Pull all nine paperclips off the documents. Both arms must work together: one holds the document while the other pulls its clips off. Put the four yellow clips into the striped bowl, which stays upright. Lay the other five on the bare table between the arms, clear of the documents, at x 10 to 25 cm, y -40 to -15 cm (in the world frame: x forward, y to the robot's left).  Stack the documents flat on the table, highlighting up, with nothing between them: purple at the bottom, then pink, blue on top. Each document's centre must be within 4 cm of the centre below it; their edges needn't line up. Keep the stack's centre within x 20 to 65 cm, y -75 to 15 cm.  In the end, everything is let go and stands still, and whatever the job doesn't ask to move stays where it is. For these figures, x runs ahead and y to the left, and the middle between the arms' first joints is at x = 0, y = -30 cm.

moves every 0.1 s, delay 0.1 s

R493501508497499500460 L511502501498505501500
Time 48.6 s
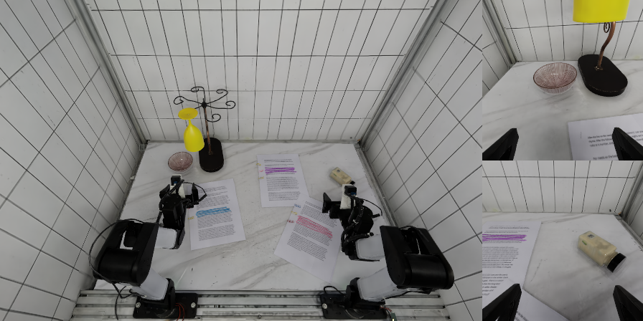C550 R594700373501525597600495500092 L438696382490523597599505509092

R486502516494498500460 L523504502495510503500
R472504533488495499460 L546508504491520505500
R463507545483494499477 L566509508488529507500
R455515552476494498487 L581509513485536509500
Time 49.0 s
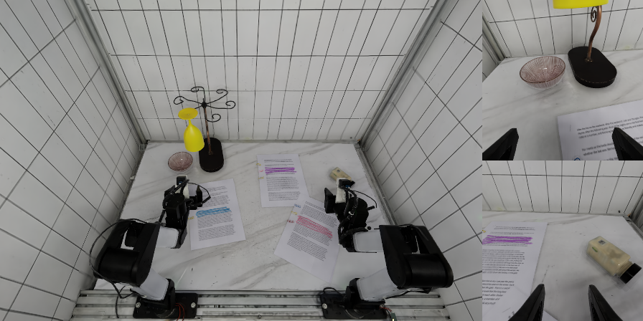C550 R588698380497529596600495505038 L446699382499529596600507498092

R453525552471494498500 L587512514483540510500
R453531550467494497500 L588519517480542512460
R454534547466494497500 L587527516477543513460
R456534542466494496500 L585529518476544514460
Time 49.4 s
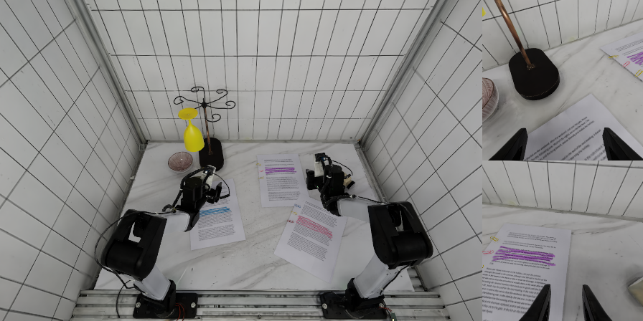C550 R571697403488547588599495516031 L472699390531543585591513460063

R458534536467494496500 L583528518476545513471
R468532522471495497500 L580527519476546513481
R477531510475497497500 L577528517476546513495
R489527495481498498500 L567529509477542512500
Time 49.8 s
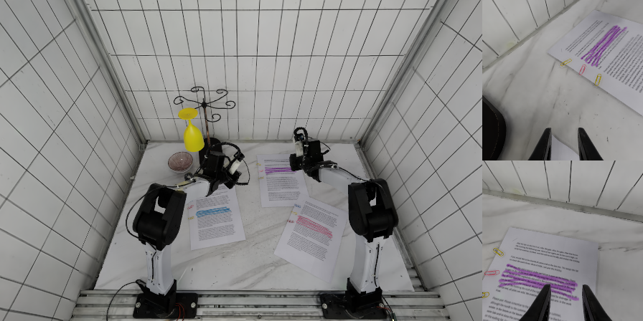C550 R559700420484564576597496523031 L496702403552559561569513429025

R495522490487499499500 L556531498477538511500
R497516489491499500500 L538532485480527509500
R497511493495500500500 L526530480484518506500
R496508496496500501500 L516529477487511505500
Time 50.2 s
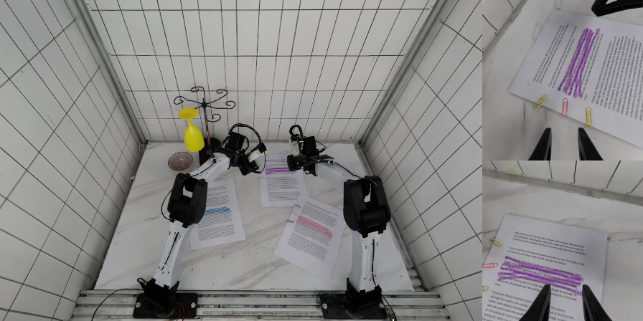C550 R557705420485574566597497525031 L517709414562572530538506408025

R496507498 L516524485491507502500
R496506498 L512516491495505500500
R497504500 L509509492496504500500
R498500500 L506503493497503499500
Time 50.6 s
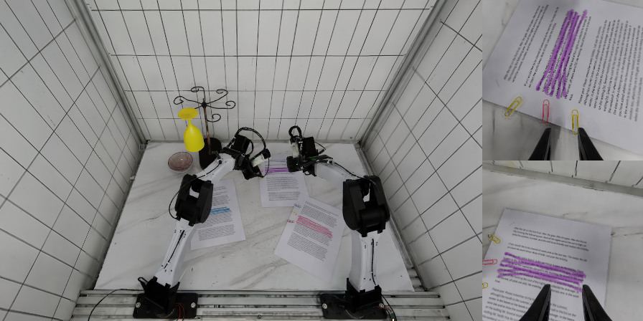C550 R557707419485576564597499524031 L520715411561577521533500406025

R499498501 L506500495498503499500
R499498501 L506502494499503499500
R500498501 L506501494499503499500
R500498501 L506502495499503499500
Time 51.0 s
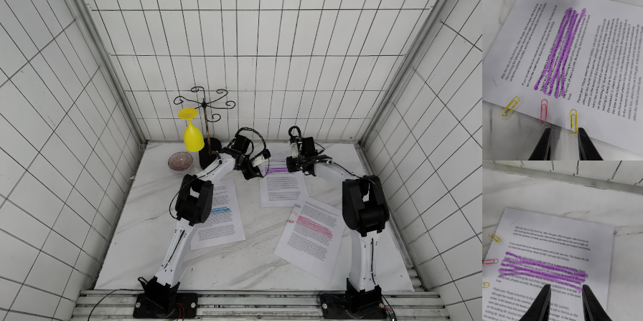C550 R556708419484576563597499524031 L521715411561577521533500405025

L505502496
L502502498
hold
hold
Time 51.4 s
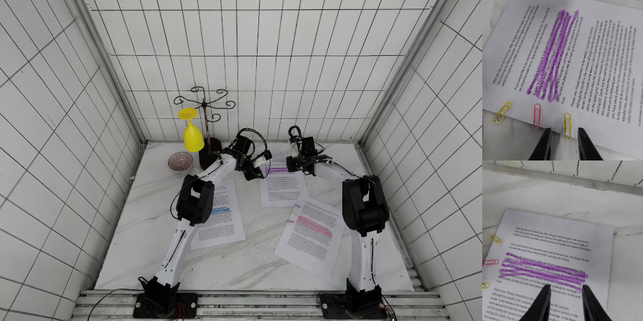C550 R556707419484576564597499525031 L522716409562577518530499405025

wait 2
L500505499
L500511498
L500516496500498500500
L501519495
L502517497
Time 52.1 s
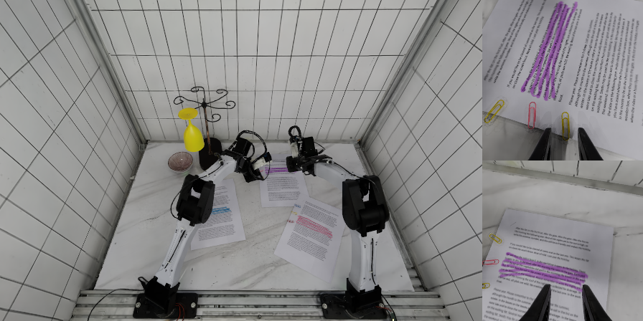C550 R556707419484576564597499525031 L522720408561577517530497405025

L503514501
L500516499501498501495
L498518498499497502495
L497519496498497503477
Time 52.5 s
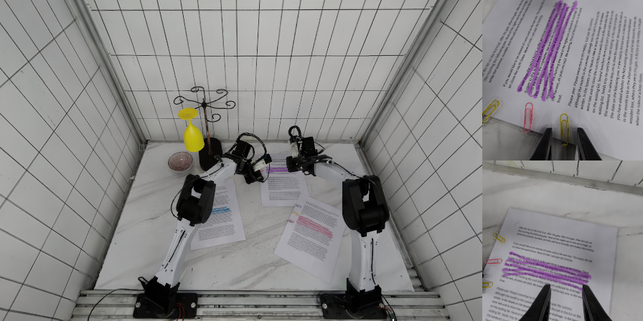C550 R556707419484576564597499525031 L523721409565574519529500404022

L496519494497497504479
L495519493496497504493
L495518493496497504494
L495514493496497504494
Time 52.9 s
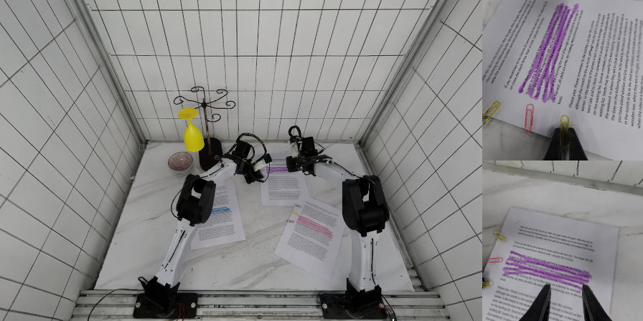C550 R556707419484576564597499525031 L524721410565573520529501404007

L495510493496497504494
L497501496496497504494
L498493498496497504494
L498485499496497504494
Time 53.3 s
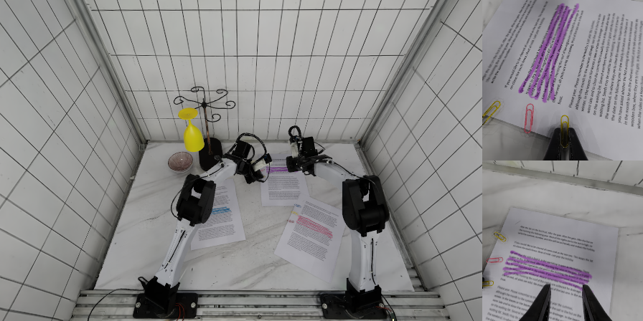C550 R556707419484576564597499525031 L524721410565574520530500404007

L499479500498498503494
L498482501499498502494
L498488501
L498492501
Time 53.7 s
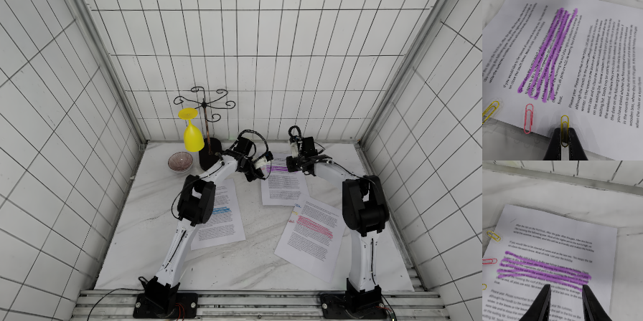C550 R556707419484576564597499525031 L524717409562576518530498405007

L499492502
L500491503
L500491504
L500491504
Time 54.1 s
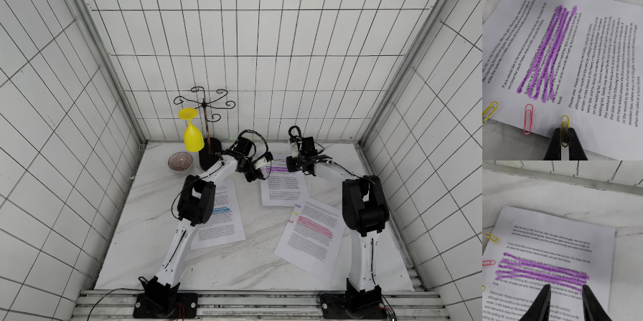C550 R556707419484576564597499525031 L523718408562577517530497405007

L500491504
L500493503
L500494502
L500494501
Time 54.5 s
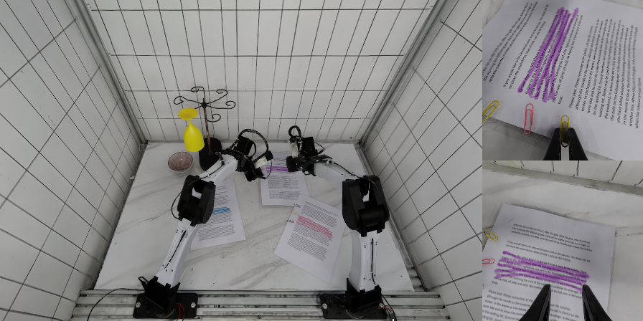C550 R556707419484576564597499525031 L523717409561577518531498405007

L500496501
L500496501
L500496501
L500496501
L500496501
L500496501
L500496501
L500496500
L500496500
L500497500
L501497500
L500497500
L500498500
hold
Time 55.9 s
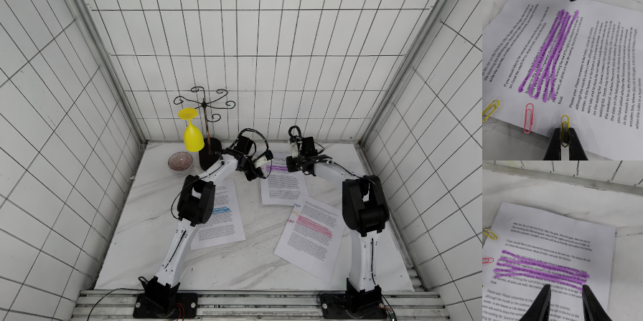C550 R556707419484576564597499525031 L523716409561577519532498405006

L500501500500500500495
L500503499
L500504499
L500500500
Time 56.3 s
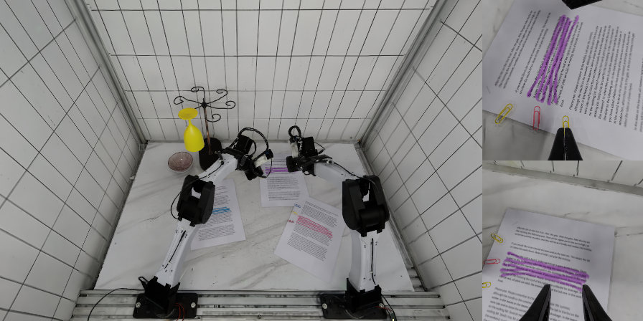C550 R556707419484576564597499525031 L523715409562576520531499405000

L500500500
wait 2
L497508497499500500524
L494515493499500500524
L494514493499500500517
L496506498
L500496505
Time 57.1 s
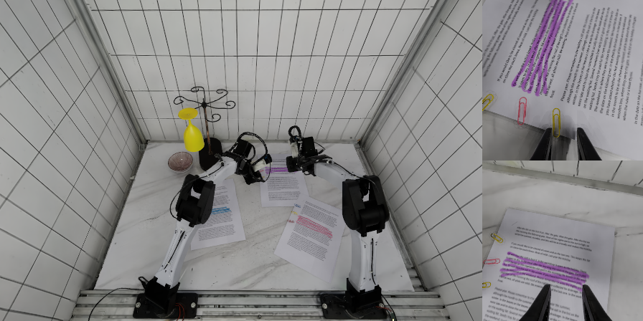C550 R556707419484576564597499525031 L522720406560578517531496405023

L500494506503500498500
L499495504
L499495503
L500496501
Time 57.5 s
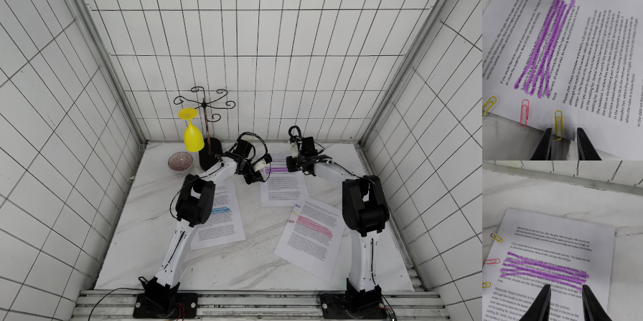C550 R556707419484576564597499525031 L522719407561577519531498405023

hold
hold
L499502499
L499502499
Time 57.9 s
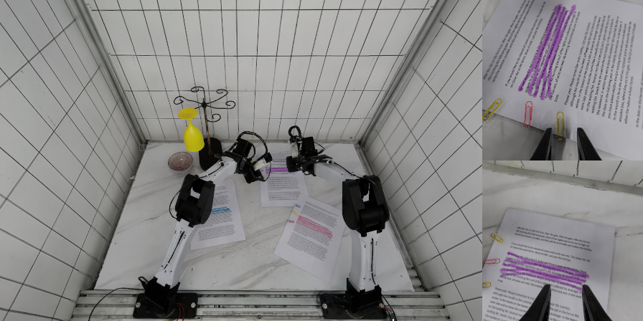C550 R556707419484576564597499525031 L522718408562576519531499405023

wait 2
L500507501
L501514503499498500500
L501520503
L500526502
L499528501
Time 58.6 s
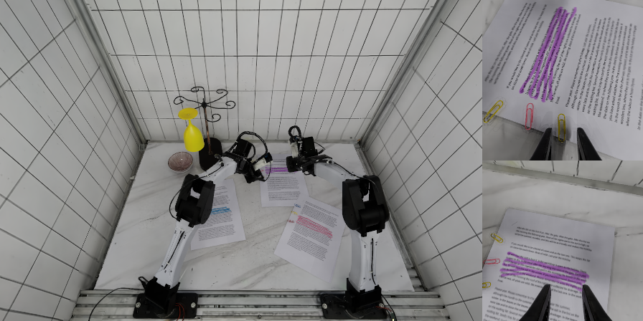C550 R556707419484576564597499525031 L523718408563575520532499405023

L499527500
L499525500498499502477
L498526499497499502477
L498525499497499502491
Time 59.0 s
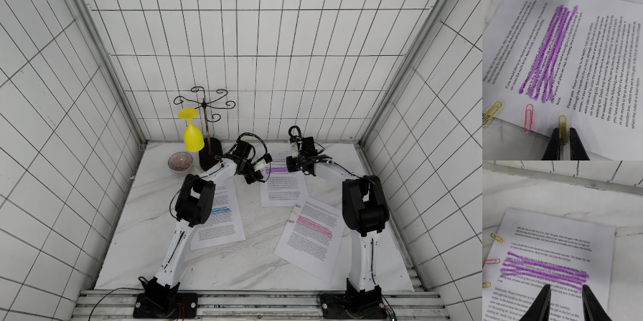C550 R556707419484576564597499525031 L523719408563575521532500405005

L498524499496499502500
L498520498496499502500
L498516498496499502500
L500506501496499502500
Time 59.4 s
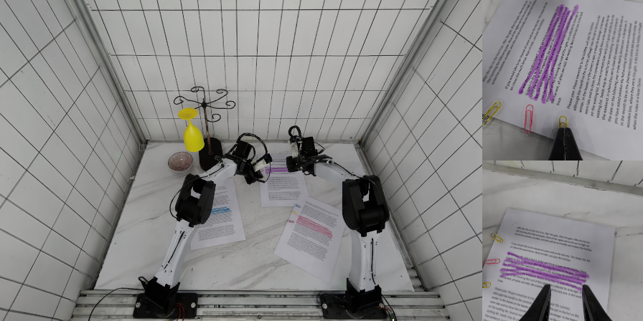C550 R556707419484576564597499525031 L523720409563575521532501405000

L502497505497499502500
L502489505497499502500
L500488501496499502500
L498500495495499503500
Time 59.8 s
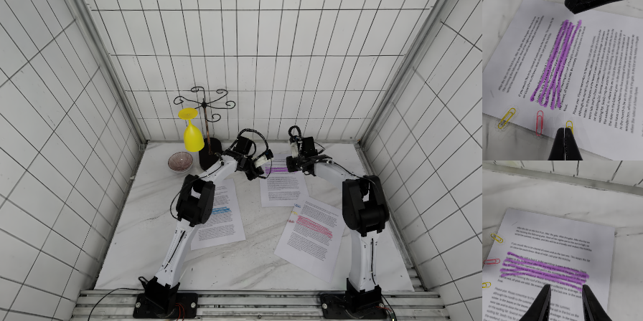C550 R556707419484576564597499525031 L524714411564574523532502405000

L497510494494499503500
L497513494495499503500
L498512496496499503500
L499511497496499502500
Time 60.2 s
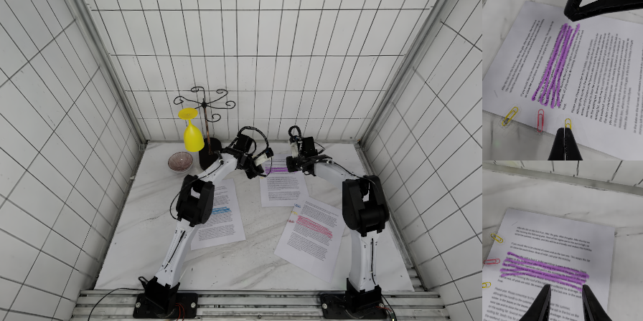C550 R556707419484576564597499525031 L524712410563574522532501405000

L499511497496499502500
L499510499497499502500
L500508500
L499506500
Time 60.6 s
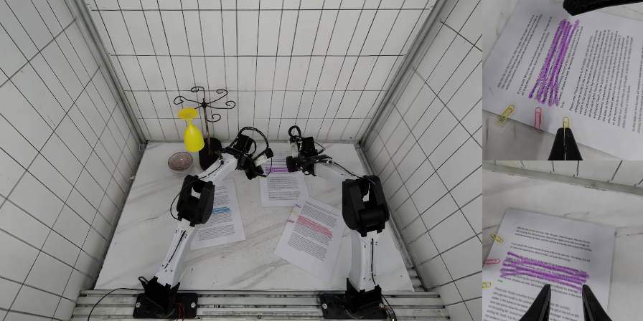C550 R556707419484576564597499525031 L524713410562575520532499405000

L499503500
hold
hold
hold
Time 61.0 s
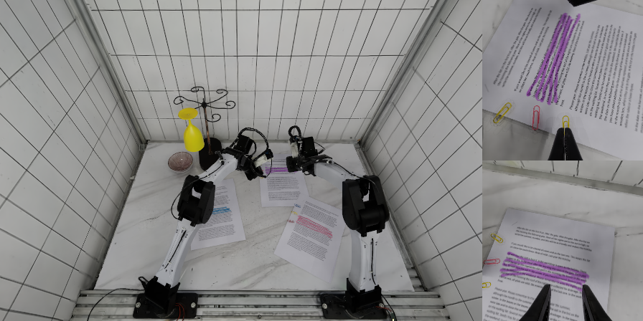C550 R556707419484576564597499525031 L523715410561577519533498406000

L497505498501500500524
L494510495501500500524
L494510495501500500517
L497497499
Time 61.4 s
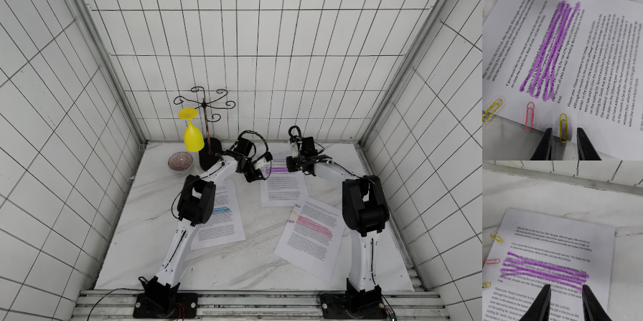C550 R556707419484576564597499525031 L522720408560578518533496406023

L500500500500500500500
L500500500
hold
hold
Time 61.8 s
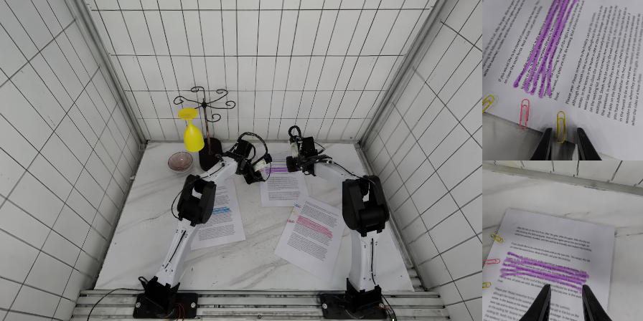C550 R556707419484576564597499525031 L522721408560578517533496406023

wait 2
L502503502502500499500
L504507505504500498500
L501513501502500499500
L498520494499500501500
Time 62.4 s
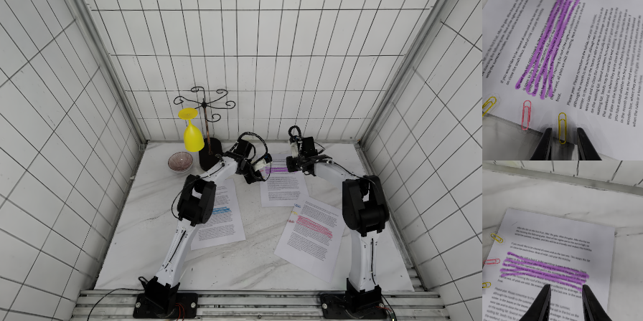C550 R556707419484576564597499525031 L523721408561577519533497406023

L496520491497500502477
L495521490496499503477
L495520488495500503491
L495520488495500503493
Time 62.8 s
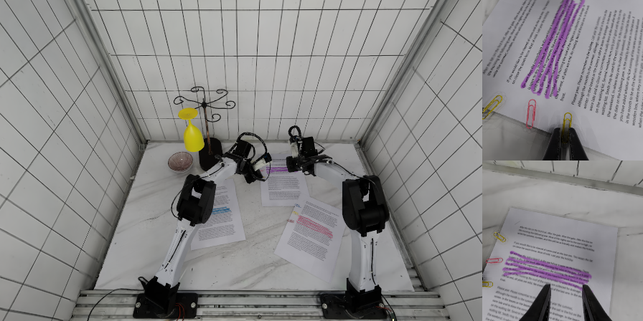C550 R556707419484576564597499525031 L523721410562576521533498406007

L496515490496500503493
L497511492497500503493
L499501495498500502493
L500491498500500502493
L500484498
L501477498
L502480498
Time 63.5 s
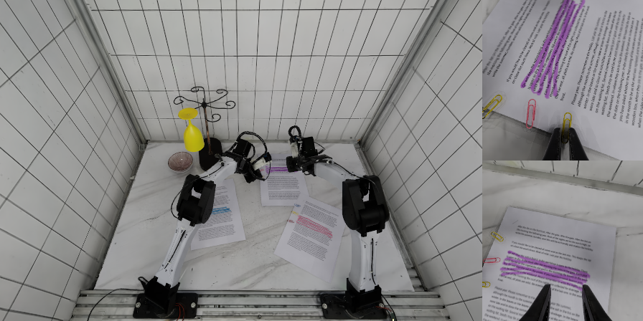C550 R556707419484576564597499525031 L522720410561577520534498406007

L502484497
L502488497
L503488498
L504487499
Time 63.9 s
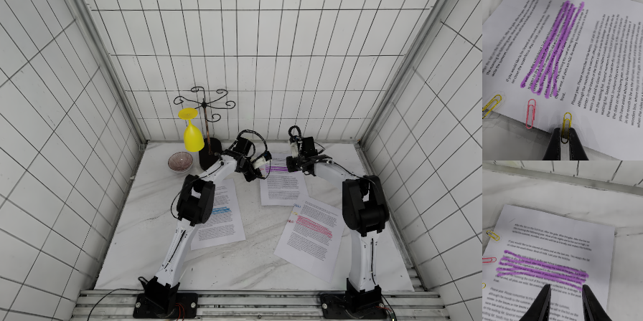C550 R556707419484576564597499525031 L522718409560578520534497406007

L504487499
L504487499
L504487500
L503487500
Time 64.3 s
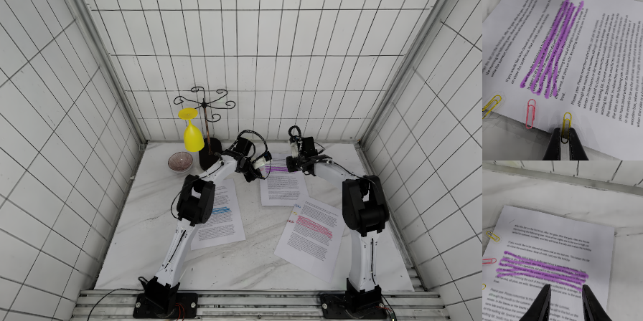C550 R556707419484576564597499525031 L522718409560578519534497406007

L502488501
L501489501
L500493501
hold
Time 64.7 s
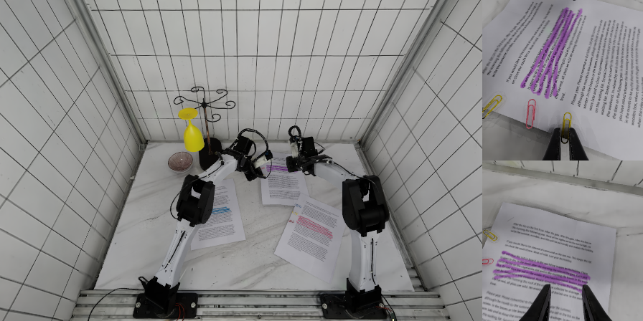C550 R556707419484576564597499525031 L523715409561577520534498406007

L499503500
L499504500
L499504500
L499504500
L500504500
L500504500
L499504500
L499503500
L500503500
L500502494499492500493
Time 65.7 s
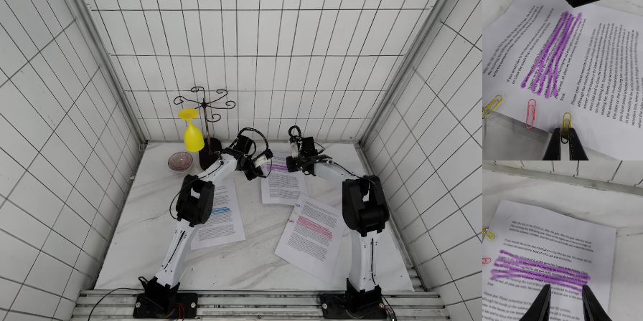C550 R556707419484576564597499525031 L523714409561577521534499406007

L500500488499484500493
L501497481500476500493
L506484485504472498493
L508477491507469497493
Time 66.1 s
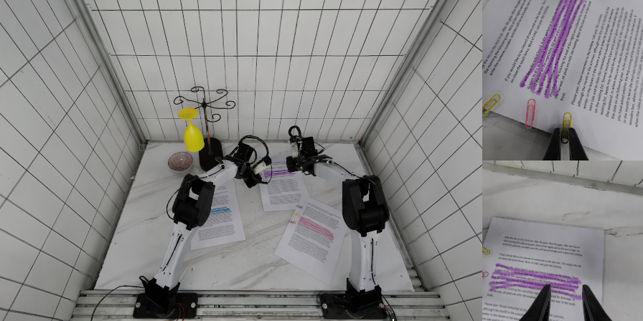C550 R556707419484576564597499525031 L521719401555580523545495411007

L506479495507466497493
R493506502499498499500 L502485496506464497493
R487512503497497499500 L498491494505463497493
R478521505495495498500 L497494493505463498493
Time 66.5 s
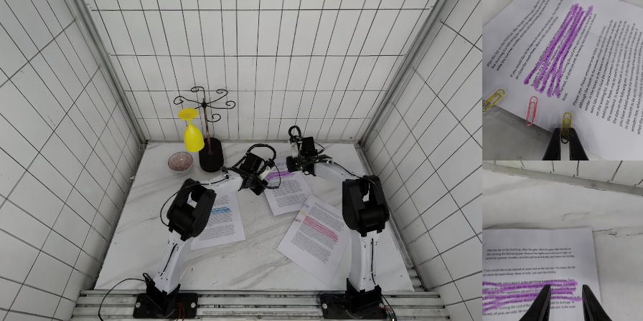C550 R556707420484575564597499525031 L523716394546580540568498426007

R471533504492494497500 L496495492505463498493
R476542499491495497500 L496497494505470498493
R484546496492497497500 L494501494505476497493
R494539494494499498500 L493504498505484498493
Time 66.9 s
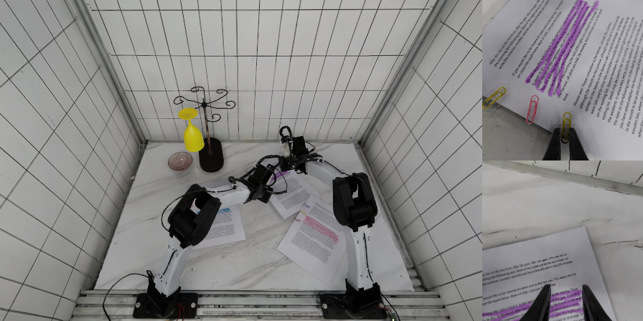C550 R548713423482577561596499529031 L524718388532580551585499447007

R499531497496500499500 L493506501504489498493
R499525498 L496501504504492498493
R500526498 L496500504503494499493
R500525496 L496499503503495500493
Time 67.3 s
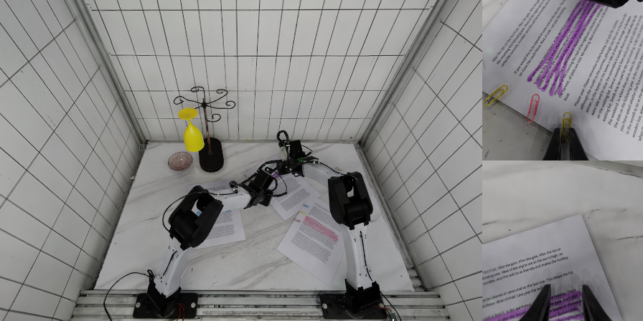C550 R547718422482578559595500530031 L523720386530578555589499454007

R501523495497500499500 L496499503503496500493
R501519495497500499500 L497500502502497501493
R501517495497500499500 L497499502502497501493
R501516495497500499500 L497499502502497501493
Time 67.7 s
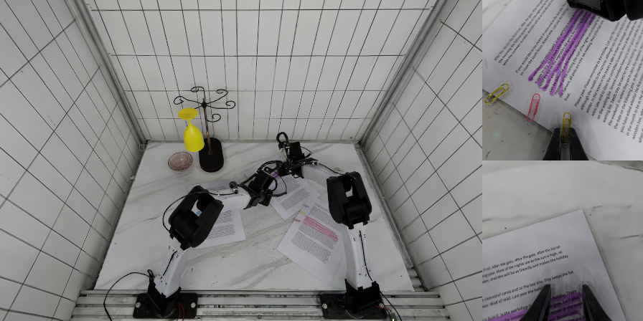C550 R547721423482578560595500530031 L523720387529577556590499456007

R501516495497500499500 L498499501
R501515495497500499500
R500512496
R500510496497500499500
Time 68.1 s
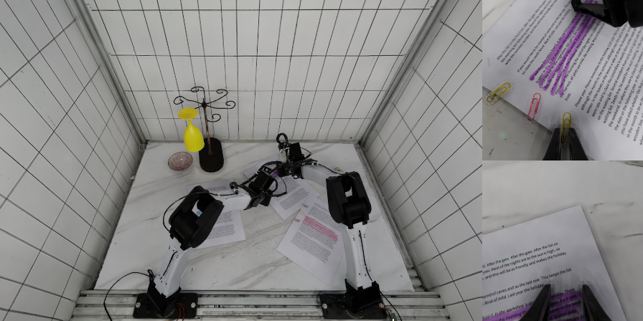C550 R547722422482578560595500530031 L522720387527577558591500458007

R501510495497500499500
R501510495497500499500
R501510495497499499500
R500509495497499499500
R501509495497500499500
R501509495497500499500
R501509496497500499500
R501509496497500499500
R501508496497500499500
R501508496497500499500
R501508496497500499500
R501508496497500499500
R501508496497500499500
R501508496497500499500
R501510496497500499500 L496500495
R501512496497500499500 L492500489
R501511496497500499500 L488499485
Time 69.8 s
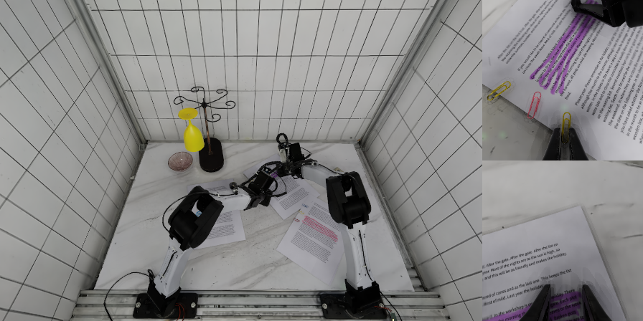C550 R547722423482578560595500530031 L522720386527577558591500458007

R501512495497500499500 L488498484
R501511495497500499500 L490491485
R501511495497500499500 L490486485501501498493
R501512495497500499500 L475479493501501497493
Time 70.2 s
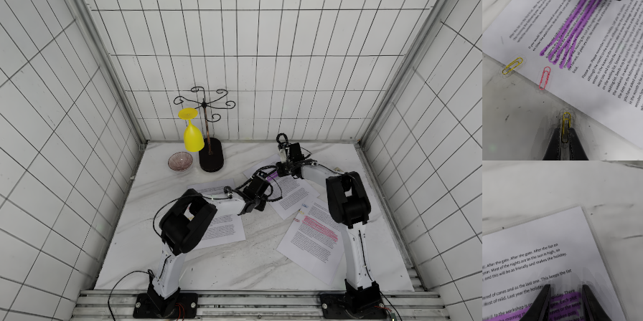C550 R547722423482578560595499530031 L516719380526578558591501458007

R501512495497500499500 L460475500501502496493
R501511495497500499500 L440478507501503495493
R501512495497500499500 L426483513501503496493
R501512494497500499500 L424488511500505496493
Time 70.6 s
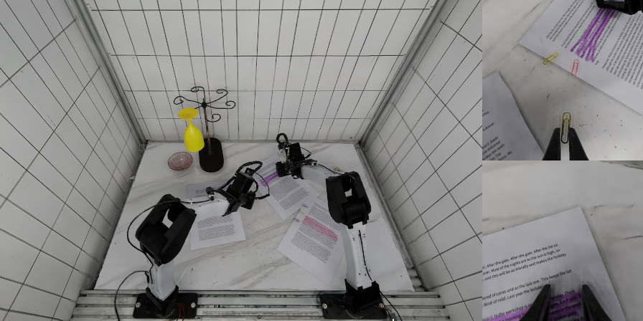C550 R547722423482578560595499530031 L501710380528575560592498460007

R501512494497500499500 L428490509500508496493
R501512494496500499500 L432490507500511495493
R501512494496500498500 L432490506501512495493
R502512494496500498500 L433491503500513495493
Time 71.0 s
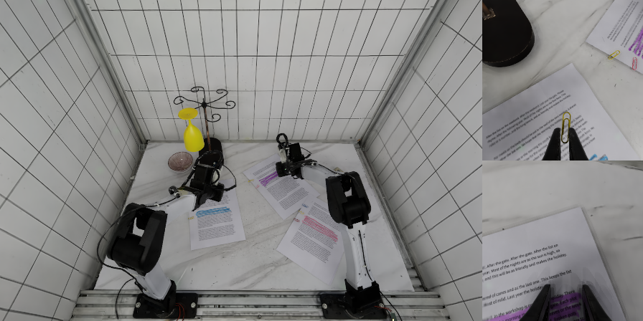C550 R547722423481577561595499530031 L472705386529573562593495463007

R502511494496500498500 L433493500499513495493
R501511494496499499500 L435493500498514495493
R501511493496499499500 L436489504499514494493
R501511494496500499500 L441487513500514494493
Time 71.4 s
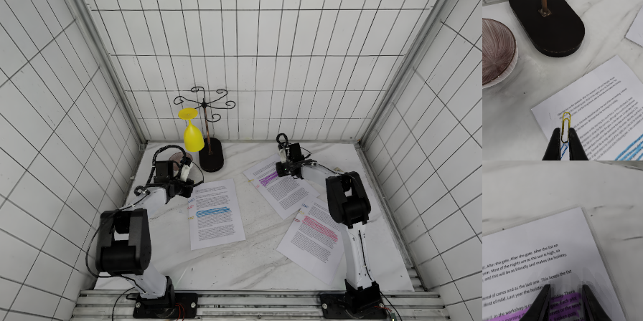C550 R547722423481577561595499530031 L444701389532571562592492462007

R502511494496500499500 L445495516498514493493
R501511494496500499500 L462505519496513493493
R502511494496500498500 L476508522496512493493
R502511494496500498500 L495510527496510493493
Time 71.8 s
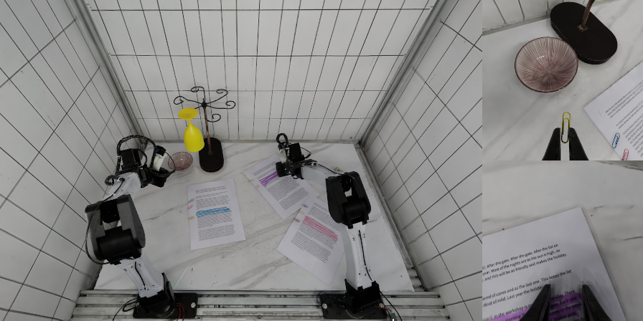C550 R547722423481577561595499530031 L422695398535569563591492458007

R502512494496500499500 L505510532496508494493
R501511494496500499500 L513511535496506494493
R501512494496500499500 L519513537496505494493
R502511494496500498500 L522516538495504494493
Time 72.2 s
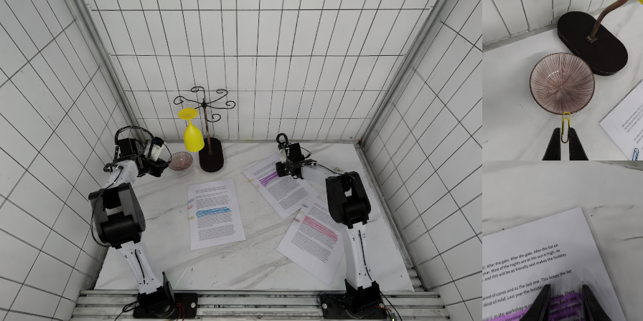C550 R547722423481577561595499530031 L420694409539568562588492454007

R502511494496500498500 L521519538495503495493
R501512494496500499500 L517527531493501496493
R501511494496500499500 L514533524491500498493
R501511494496500499500 L511540515489500499493
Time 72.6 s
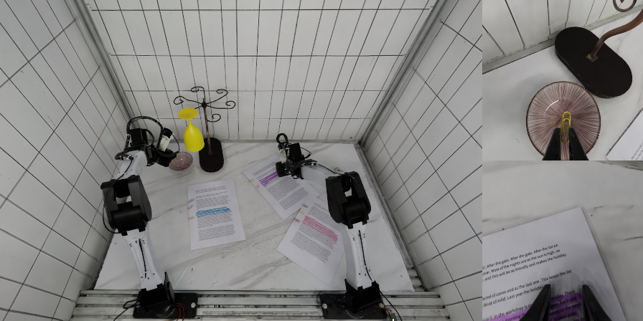C550 R547722423481577561595499530031 L426695422541568561587492451007

R501512494496500498500 L510543511488500500493
R501511494496500499500 L509544507488500500493
R501511494496500499500 L509544506489500501494
R501512493496499499500 L507536502491500500514
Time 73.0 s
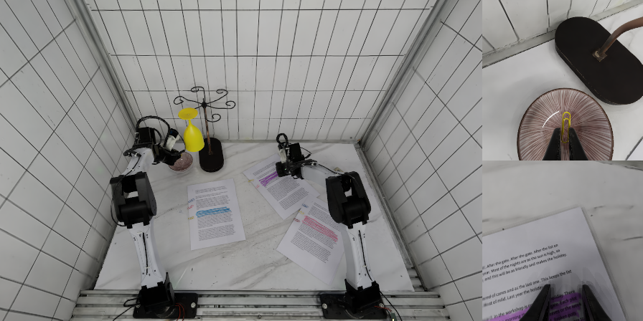C550 R547722423481577561595499530031 L428702426539573557587491452007

R501512494496500499500 L505529500493500499507
R502511494496500498500 L503521499494500498505
R502512494496500498500 L502519499495500497500
R502511494496500498500 L503519499495501497500
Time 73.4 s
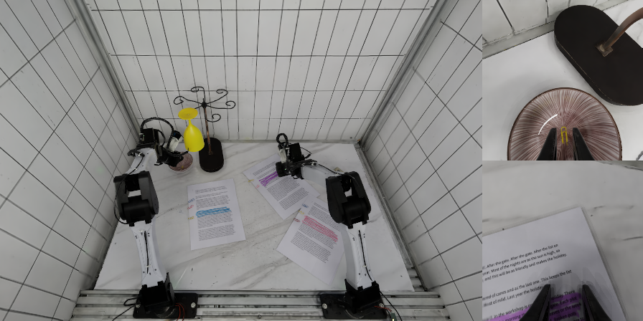C550 R547722423481577561595499530031 L429706427537575555588492452015

R501512494496500499500 L503519499495501497500
R501512493496500499500 L503517499496501497500
R501511494496500499500 L504511498497501497500
R501511494496500499500 L503503499
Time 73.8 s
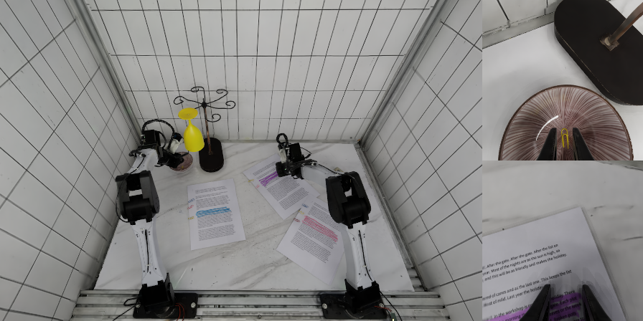C550 R547722423481577561595499530031 L429711427538577552588489453015

R501511494496500499500 L503498500
R501512493496500498500 L502497501
R501512494496500498500 L501498501
R501512494496500499500
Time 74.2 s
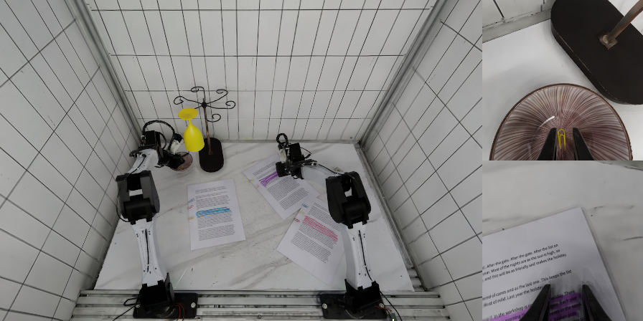C550 R547722423481577561595499530031 L430711426539577551587487452015

R501511493496499499500
R501512493496499499500
R501512494496500499500
R502511494496500499500 L497490497502500499500
R502511494496500499500 L494481494504500498500
R502511494496500498500 L491468485507500496500
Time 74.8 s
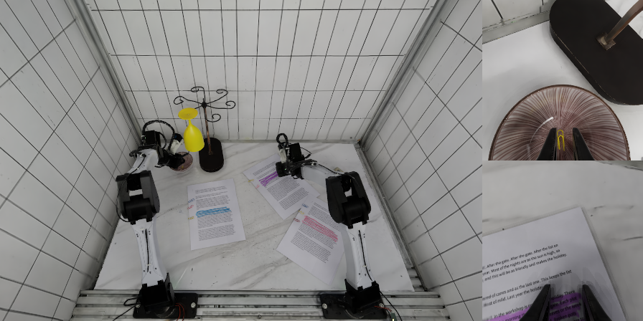C550 R547722423481577561595499530031 L430711426540576551587486452015

R502512494496500498500 L488455477510500495500
R502512494496500498500 L486451459510499497500
R501511494496500499500 L486453447511500499500
R501512493496500499500 L499467436509501500500
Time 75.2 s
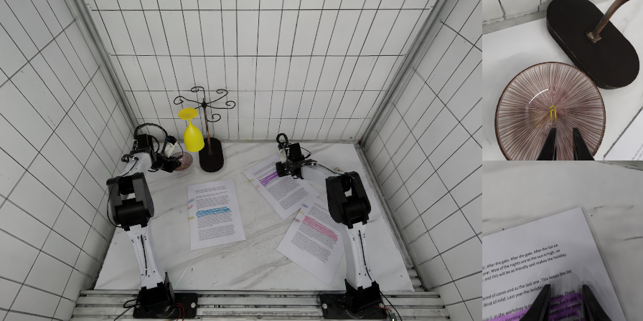C550 R547722423481577561595499530031 L427705416544573553587482454015

R501512493496500499500 L510479433508502501500
R501511494496500499500 L535490449507504503509
R501511494496500499500 L553495466507505505510
R501511494496500499500 L569498489507506507506
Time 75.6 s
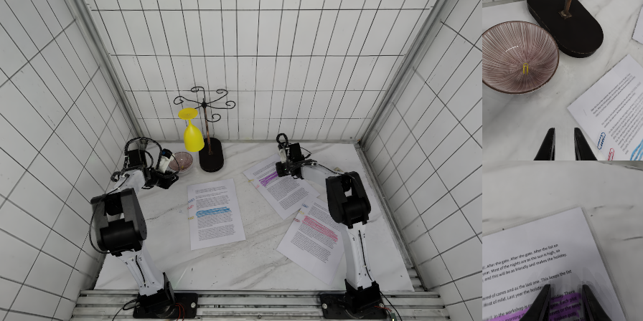C550 R547722423481577561595499530031 L432701394545571553586481453020

R501512493496500498500 L574502500506504508500
R502511494496500498500 L570504508505501508500
R501511494496500499500 L565505510505498507500
R501512493496499499500 L563506512505497507500
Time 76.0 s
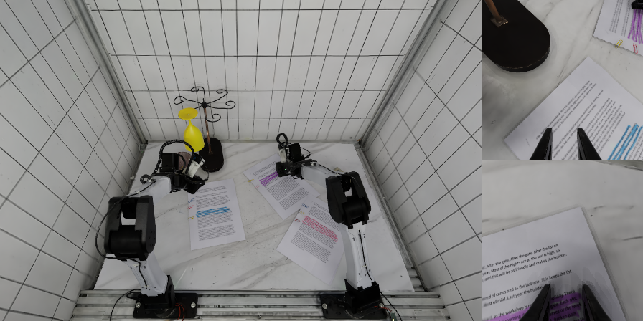C550 R547722423481577561595499530031 L457703391548572549581485443023

R501511493496499499500 L563512513503497507500
R501512493496500498500 L564516514502497507500
R502512494496500499500 L565513517503497507500
R502511494496500499500 L564507518505497507500
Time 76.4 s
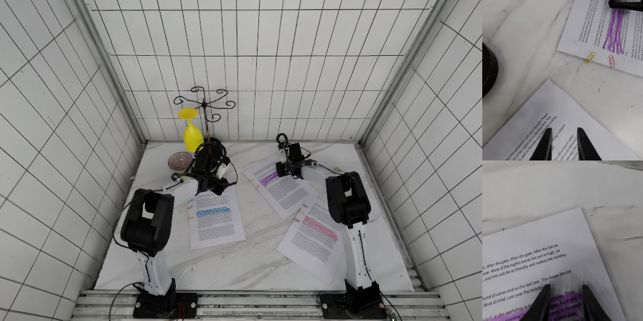C550 R547722423481577561595499530031 L486708392547575546577490437023

R501511494496500499500 L564506518505497506500
R502512493496500498500 L553508516504496506500
R502512494496500498500 L542511512503496506500
R501512494496500499500 L524514507502495505500
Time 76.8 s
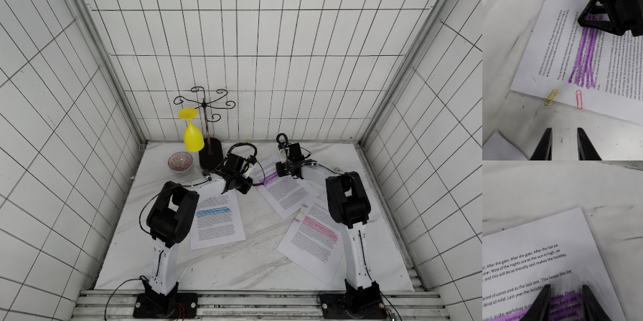C550 R547722423481577561595499530031 L510711395546576547575495434023

R501511494496500499500 L514515504501495504500
R501512493496500499500 L508515502501495504500
R501511494496500498500 L508514504502495503500
R502512493496500498500 L505508504503496502500
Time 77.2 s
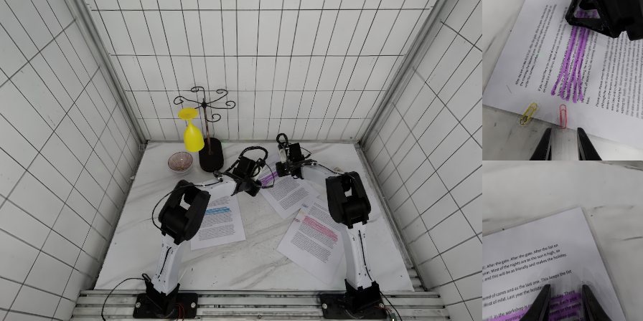C550 R547722423481577561595499530031 L516716394543578546576496435023

R501511494496500499500 L502503506504497501500
R501511493496499499500 L499498507505497501500
R501511493496499499500 L498497507505497501500
R501512493496500498500 L498498506504497501500
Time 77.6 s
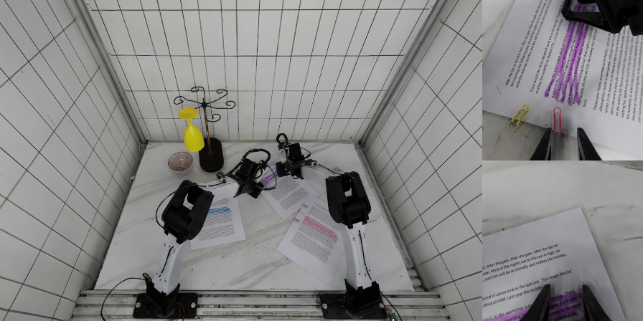C550 R547722423481577561595499530031 L518718394543578546577496436023

R502512494496500499500 L498498505503497501500
R502511494496500499500 L498499504503498501500
R501511493496500499500 L499500502
R502511494496500498500
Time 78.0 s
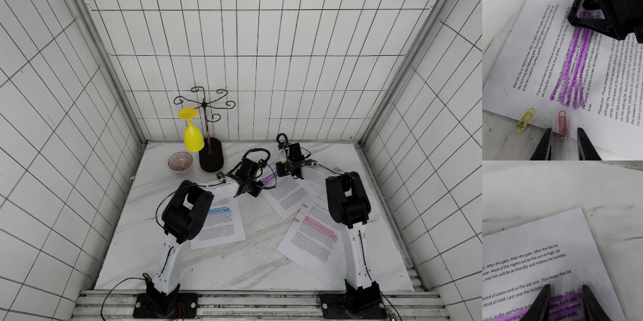C550 R547722423481577561595499530031 L517717396541577549578498437023

R502512494496500498500 L499502498
R502512493496500498500 L499503497
R501512493496500499500 L498503497
R501511493496500499500 L499501498
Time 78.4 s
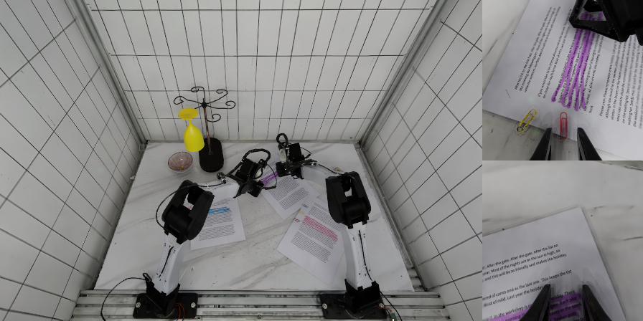C550 R547722423481577561595499530031 L517718396541576550578499438023

R501512493496500499500
R501512493496500499500
R501512493496500499500
R501512493496500499500 L500506501
R502511494496500498500 L500513502
R501512493496500498500 L499521500499500500500
R501512493496499499500 L498529498498500501500
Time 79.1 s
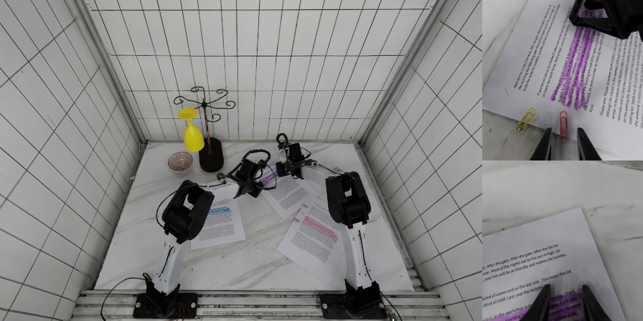C550 R547722423481577561595499530031 L517719396541576550578499438023

R501512493496499499500 L497528497
R501512493496500499500 L497523498
R502512493496500499500 L496524496497500502476
R502512493496500499500 L495525495496499503476
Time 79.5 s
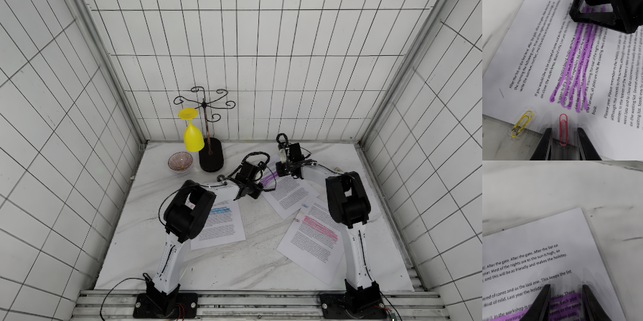C550 R547722423481577561595499530031 L518721396542575552578499438023

R502512493496500498500 L495524493495500503492
R502512493496500498500 L495524492494500503494
R502512493496500498500 L495518493495500503494
R501512493496500499500 L496513494495500503494
R501512493495500499500 L494505493495500503494
R501512493495500499500 L493498491496500502494
R501512493496500499500 L489498485496500502494
R502512493496500498500 L484498479496500502494
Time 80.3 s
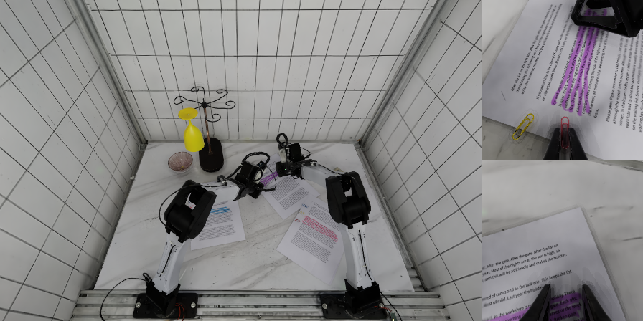C550 R547722423481577561595499530031 L518721397542574553579500438007

R502512493496500498500 L482495476496500502494
R501512493496500498500 L482492478496500502494
R501512493496499499500 L485487483
R501512493495499499500 L487482486
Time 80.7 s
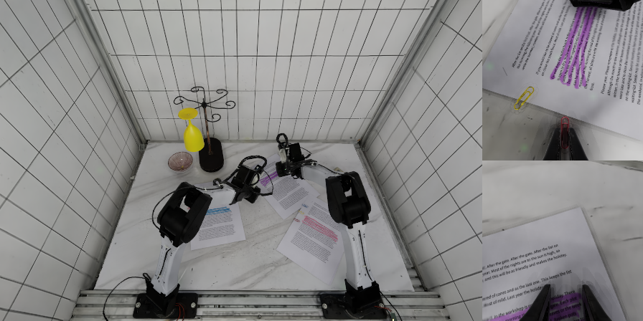C550 R547722423481577561595499530031 L513721390540576551579500438007

R501512493495500499500 L491482492
R502512493496500499500 L495483497
R502512493496500498500 L497487499
R502512493496500498500 L497490499
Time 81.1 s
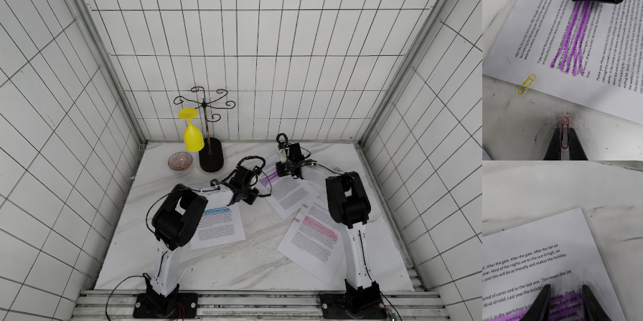C550 R547722423481577561595499530031 L511719388539577550579500438007

R502512493496500498500 L497490500
R501512493495500499500 L496490500
R501512493495500499500 L498490500
R501512493496500499500 L499492500
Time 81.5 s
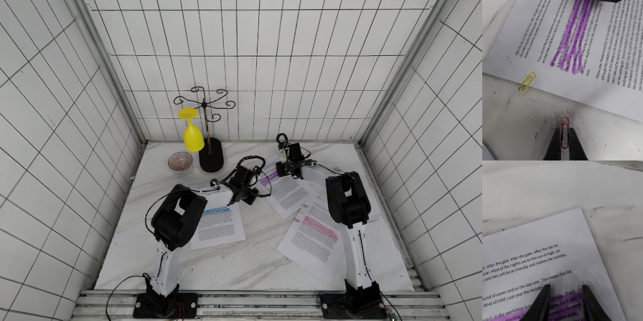C550 R547722423481577561595499530031 L511718387539577550579500438007

R501511493496499498500 L499496500
R502512493496500498500
R501512493496500499500 L499502500
R501512493496500499500
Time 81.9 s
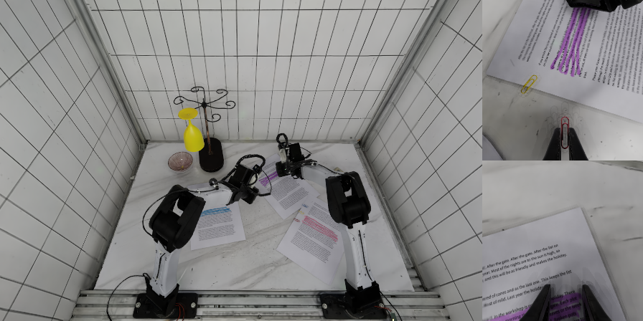C550 R547722423481577561595499530031 L511716387540577550578499438007

R501512493495500499500
R501512493496499498500
R502512493496500498500 L501498491
R502512493496500498500 L502495482
R502512493495500499500 L506491462
R501512493495500499500 L511485450
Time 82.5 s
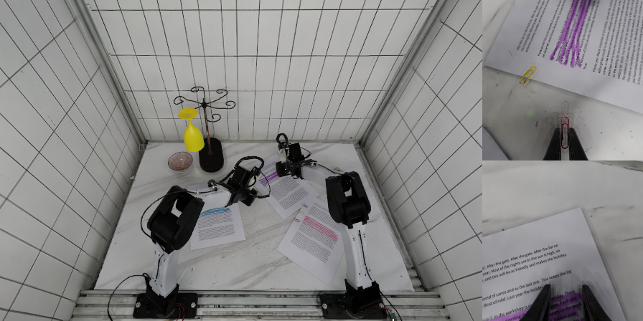C550 R547722423481577561595499530031 L509717383539578548578499438007

R501512493496500499500 L516486436503500498494
R502512493496500498500 L517489432504498498494
R502511493496500498500 L514495433503496498494
R501512493496500499500 L513497436503495498494
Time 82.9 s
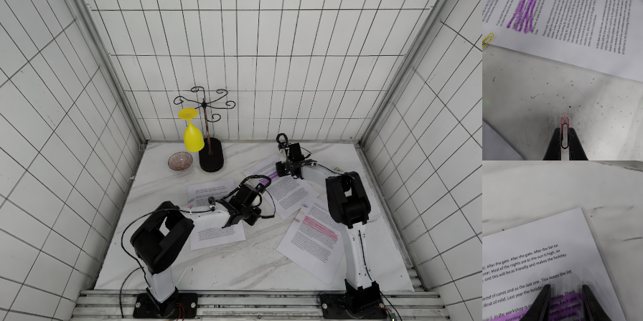C550 R547722423481577561595499530031 L513714360541579546575499434007

R501512493495499499500 L510500449504494498494
R501512493495499499500 L508502460504493498494
R502512493496500498500 L506505473504493498494
R502512493496500499500 L505508479504493497494
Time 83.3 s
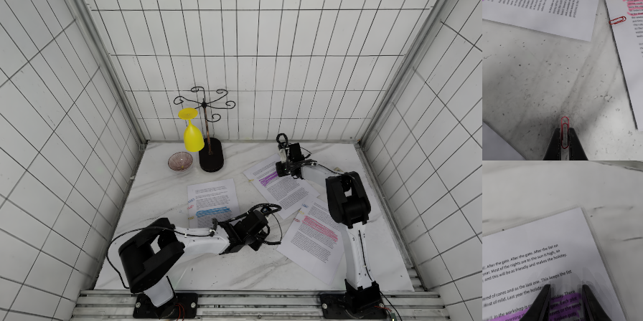C550 R547722423481577561595499530031 L516716340541579545575499433007

R502512493496500499500 L505508483504494497494
R502512493496500499500 L505508486504494497494
R502512493496500498500 L506503494504495497514
R502512493496500498500 L505502500503496497508
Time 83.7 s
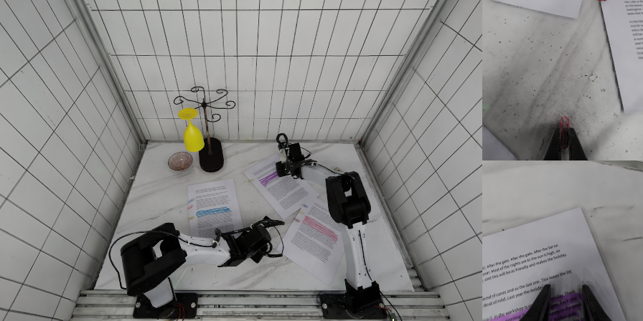C550 R547722423481577561595499530031 L516719332540579547576499435007

R502512493496500499500 L503501504503496498505
R501512493495500499500 L502502503503497499500
R501512493495500499500 L501503503502497500500
R502512493496500498500 L501503502502498501500
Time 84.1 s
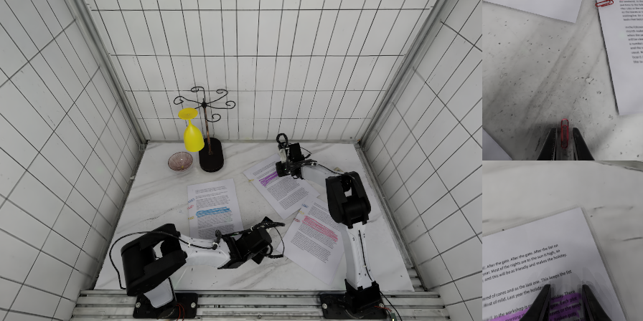C550 R547722423481577561595499530031 L517719332541577548577498437014

R502512493496500498500 L501503501
R502512493496500498500 L501503500
R501512493495499499500
R501512493495499499500
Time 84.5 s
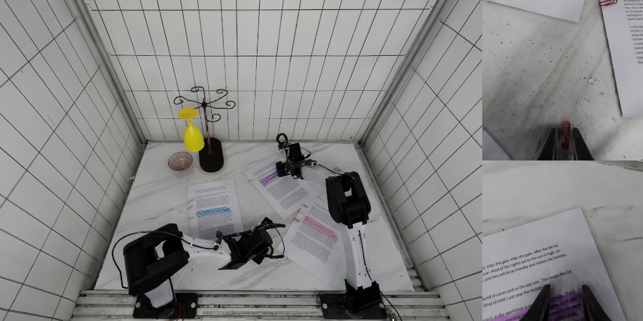C550 R547722423481577561595499530031 L517720332540577550578500438014

R501512493495500499500
R502512493496500499500
R502512493496500498500
R502512493496500498500
R502512493495500498500
R501512493495500499500
R501512493495500499500
R501512493496500499500
R502511493496500498500
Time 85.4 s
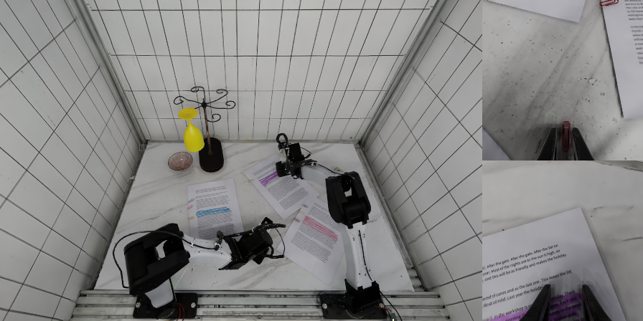C550 R547722423481577561595499530031 L517720332540577550578500438014

R502512493496500498500
R502512493496500498500
R501512493495499499500
R501512493495499499500 L499493508500503500510
R501512493496500499500 L498485515500505500510
R502512493496500499500 L495477536500511500506
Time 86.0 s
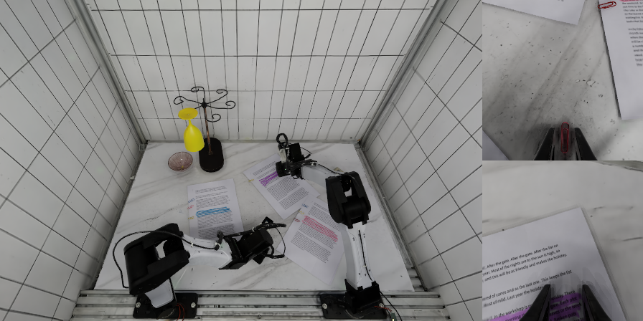C550 R547722423481577561595499530031 L517719332540576550578500438018

R502512493496500499500 L491471553500516500500
R502512493496500498500 L490476567500522500500
R502512493496500498500 L492485570500527500500
R502512493496500498500 L494500568499531502500
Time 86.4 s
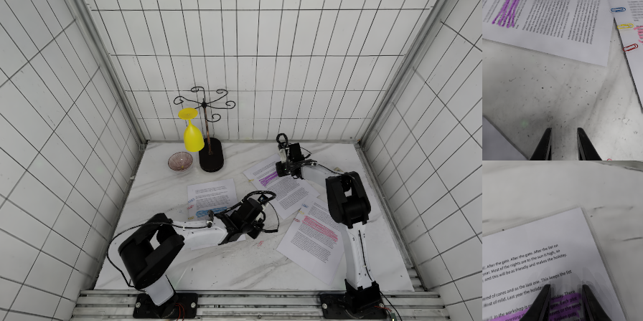C550 R547722423481577561595499530031 L515710355545575549574499432023

R501512493495500499500 L493510564497533503500
R501512493495500499500 L493510561497534502500
R501512493495500499500 L494505562498534501500
R502512493496500498500 L494505552498532500500
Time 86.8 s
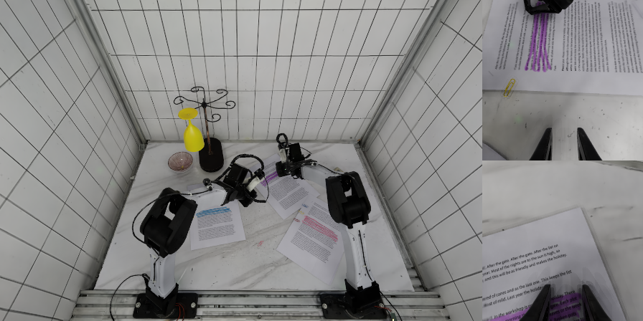C550 R547722423481577561595499530031 L512711384553576538557501418023

R502512493496500498500 L494509540497529500500
R502512493496500498500 L495515519494522500500
R501511493496499499500 L496518507493516500500
R501511493495499499500 L496521499493511500500
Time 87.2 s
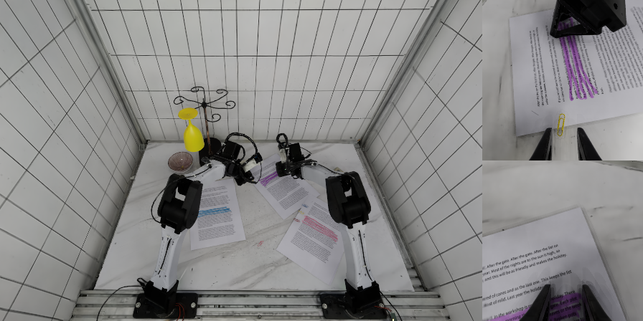C550 R547722423481577561595499530031 L511712404560575528539504408023

R501512493495500499500 L496520500494508499500
R502512493496500499500 L497515498495505499500
R502512493496500498500 L496509496496504498500
R502512493496500498500 L496504494497503498500
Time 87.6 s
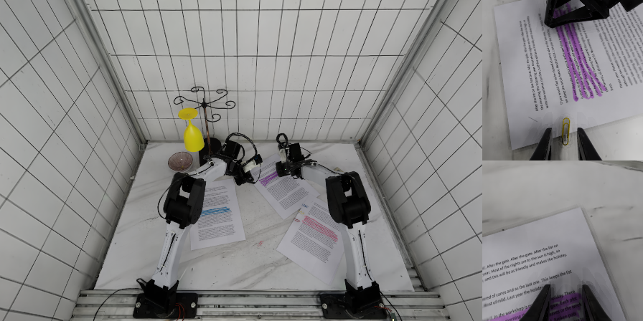C550 R547722423481577561595499530031 L511717405560577522534501406023

R502512493496500498500 L497501495497503498500
R501512493495500499500 L497501495497502498500
R501512493495500499500 L497501495497502498500
R501512493495500499500 L497501496498502498500
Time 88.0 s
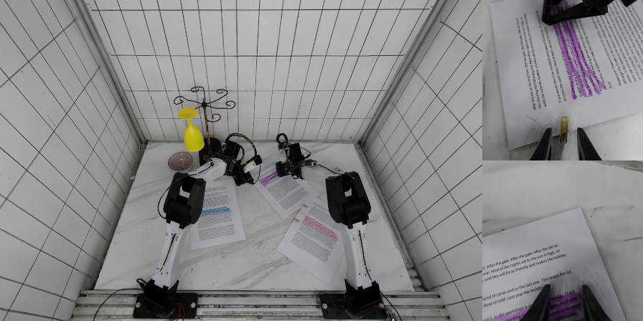C550 R547722423481577561595499530031 L511718405560577521533500405023

R502512493496500498500 L498501497
R502512493496500498500 L499502497
R502512493496500498500 L500502497
R501512493495499499500 L500502498
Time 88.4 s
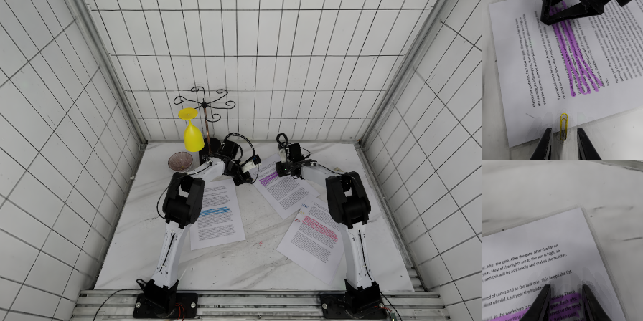C550 R547722423481577561595499530031 L510717404562576519531499405023

R501512493495499499500 L500502499
R501512493496500499500 L500502499
R502512493496500498500 L500502499
R502512493496500498500 L500502499
R502512493496500499500 L500502499
R501512493495500499500 L500502499
R501512493495500499500 L500502499
R502512493496500498500
R502512493496500498500
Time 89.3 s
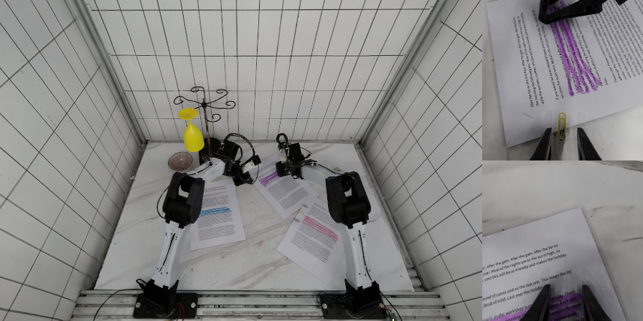C550 R547722423481577561595499530031 L510718404562576519531498405023

R502512493496500498500
R501512493495499499500
R501512493495499499500 L500507502
R501512493495500499500 L501514502
R502512493496500498500 L500522500
R502512493496500498500 L499527499499500500500
R502512493496500498500 L499523499
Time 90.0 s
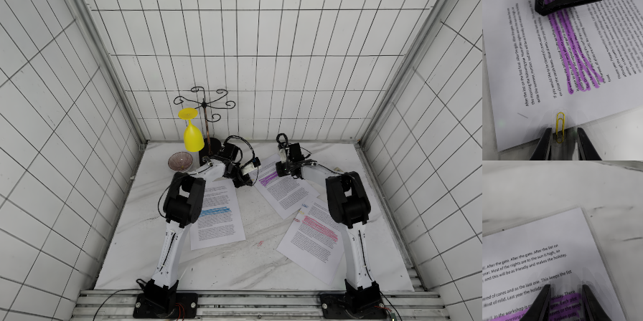C550 R547722423481577561595499530031 L510721403562577518531498405023

R501512493495500499500 L498523498
R501512493495500499500 L498524497498499502476
R501512492495500499500 L497525498498499504476
R502511493495500498500 L498524494496499504492
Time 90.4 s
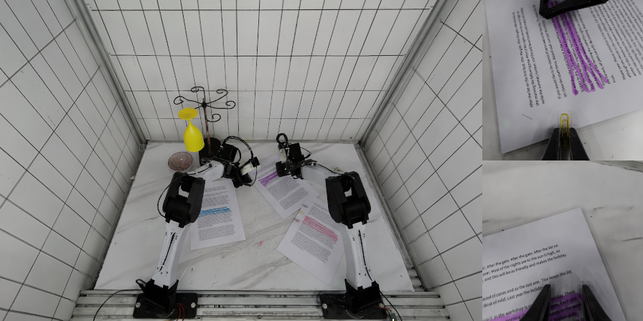C550 R547722423482577561595499530031 L510721405564574520531499405009

R502512492495500498500 L498523493496500504494
R502512492495500498500 L498517495496500504494
R502512492495499499500 L499512496497499504494
R501512492495499499500 L495504497497499503494
R502512492495500498500 L492497497498500503494
R502512492495500499500 L485497495498500503494
R502512492495500499500 L480497492497500503494
R502512492495500498500 L476494489497500503494
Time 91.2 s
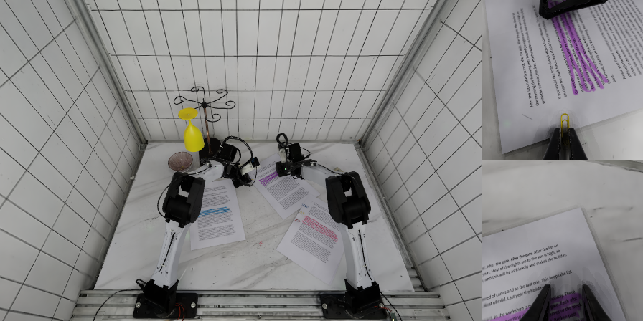C550 R547722424482577561595499530031 L510721405564574520530500405007

R502511492495500498500 L471491487497499503494
R502512492495500498500 L473486488497499503494
R501512492495499499500 L478482490499499503494
R501512492495499499500 L486482494
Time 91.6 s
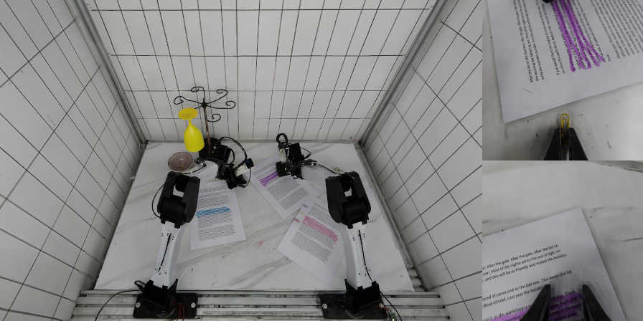C550 R547722424482577561595499530031 L503721402563575518531497405007

R502512492495500499500 L492482497
R502512492495500499500 L496482501
R502512492495500499500 L496482502
R502512492495500498500 L496482502
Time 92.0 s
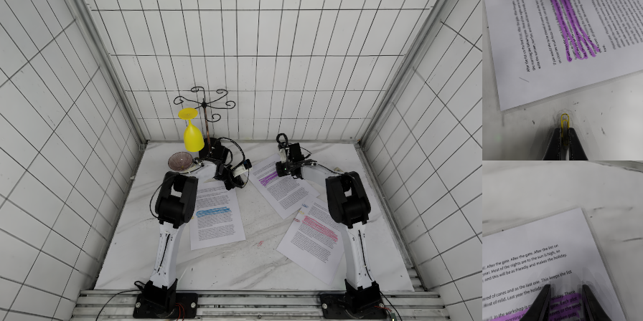C550 R547722424482577561595499530031 L501721401563576516531495405007

R502511492495499498500 L496482502
R502512492495500498500 L497483503
R502512492495500498500 L498487503
R502512492495500499500 L499494502
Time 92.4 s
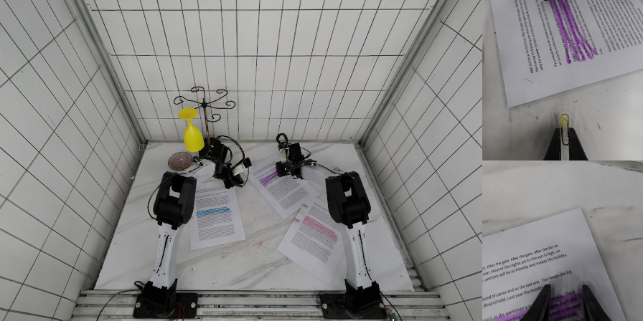C550 R547722424482577561595499530031 L500717401562576518531497405007

R502512492495500499500
R501512492495500499500
R502512492495500498500
R502512492495500498500
R502512492495500498500
R502512492495499499500
R501512492495499499500 L491498494499497499494
R502512492495500498500 L483495488499494498494
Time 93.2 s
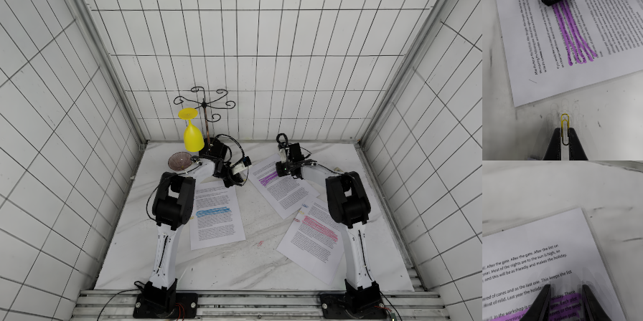C550 R547722424482577561595499530031 L500716401562576519531498405007

R502512492495500499500 L464487479499486497494
R502512492495500499500 L451475478502480495494
R502512492495500499500 L439466482504475493494
R502512492495500498500 L432463489505473492494
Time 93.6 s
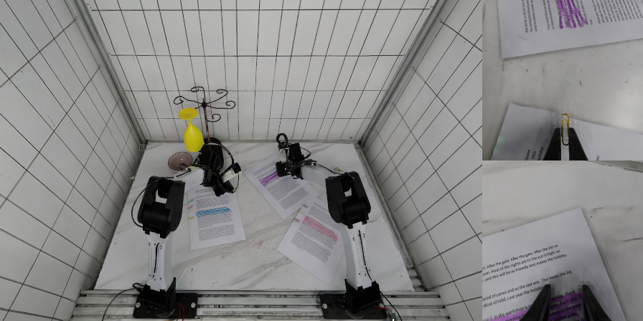C550 R547722424482577561595499530031 L489717391560578520540493409007

R502512492495500498500 L428467498504472492494
R502512492495500498500 L426472501503472492494
R502512492495499498500 L427475506501473492494
R501512492495499499500 L427477508500474491494
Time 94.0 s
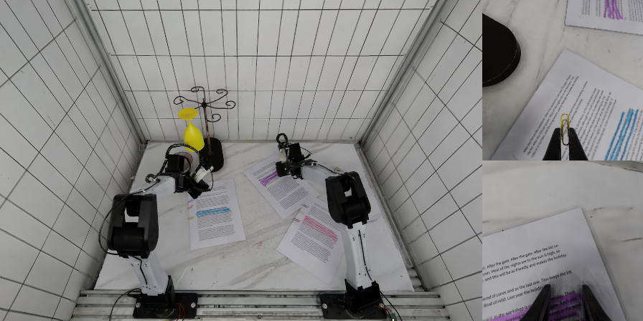C550 R547722424482577561595499530031 L460706387552574543568494427007

R502512492495500499500 L435478516500477491494
R502512492495500499500 L441481520499479491494
R502512492495500498500 L458482529500487493494
R502512492495500498500 L470487535500494494494
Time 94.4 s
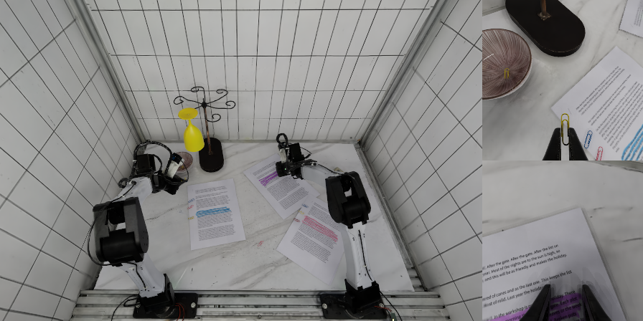C550 R547722424482577561595499530031 L435699392542571557585491448007

R502512492495500498500 L483500538498499494494
R502512492495500499500 L490507538496501495494
R501512492495499499500 L496509539496501495494
R501512492495499499500 L500507541497501496494
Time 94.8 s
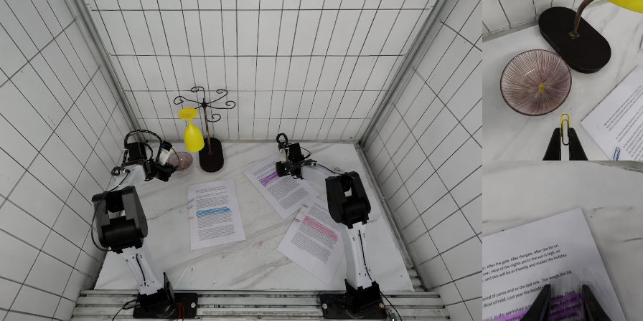C550 R547722424482577561595499530031 L427696405541569559587490452007

R502512492495500498500 L503509542498501496494
R502512492495500499500 L504511543497501496494
R502512492495500499500 L509519536495501497494
R502512492495500498500 L512525528493501498494
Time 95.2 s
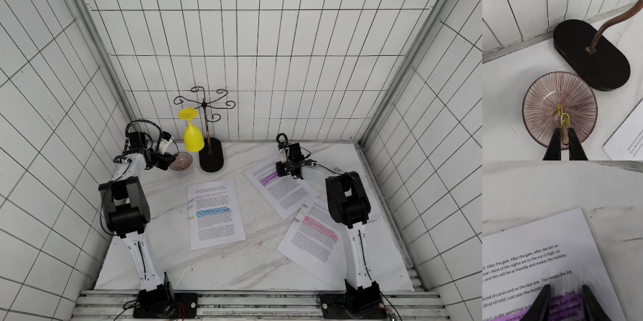C550 R547722424482577561595499530030 L425696419541568560587490451007

R502512492495500498500 L514532517491500500494
R502512492495500498500 L513536513490499501494
R502512492495500499500 L511537511491499502494
R501512492495499499500 L510536510491499503494
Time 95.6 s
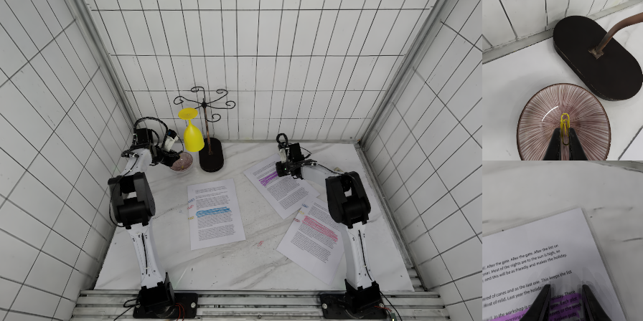C550 R547722424482577561595499530030 L428702425541572556586489451007

R501512492495499499500 L507528508493499502514
R502512492495500498500 L506521505495499501508
R502512492495500499500 L505514503497499500505
R502512492495500499500 L504511504
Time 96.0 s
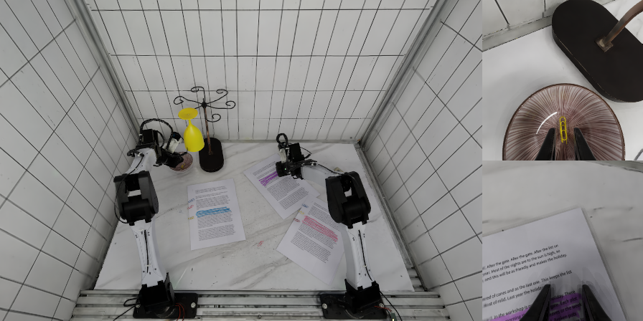C550 R547722424482577561595499530030 L429708426539576552587489451016

R502512492495500498500 L505511504
R502512492495500498500 L505511504
R502512492495500498500 L505510503
R502512492495499499500 L503508502
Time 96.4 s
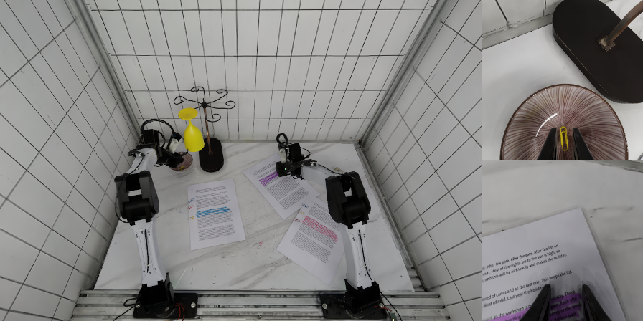C550 R547722424482577561595499530030 L429709426539576552587488452014

R501512492495499499500 L501503502
R502512492495500498500 L500499502
R502512492495500499500 L499498502
R502512492495500499500 L499498501
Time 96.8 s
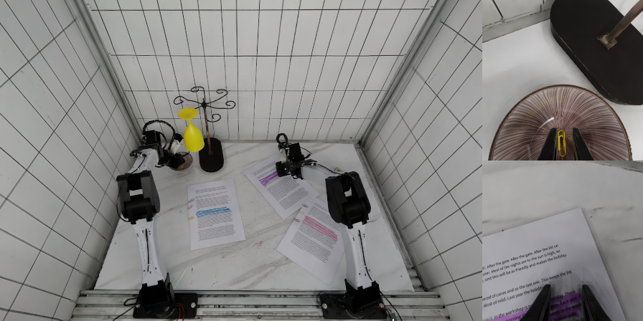C550 R547722424482577561595499530030 L430711426539577551587487452014

R502512492495500498500 L499499501
R502512492495500498500
R502511492495500498500
R501506497495500499500 L497489498503500498500
R499500501495499499500 L495479494505500497500
R499490503497500499500 L491467484507500495500
R499479503499501499500 L488453473509500493500
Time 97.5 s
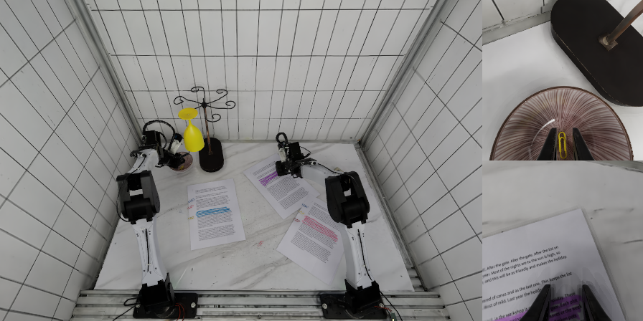C550 R546722424482578560595499530030 L430712426540576551587487452014

R508457500502503500500 L480448455510500494500
R515435498506505501500 L477451443510501496500
R530415491510507503500 L490466430508502498500
R543395487515508504500 L504479426507504499500
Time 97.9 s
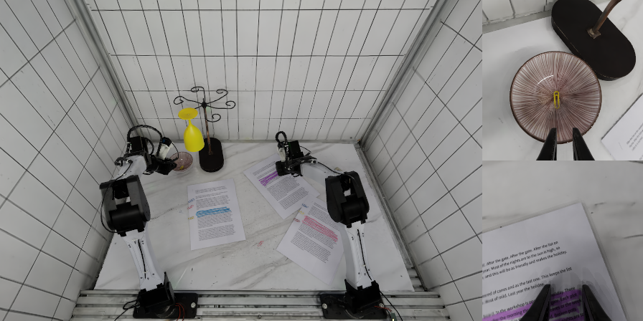C550 R548721421483581556596499529030 L423702411541572555588483455014

R549381491520509505500 L534489434506512500510
R550376497524509506500 L555490448508521501510
R538395498522507505500 L572492464509527502506
R527416497518504504500 L583496471508530502500
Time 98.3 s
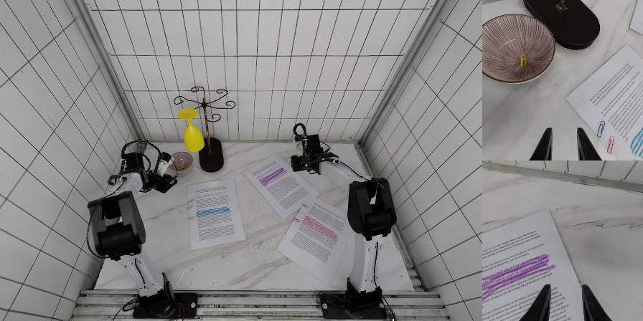C550 R562700415487577563598499521030 L431701390546572552584484447023

R514438500514502503500 L585499474507530502500
R507450502512501502500 L583499474506530502500
R503454503511500502500 L580499474506529501500
R503452504512500502500 L579499474506528501500
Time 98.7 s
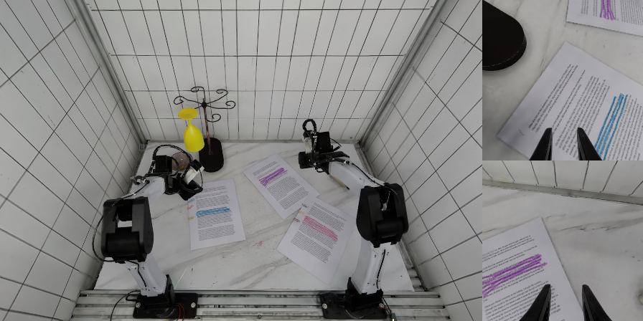C550 R567694414489574566598499518030 L459703383559572537563488423023

R502450505512500502500 L578501473505528501500
R502450506513500503500 L578504473504527501500
R502452506512500502500 L576508474503527502500
R502458506511500502500 L576509478503527502500
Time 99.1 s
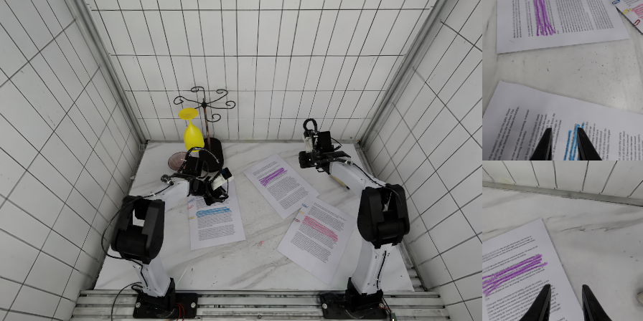C550 R567691413489573567598499518030 L487704374567571520537492407023

R501469506508500502500 L575508480504526503500
R499483505505500501500 L574507480504526503500
R499494503 L573509477503526503500
L571511476501526504500
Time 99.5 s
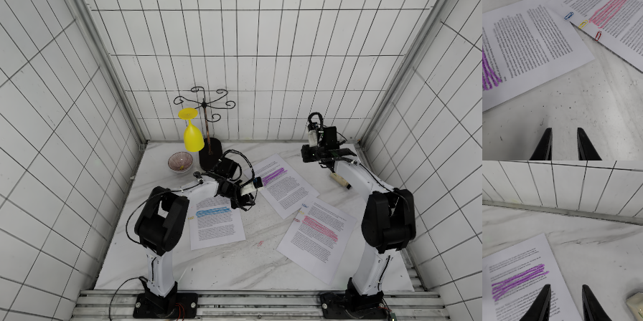C550 R567682415488567573599499517030 L515707368570572503508497400023

L569512474500526505500
L568513473500527506500
L556514473500524506500
L544516474499521506500
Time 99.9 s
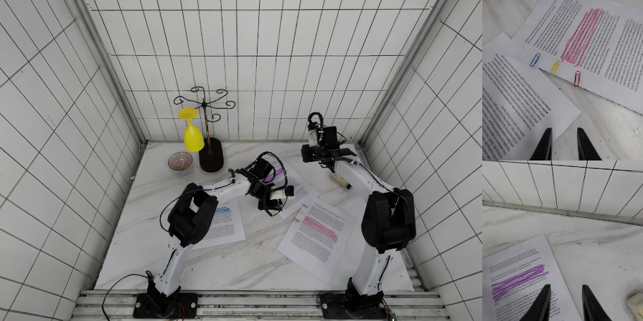C550 R567682415488567573599499517030 L542709362567573487480501402023

L525519477497514506500
L514519482497508506500
L505520484496504505500
L505519486497502504500
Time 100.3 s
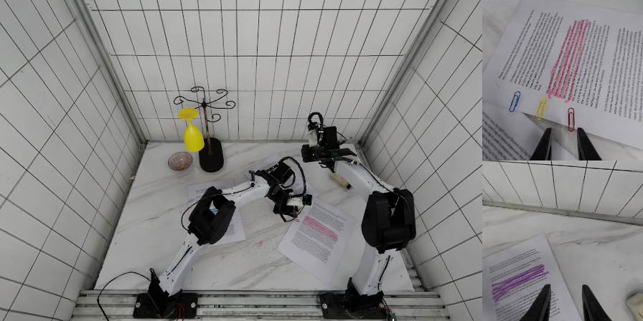C550 R567682415488567573599499517030 L554714357563575478466501406023

L503514490498502503500
L501508494
L499504497
L498501498
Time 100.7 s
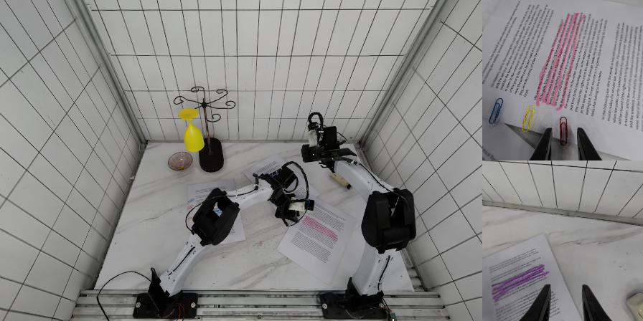C550 R567682415488567573599499517030 L556717355560576476465499406023

L498501498
L498501498
L498501498
L498501498
L498501498
L498501498
L499501499
hold
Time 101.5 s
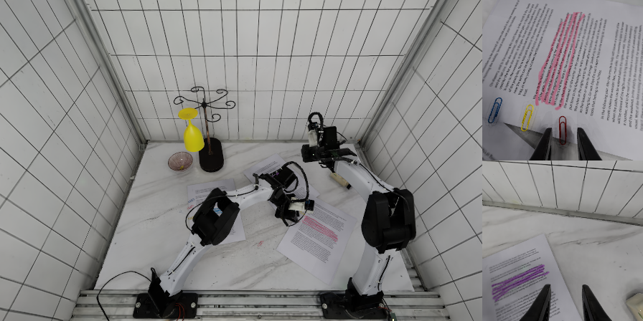C550 R567682415488567573599499517030 L556717354560576476465498406023

hold
hold
hold
hold
hold
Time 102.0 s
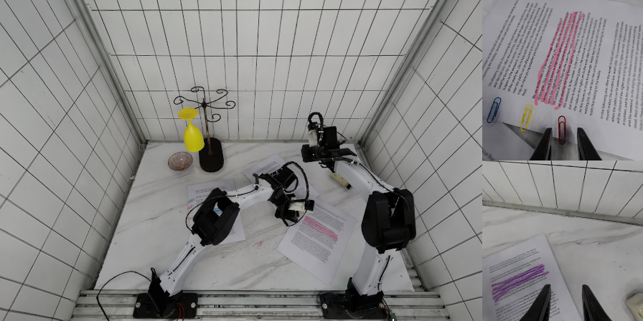C550 R567682415488567573599499517030 L555717354560576476465498406023

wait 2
L499505500
L498511500500499499500
L496519498499499500500
L494527496
L496524497
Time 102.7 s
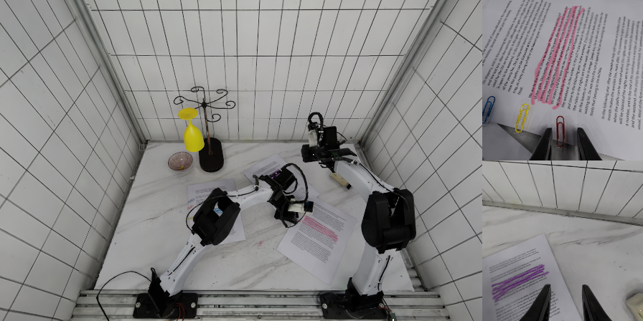C550 R567682415488567573599499517030 L555720354560576475465498407023

L496522498499499501500
L494523497500499504476
L493523497499498505476
L492523495498499506491
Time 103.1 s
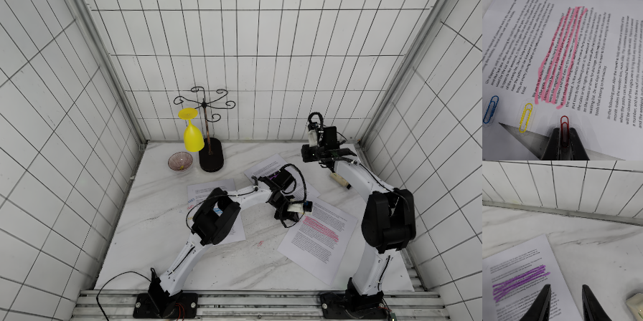C550 R567682415488567573599499517030 L556720355563574476464500407008

L491522494498499506494
L492516495498499505494
L493511496499499505494
L497501499499499504494
L501491502499498504494
L501483502499498504494
L501476501500499503494
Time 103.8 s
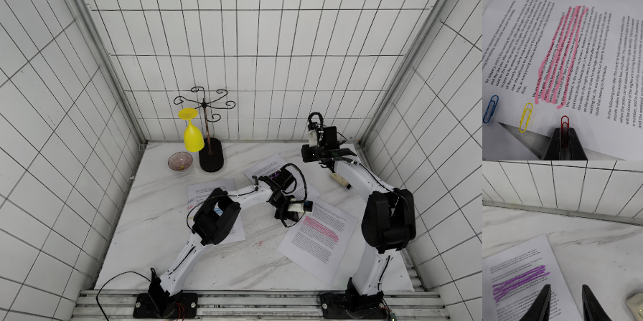C550 R567682415488567573599499517030 L556720355561575476465499406007

L500479499
L500483499
L501488498
L502487499
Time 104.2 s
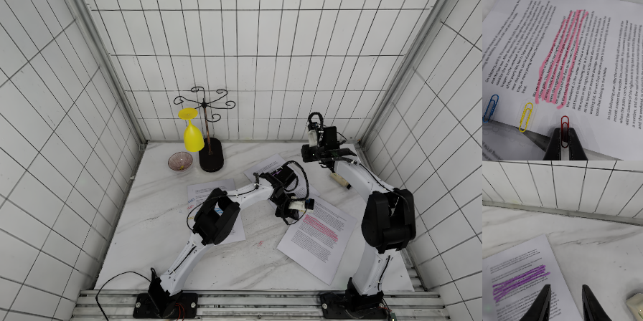C550 R567682415488567573599499517030 L556718355559577475465497406007

L503487500
L504486501
L504487501
L504488501
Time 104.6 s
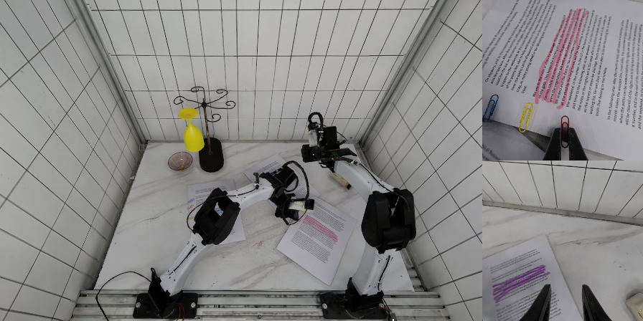C550 R567682415488567573599499517030 L556717355559577475465496406007

L502491501
L501491501
L501492501
L501492501
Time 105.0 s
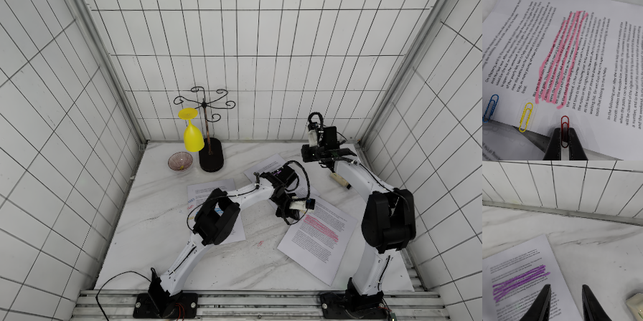C550 R567682415488567573599499517030 L556717355559577475465497406007

L501492501
L501493501
L500495501
L500497501
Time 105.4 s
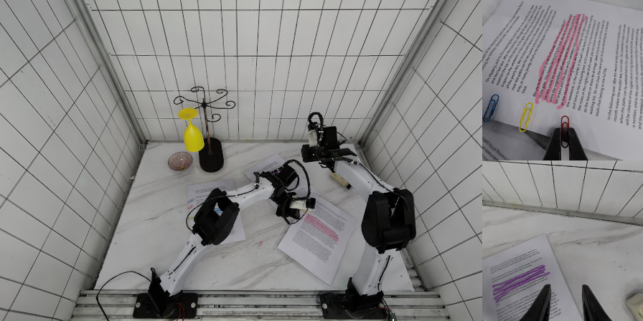C550 R567682415488567573599499517030 L556715355560576476465497406007

hold
hold
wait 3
L502492498498497496494
L505484497495495493494
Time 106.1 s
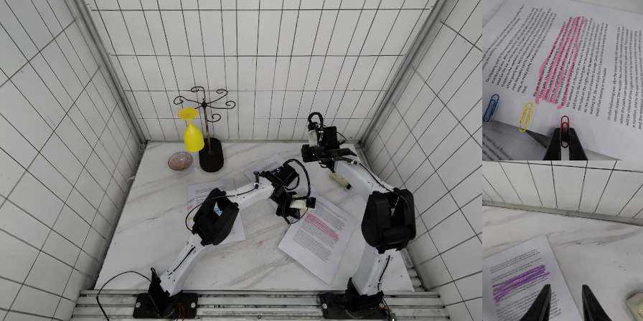C550 R567682415488567573599499517030 L556714355560576476466498406007

L509467494492490486494
L515454492488487480494
L510450500488483478494
L506449512490479478494
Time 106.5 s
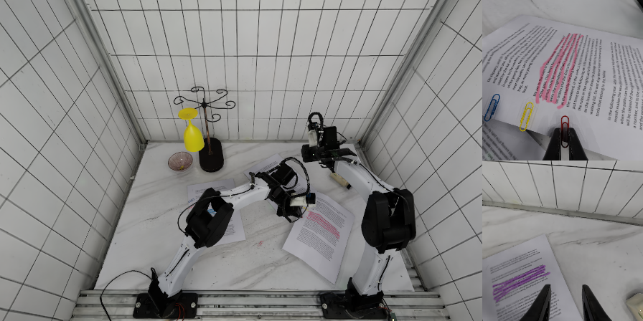C550 R567682415488567573599499517030 L557706353569569478475494403007

L494465526494475484494
L484481537497470489494
L477493547499467493494
L473501550500465496494
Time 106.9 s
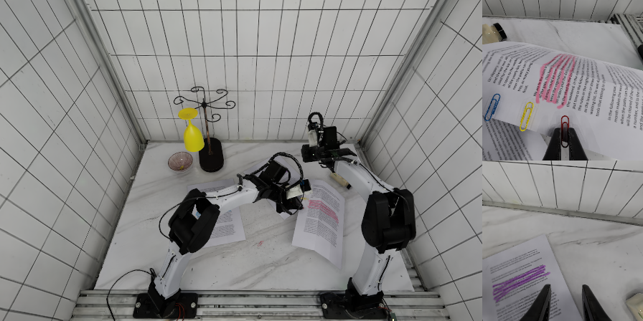C550 R567682415488567573599499517030 L554695357581558492498489401007

L473501552502464497494
L471499552503463497494
L470497553504463497494
L468497553504462497494
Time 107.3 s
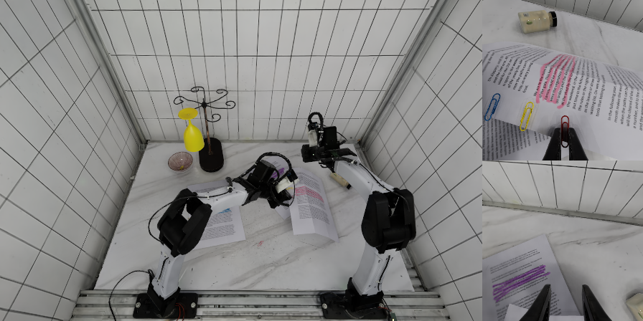C550 R567682415488567573599499517030 L545697369579558518530488405007

L467497553504462497494
L465499552504462498494
L465507548504467499494
L466515544503471500494
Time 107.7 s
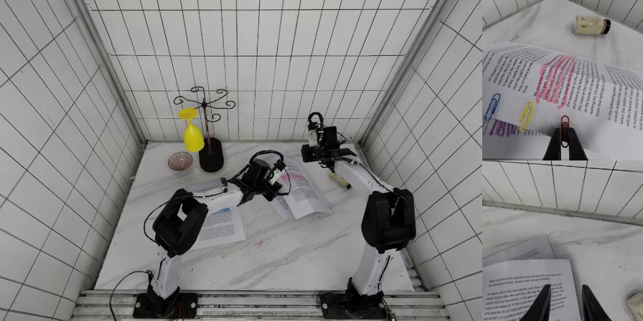C550 R567682415488567573599499517030 L537696382568558544560489421007

R496509501499499500500 L472530530501480502494
R492518501497498499500 L478544517499487505494
R484538501494496499500 L481556505495493511494
R476554500490495498500 L480563498491495515494
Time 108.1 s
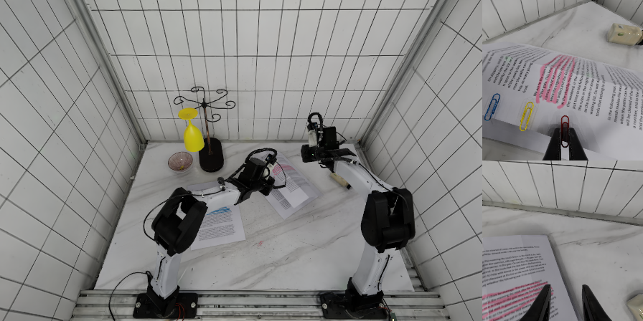C550 R567684415488567573598499517030 L530699389559558556573491432007

R469567498488493497500 L480559496490497516494
R466573497487493497500 L481553496491498516494
R472563498489494497500 L484548497492498515494
R478551499492495498500 L486543499494499514494
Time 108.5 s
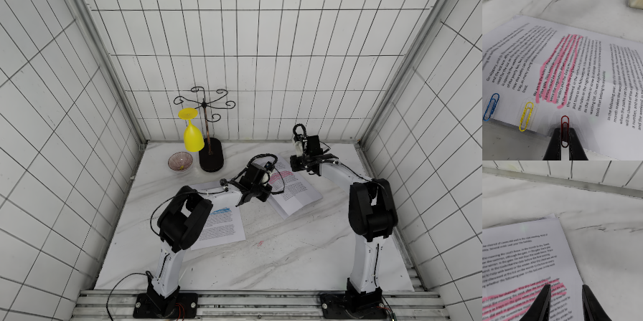C550 R559702415485575564597499523030 L527709387551568552575493434007

R486536502497497499500 L489534501496499511494
R490526505 L491528502497499508494
R493519505 L493522503499499506494
R495520502 L494520503500499505494
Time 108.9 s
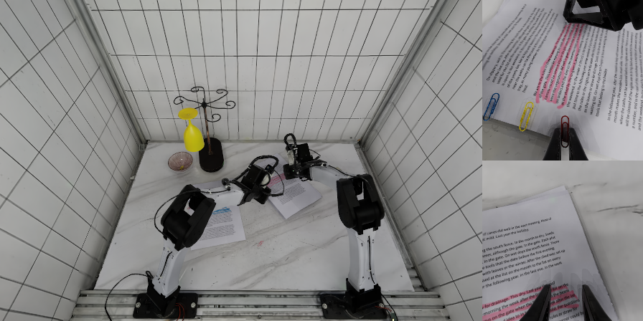C550 R554718415484580558596500527030 L525715386545575549576496435007

R497521498 L494520503500500504494
R498522496 L494520504500500504494
R498517496 L496518503500500503494
R498513496 L497511503
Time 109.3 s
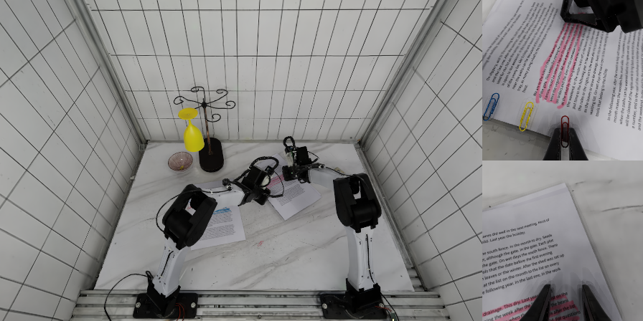C550 R554722417484579559596500527030 L524718386543577548576498435007

R498513494 L498503503
R499513493497499499500 L499500502
R499513492497499499500
R499513492496499499500
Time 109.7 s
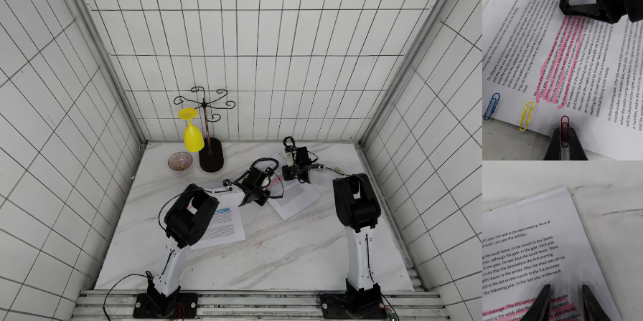C550 R553722417484578561596500527030 L524720387542577548576499435007

R499513492496499499500 L499502500
R500512492496499499500 L499502499
R500512492496499499500 L499502499
R500512492496499499500 L499502499
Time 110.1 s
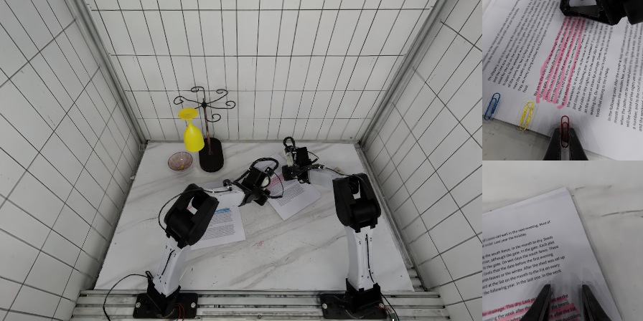C550 R553722417483577561596500527030 L524720387543576549576499435007

R500511492496499499500
R500511492496500499500
R500511492496500499500
R500511492495499499500
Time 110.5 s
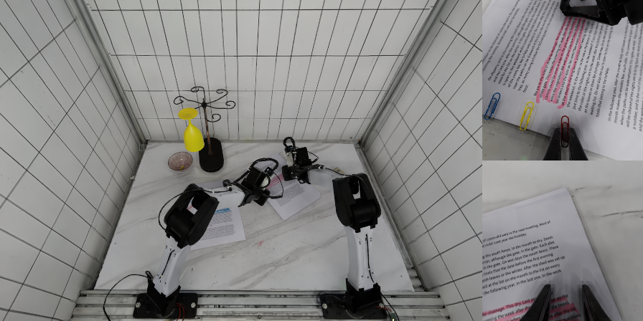C550 R553722418483577562596499527030 L524720387543576549576499435007

R500511492495499499500
R500511492495499499500
R500511492495499499500
R500511492495499499500
R500511492495499499500 L496500494
R500511492495499499500 L491500489
R500511492495499499500 L488499485
R500511492495499499500 L484497481
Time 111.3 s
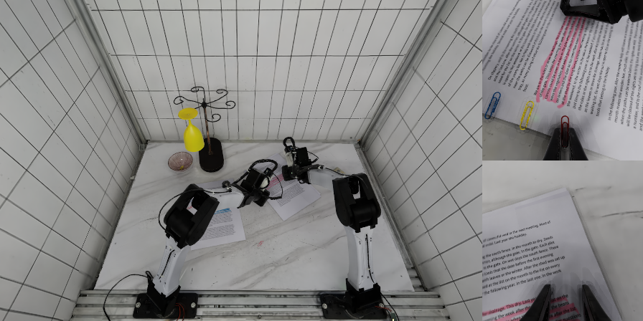C550 R553722418483577562596499527030 L523720387544575550576499435007

R500511492495499499500 L481493478497500503494
R500511492495499499500 L481490478497500503494
R500511492495499499500 L488482468497500502494
R500511492495500499500 L495473459
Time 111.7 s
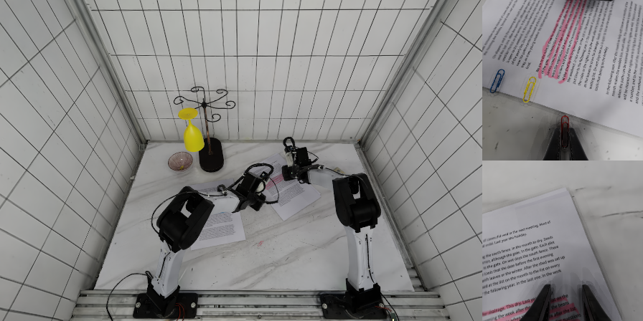C550 R553722418483577562596499527030 L519720382543575550576499435007

R500511492495499499500 L507470443500501500494
R500511492495499499500 L519472431501502499494
R500511492495500499500 L524479424
R500511492495500499500 L522486426501500498494
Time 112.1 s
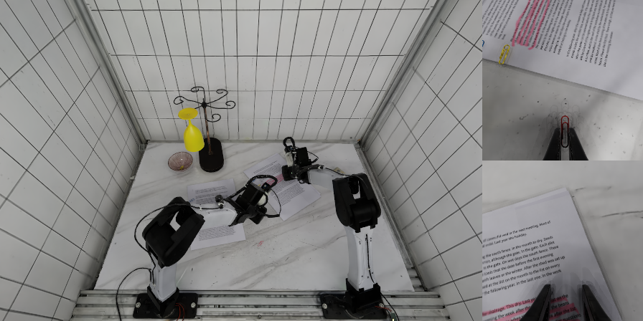C550 R553722418483577562596499527030 L519716362543578546574500432007

R500511492495499499500 L515492439501497498494
R500511492495499499500 L512494450502496497494
R500511492495499499500 L510495466503494497494
R500511492495499499500 L509496474504494496494
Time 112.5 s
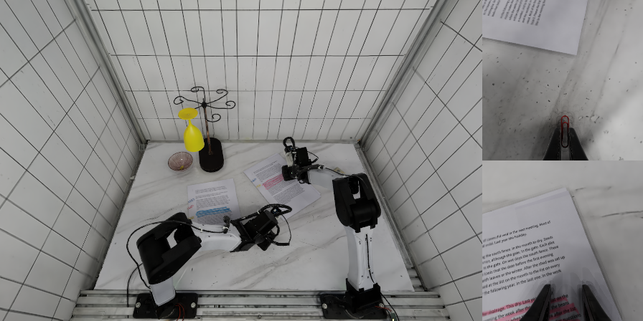C550 R553722418483577562596499527030 L524719340542580543571501429007

R500511492495499499500 L510496482504495495494
R500511492495499499500 L509498485503495495494
R500511492495499499500 L507497491503496495514
R500511492495499499500 L505497495502497497508
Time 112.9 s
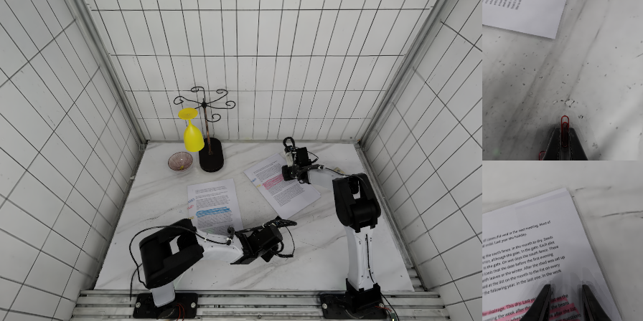C550 R553722418483577562596499527030 L526721333542578545573501431008

R500511492495500499500 L503497499502497498505
R500511492495499499500 L503495500501498498500
R500511492495499499500 L503496500
R500511492495499499500 L503496499
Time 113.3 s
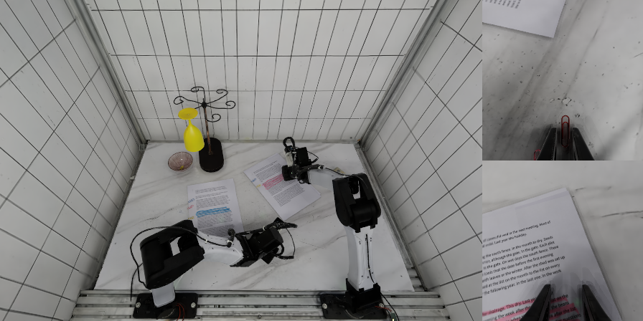C550 R553722418483577562596499527030 L526721332543578546574500432015

R500511492495499499500 L503496499
R500511492495500499500 L503496499
R500511492495499499500 L502496499
R500511492495499499500 L502496500
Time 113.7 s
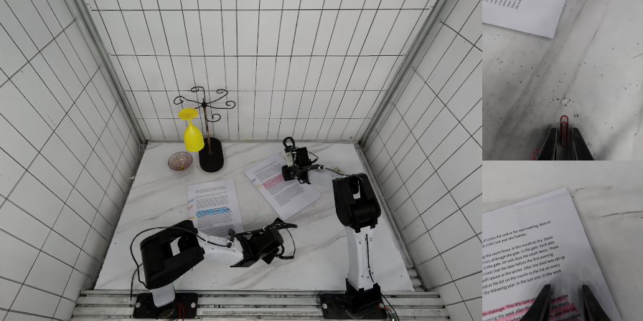C550 R553722418483577562596499527030 L526721332543577547574500433015

R500511492495500499500 L501497501
R500511492495499499500 L501497501
R500511492495499499500 L501497501
R500511492495499499500 L501497500
R500511492495499499500 L501497500
R500511492495499499500 L501497501
R500511492495500499500 L501497500
R500511492495499499500 L502497500
R500511492495499499500 L501497500
R500511492495499499500 L501497500
R500511492495499499500 L500490507501501499510
R500511492495499499500 L499483513501502500510
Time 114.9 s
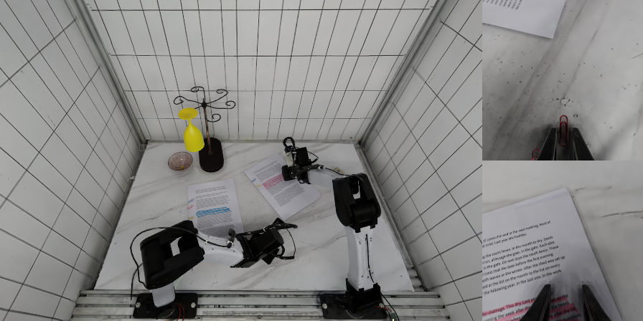C550 R553722418483577562596499527030 L527720332543577547574500433016

R500511492495500499500 L496475532500505500506
R500511492495499499500 L493471547500507501500
R500511492495499499500 L488481563499510502500
R500511492495499499500 L486493565498514503500
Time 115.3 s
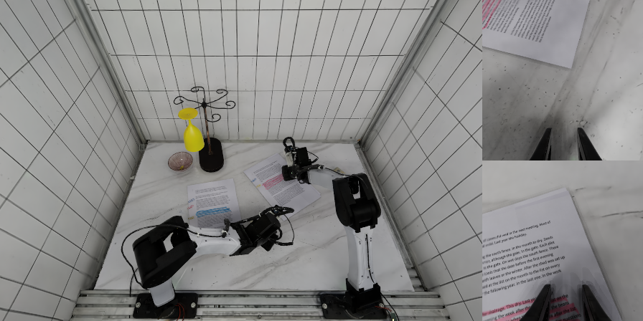C550 R553722418483577562596499527030 L526712344545574549575499433023

R500511492495499499500 L487505566497517504500
R500511492495499499500 L488517564496519505500
R500511492495499499500 L490521561495520505500
R500511492495499499500 L491518560495520504500
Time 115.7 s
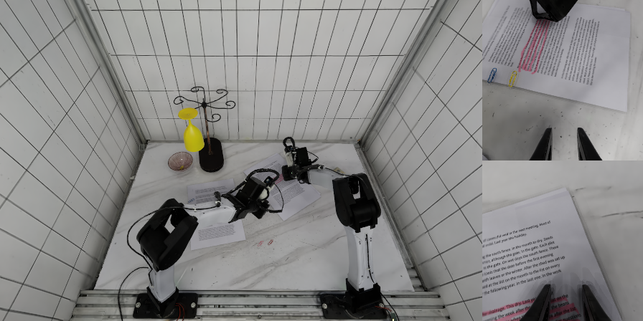C550 R553722418483577562596499527030 L521708371548573548570500429023

R500511492495499499500 L494517550496518503500
R500511492495499499500 L494520539496516502500
R500511492495500499500 L496526521494513503500
R500511492495499499500 L497530513493511502500
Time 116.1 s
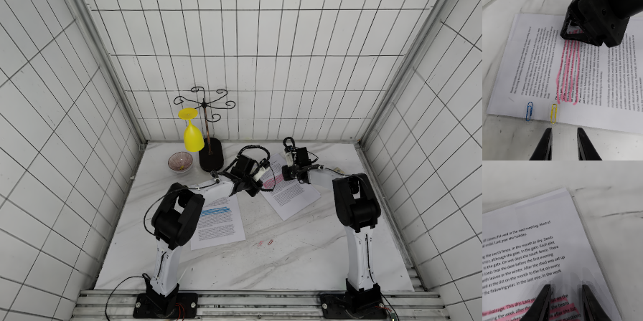C550 R553722418483577562596499527030 L518708392552573544563502422023

R500511492495499499500 L498531507494508502500
R500511492495499499500 L497531506494506501500
R500511492495499499500 L496526503495505501500
R500511492495500499500 L497520501496504500500
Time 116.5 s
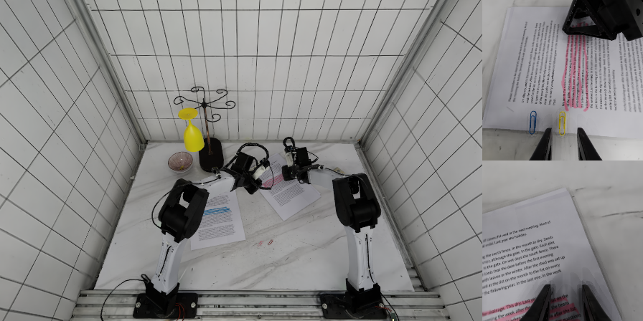C550 R553722418483577562596499527030 L518713396553575540559502419023

R500511492495499499500 L498515499496504500500
R500511492495499499500 L499513498496504500500
R500511492495499499500 L499513498496503500500
R500511492495500499500 L499514498496503500500
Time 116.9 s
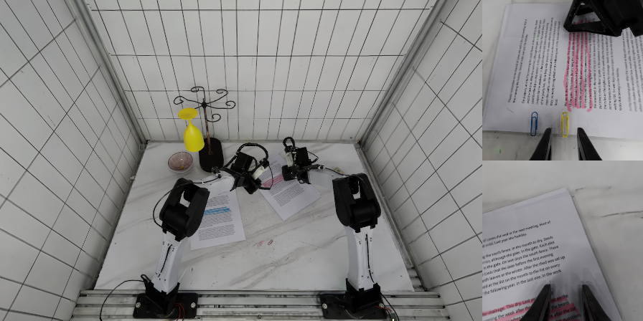C550 R553722418484577562596499527030 L518714396553575539558502418023

R500511492495499499500 L498514497496502500500
R500511492495499499500 L498511497497502500500
R500511492495499499500 L500505498
R500511492495499499500 L501500499
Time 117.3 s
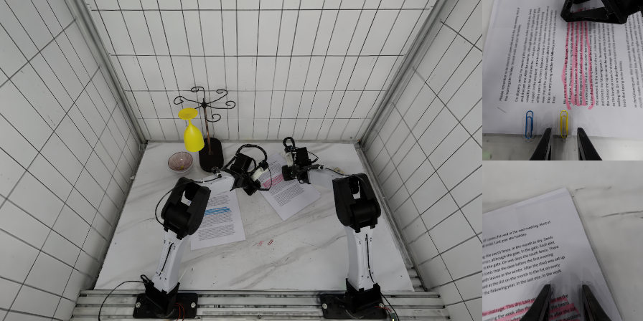C550 R553722418484577562596499527030 L518718396554577535556499417023

R500511492495499499500
R500511492495499499500
R500511492495499499500
R500511492495499499500 L501506502
R500511492495499499500 L502512502
R500510493496500499500 L501520501499499501500
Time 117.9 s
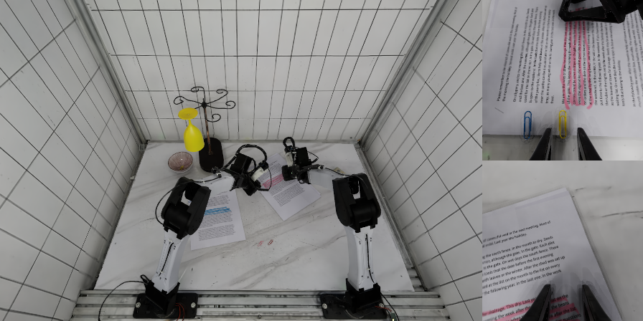C550 R553722418484577562596499527030 L518718396554577534555498417023

R500510493496500499500 L500523500
R500509493496500499500 L499520499
R500509494496500499500 L498523497
R500509493496500499500 L496524494498499502476
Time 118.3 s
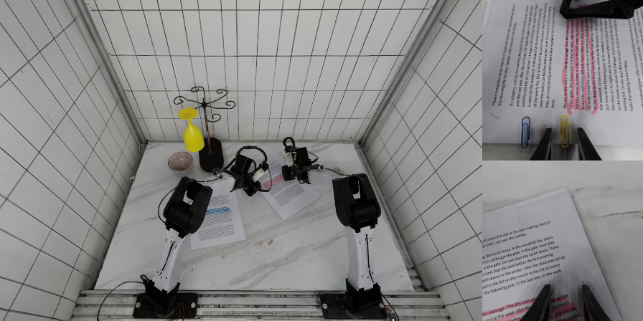C550 R553722418484577562596499527030 L519720397555575536555499417023

R500509493496500499500 L495524493497499502476
R500509493496500499500 L495524490495499503491
R500509494496500499500 L494523491495499503494
R500509494496500499500 L495517492496499503494
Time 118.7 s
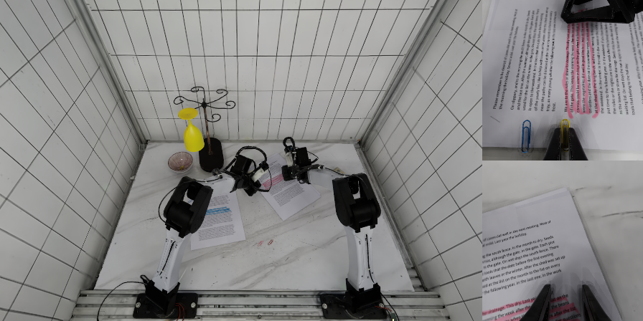C550 R553722418484577562596499527030 L519720398556574537555500417007

R500509494496500499500 L496512493496499503494
R500509494497500499500 L493504492497499503494
R500509494497500499500 L490497492497499503494
R500509494497500499500 L485497488497499503494
R500509494497500499500 L480497484497499503494
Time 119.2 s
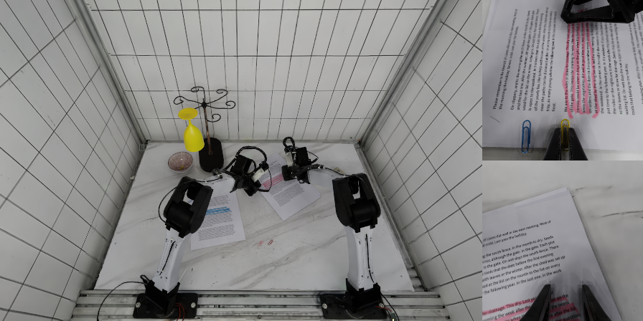C550 R553722418484577561596499527030 L519720397556574537555500417007

R500509494497500499500 L475494480497499503494
R500509494497500499500 L473491479497499503494
R501509494497500499500 L477486482497499502494
R501509494497500499500 L481482486
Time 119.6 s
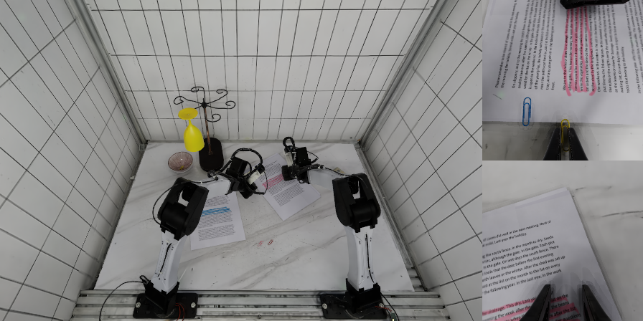C550 R553722418484577561596499527030 L514721393555576535556499417007

R500509494497500499500 L489480491
R500509493497499499500 L494480495
R500509494497499499500 L498480498
R500509493497500499500 L499480499503500499494
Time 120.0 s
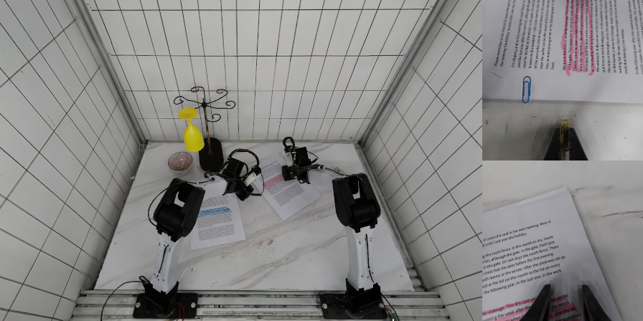C550 R553722418484577561596499527030 L510721391553578533556497417007

R500509494497500499500 L499480499503500499494
R500509493497499499500 L499480499503500499494
R500509494497499499500 L499481500503500499494
R500509493497499499500 L500487501503500499494
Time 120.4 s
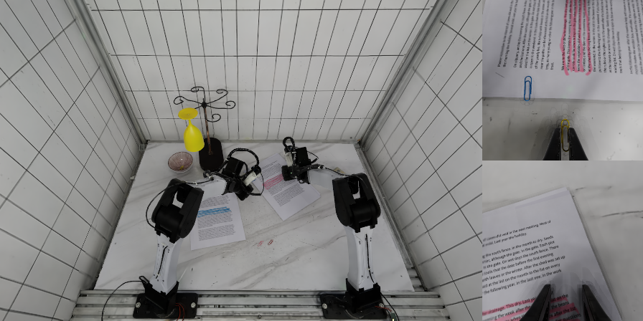C550 R553722418484577561596499527030 L510718390553578534556497417007

R500509493497499499500 L499496500
R500509494497500499500 L499503500
R500509494497500499500 L499503500
R500509494497500499500 L500501502
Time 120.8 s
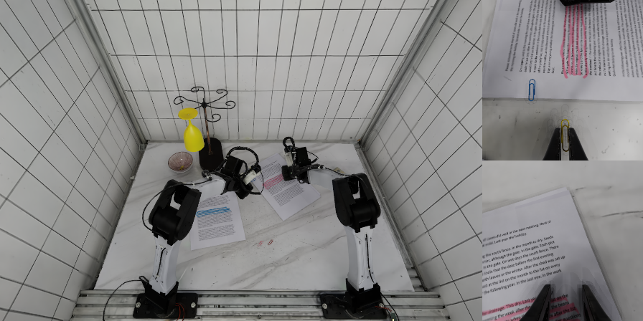C550 R553722418484577561596499527030 L510715390554577535556498417007

R500509494497499499500 L500501502
R501509494497500500500 L500501502
R501509494497500500500 L500501502
R500509493497500499500 L500501502
R500509494497500499500 L500501502
R500509494497499500500
R500509494497499500500
R500509494497499500500
R500509494497500500500
R500509493497500499500
R500509494497499499500
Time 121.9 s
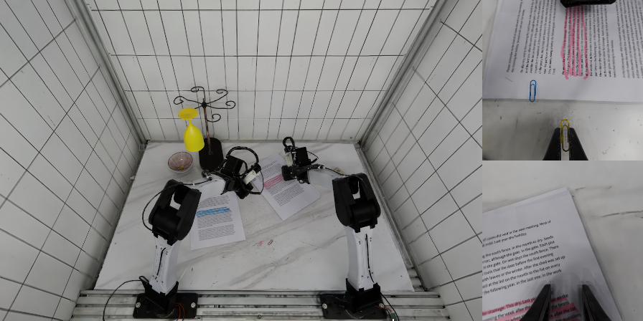C550 R553722418484577562596499527030 L510715391554576535556499417007

R500509494497499500500
R500509494497500500500 L490497501499499500494
R500509493497499499500 L481492501499497499494
R501509494497500499500 L459487500499493498494
R500509494497500500500 L443481496499491496494
R500509494497500500500 L432473495501490494494
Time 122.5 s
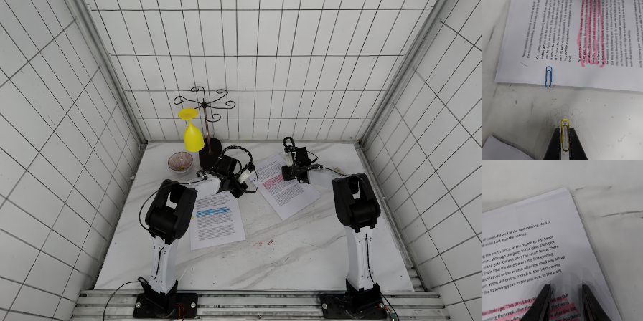C550 R553722418484577562596499527030 L501716392551578537561498421007

R500509493497499499500 L429467497502490493494
R500509493497499499500 L429469496502490492494
R501509494497500500500 L430473493501491492494
R500509494497500500500 L431478490500492493494
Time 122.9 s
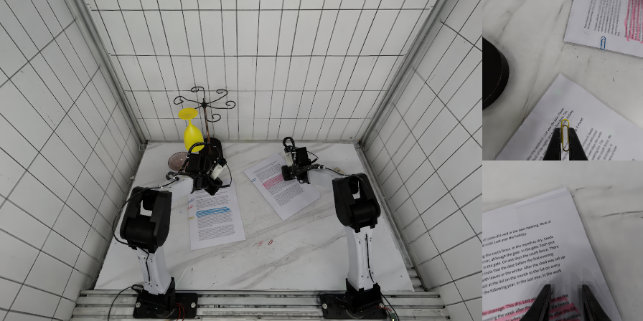C550 R553722418484577562596499527030 L473709394547574547574496432007

R500509493497499499500 L432480488499492493494
R500509493497499499500 L433480488499493492494
R500509494497500500500 L433480487498493492494
R500509493497500500500 L439481494498494492494
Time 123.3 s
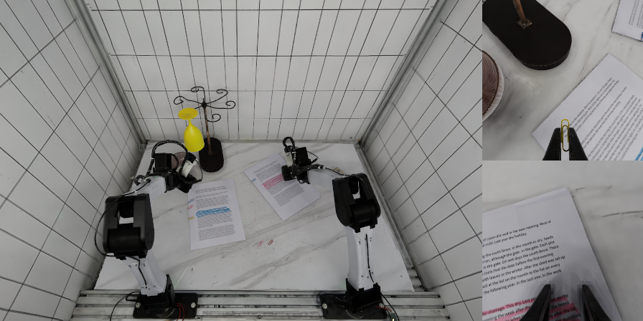C550 R553722418484577562596499527030 L449704394543572555582494443007

R501509494497500500500 L446477504499494492494
R500509493497499499500 L463479517501499494494
R500509494497499500500 L477491522498502494494
R500509493497500500500 L495502525496504494494
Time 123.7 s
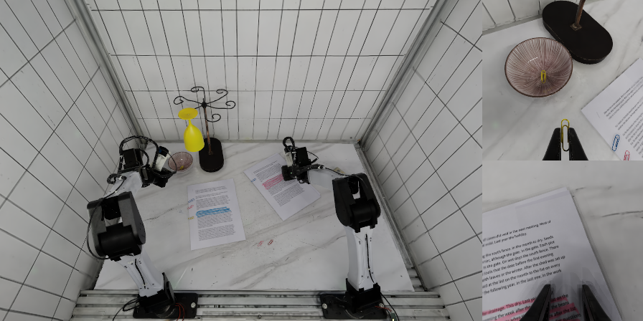C550 R553722418484577562596499527030 L423697399538569562588492454007

R500509493497500499500 L505505529495504495494
R501509494497500499500 L513504532496504495494
R501509494497500500500 L519502535497504495494
R501509494497500500500 L523504535496503495494
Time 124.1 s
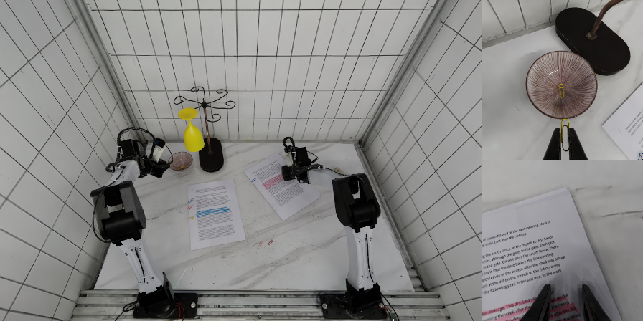C550 R553722418484577562596499527030 L420697411540569561588491453007

R500509493497499499500 L523507534495501495494
R500509493497499499500 L520514527493500497494
R500509493497500500500 L517521519492499498494
R500509494497500500500 L515527511490499500494
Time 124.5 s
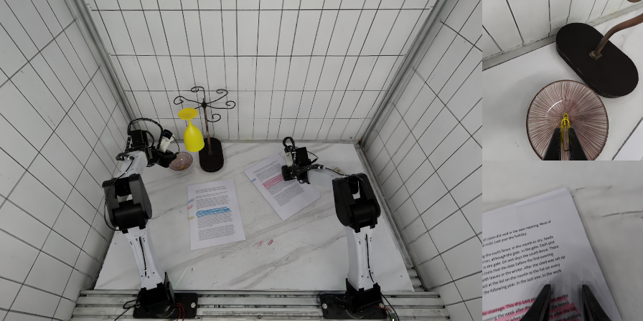C550 R553722418484577562596499527030 L425699423542568560586491450007

R500509494497500500500 L514530507489499501494
R500509493497499499500 L513530505489499502494
R500509494497499500500 L513528503490499502494
R500509494497500500500 L511521500492499500514
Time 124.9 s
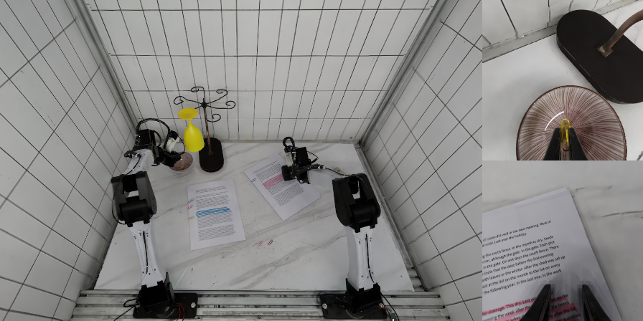C550 R553722418484577562596499527030 L427705427540572556587490451007

R500509494497500500500 L509514498494499499508
R500509493497499499500 L508507497495499499505
R500509493497499499500 L507504498496499498500
R501509494497500500500 L508504498496500498500
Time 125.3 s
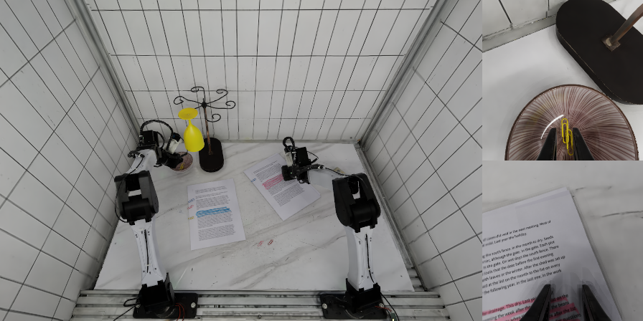C550 R553722418484577562596499527030 L428710427538575554587490452015

R500509493497500500500 L508504498496500498500
R500509493497500499500 L508504498497500498500
R500509493497499499500 L506505497497500498500
R501509494497500500500 L504504498
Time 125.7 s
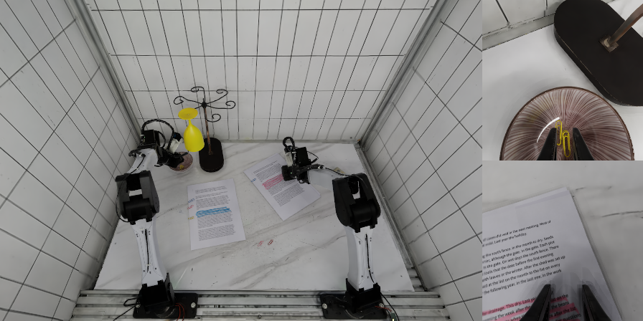C550 R553722418484577562596499527030 L429710427539576552587489452014

R501509494497500500500 L501503498
R500509494497499500500
R500509493497499499500
R500509494497500499500
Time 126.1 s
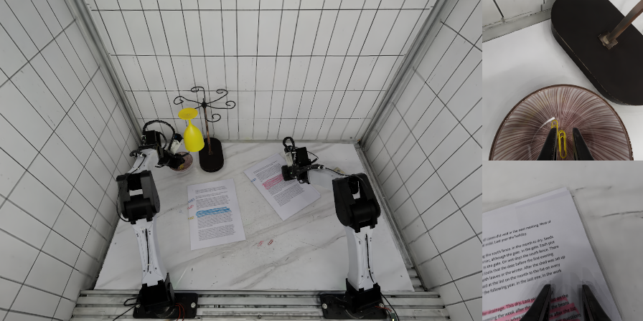C550 R553722418484577562596499527030 L430711427539577551587487453014

R500509494497500500500
R500509494497500500500
R500509494497500500500
R500509493497499500500
R500509493497499500500
R500509494497500500500
R500509494497500500500
R500509493497499500500 L498489497503500499500
R501509493497500500500 L495479494505500497500
R500509493497500500500 L492466484507500496500
R500509493497499499500 L488448477511500495500
R501509494497500499500 L487445459512500497500
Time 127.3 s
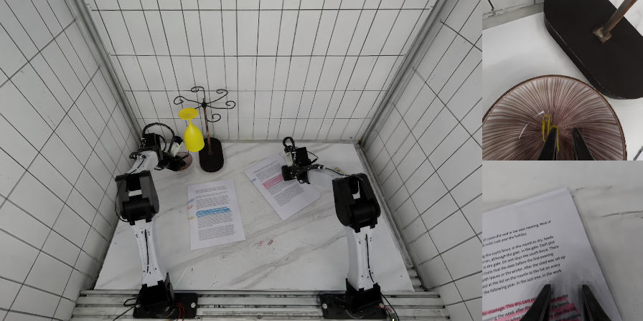C550 R553722418484577562596499527030 L430711422543576550586482452014

R501509494497500500500 L490453444511500499500
R500509494497500500500 L507470435509501501500
R500509493497499499500 L522482436508502501500
R500509493497500500500 L545491459507506503510
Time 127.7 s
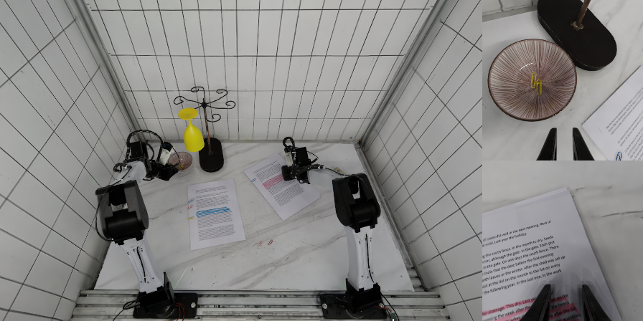C550 R553722418484577562596499527030 L429702402544572554587481454014

R501509494497500500500 L564495482508510505510
R500509494497500500500 L577499506508513507506
R500509494497499499500 L577504513506512507500
R500509494497499499500 L570506519505509508500
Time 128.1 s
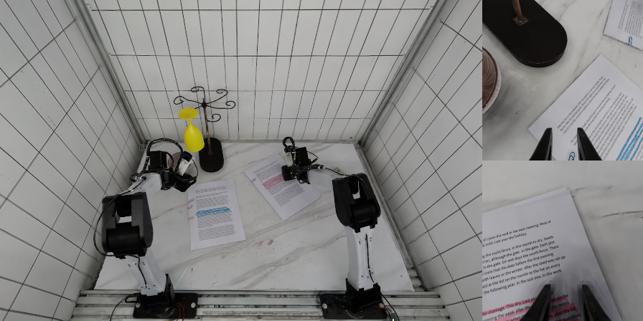C550 R553722418484577562596499527030 L452702393550571549579485441023

R500509493497500500500 L567511522504508508500
R501509494497500500500 L567514525503507508500
R501509494497500500500 L569512525504507507500
R500509494497499500500 L569510526504507507500
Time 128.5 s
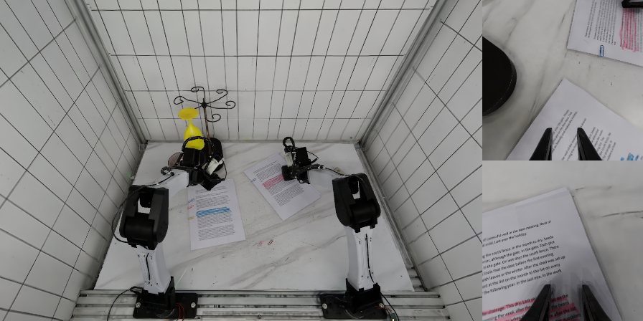C550 R553722418484577562596499527030 L478707397553573542570490429023

R500509493497499499500 L569510525504508507500
R500509493497500499500 L559512521503507507500
R501509493497500500500 L548515514501505507500
R501509493497500500500 L530518507500501506500
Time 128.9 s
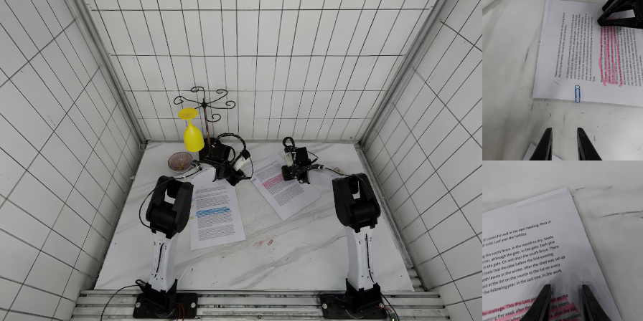C550 R553722418484577562596499527030 L503710403556574538560496420023

R500509494497500500500 L519518505500499505500
R500509493497500500500 L511518503500497504500
R501509493497500499500 L510516504501497503500
R501509493497500499500 L507510505502497502500
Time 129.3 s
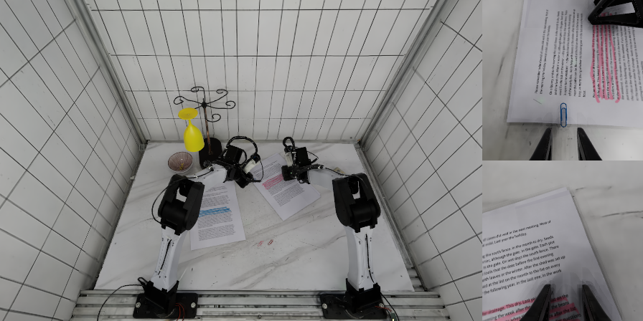C550 R553722418484577562596499527030 L511716403554576535558496418023

R501509494497500500500 L504504507503497501500
R501509493497500500500 L501499508503497501500
R500509493497499500500 L500499508503497501500
R500509493497500499500 L500499508503498501500
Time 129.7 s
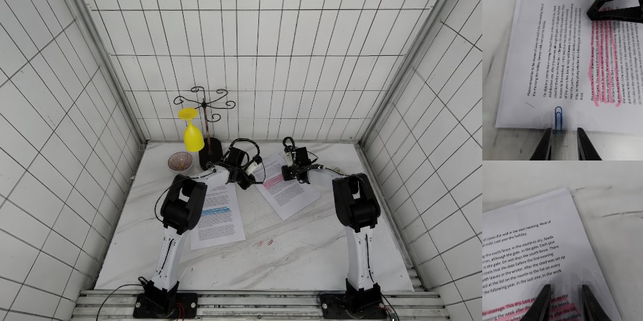C550 R553722418484577562596499527030 L512718402554577535558496419023

R500509493497500499500 L500499508503498501500
R501509494497500500500 L500499507502498501500
R500509494497499500500 L500500504
R500509493497500500500
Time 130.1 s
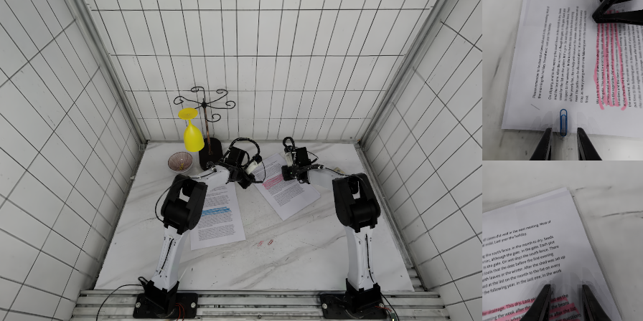C550 R553722418484577562596499527030 L512717404553577537559498420023

R500509494497500500500
R500509493497500500500
R500509493497500500500
R501509493497500500500
R500509494497500500500
R500509493497500500500 L502507499500502500500
R500509494497499499500 L504513499500503500500
R500509494497500500500 L503521498499503500500
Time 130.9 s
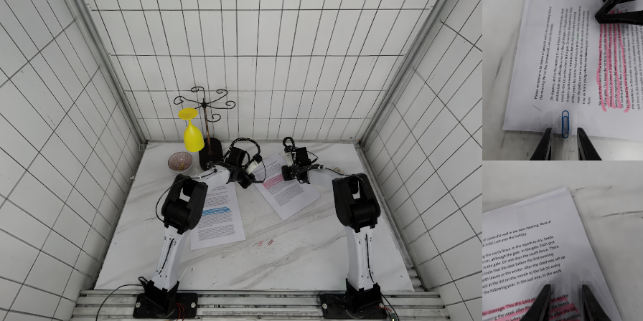C550 R553722418484577562596499527030 L512718405552577538560499420023

R501509493497500500500 L501524496
R501509493497500500500 L500520495
R500509493497500500500 L499523492498502501500
R500509493497500500500 L497524489496502502476
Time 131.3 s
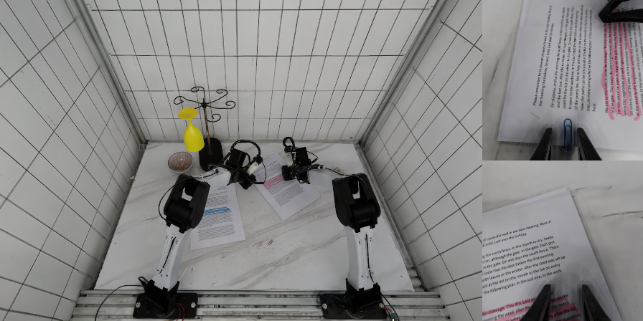C550 R553722418484577562596499527030 L513720406553575539560500420023

R500509494497500500500 L496524488495502502476
R501509493496500499500 L495523486494502503491
R501509493496500499500 L494523487495502503494
R501509493496500499500 L495518488495502503494
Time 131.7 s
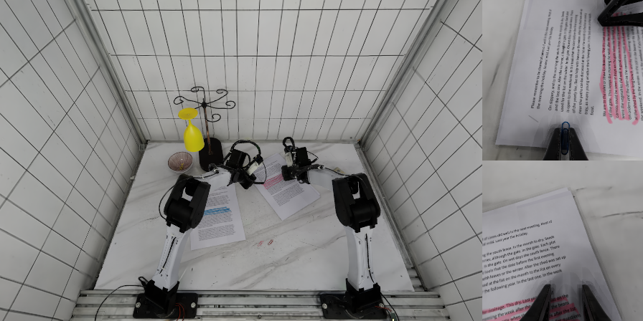C550 R553722418484577562596499527030 L514720407554574540559500420007

R501509493496500499500 L495512489495502503494
R501509493496500499500 L492505488495502503494
R501509493496500499500 L490497487496502503494
R501509493496500500500 L484497483496502503494
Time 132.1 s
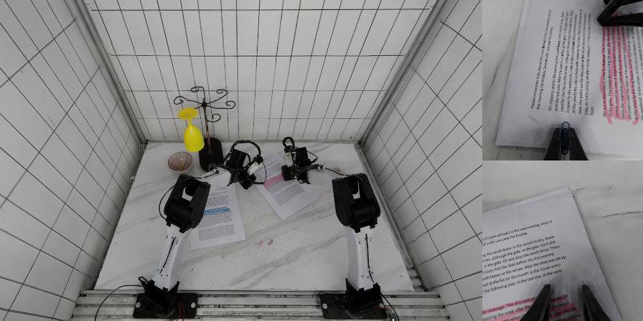C550 R553722418484577562596499527030 L514720407554574540559500419007

R501509493496500499500 L479497479495501502494
R501509493496500499500 L476495475495501502494
R501509493496500499500 L475491475495501502494
R501509493496500499500 L477486479496501502494
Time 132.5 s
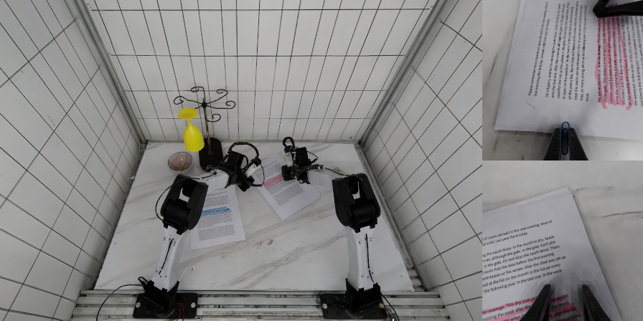C550 R553722418484577562596499527030 L512720404554574539559500419007

R501509493496500499500 L479482483497501502494
R501509493496500500500 L484481489
R501509493496500499500 L490480494
R501509493496500499500 L493480497
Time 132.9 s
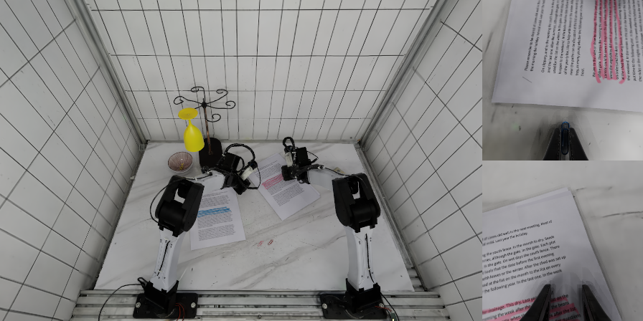C550 R553722418484577562596499527030 L507721399552578536559498419007

R501509493496500499500 L494480497
R501509493496500499500 L494480497
R501509493496500499500 L494480498
R501509493496500499500 L495481499
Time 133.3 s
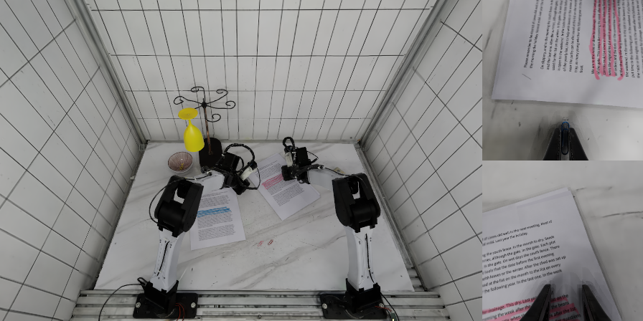C550 R553722418484577562596499527030 L506720398552578535558498419007

R501509493496500499500 L498486501
R501509493496500499500 L500494499
R501509493496500499500 L501502498
R501509493496500499500 L500504498
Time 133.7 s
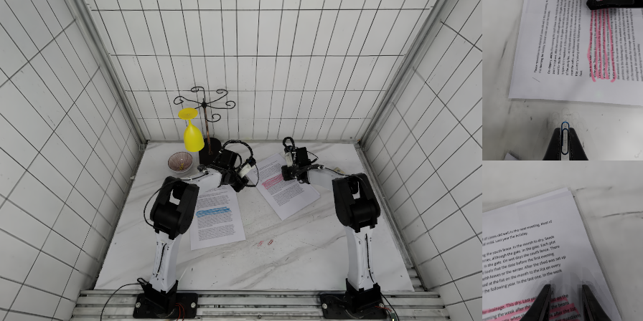C550 R553722418484577562596499527030 L505715399553576537558499418007

R501509493496500500500 L501502500
R501509493496500499500 L501502500
R501509493496500499500
R501509493496500499500
R501509493496500500500 L501499490
R501509493496500500500 L502497480
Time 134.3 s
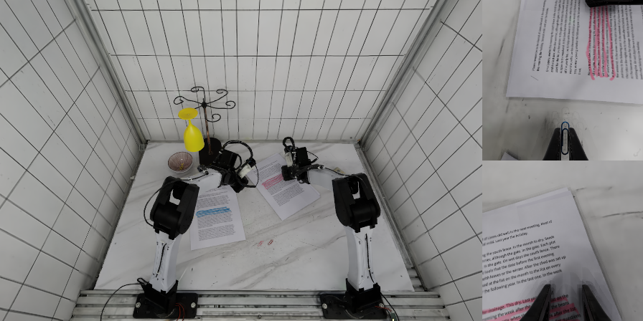C550 R553722418484577562596499527030 L505716398553577536558499418007

R501509493496500499500 L503492459
R501509493496500499500 L509483448503500498494
R501509493496500499500 L513480437505499498494
R501509493496500499500 L514482435506498497494
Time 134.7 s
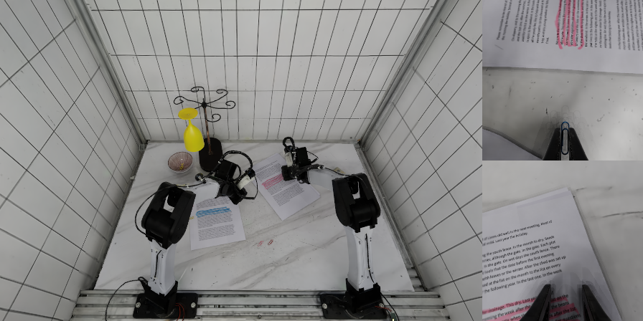C550 R553722418484577562596499527030 L504717381552579531556496417007

R501509493496500499500 L511488434505496498494
R501509493496500499500 L509492435505495498494
R501509493496500499500 L509494438505494498494
R501509493496500499500 L508495441505493497494
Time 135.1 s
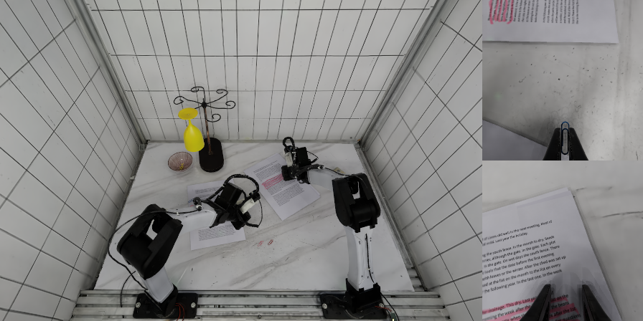C550 R553722418484577562596499527030 L506715354553579530553497415007

R501509493496500499500 L507498455504492497494
R501509493496500499500 L505501468504492497494
R501509493496500499500 L504505479504491498494
R501509493496500499500 L503507482504492498494
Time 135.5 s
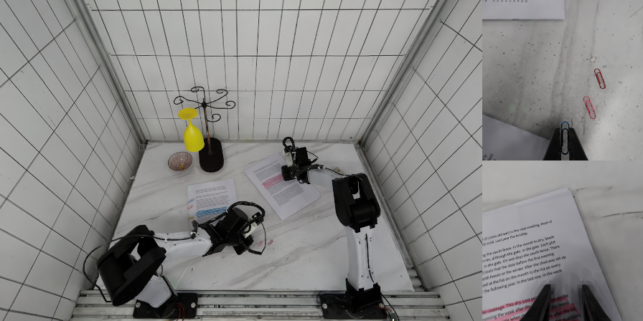C550 R553722418484577562596499527030 L508716334554579531552498415007

R501509493496500499500 L504507485503493498494
R501509493496500499500 L505505488504493497494
R501509493496500499500 L505501497504493496514
R501509493496500499500 L504498503504494496508
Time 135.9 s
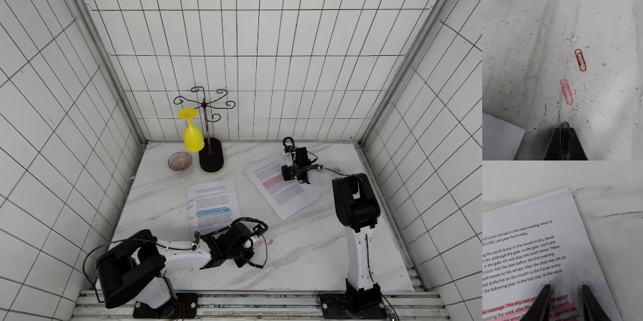C550 R553722418484577562596499527030 L508720326553579531553498415008

R501509493496500499500 L503496508503494497505
R501509493496500499500 L503496507503495498500
R501509493496500499500 L502497506503496498500
R501509493496500499500 L502497506503496498500
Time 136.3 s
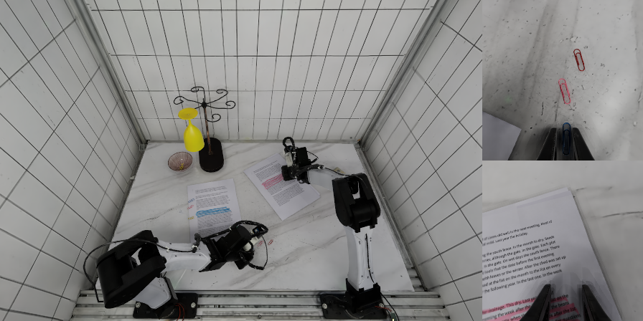C550 R553722418484577562596499527030 L508721326553578534555498417014

R501509493496500499500 L502498505502497499500
R501509493496500500500 L501499502
R501509493496500500500
R501509493496500499500
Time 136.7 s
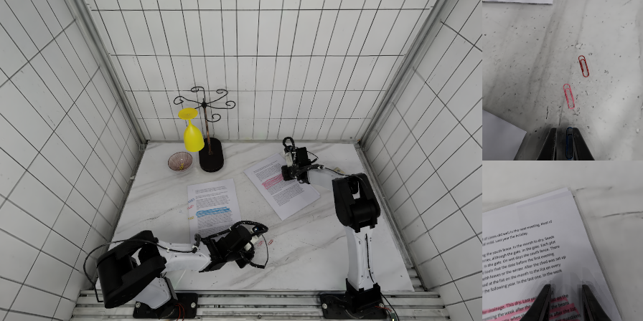C550 R553722418484577562596499527030 L508720327553576537558499418014

R501509493496500499500
R501509493496500499500
R501509493496500499500
R501509493496500499500
R501509493496500499500
R500505497496500499500 L493493504500502500510
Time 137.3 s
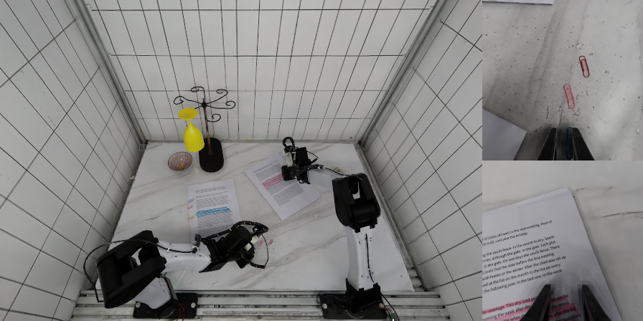C550 R553722418484577562596499527030 L508720327553576537558499419014

R499500502496500500500 L486486507500504500510
R499489504498501500500 L467478515500508500506
R499479505500502500500 L451474520500512500500
R509459503504504501500 L436485522499516502500
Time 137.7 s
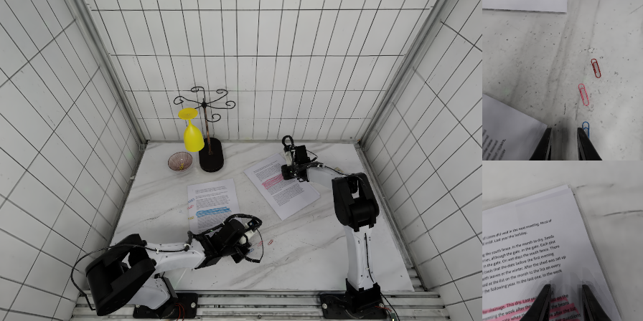C550 R553722418485580559596499527030 L502715333554575539559499419023

R520439502508506502500 L431498517497521503500
R537426498511509503500 L431506512496526503500
R551413496515510504500 L435503511497529501500
R550408507521510505500 L440499513499531498500
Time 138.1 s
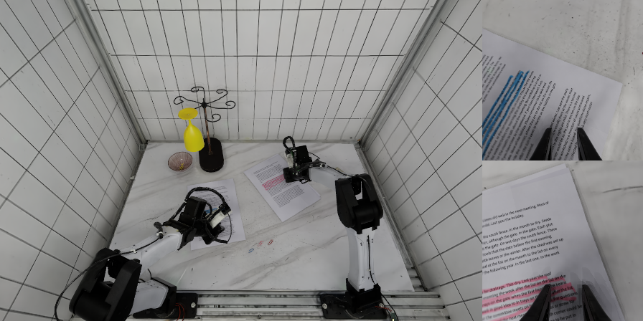C550 R557721410487585552597499525030 L476713346553577535555500417023

R542408517524509505500 L442497513500531496500
R522422521523505504500 L452499507500529495500
R509436522521503504500 L461500502500526494500
R504443521519502503500 L476502495499521494500
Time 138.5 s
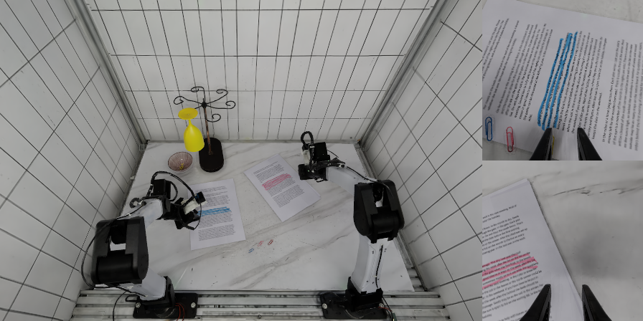C550 R569711408491583556599499517030 L453714358556579525540501408023

R504443523519502503500 L486504492498515493500
R504441524520502503500 L492506491498510493500
R504440524520502503500 L495508492498507493500
R502442524520502503500 L499504493498505493500
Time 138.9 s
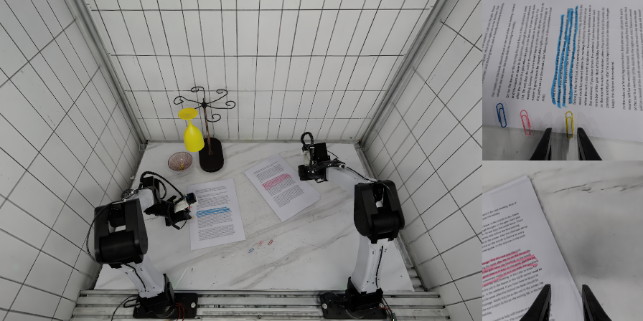C550 R569710407491582556598500517030 L446718360559579518528502404023

R501449522518501503500 L503498494498503494500
R502463518514501502500 L505494494499502494500
R502479513508501501500 L505493494498501493500
R502492507504501501500 L505493494498501493500
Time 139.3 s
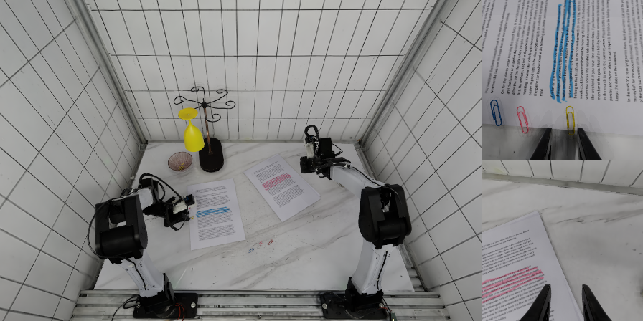C550 R569699411489574566599499517030 L445720360559579517525502403023

R501499503 L506493494498501493500
R501502500 L505495494498501494500
R501503499 L504497495498500496500
R500503499 L502499497
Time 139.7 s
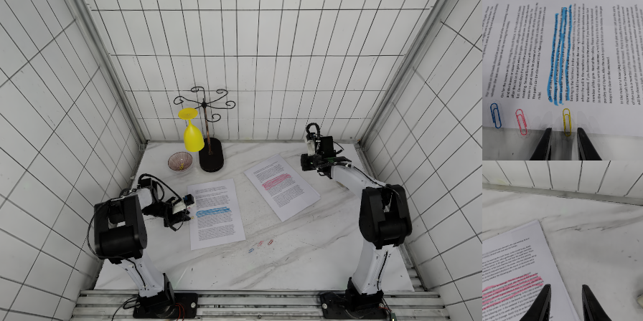C550 R569696413489571569599499516030 L445718359562577516524501403023

R500504498
R500503499
R500503499
R500503499
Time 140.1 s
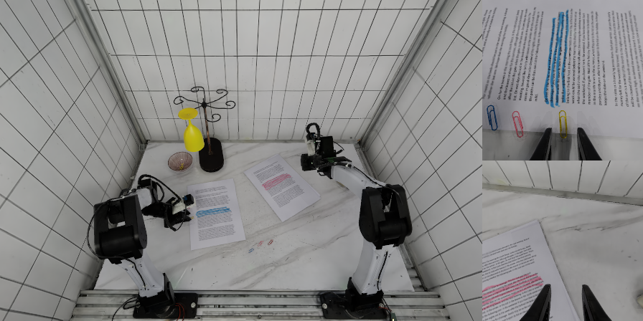C550 R569696413489571569599499516030 L446718358564575515524499403023

R500503499
R500503499
R500503499 L502506500500496501500
R500503499 L505513500500493501500
R500503499 L506521496499493500500
R500503499 L505524493498495500500
R500503499 L504519496
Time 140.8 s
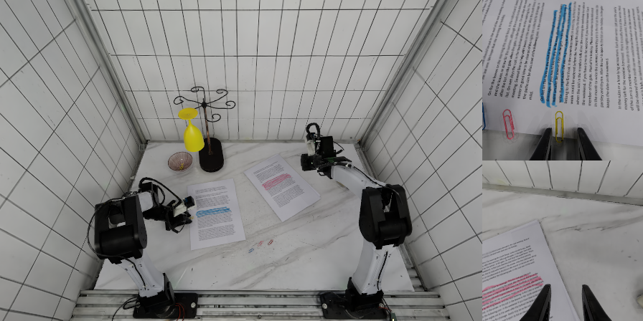C550 R569696413489571569599499516030 L447721358564575518529497404023

R500503499 L503522492498499502500
R500503499 L502522491497500504476
R500503499 L501523490496500505476
R500503499 L500522490495501506491
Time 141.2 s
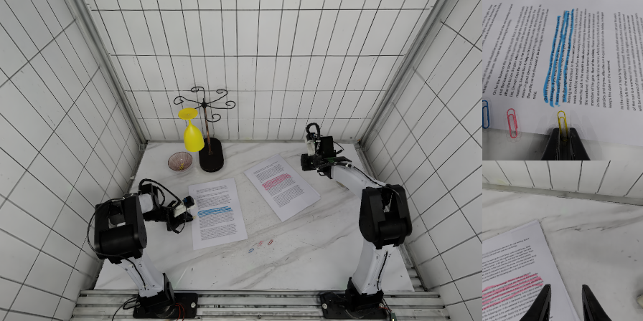C550 R569696413489571569599499516030 L448721358567571521531498405008

R500503499 L499521490495501506493
R500502499 L498516492496501507493
R500502499 L497511495496501507493
R500502499 L497502500497501507493
R500502499 L497492507498501508493
L497485507499500507493
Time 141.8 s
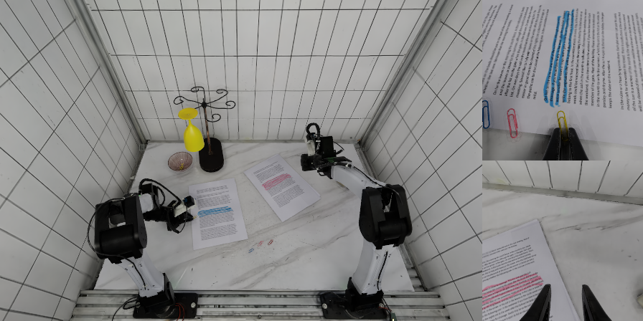C550 R569696413489571569599499516030 L448720359567572520531498405007

L498479504499500505493
L500484498498500504493
L500488497499500503493
L501493497499500503493
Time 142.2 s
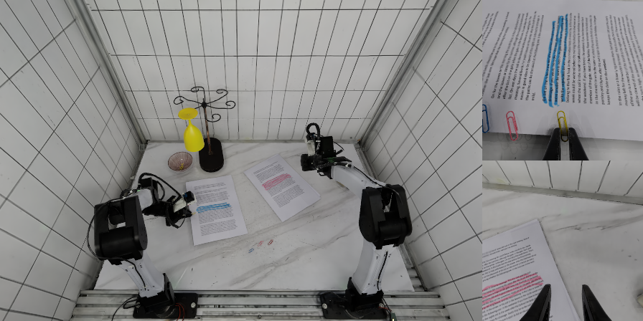C550 R569696413489572569599499516030 L447716361565574519531498405007

L501495498500500503493
L500495499501500503493
L500495500501500504493
L500496500501500503493
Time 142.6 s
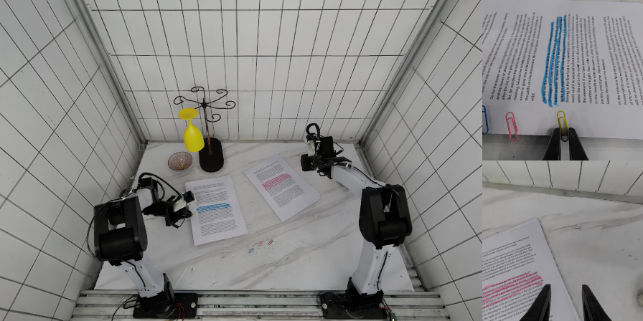C550 R569696413489572569599499516030 L447716360564574519530498405007

hold
hold
hold
hold
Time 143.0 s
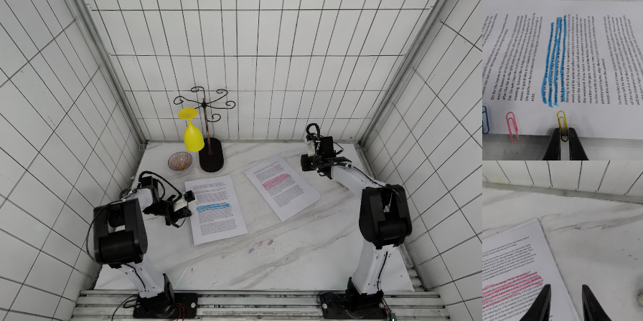C550 R569696413489572569599499516030 L447715360563576519531499405007

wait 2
L503492500501499496493
L506483501502499493493
L511465502504498486493
L516450504506497479493
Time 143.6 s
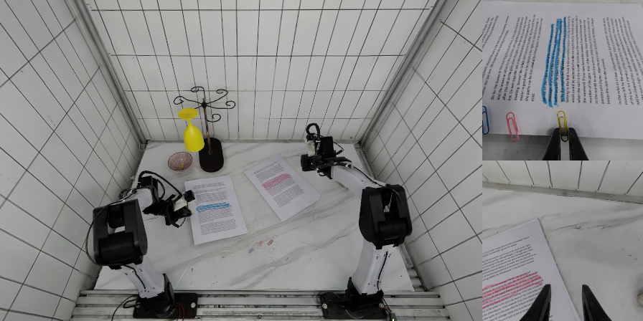C550 R569696413489572569599499516030 L448713360563575520531499405007

L529441511507496476493
L539438516508495475493
L554455521505494481493
L566471526504494487493
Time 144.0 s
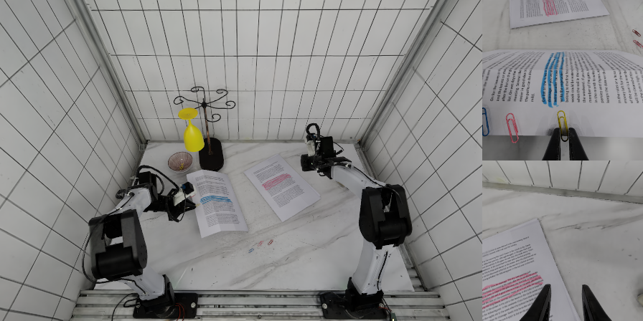C550 R569696413489572569599499516030 L456698361574562526534498406007

L570488529501493491493
L566495533501490493493
L561496540502487496493
L560498543503485498493
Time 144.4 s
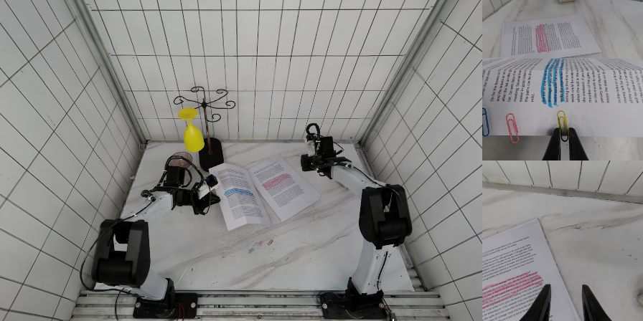C550 R569696413489572569599499516030 L480694365579556526534496406007

L560501544502485498493
L561498547504485498493
L562492551506485498493
L563491550507485498493
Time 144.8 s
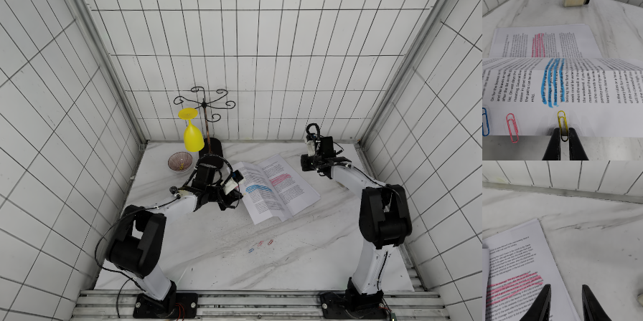C550 R569696413489572569599499516030 L502697371576558529540493409007

L563492548507486497493
L562494545506486497493
L550505540505488498493
L540514535504490499493
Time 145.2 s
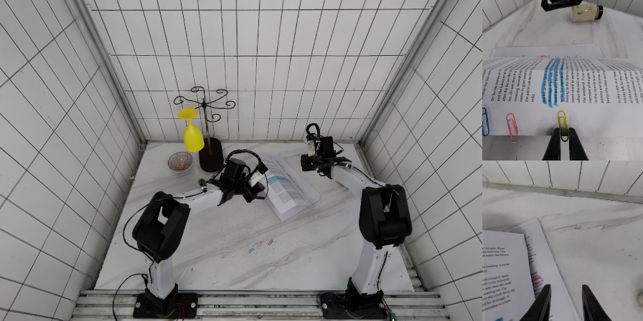C550 R569696413489572569599499516030 L523696379574558536547494412007

R494507501498498499500 L518526525502492502493
R488515501497497499500 L503534518501493505493
R476530502494495498500 L493535511499495509493
R465539503492492498500 L490535507498497512493
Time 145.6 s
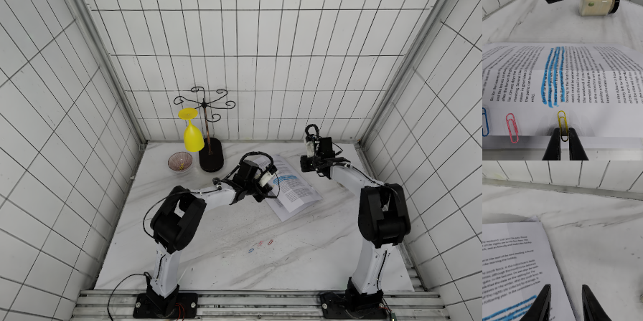C550 R569700413489574567599499517030 L529705383569562538552494415007

R462538504492491498500 L489534504497498513493
R466534504494492498500 L491532504497499513493
R478527504497495499500 L493529504498500511493
R486524505 L494528504498501511493
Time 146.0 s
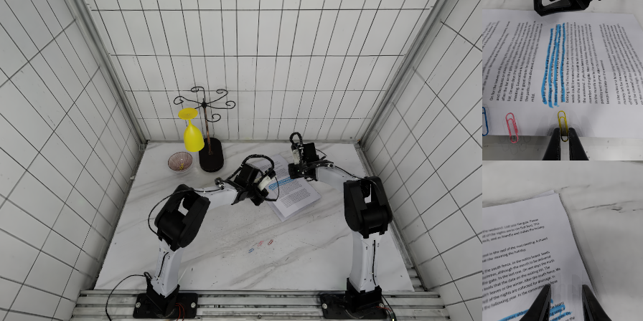C550 R558715413486580558597500524030 L526713382560572536555495417007

R492518506 L497522505500501508493
R495513507503499500500 L499515506501501505493
R496512505 L501509507503501503493
R496512504 L502506508503501501493
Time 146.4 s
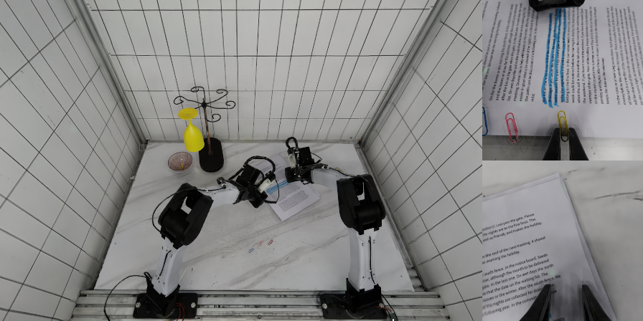C550 R556721413485581557597500526030 L524718381555577533555496417007

R496512501 L503506509503501501493
R497512499 L503506509503501501493
R497512497 L502505508503501501493
R497512496 L501503506
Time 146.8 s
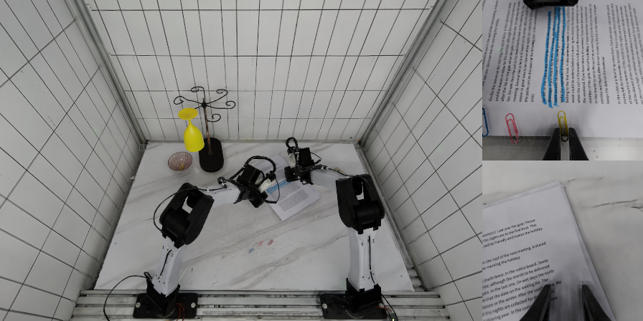C550 R556721415485578560597499525030 L524719382555577533555497416007

R497512495497499499500 L501502505
R498512495497499499500 L501501504
R498512494497499499500 L501500503
R498511494497499499500 L501500503
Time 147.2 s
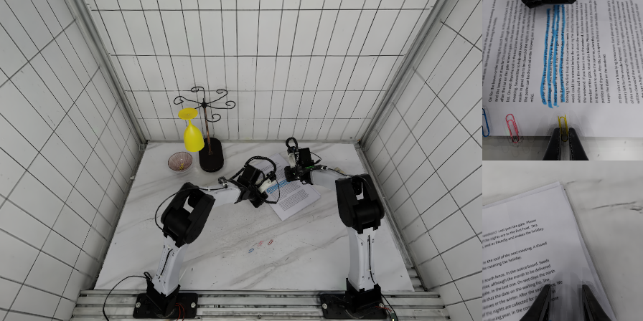C550 R556721416485578561597499525030 L524720383554577533554498416007

R498511493496499499500 L500500502
R498511493496499500500
R498510493496499500500
R498510493496499500500
R498510493496499500500
R498510493496499500500 L495499497
R498510493496499500500 L489498493
R498510493496499500500 L484498489
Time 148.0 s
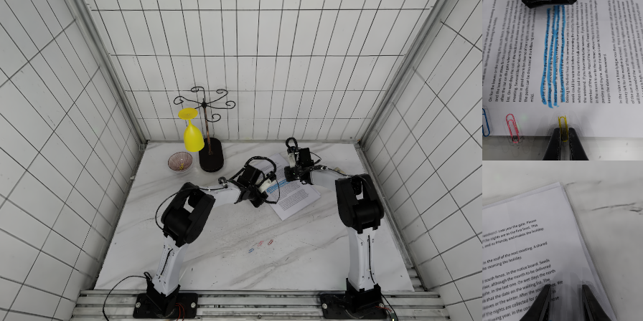C550 R556721416485578561597499525030 L525720383554577534554499416007

R498510493496499500500 L480497484
R498510493496499500500 L474490481498498501493
R498510493496499500500 L468484478496497501493
R500510493496499500500 L451477484495494500493
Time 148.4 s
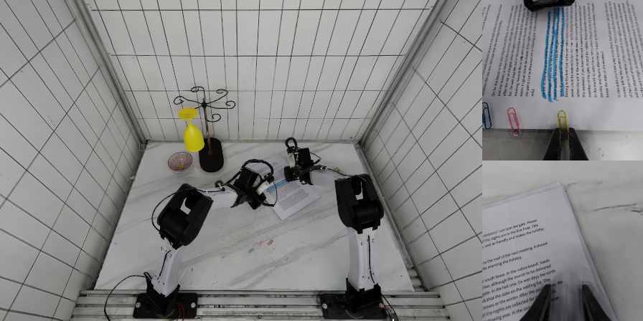C550 R556721416485577562597499525030 L521720381556575537554501416007

R500510493496499500500 L440467494497492498493
R500510493496499500500 L425467500497490496493
R500510493496499500500 L419472500497490496493
R500510493496499500500 L418480496496491495493
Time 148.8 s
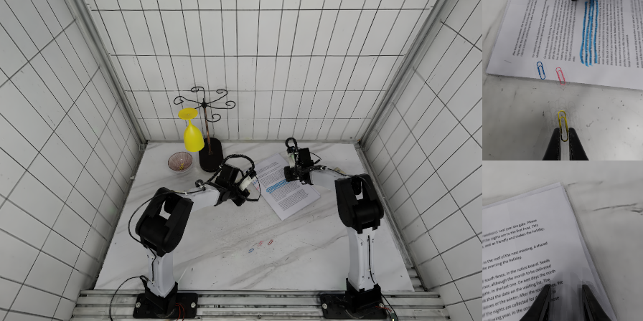C550 R556721416485577562597499525030 L501712384552574543564500423007

R500510493496499500500 L420484492495492495493
R500510493496499500500 L422484491495493494493
R500510493496499500500 L424483491496494494493
R500510493496499500500 L426482491496495493493
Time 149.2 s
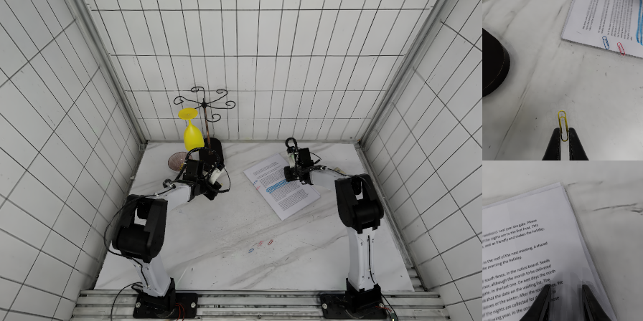C550 R556721416485577562597499525030 L472707389547572551576497435007

R500510493496499500500 L428483489496495493493
R500510493496499500500 L431481491496495492493
R500510493496499500500 L432476496498495492493
R500510493496499500500 L438476504499496492493
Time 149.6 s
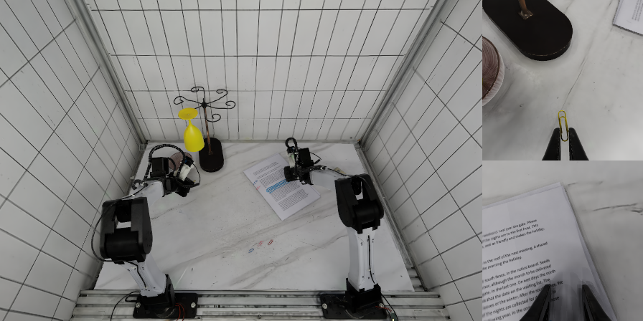C550 R556721416485577562597499525030 L443704392542571556584494446007

R500510493496499500500 L444483507497496492493
R500510493496499500500 L463494511494499492493
R500510493496499500500 L478498513493502492493
R500510493496499500500 L497499519494504493493
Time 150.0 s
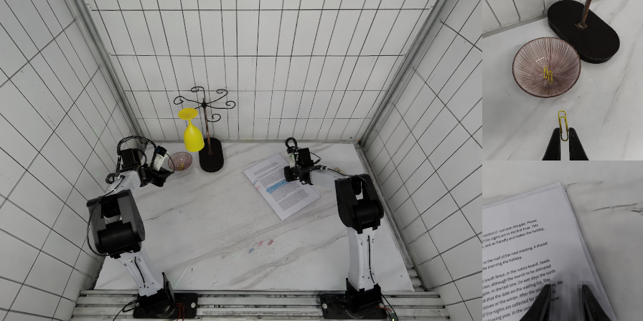C550 R556721416485577562597499525030 L422698399537569562588494454007

R500510493496499500500 L508499523495504493493
R500510493496499500500 L517500524495503493493
R500510493496499500500 L524501526495503493493
R500510493496499500500 L527502527494502493493
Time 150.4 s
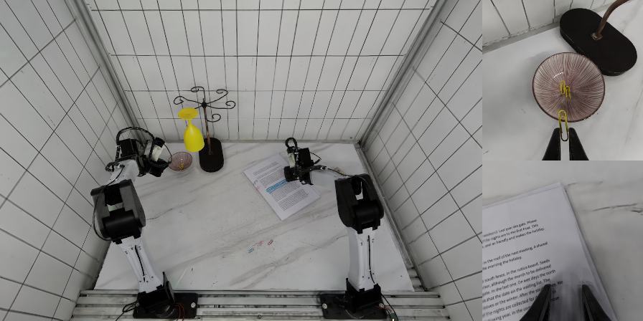C550 R556721416485577562597499525030 L419698412539568562587493452007

R500510493496499500500 L525504528494501494493
R500510493496499500500 L520511520492499495493
R500510493496499500500 L517517513490499497493
R500510493496499500500 L514524504488498498493
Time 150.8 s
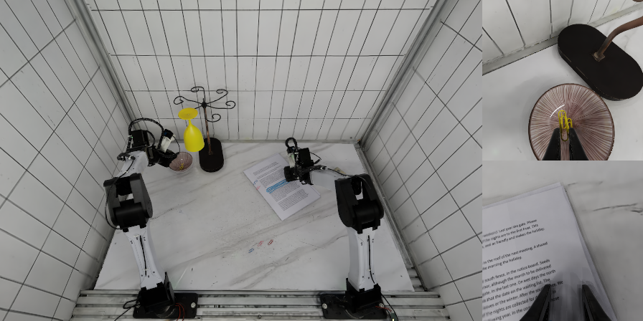C550 R556721416485577562597499525030 L425699424542567561586493449007

R500510493496499500500 L513527500487498500493
R500510493496499500500 L512527496487498500493
R500510493496499500500 L512526496488499501493
R500510493496499500500 L509517494490499500514
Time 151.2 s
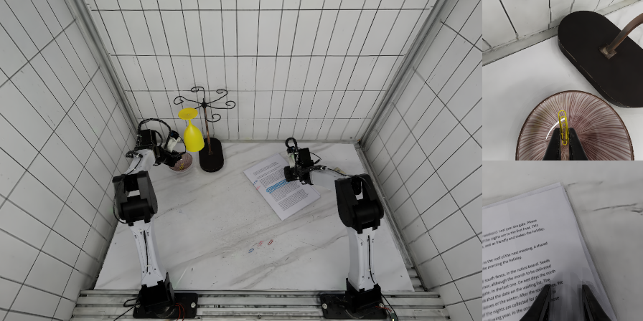C550 R556721416485577562597499525030 L428708429539572557587492451007

R500510493496499500500 L507510491492499498508
R500510493496499500500 L505504490493499497505
R500510493496499500500 L505500490494499497500
R500510493496499500500 L505500490495499497500
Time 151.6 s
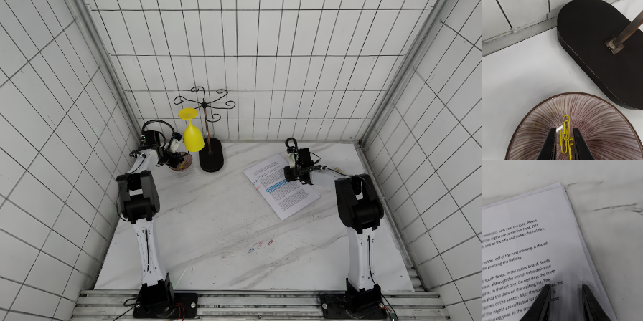C550 R556721416485577562597499525030 L429711429538575555587492451015

R500510493496499500500 L505501490495499497500
R500510493496499500500 L505501491495499497500
R500510493496499500500 L505500492496500498500
R500510493496499500500 L504499494
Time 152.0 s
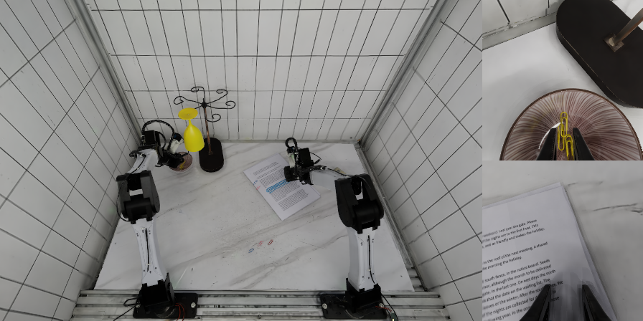C550 R556721416485577562597499525030 L429712428538576552587489453015

R500510493496499500500 L503497497
R500510493496499500500 L503496499
R500510493496499500500 L502496500
R500510493496499500500 L502495501
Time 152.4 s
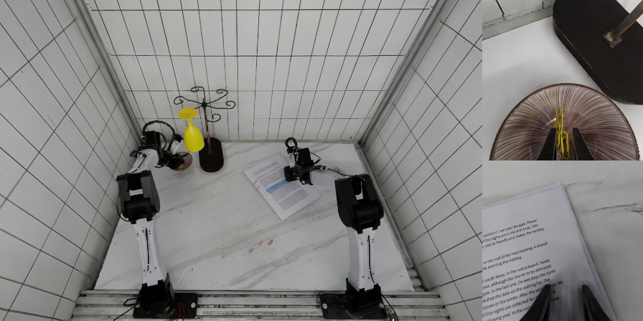C550 R556721416485577562597499525030 L429712427539577550587487453015

R500510493496499500500 L501496501
R500510493496499499500 L500496500
R500510493496499500500 L500496501
R500510493496499500500 L500496501
R500510493496499500500 L500496501
R500510493496499500500 L500496501
R500510493496499500500 L500496501
R500510493496499499500 L500496501
R500510493496499500500 L499497501
R500510493496499500500 L499497501
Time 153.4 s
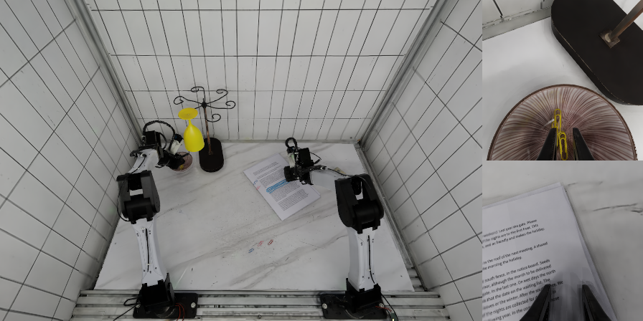C550 R556721416485577562597499525030 L430712427539577550587487452015

R500510493496499500500 L499498500
R500510493496499500500
R500510493496499500500
R500510493496499500500
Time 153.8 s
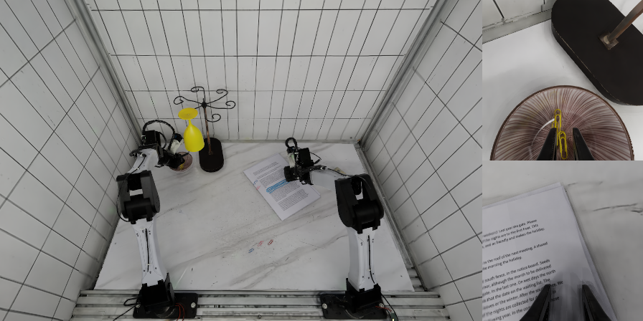C550 R556721416485577562597499525030 L430711427539577551587487452015

R500510493496499500500
R500510493496499500500
R500510493496499500500
R500510493496499500500
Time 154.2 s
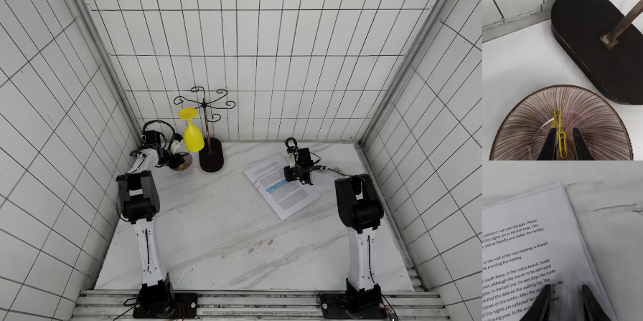C550 R556721416485577562597499525030 L430711427539577551587487452015

R500510493496499500500
R500510493496499500500 L497491498502500498500
R500510493496499499500 L495481494504500497500
R500510493496499499500 L492468486507500495500
R500510493496499500500 L488457481510499494500
R500510493496499500500 L485462463509499496500
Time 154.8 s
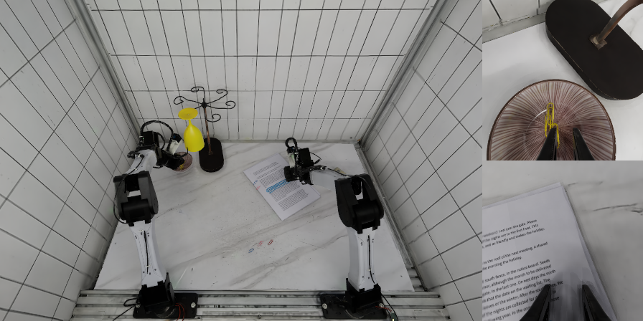C550 R556721416485577562597499525030 L430707423542574552586485452015

R500510493496499500500 L485473448507500498500
R500510493496499500500 L498488437504501499500
R500510493496499500500 L508496435503502500500
R500510493496499500500 L534503452503503502509
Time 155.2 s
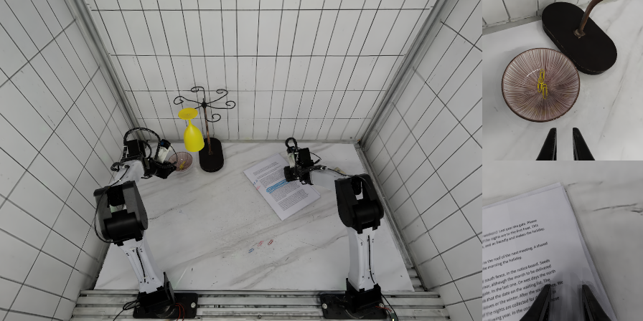C550 R556721416485577562597499525030 L426699403543570556587484453015

R500510493496499500500 L553505469503503503509
R500510493496499500500 L569508491503503505506
R500510493496499500500 L574511503502500505500
R500510493496499500500 L569513511501497506500
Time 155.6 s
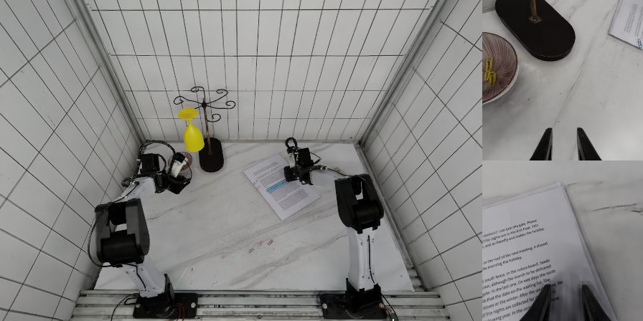C550 R556721416485577562597499525030 L442699390546570554584486447023

R500510493496499500500 L565514514501494506500
R500510493496499499500 L563514516501493507500
R500510493496499499500 L564519516500492507500
R500510493496499500500 L564524516498492507500
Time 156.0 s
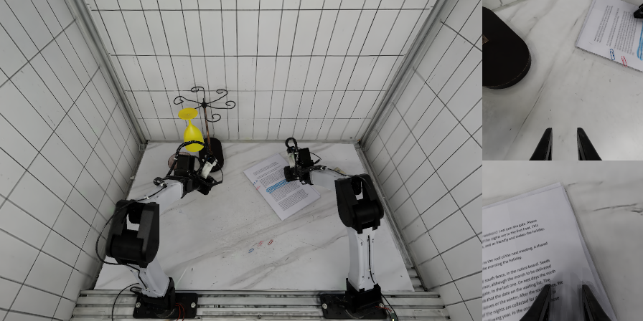C550 R556721416485577562597499525030 L473701390546571553580491441023

R500510493496499500500 L565523519499492507500
R500510493496499500500 L565518521500492506500
R500510493496499499500 L565517520501492506500
R500510493496499499500 L555519517500492506500
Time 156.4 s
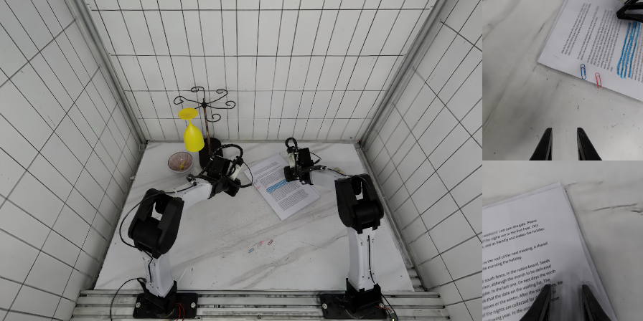C550 R556721416485577562597499525030 L498706391543574551580495440023

R500510493496499500500 L544523513499493506500
R500510493496499500500 L527527509498493506500
R500510493496499500500 L515529507498493505500
R500510493496499499500 L509530504498493505500
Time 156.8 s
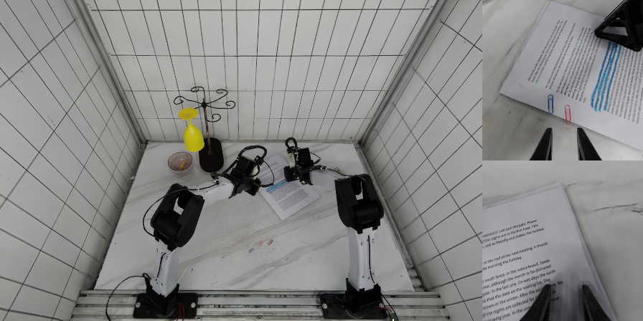C550 R556721416485577562597499525030 L515709393542574552580497440023

R500510493496499499500 L509530503499494504500
R500510493496499500500 L507523505500495503500
R500510493496499500500 L504516508501495502500
R500510493496499500500 L501511509501495502500
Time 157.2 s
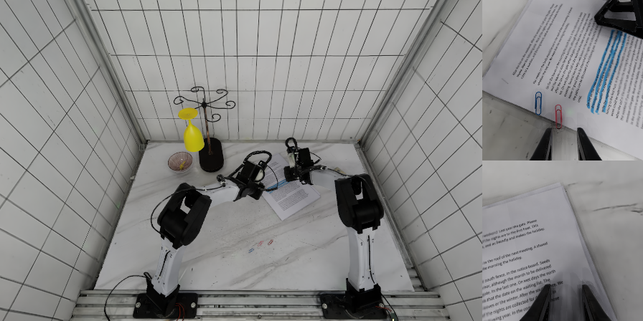C550 R556721416485577562597499525030 L517715391539577551581497442023

R500510493496499499500 L500511510501496502500
R500510493496499499500 L500511509501496502500
R500510493496499500500 L500511509501497502500
R500510493496499500500 L499511506500497502500
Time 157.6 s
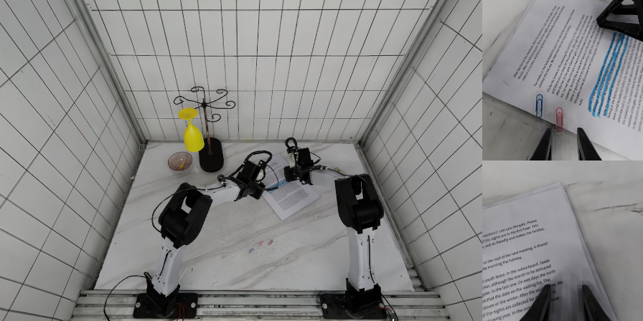C550 R556721416485577562597499525030 L518715392538576552582498443023

R500510493496499499500 L499507503
R500510493496499499500 L500502502
R500510493496499500500
R500510493496499500500
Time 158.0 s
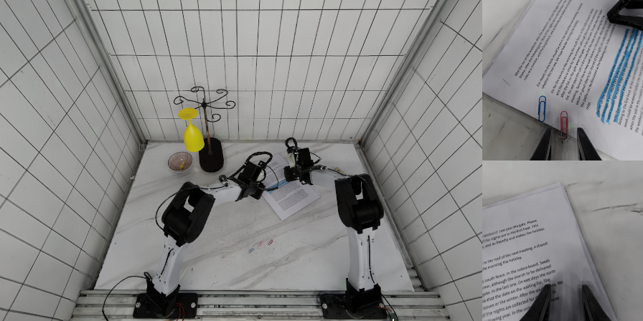C550 R556721416485577562597499525030 L517717393536577553584499445023

R500510493496499500500
R500510493496499500500
R500510493496499500500
R500510493496499499500
R500510493496499499500
R500510493496499500500
R500510493496499500500
R500510493496499500500 L499508499
R500510493496499499500 L499514499
R500510493496499500500 L498522498
R500510493496499500500 L496527495499500501500
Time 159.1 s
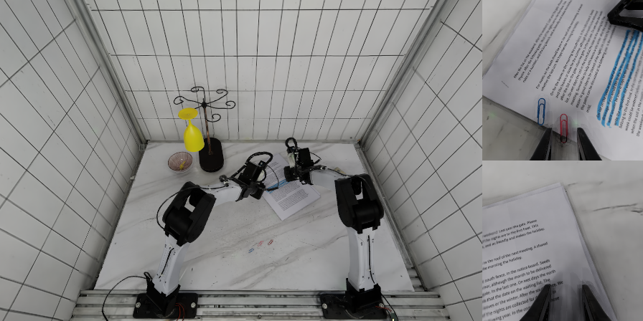C550 R556721416485577562597499525030 L518718394536576554584499445023

R500510493496499500500 L495525494
R500510493496499499500 L494524493497500502500
R500510493496499499500 L493525491496500503477
R500510493496499500500 L493525491496500503477
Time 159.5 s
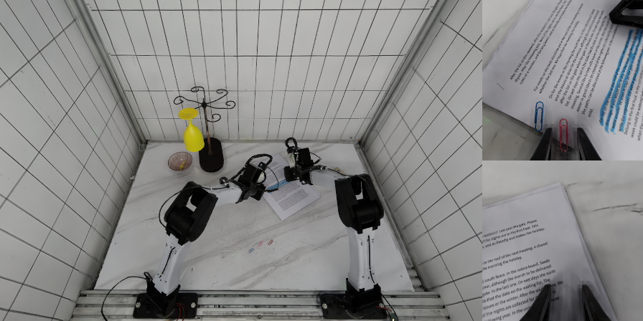C550 R556721416485577562597499525030 L518720395537574556584499446016

R500510493496499500500 L492525489495500503491
R500510493496499499500 L492524489494501504494
R500510493496499499500 L493519489495501503494
R500510493496499499500 L494513490495501503494
R500510493496499499500 L493506489495501503494
R500510493496499500500 L492498488496501503494
R500510493496499499500 L489498483496501503494
R500510493496499499500 L486499479496501503494
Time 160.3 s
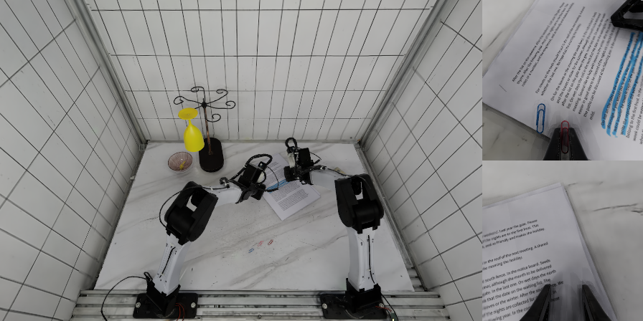C550 R556721416485577562597499525030 L518720395537574557584500446007

R500510493496499499500 L483498474496501502494
R500510493496499500500 L483498473496501502494
R500510493496499500500 L484494475497501502494
R500510493496499499500 L486490477
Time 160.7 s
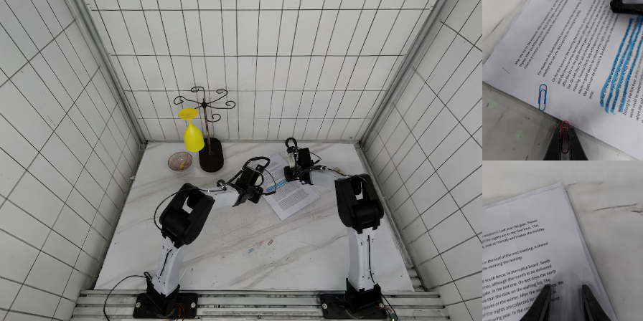C550 R556721416485577562597499525030 L515720390536575555584500446007

R500510493496499499500 L488485480
R500510493496499499500 L491479483
R500510493496499499500 L493481488
R500510493496499500500 L495486491
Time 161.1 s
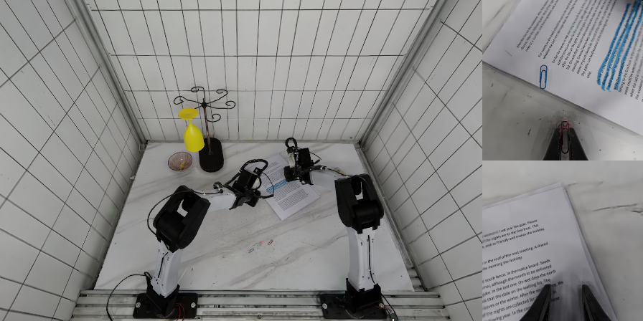C550 R556721416485577562597499525030 L512718386535577554584500446007

R500510493496499500500 L495491493
R500510493496499499500 L495493493
R500510493496499499500 L495493493
R500510493496499499500 L495493493
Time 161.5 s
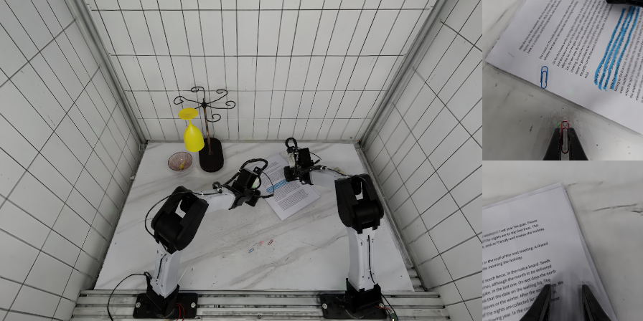C550 R556721416485577562597499525030 L512717385535577554584500445007

R500510493496499499500 L497492495
R500510493496499499500 L499493497
R500510493496499500500 L500496499
R500510493496499500500
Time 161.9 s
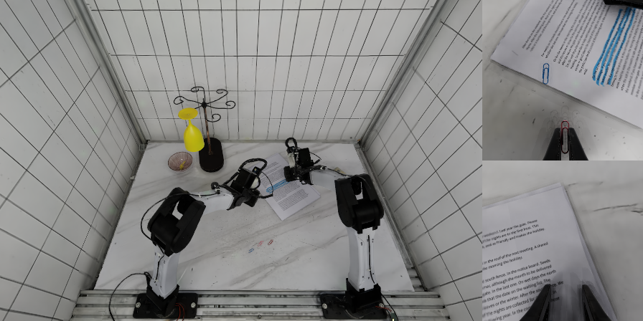C550 R556721416485577562597499525030 L511715384535576554584500445007

R500510493496499499500 L500502499
R500510493496499499500 L500502499
R500510493496499499500
R500510493496499499500
R500510493496499499500 L498498489
R500510493496499500500 L495496478
R500510493496499500500 L491492455
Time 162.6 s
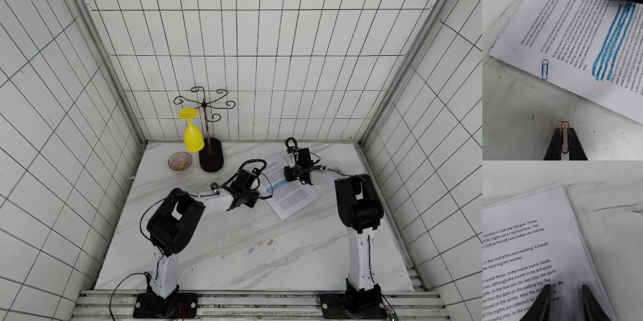C550 R556721416485577562597499525030 L510716381535578552583500445007

R500510493496499499500 L490487442
R500510493496499499500 L489488431503498498494
R500510493496499499500 L487490430504496497494
R500510493496499500500 L487497438504495497494
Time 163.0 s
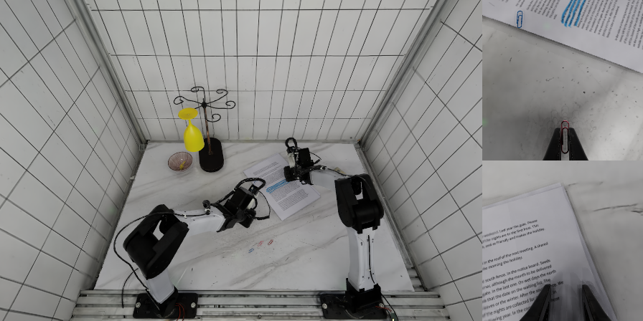C550 R556721416485577562597499525030 L506715358536579549581499441007

R500510493496499500500 L486502446504494498494
R500510493496499499500 L489506463504493498494
R500510493496499499500 L491509473503493498494
R500510493496499499500 L493510484503492498494
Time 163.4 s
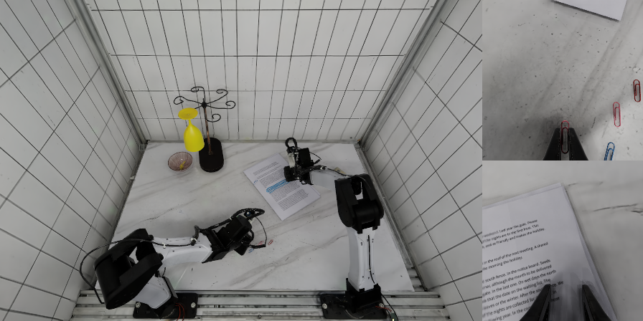C550 R556721416485577562597499525030 L501717337537579549580500440007

R500510493496499499500 L495511487504493498494
R500510493496499499500 L498506496504494497514
R500510493496499499500 L500501503504495497508
R500510493496499500500 L500498507503495498505
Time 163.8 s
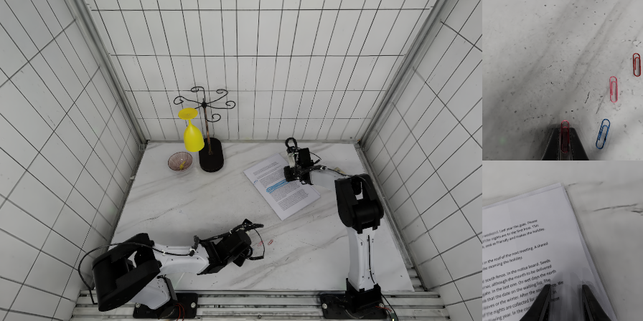C550 R556721416485577562597499525030 L499721331536579550581500442008

R500510493496499499500 L501497507503496499500
R500510493496499499500 L500498507503496499500
R500510493496499499500 L500498506503497499500
R500510493496499499500 L500499505502498499500
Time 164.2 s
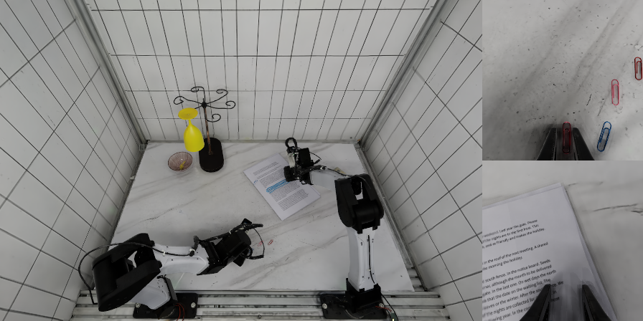C550 R556721416485577562597499525030 L499720331536577552583499444014

R500510493496499500500 L500501503
R500510493496499500500 L499502501
R500510493496499499500 L498503500
R500510493496499499500 L498503500
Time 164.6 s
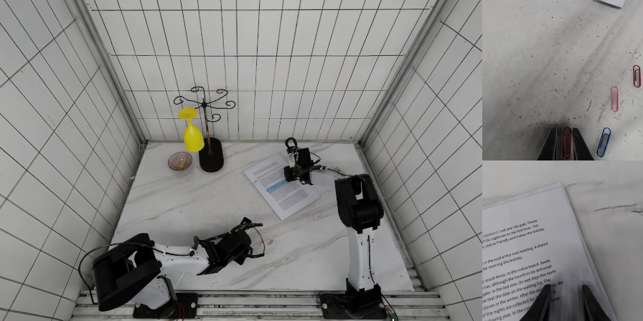C550 R556721416485577562597499525030 L500719332537576554583499445014

R500510493496499499500 L498503500
R500510493496499499500 L499502499
R500510493496499499500 L499501499
R500510493496499500500
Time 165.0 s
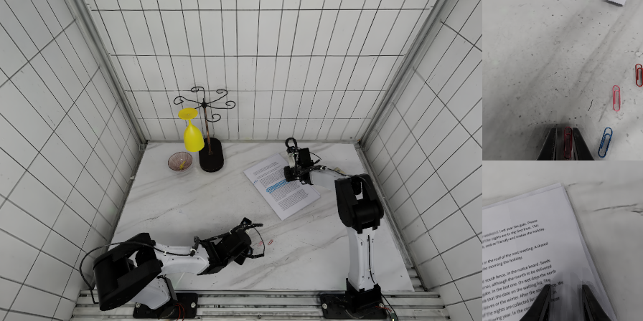C550 R556721416485577562597499525030 L500720332536576554583499445014

R500510493496499500500
R500510493496499499500 L501492506500500501510
R500510493496499499500 L503483513500500501510
R500510493496499499500 L508473532500500500506
R500510493496499499500 L514464550
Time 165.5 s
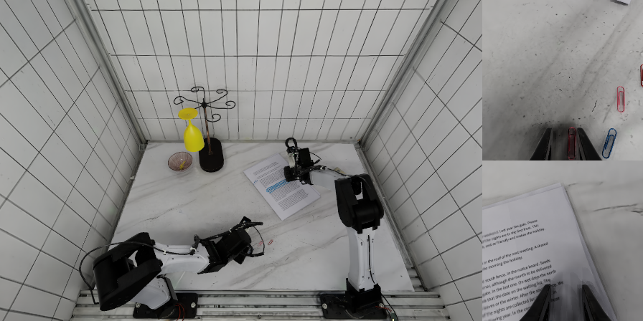C550 R556721416485577562597499525030 L499719334534577554584500446023

R500510493496499499500 L518472565500503500500
R500510493496499499500 L519488570499506502500
R500510493496499499500 L519500571497507503500
R500510493496499500500 L520502572498508502500
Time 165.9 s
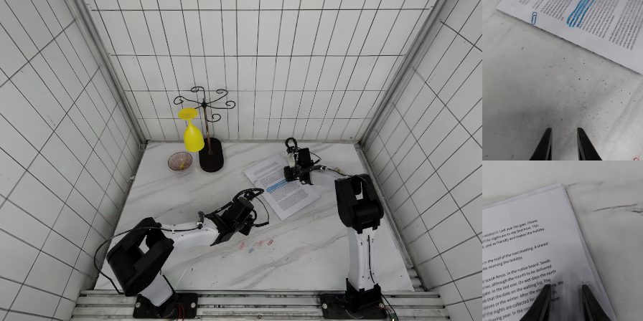C550 R556721416485577562597499525030 L504711357533575557587499450023

R500510493496499500500 L523497573499508500500
R500510493496499499500 L523495574500508500500
R500510493496499499500 L520498564499507500500
R500510493496499499500 L517502554499507500500
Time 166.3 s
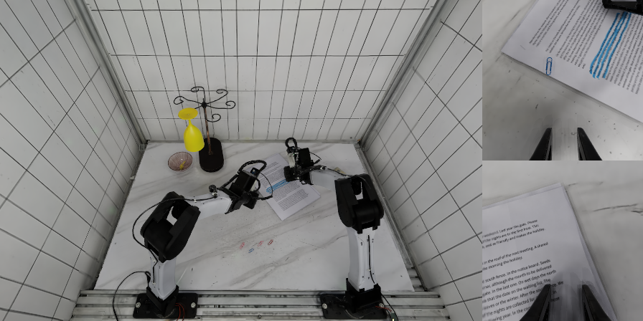C550 R556721416485577562597499525030 L510712384533576556586500449023

R500510493496499499500 L512508535498506501500
R500510493496499499500 L509510524497505501500
R500510493496499499500 L507512516498505501500
R500510493496499500500 L506513514498504500500
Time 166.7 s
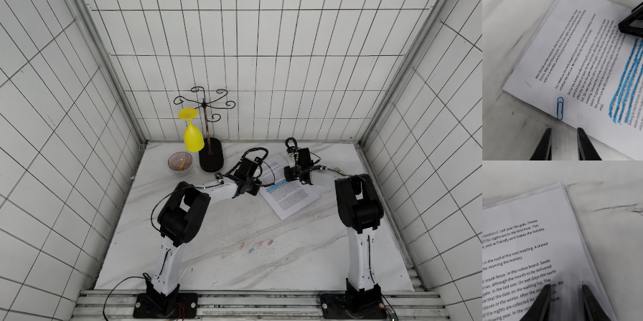C550 R556721416485577562597499525030 L514715396534576555585500447023

R500510493496499500500 L505508510499504500500
R500510493496499499500 L504503507500503499500
R500510493496499499500 L504497505500503499500
R500510493496499499500 L505494504501503499500
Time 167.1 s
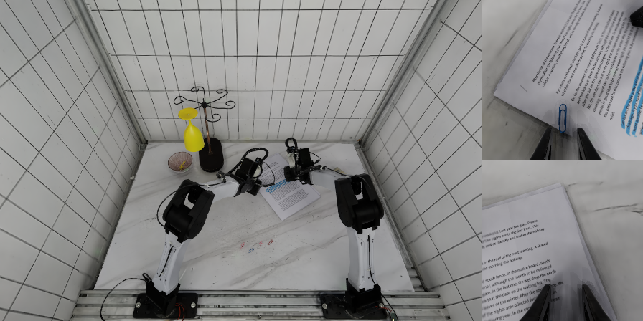C550 R556721416485577562597499525030 L514719398534577554585500447023

R500510493496499499500 L505494504501503499500
R500510493496499499500 L504495504501503499500
R500510493496499499500 L503496503
R500510493496499500500 L501499502
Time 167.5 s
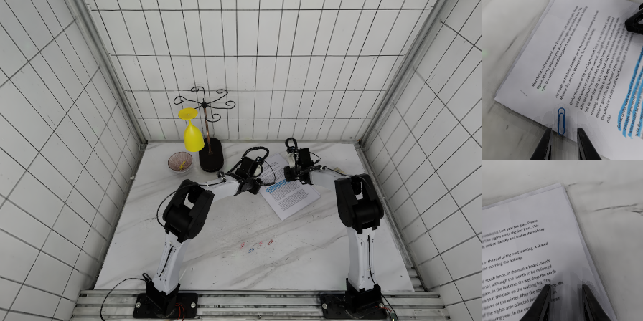C550 R556721416485577562597499525030 L515717399535577554584500446023

R500510493496499500500
R500510493496499499500 L500502500
R500510493496499499500
R500510493496499499500
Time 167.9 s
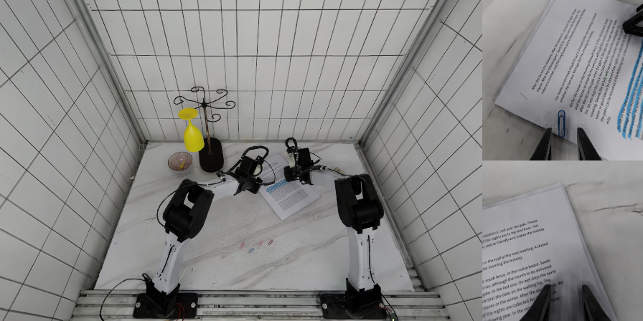C550 R556721416485577562597499525030 L515717400536577553583500444023

R500510493496499499500
R500510493496499499500
R500510493496499499500 L500506502
R500510493496499499500 L499511505500501500500
R500510493496499500500 L498519503
R500510493496499500500 L498522502500501500500
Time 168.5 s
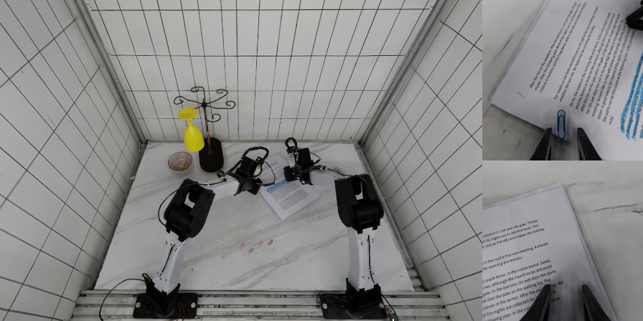C550 R556721416485577562597499525030 L515719400536577552583500444023

R500510493496499499500 L499518501
R500510493496499499500 L498521497
R500510493496499499500 L497522497499500501476
R500510493496499499500 L495522494497500501476
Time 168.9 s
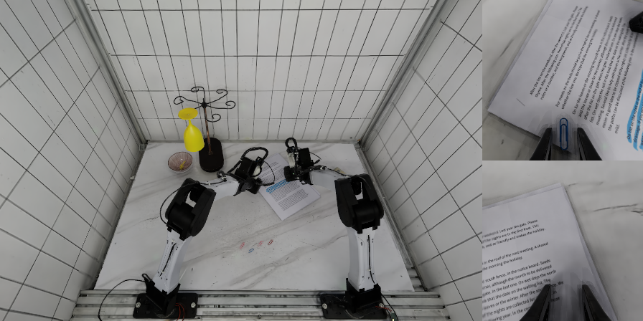C550 R555721416485577562597499525030 L515720402537575554583500443016

R500510493496499499500 L495522491496500502492
R501510493496499499500 L495521490496500502494
R501510493496499499500 L495516491496500502494
R500510492496499500500 L496511492496500502494
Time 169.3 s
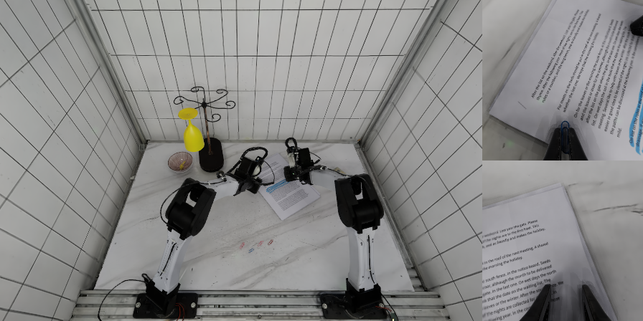C550 R555721416485577562597499525030 L515720402538574555583500443006

R500510492496499500500 L494504489496500502494
R500510493496499500500 L492496487497500502494
R500510493496499499500 L488497480497500502494
R500510492496499499500 L484497475497500502494
R501510493496499499500 L482494472496500502494
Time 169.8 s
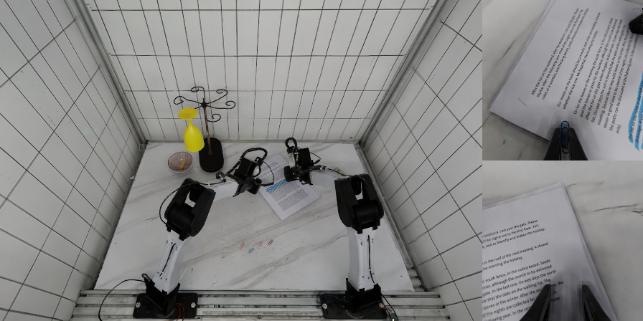C550 R555721416485577562597499525030 L514720401538574555582500443007

R501510493496499499500 L483491473497500502494
R501510493496499499500 L484486476
R501510492496499499500 L486481479
R501510492496499500500 L491479488
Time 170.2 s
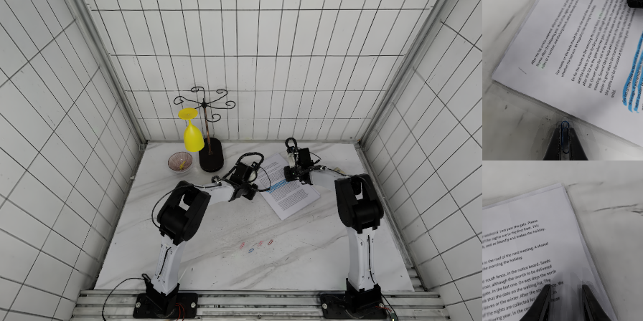C550 R555721416485577562597499525030 L510720394537577553582500443007

R501510493496499500500 L495478495
R500510492496499500500 L498479499503500498494
R500510492496499499500 L498481499503500498494
R501510493496499499500 L499481499503500498494
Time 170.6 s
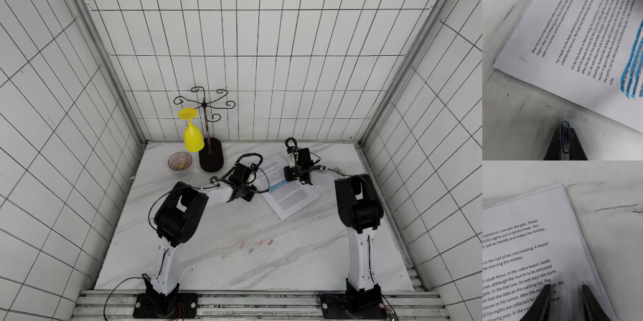C550 R555721416485577562597499525030 L508720392535579551582499443007

R501510492496499499500 L500481500503500498494
R501510492496499499500 L501486501
R501510492496499500500 L500495500
R500510492496499500500 L499502499
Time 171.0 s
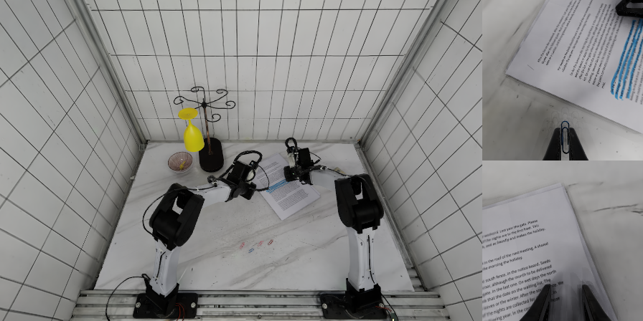C550 R555721416485577562597499525030 L508714392537576553582499443007

R501510492496499499500 L499504499
R501510492496499499500 L499504499
R501510492496499499500 L500503500
R501510492496499500500 L500502500
R501510493496499500500
R501510492496499499500 L500502500
R500510492496499499500
R501510492496499499500
R501510493496499500500
R500505497496500500500 L497500490
R499500501496499499500 L494498479
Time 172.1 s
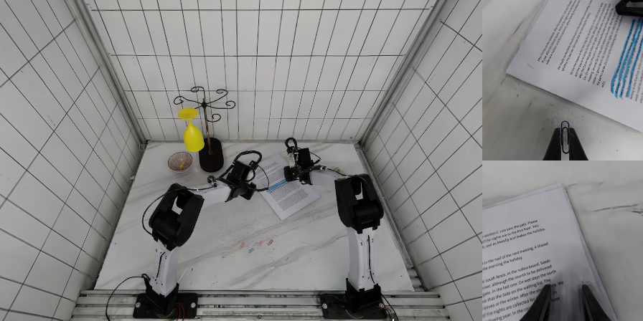C550 R555721416485577562597499525030 L508715391537577553582499443007

R499491503496501499500 L488494458
R499482503497502500500 L487483446503499498494
R502461505498505500500 L488478437505499497494
R505441507500508500500 L490479434506499496494
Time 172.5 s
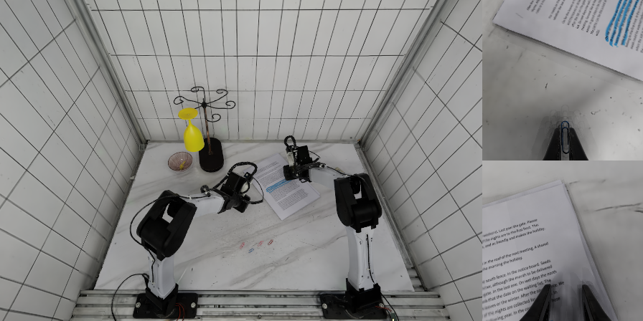C550 R555721417486580559597499525030 L501719378534581548582499443007

R529432509503511500500 L487485433506498496494
R554428511507514501500 L484491432505496496494
R575431507508516501500 L486495444505496497494
R588427508511517501500 L489498455505495497494
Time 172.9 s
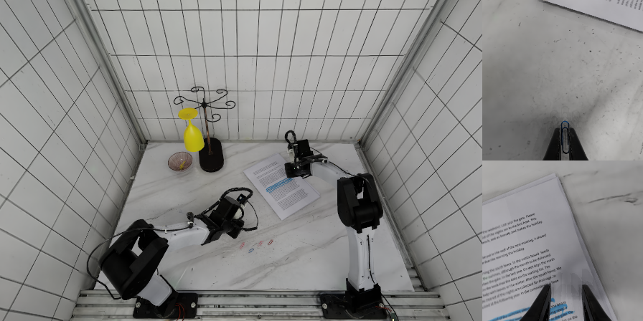C550 R560716414490586550598500519030 L494716349537579548580500440007

R583427507513515501500 L492502469504494497494
R573431506513512500500 L492506475503494497494
R553438507513508500500 L494507481503494497494
R540443507512505499500 L496507484503495497494
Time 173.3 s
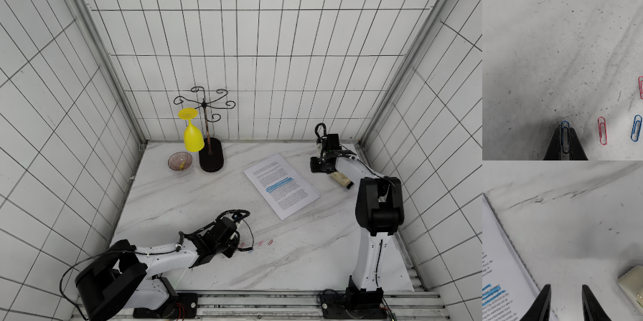C550 R586708413499586551600500501030 L490718336537579549580500440007

R523447509513502499500 L499503493504495497514
R514447511514500499500 L501498501504496496508
R509445513515500499500 L502497504503496497505
R509445513515500499500 L502496504503497497500
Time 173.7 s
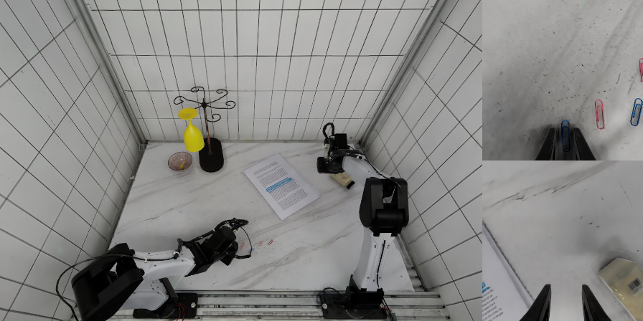C550 R591708411500587549600501499030 L489721332537578550581500441016

R510445513515500498500 L502496503503497498500
R510445514515501498500 L502496503503497498500
R509448513514501499500 L502496503502497498500
R507458512512501499500 L501497503502498499500
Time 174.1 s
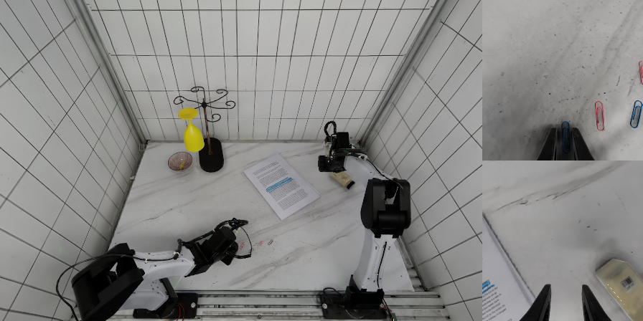C550 R592703412500585553600500499030 L489721332537578551582500442015

R505473509508501499500 L501498502
R502489505504500499500 L501498501
R500501502
R500504500
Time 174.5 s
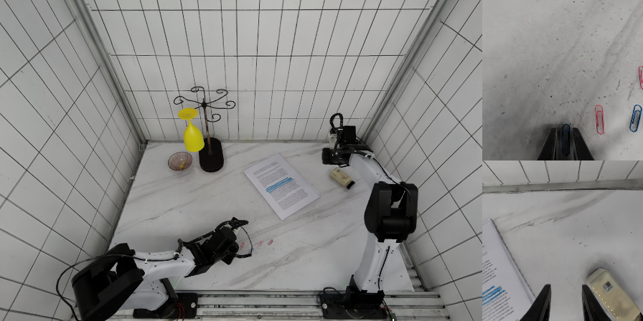C550 R593693414501580560600500499030 L490720333536577553582500443015

R500504500
R500504499
R500504499
R500504499
R500504499
R500504499
R500504499
R500504499
R500504499 L499491500
R500504499 L499482500
R500504499 L491465500500500500536
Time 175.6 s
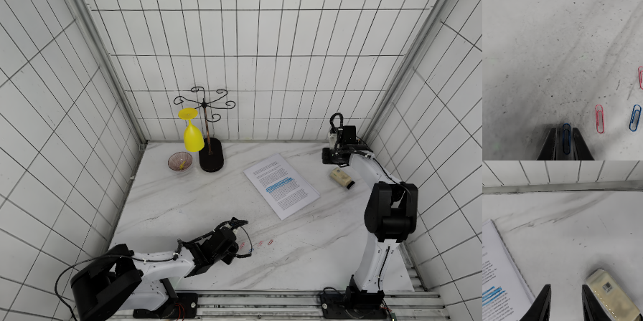C550 R593693415501579561600500499030 L489719333537576553583500444014

R500504499 L483454500499500500536
R500503499 L468455498498501502519
R500503500 L456464495496501505500
L459482491494503507500
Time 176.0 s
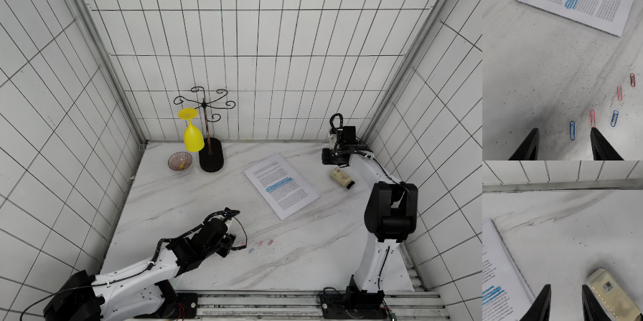C550 R593694414501580560600500499030 L485701335540570559584497446049

L468492488492505508500
L483501488492506507500
L493503490494506505500
L499503493496505502500
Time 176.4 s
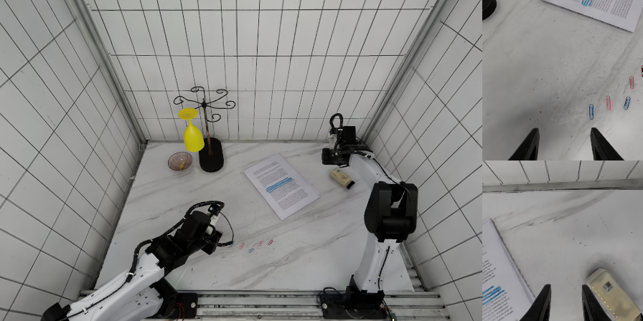C550 R593694414501580560600500499030 L475697334536574556585500447049

L500500496498503501500
L500499498
L500498499
L501498500
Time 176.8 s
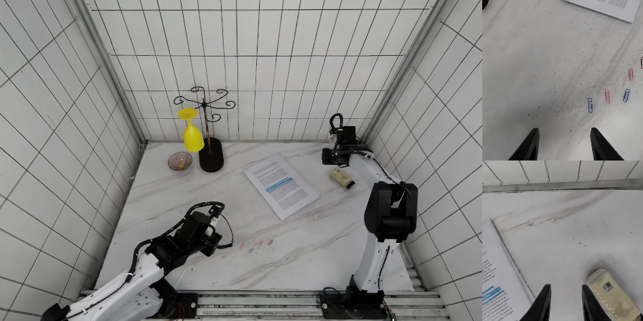C550 R593694414501580560600500499030 L475698333536576554583500445049

L501497501
L501498501
hold
hold
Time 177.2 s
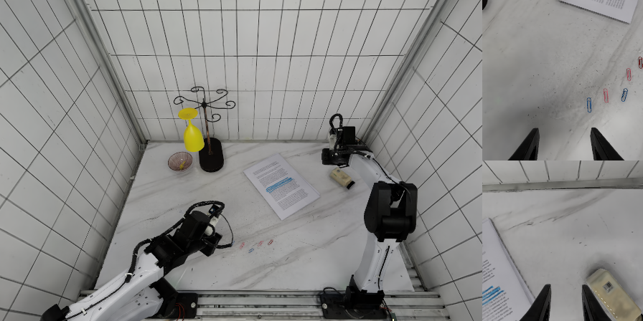C550 R593694414501580560600500499030 L475697333537576554583500444049

hold
hold
hold
hold
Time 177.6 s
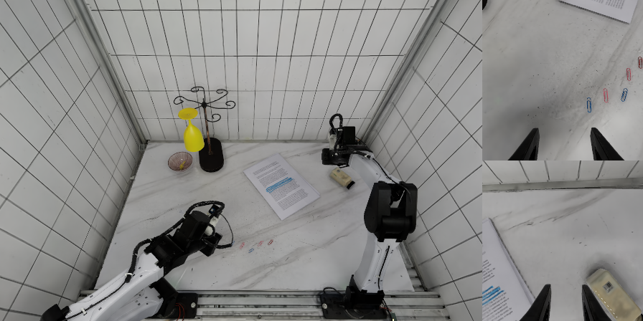C550 R593694414501580560600500499030 L475697333537576553583500444049

hold
hold
hold
hold
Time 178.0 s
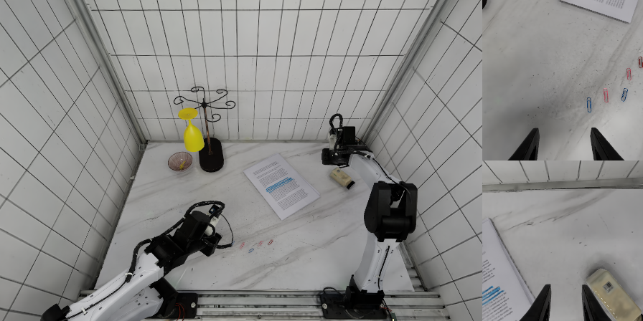C550 R593694414501580560600500499030 L475697333537576553583500444049

hold
hold
hold
hold
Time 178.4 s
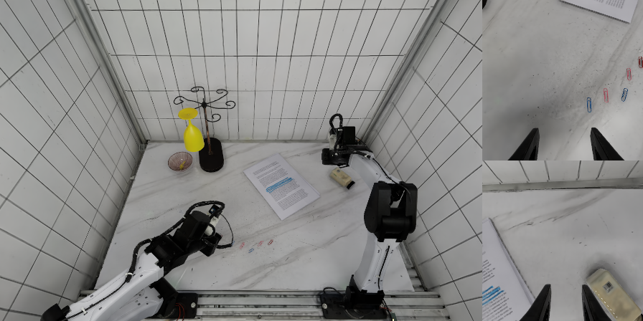C550 R593694414501580560600500499030 L475697333537576553583500444049

done
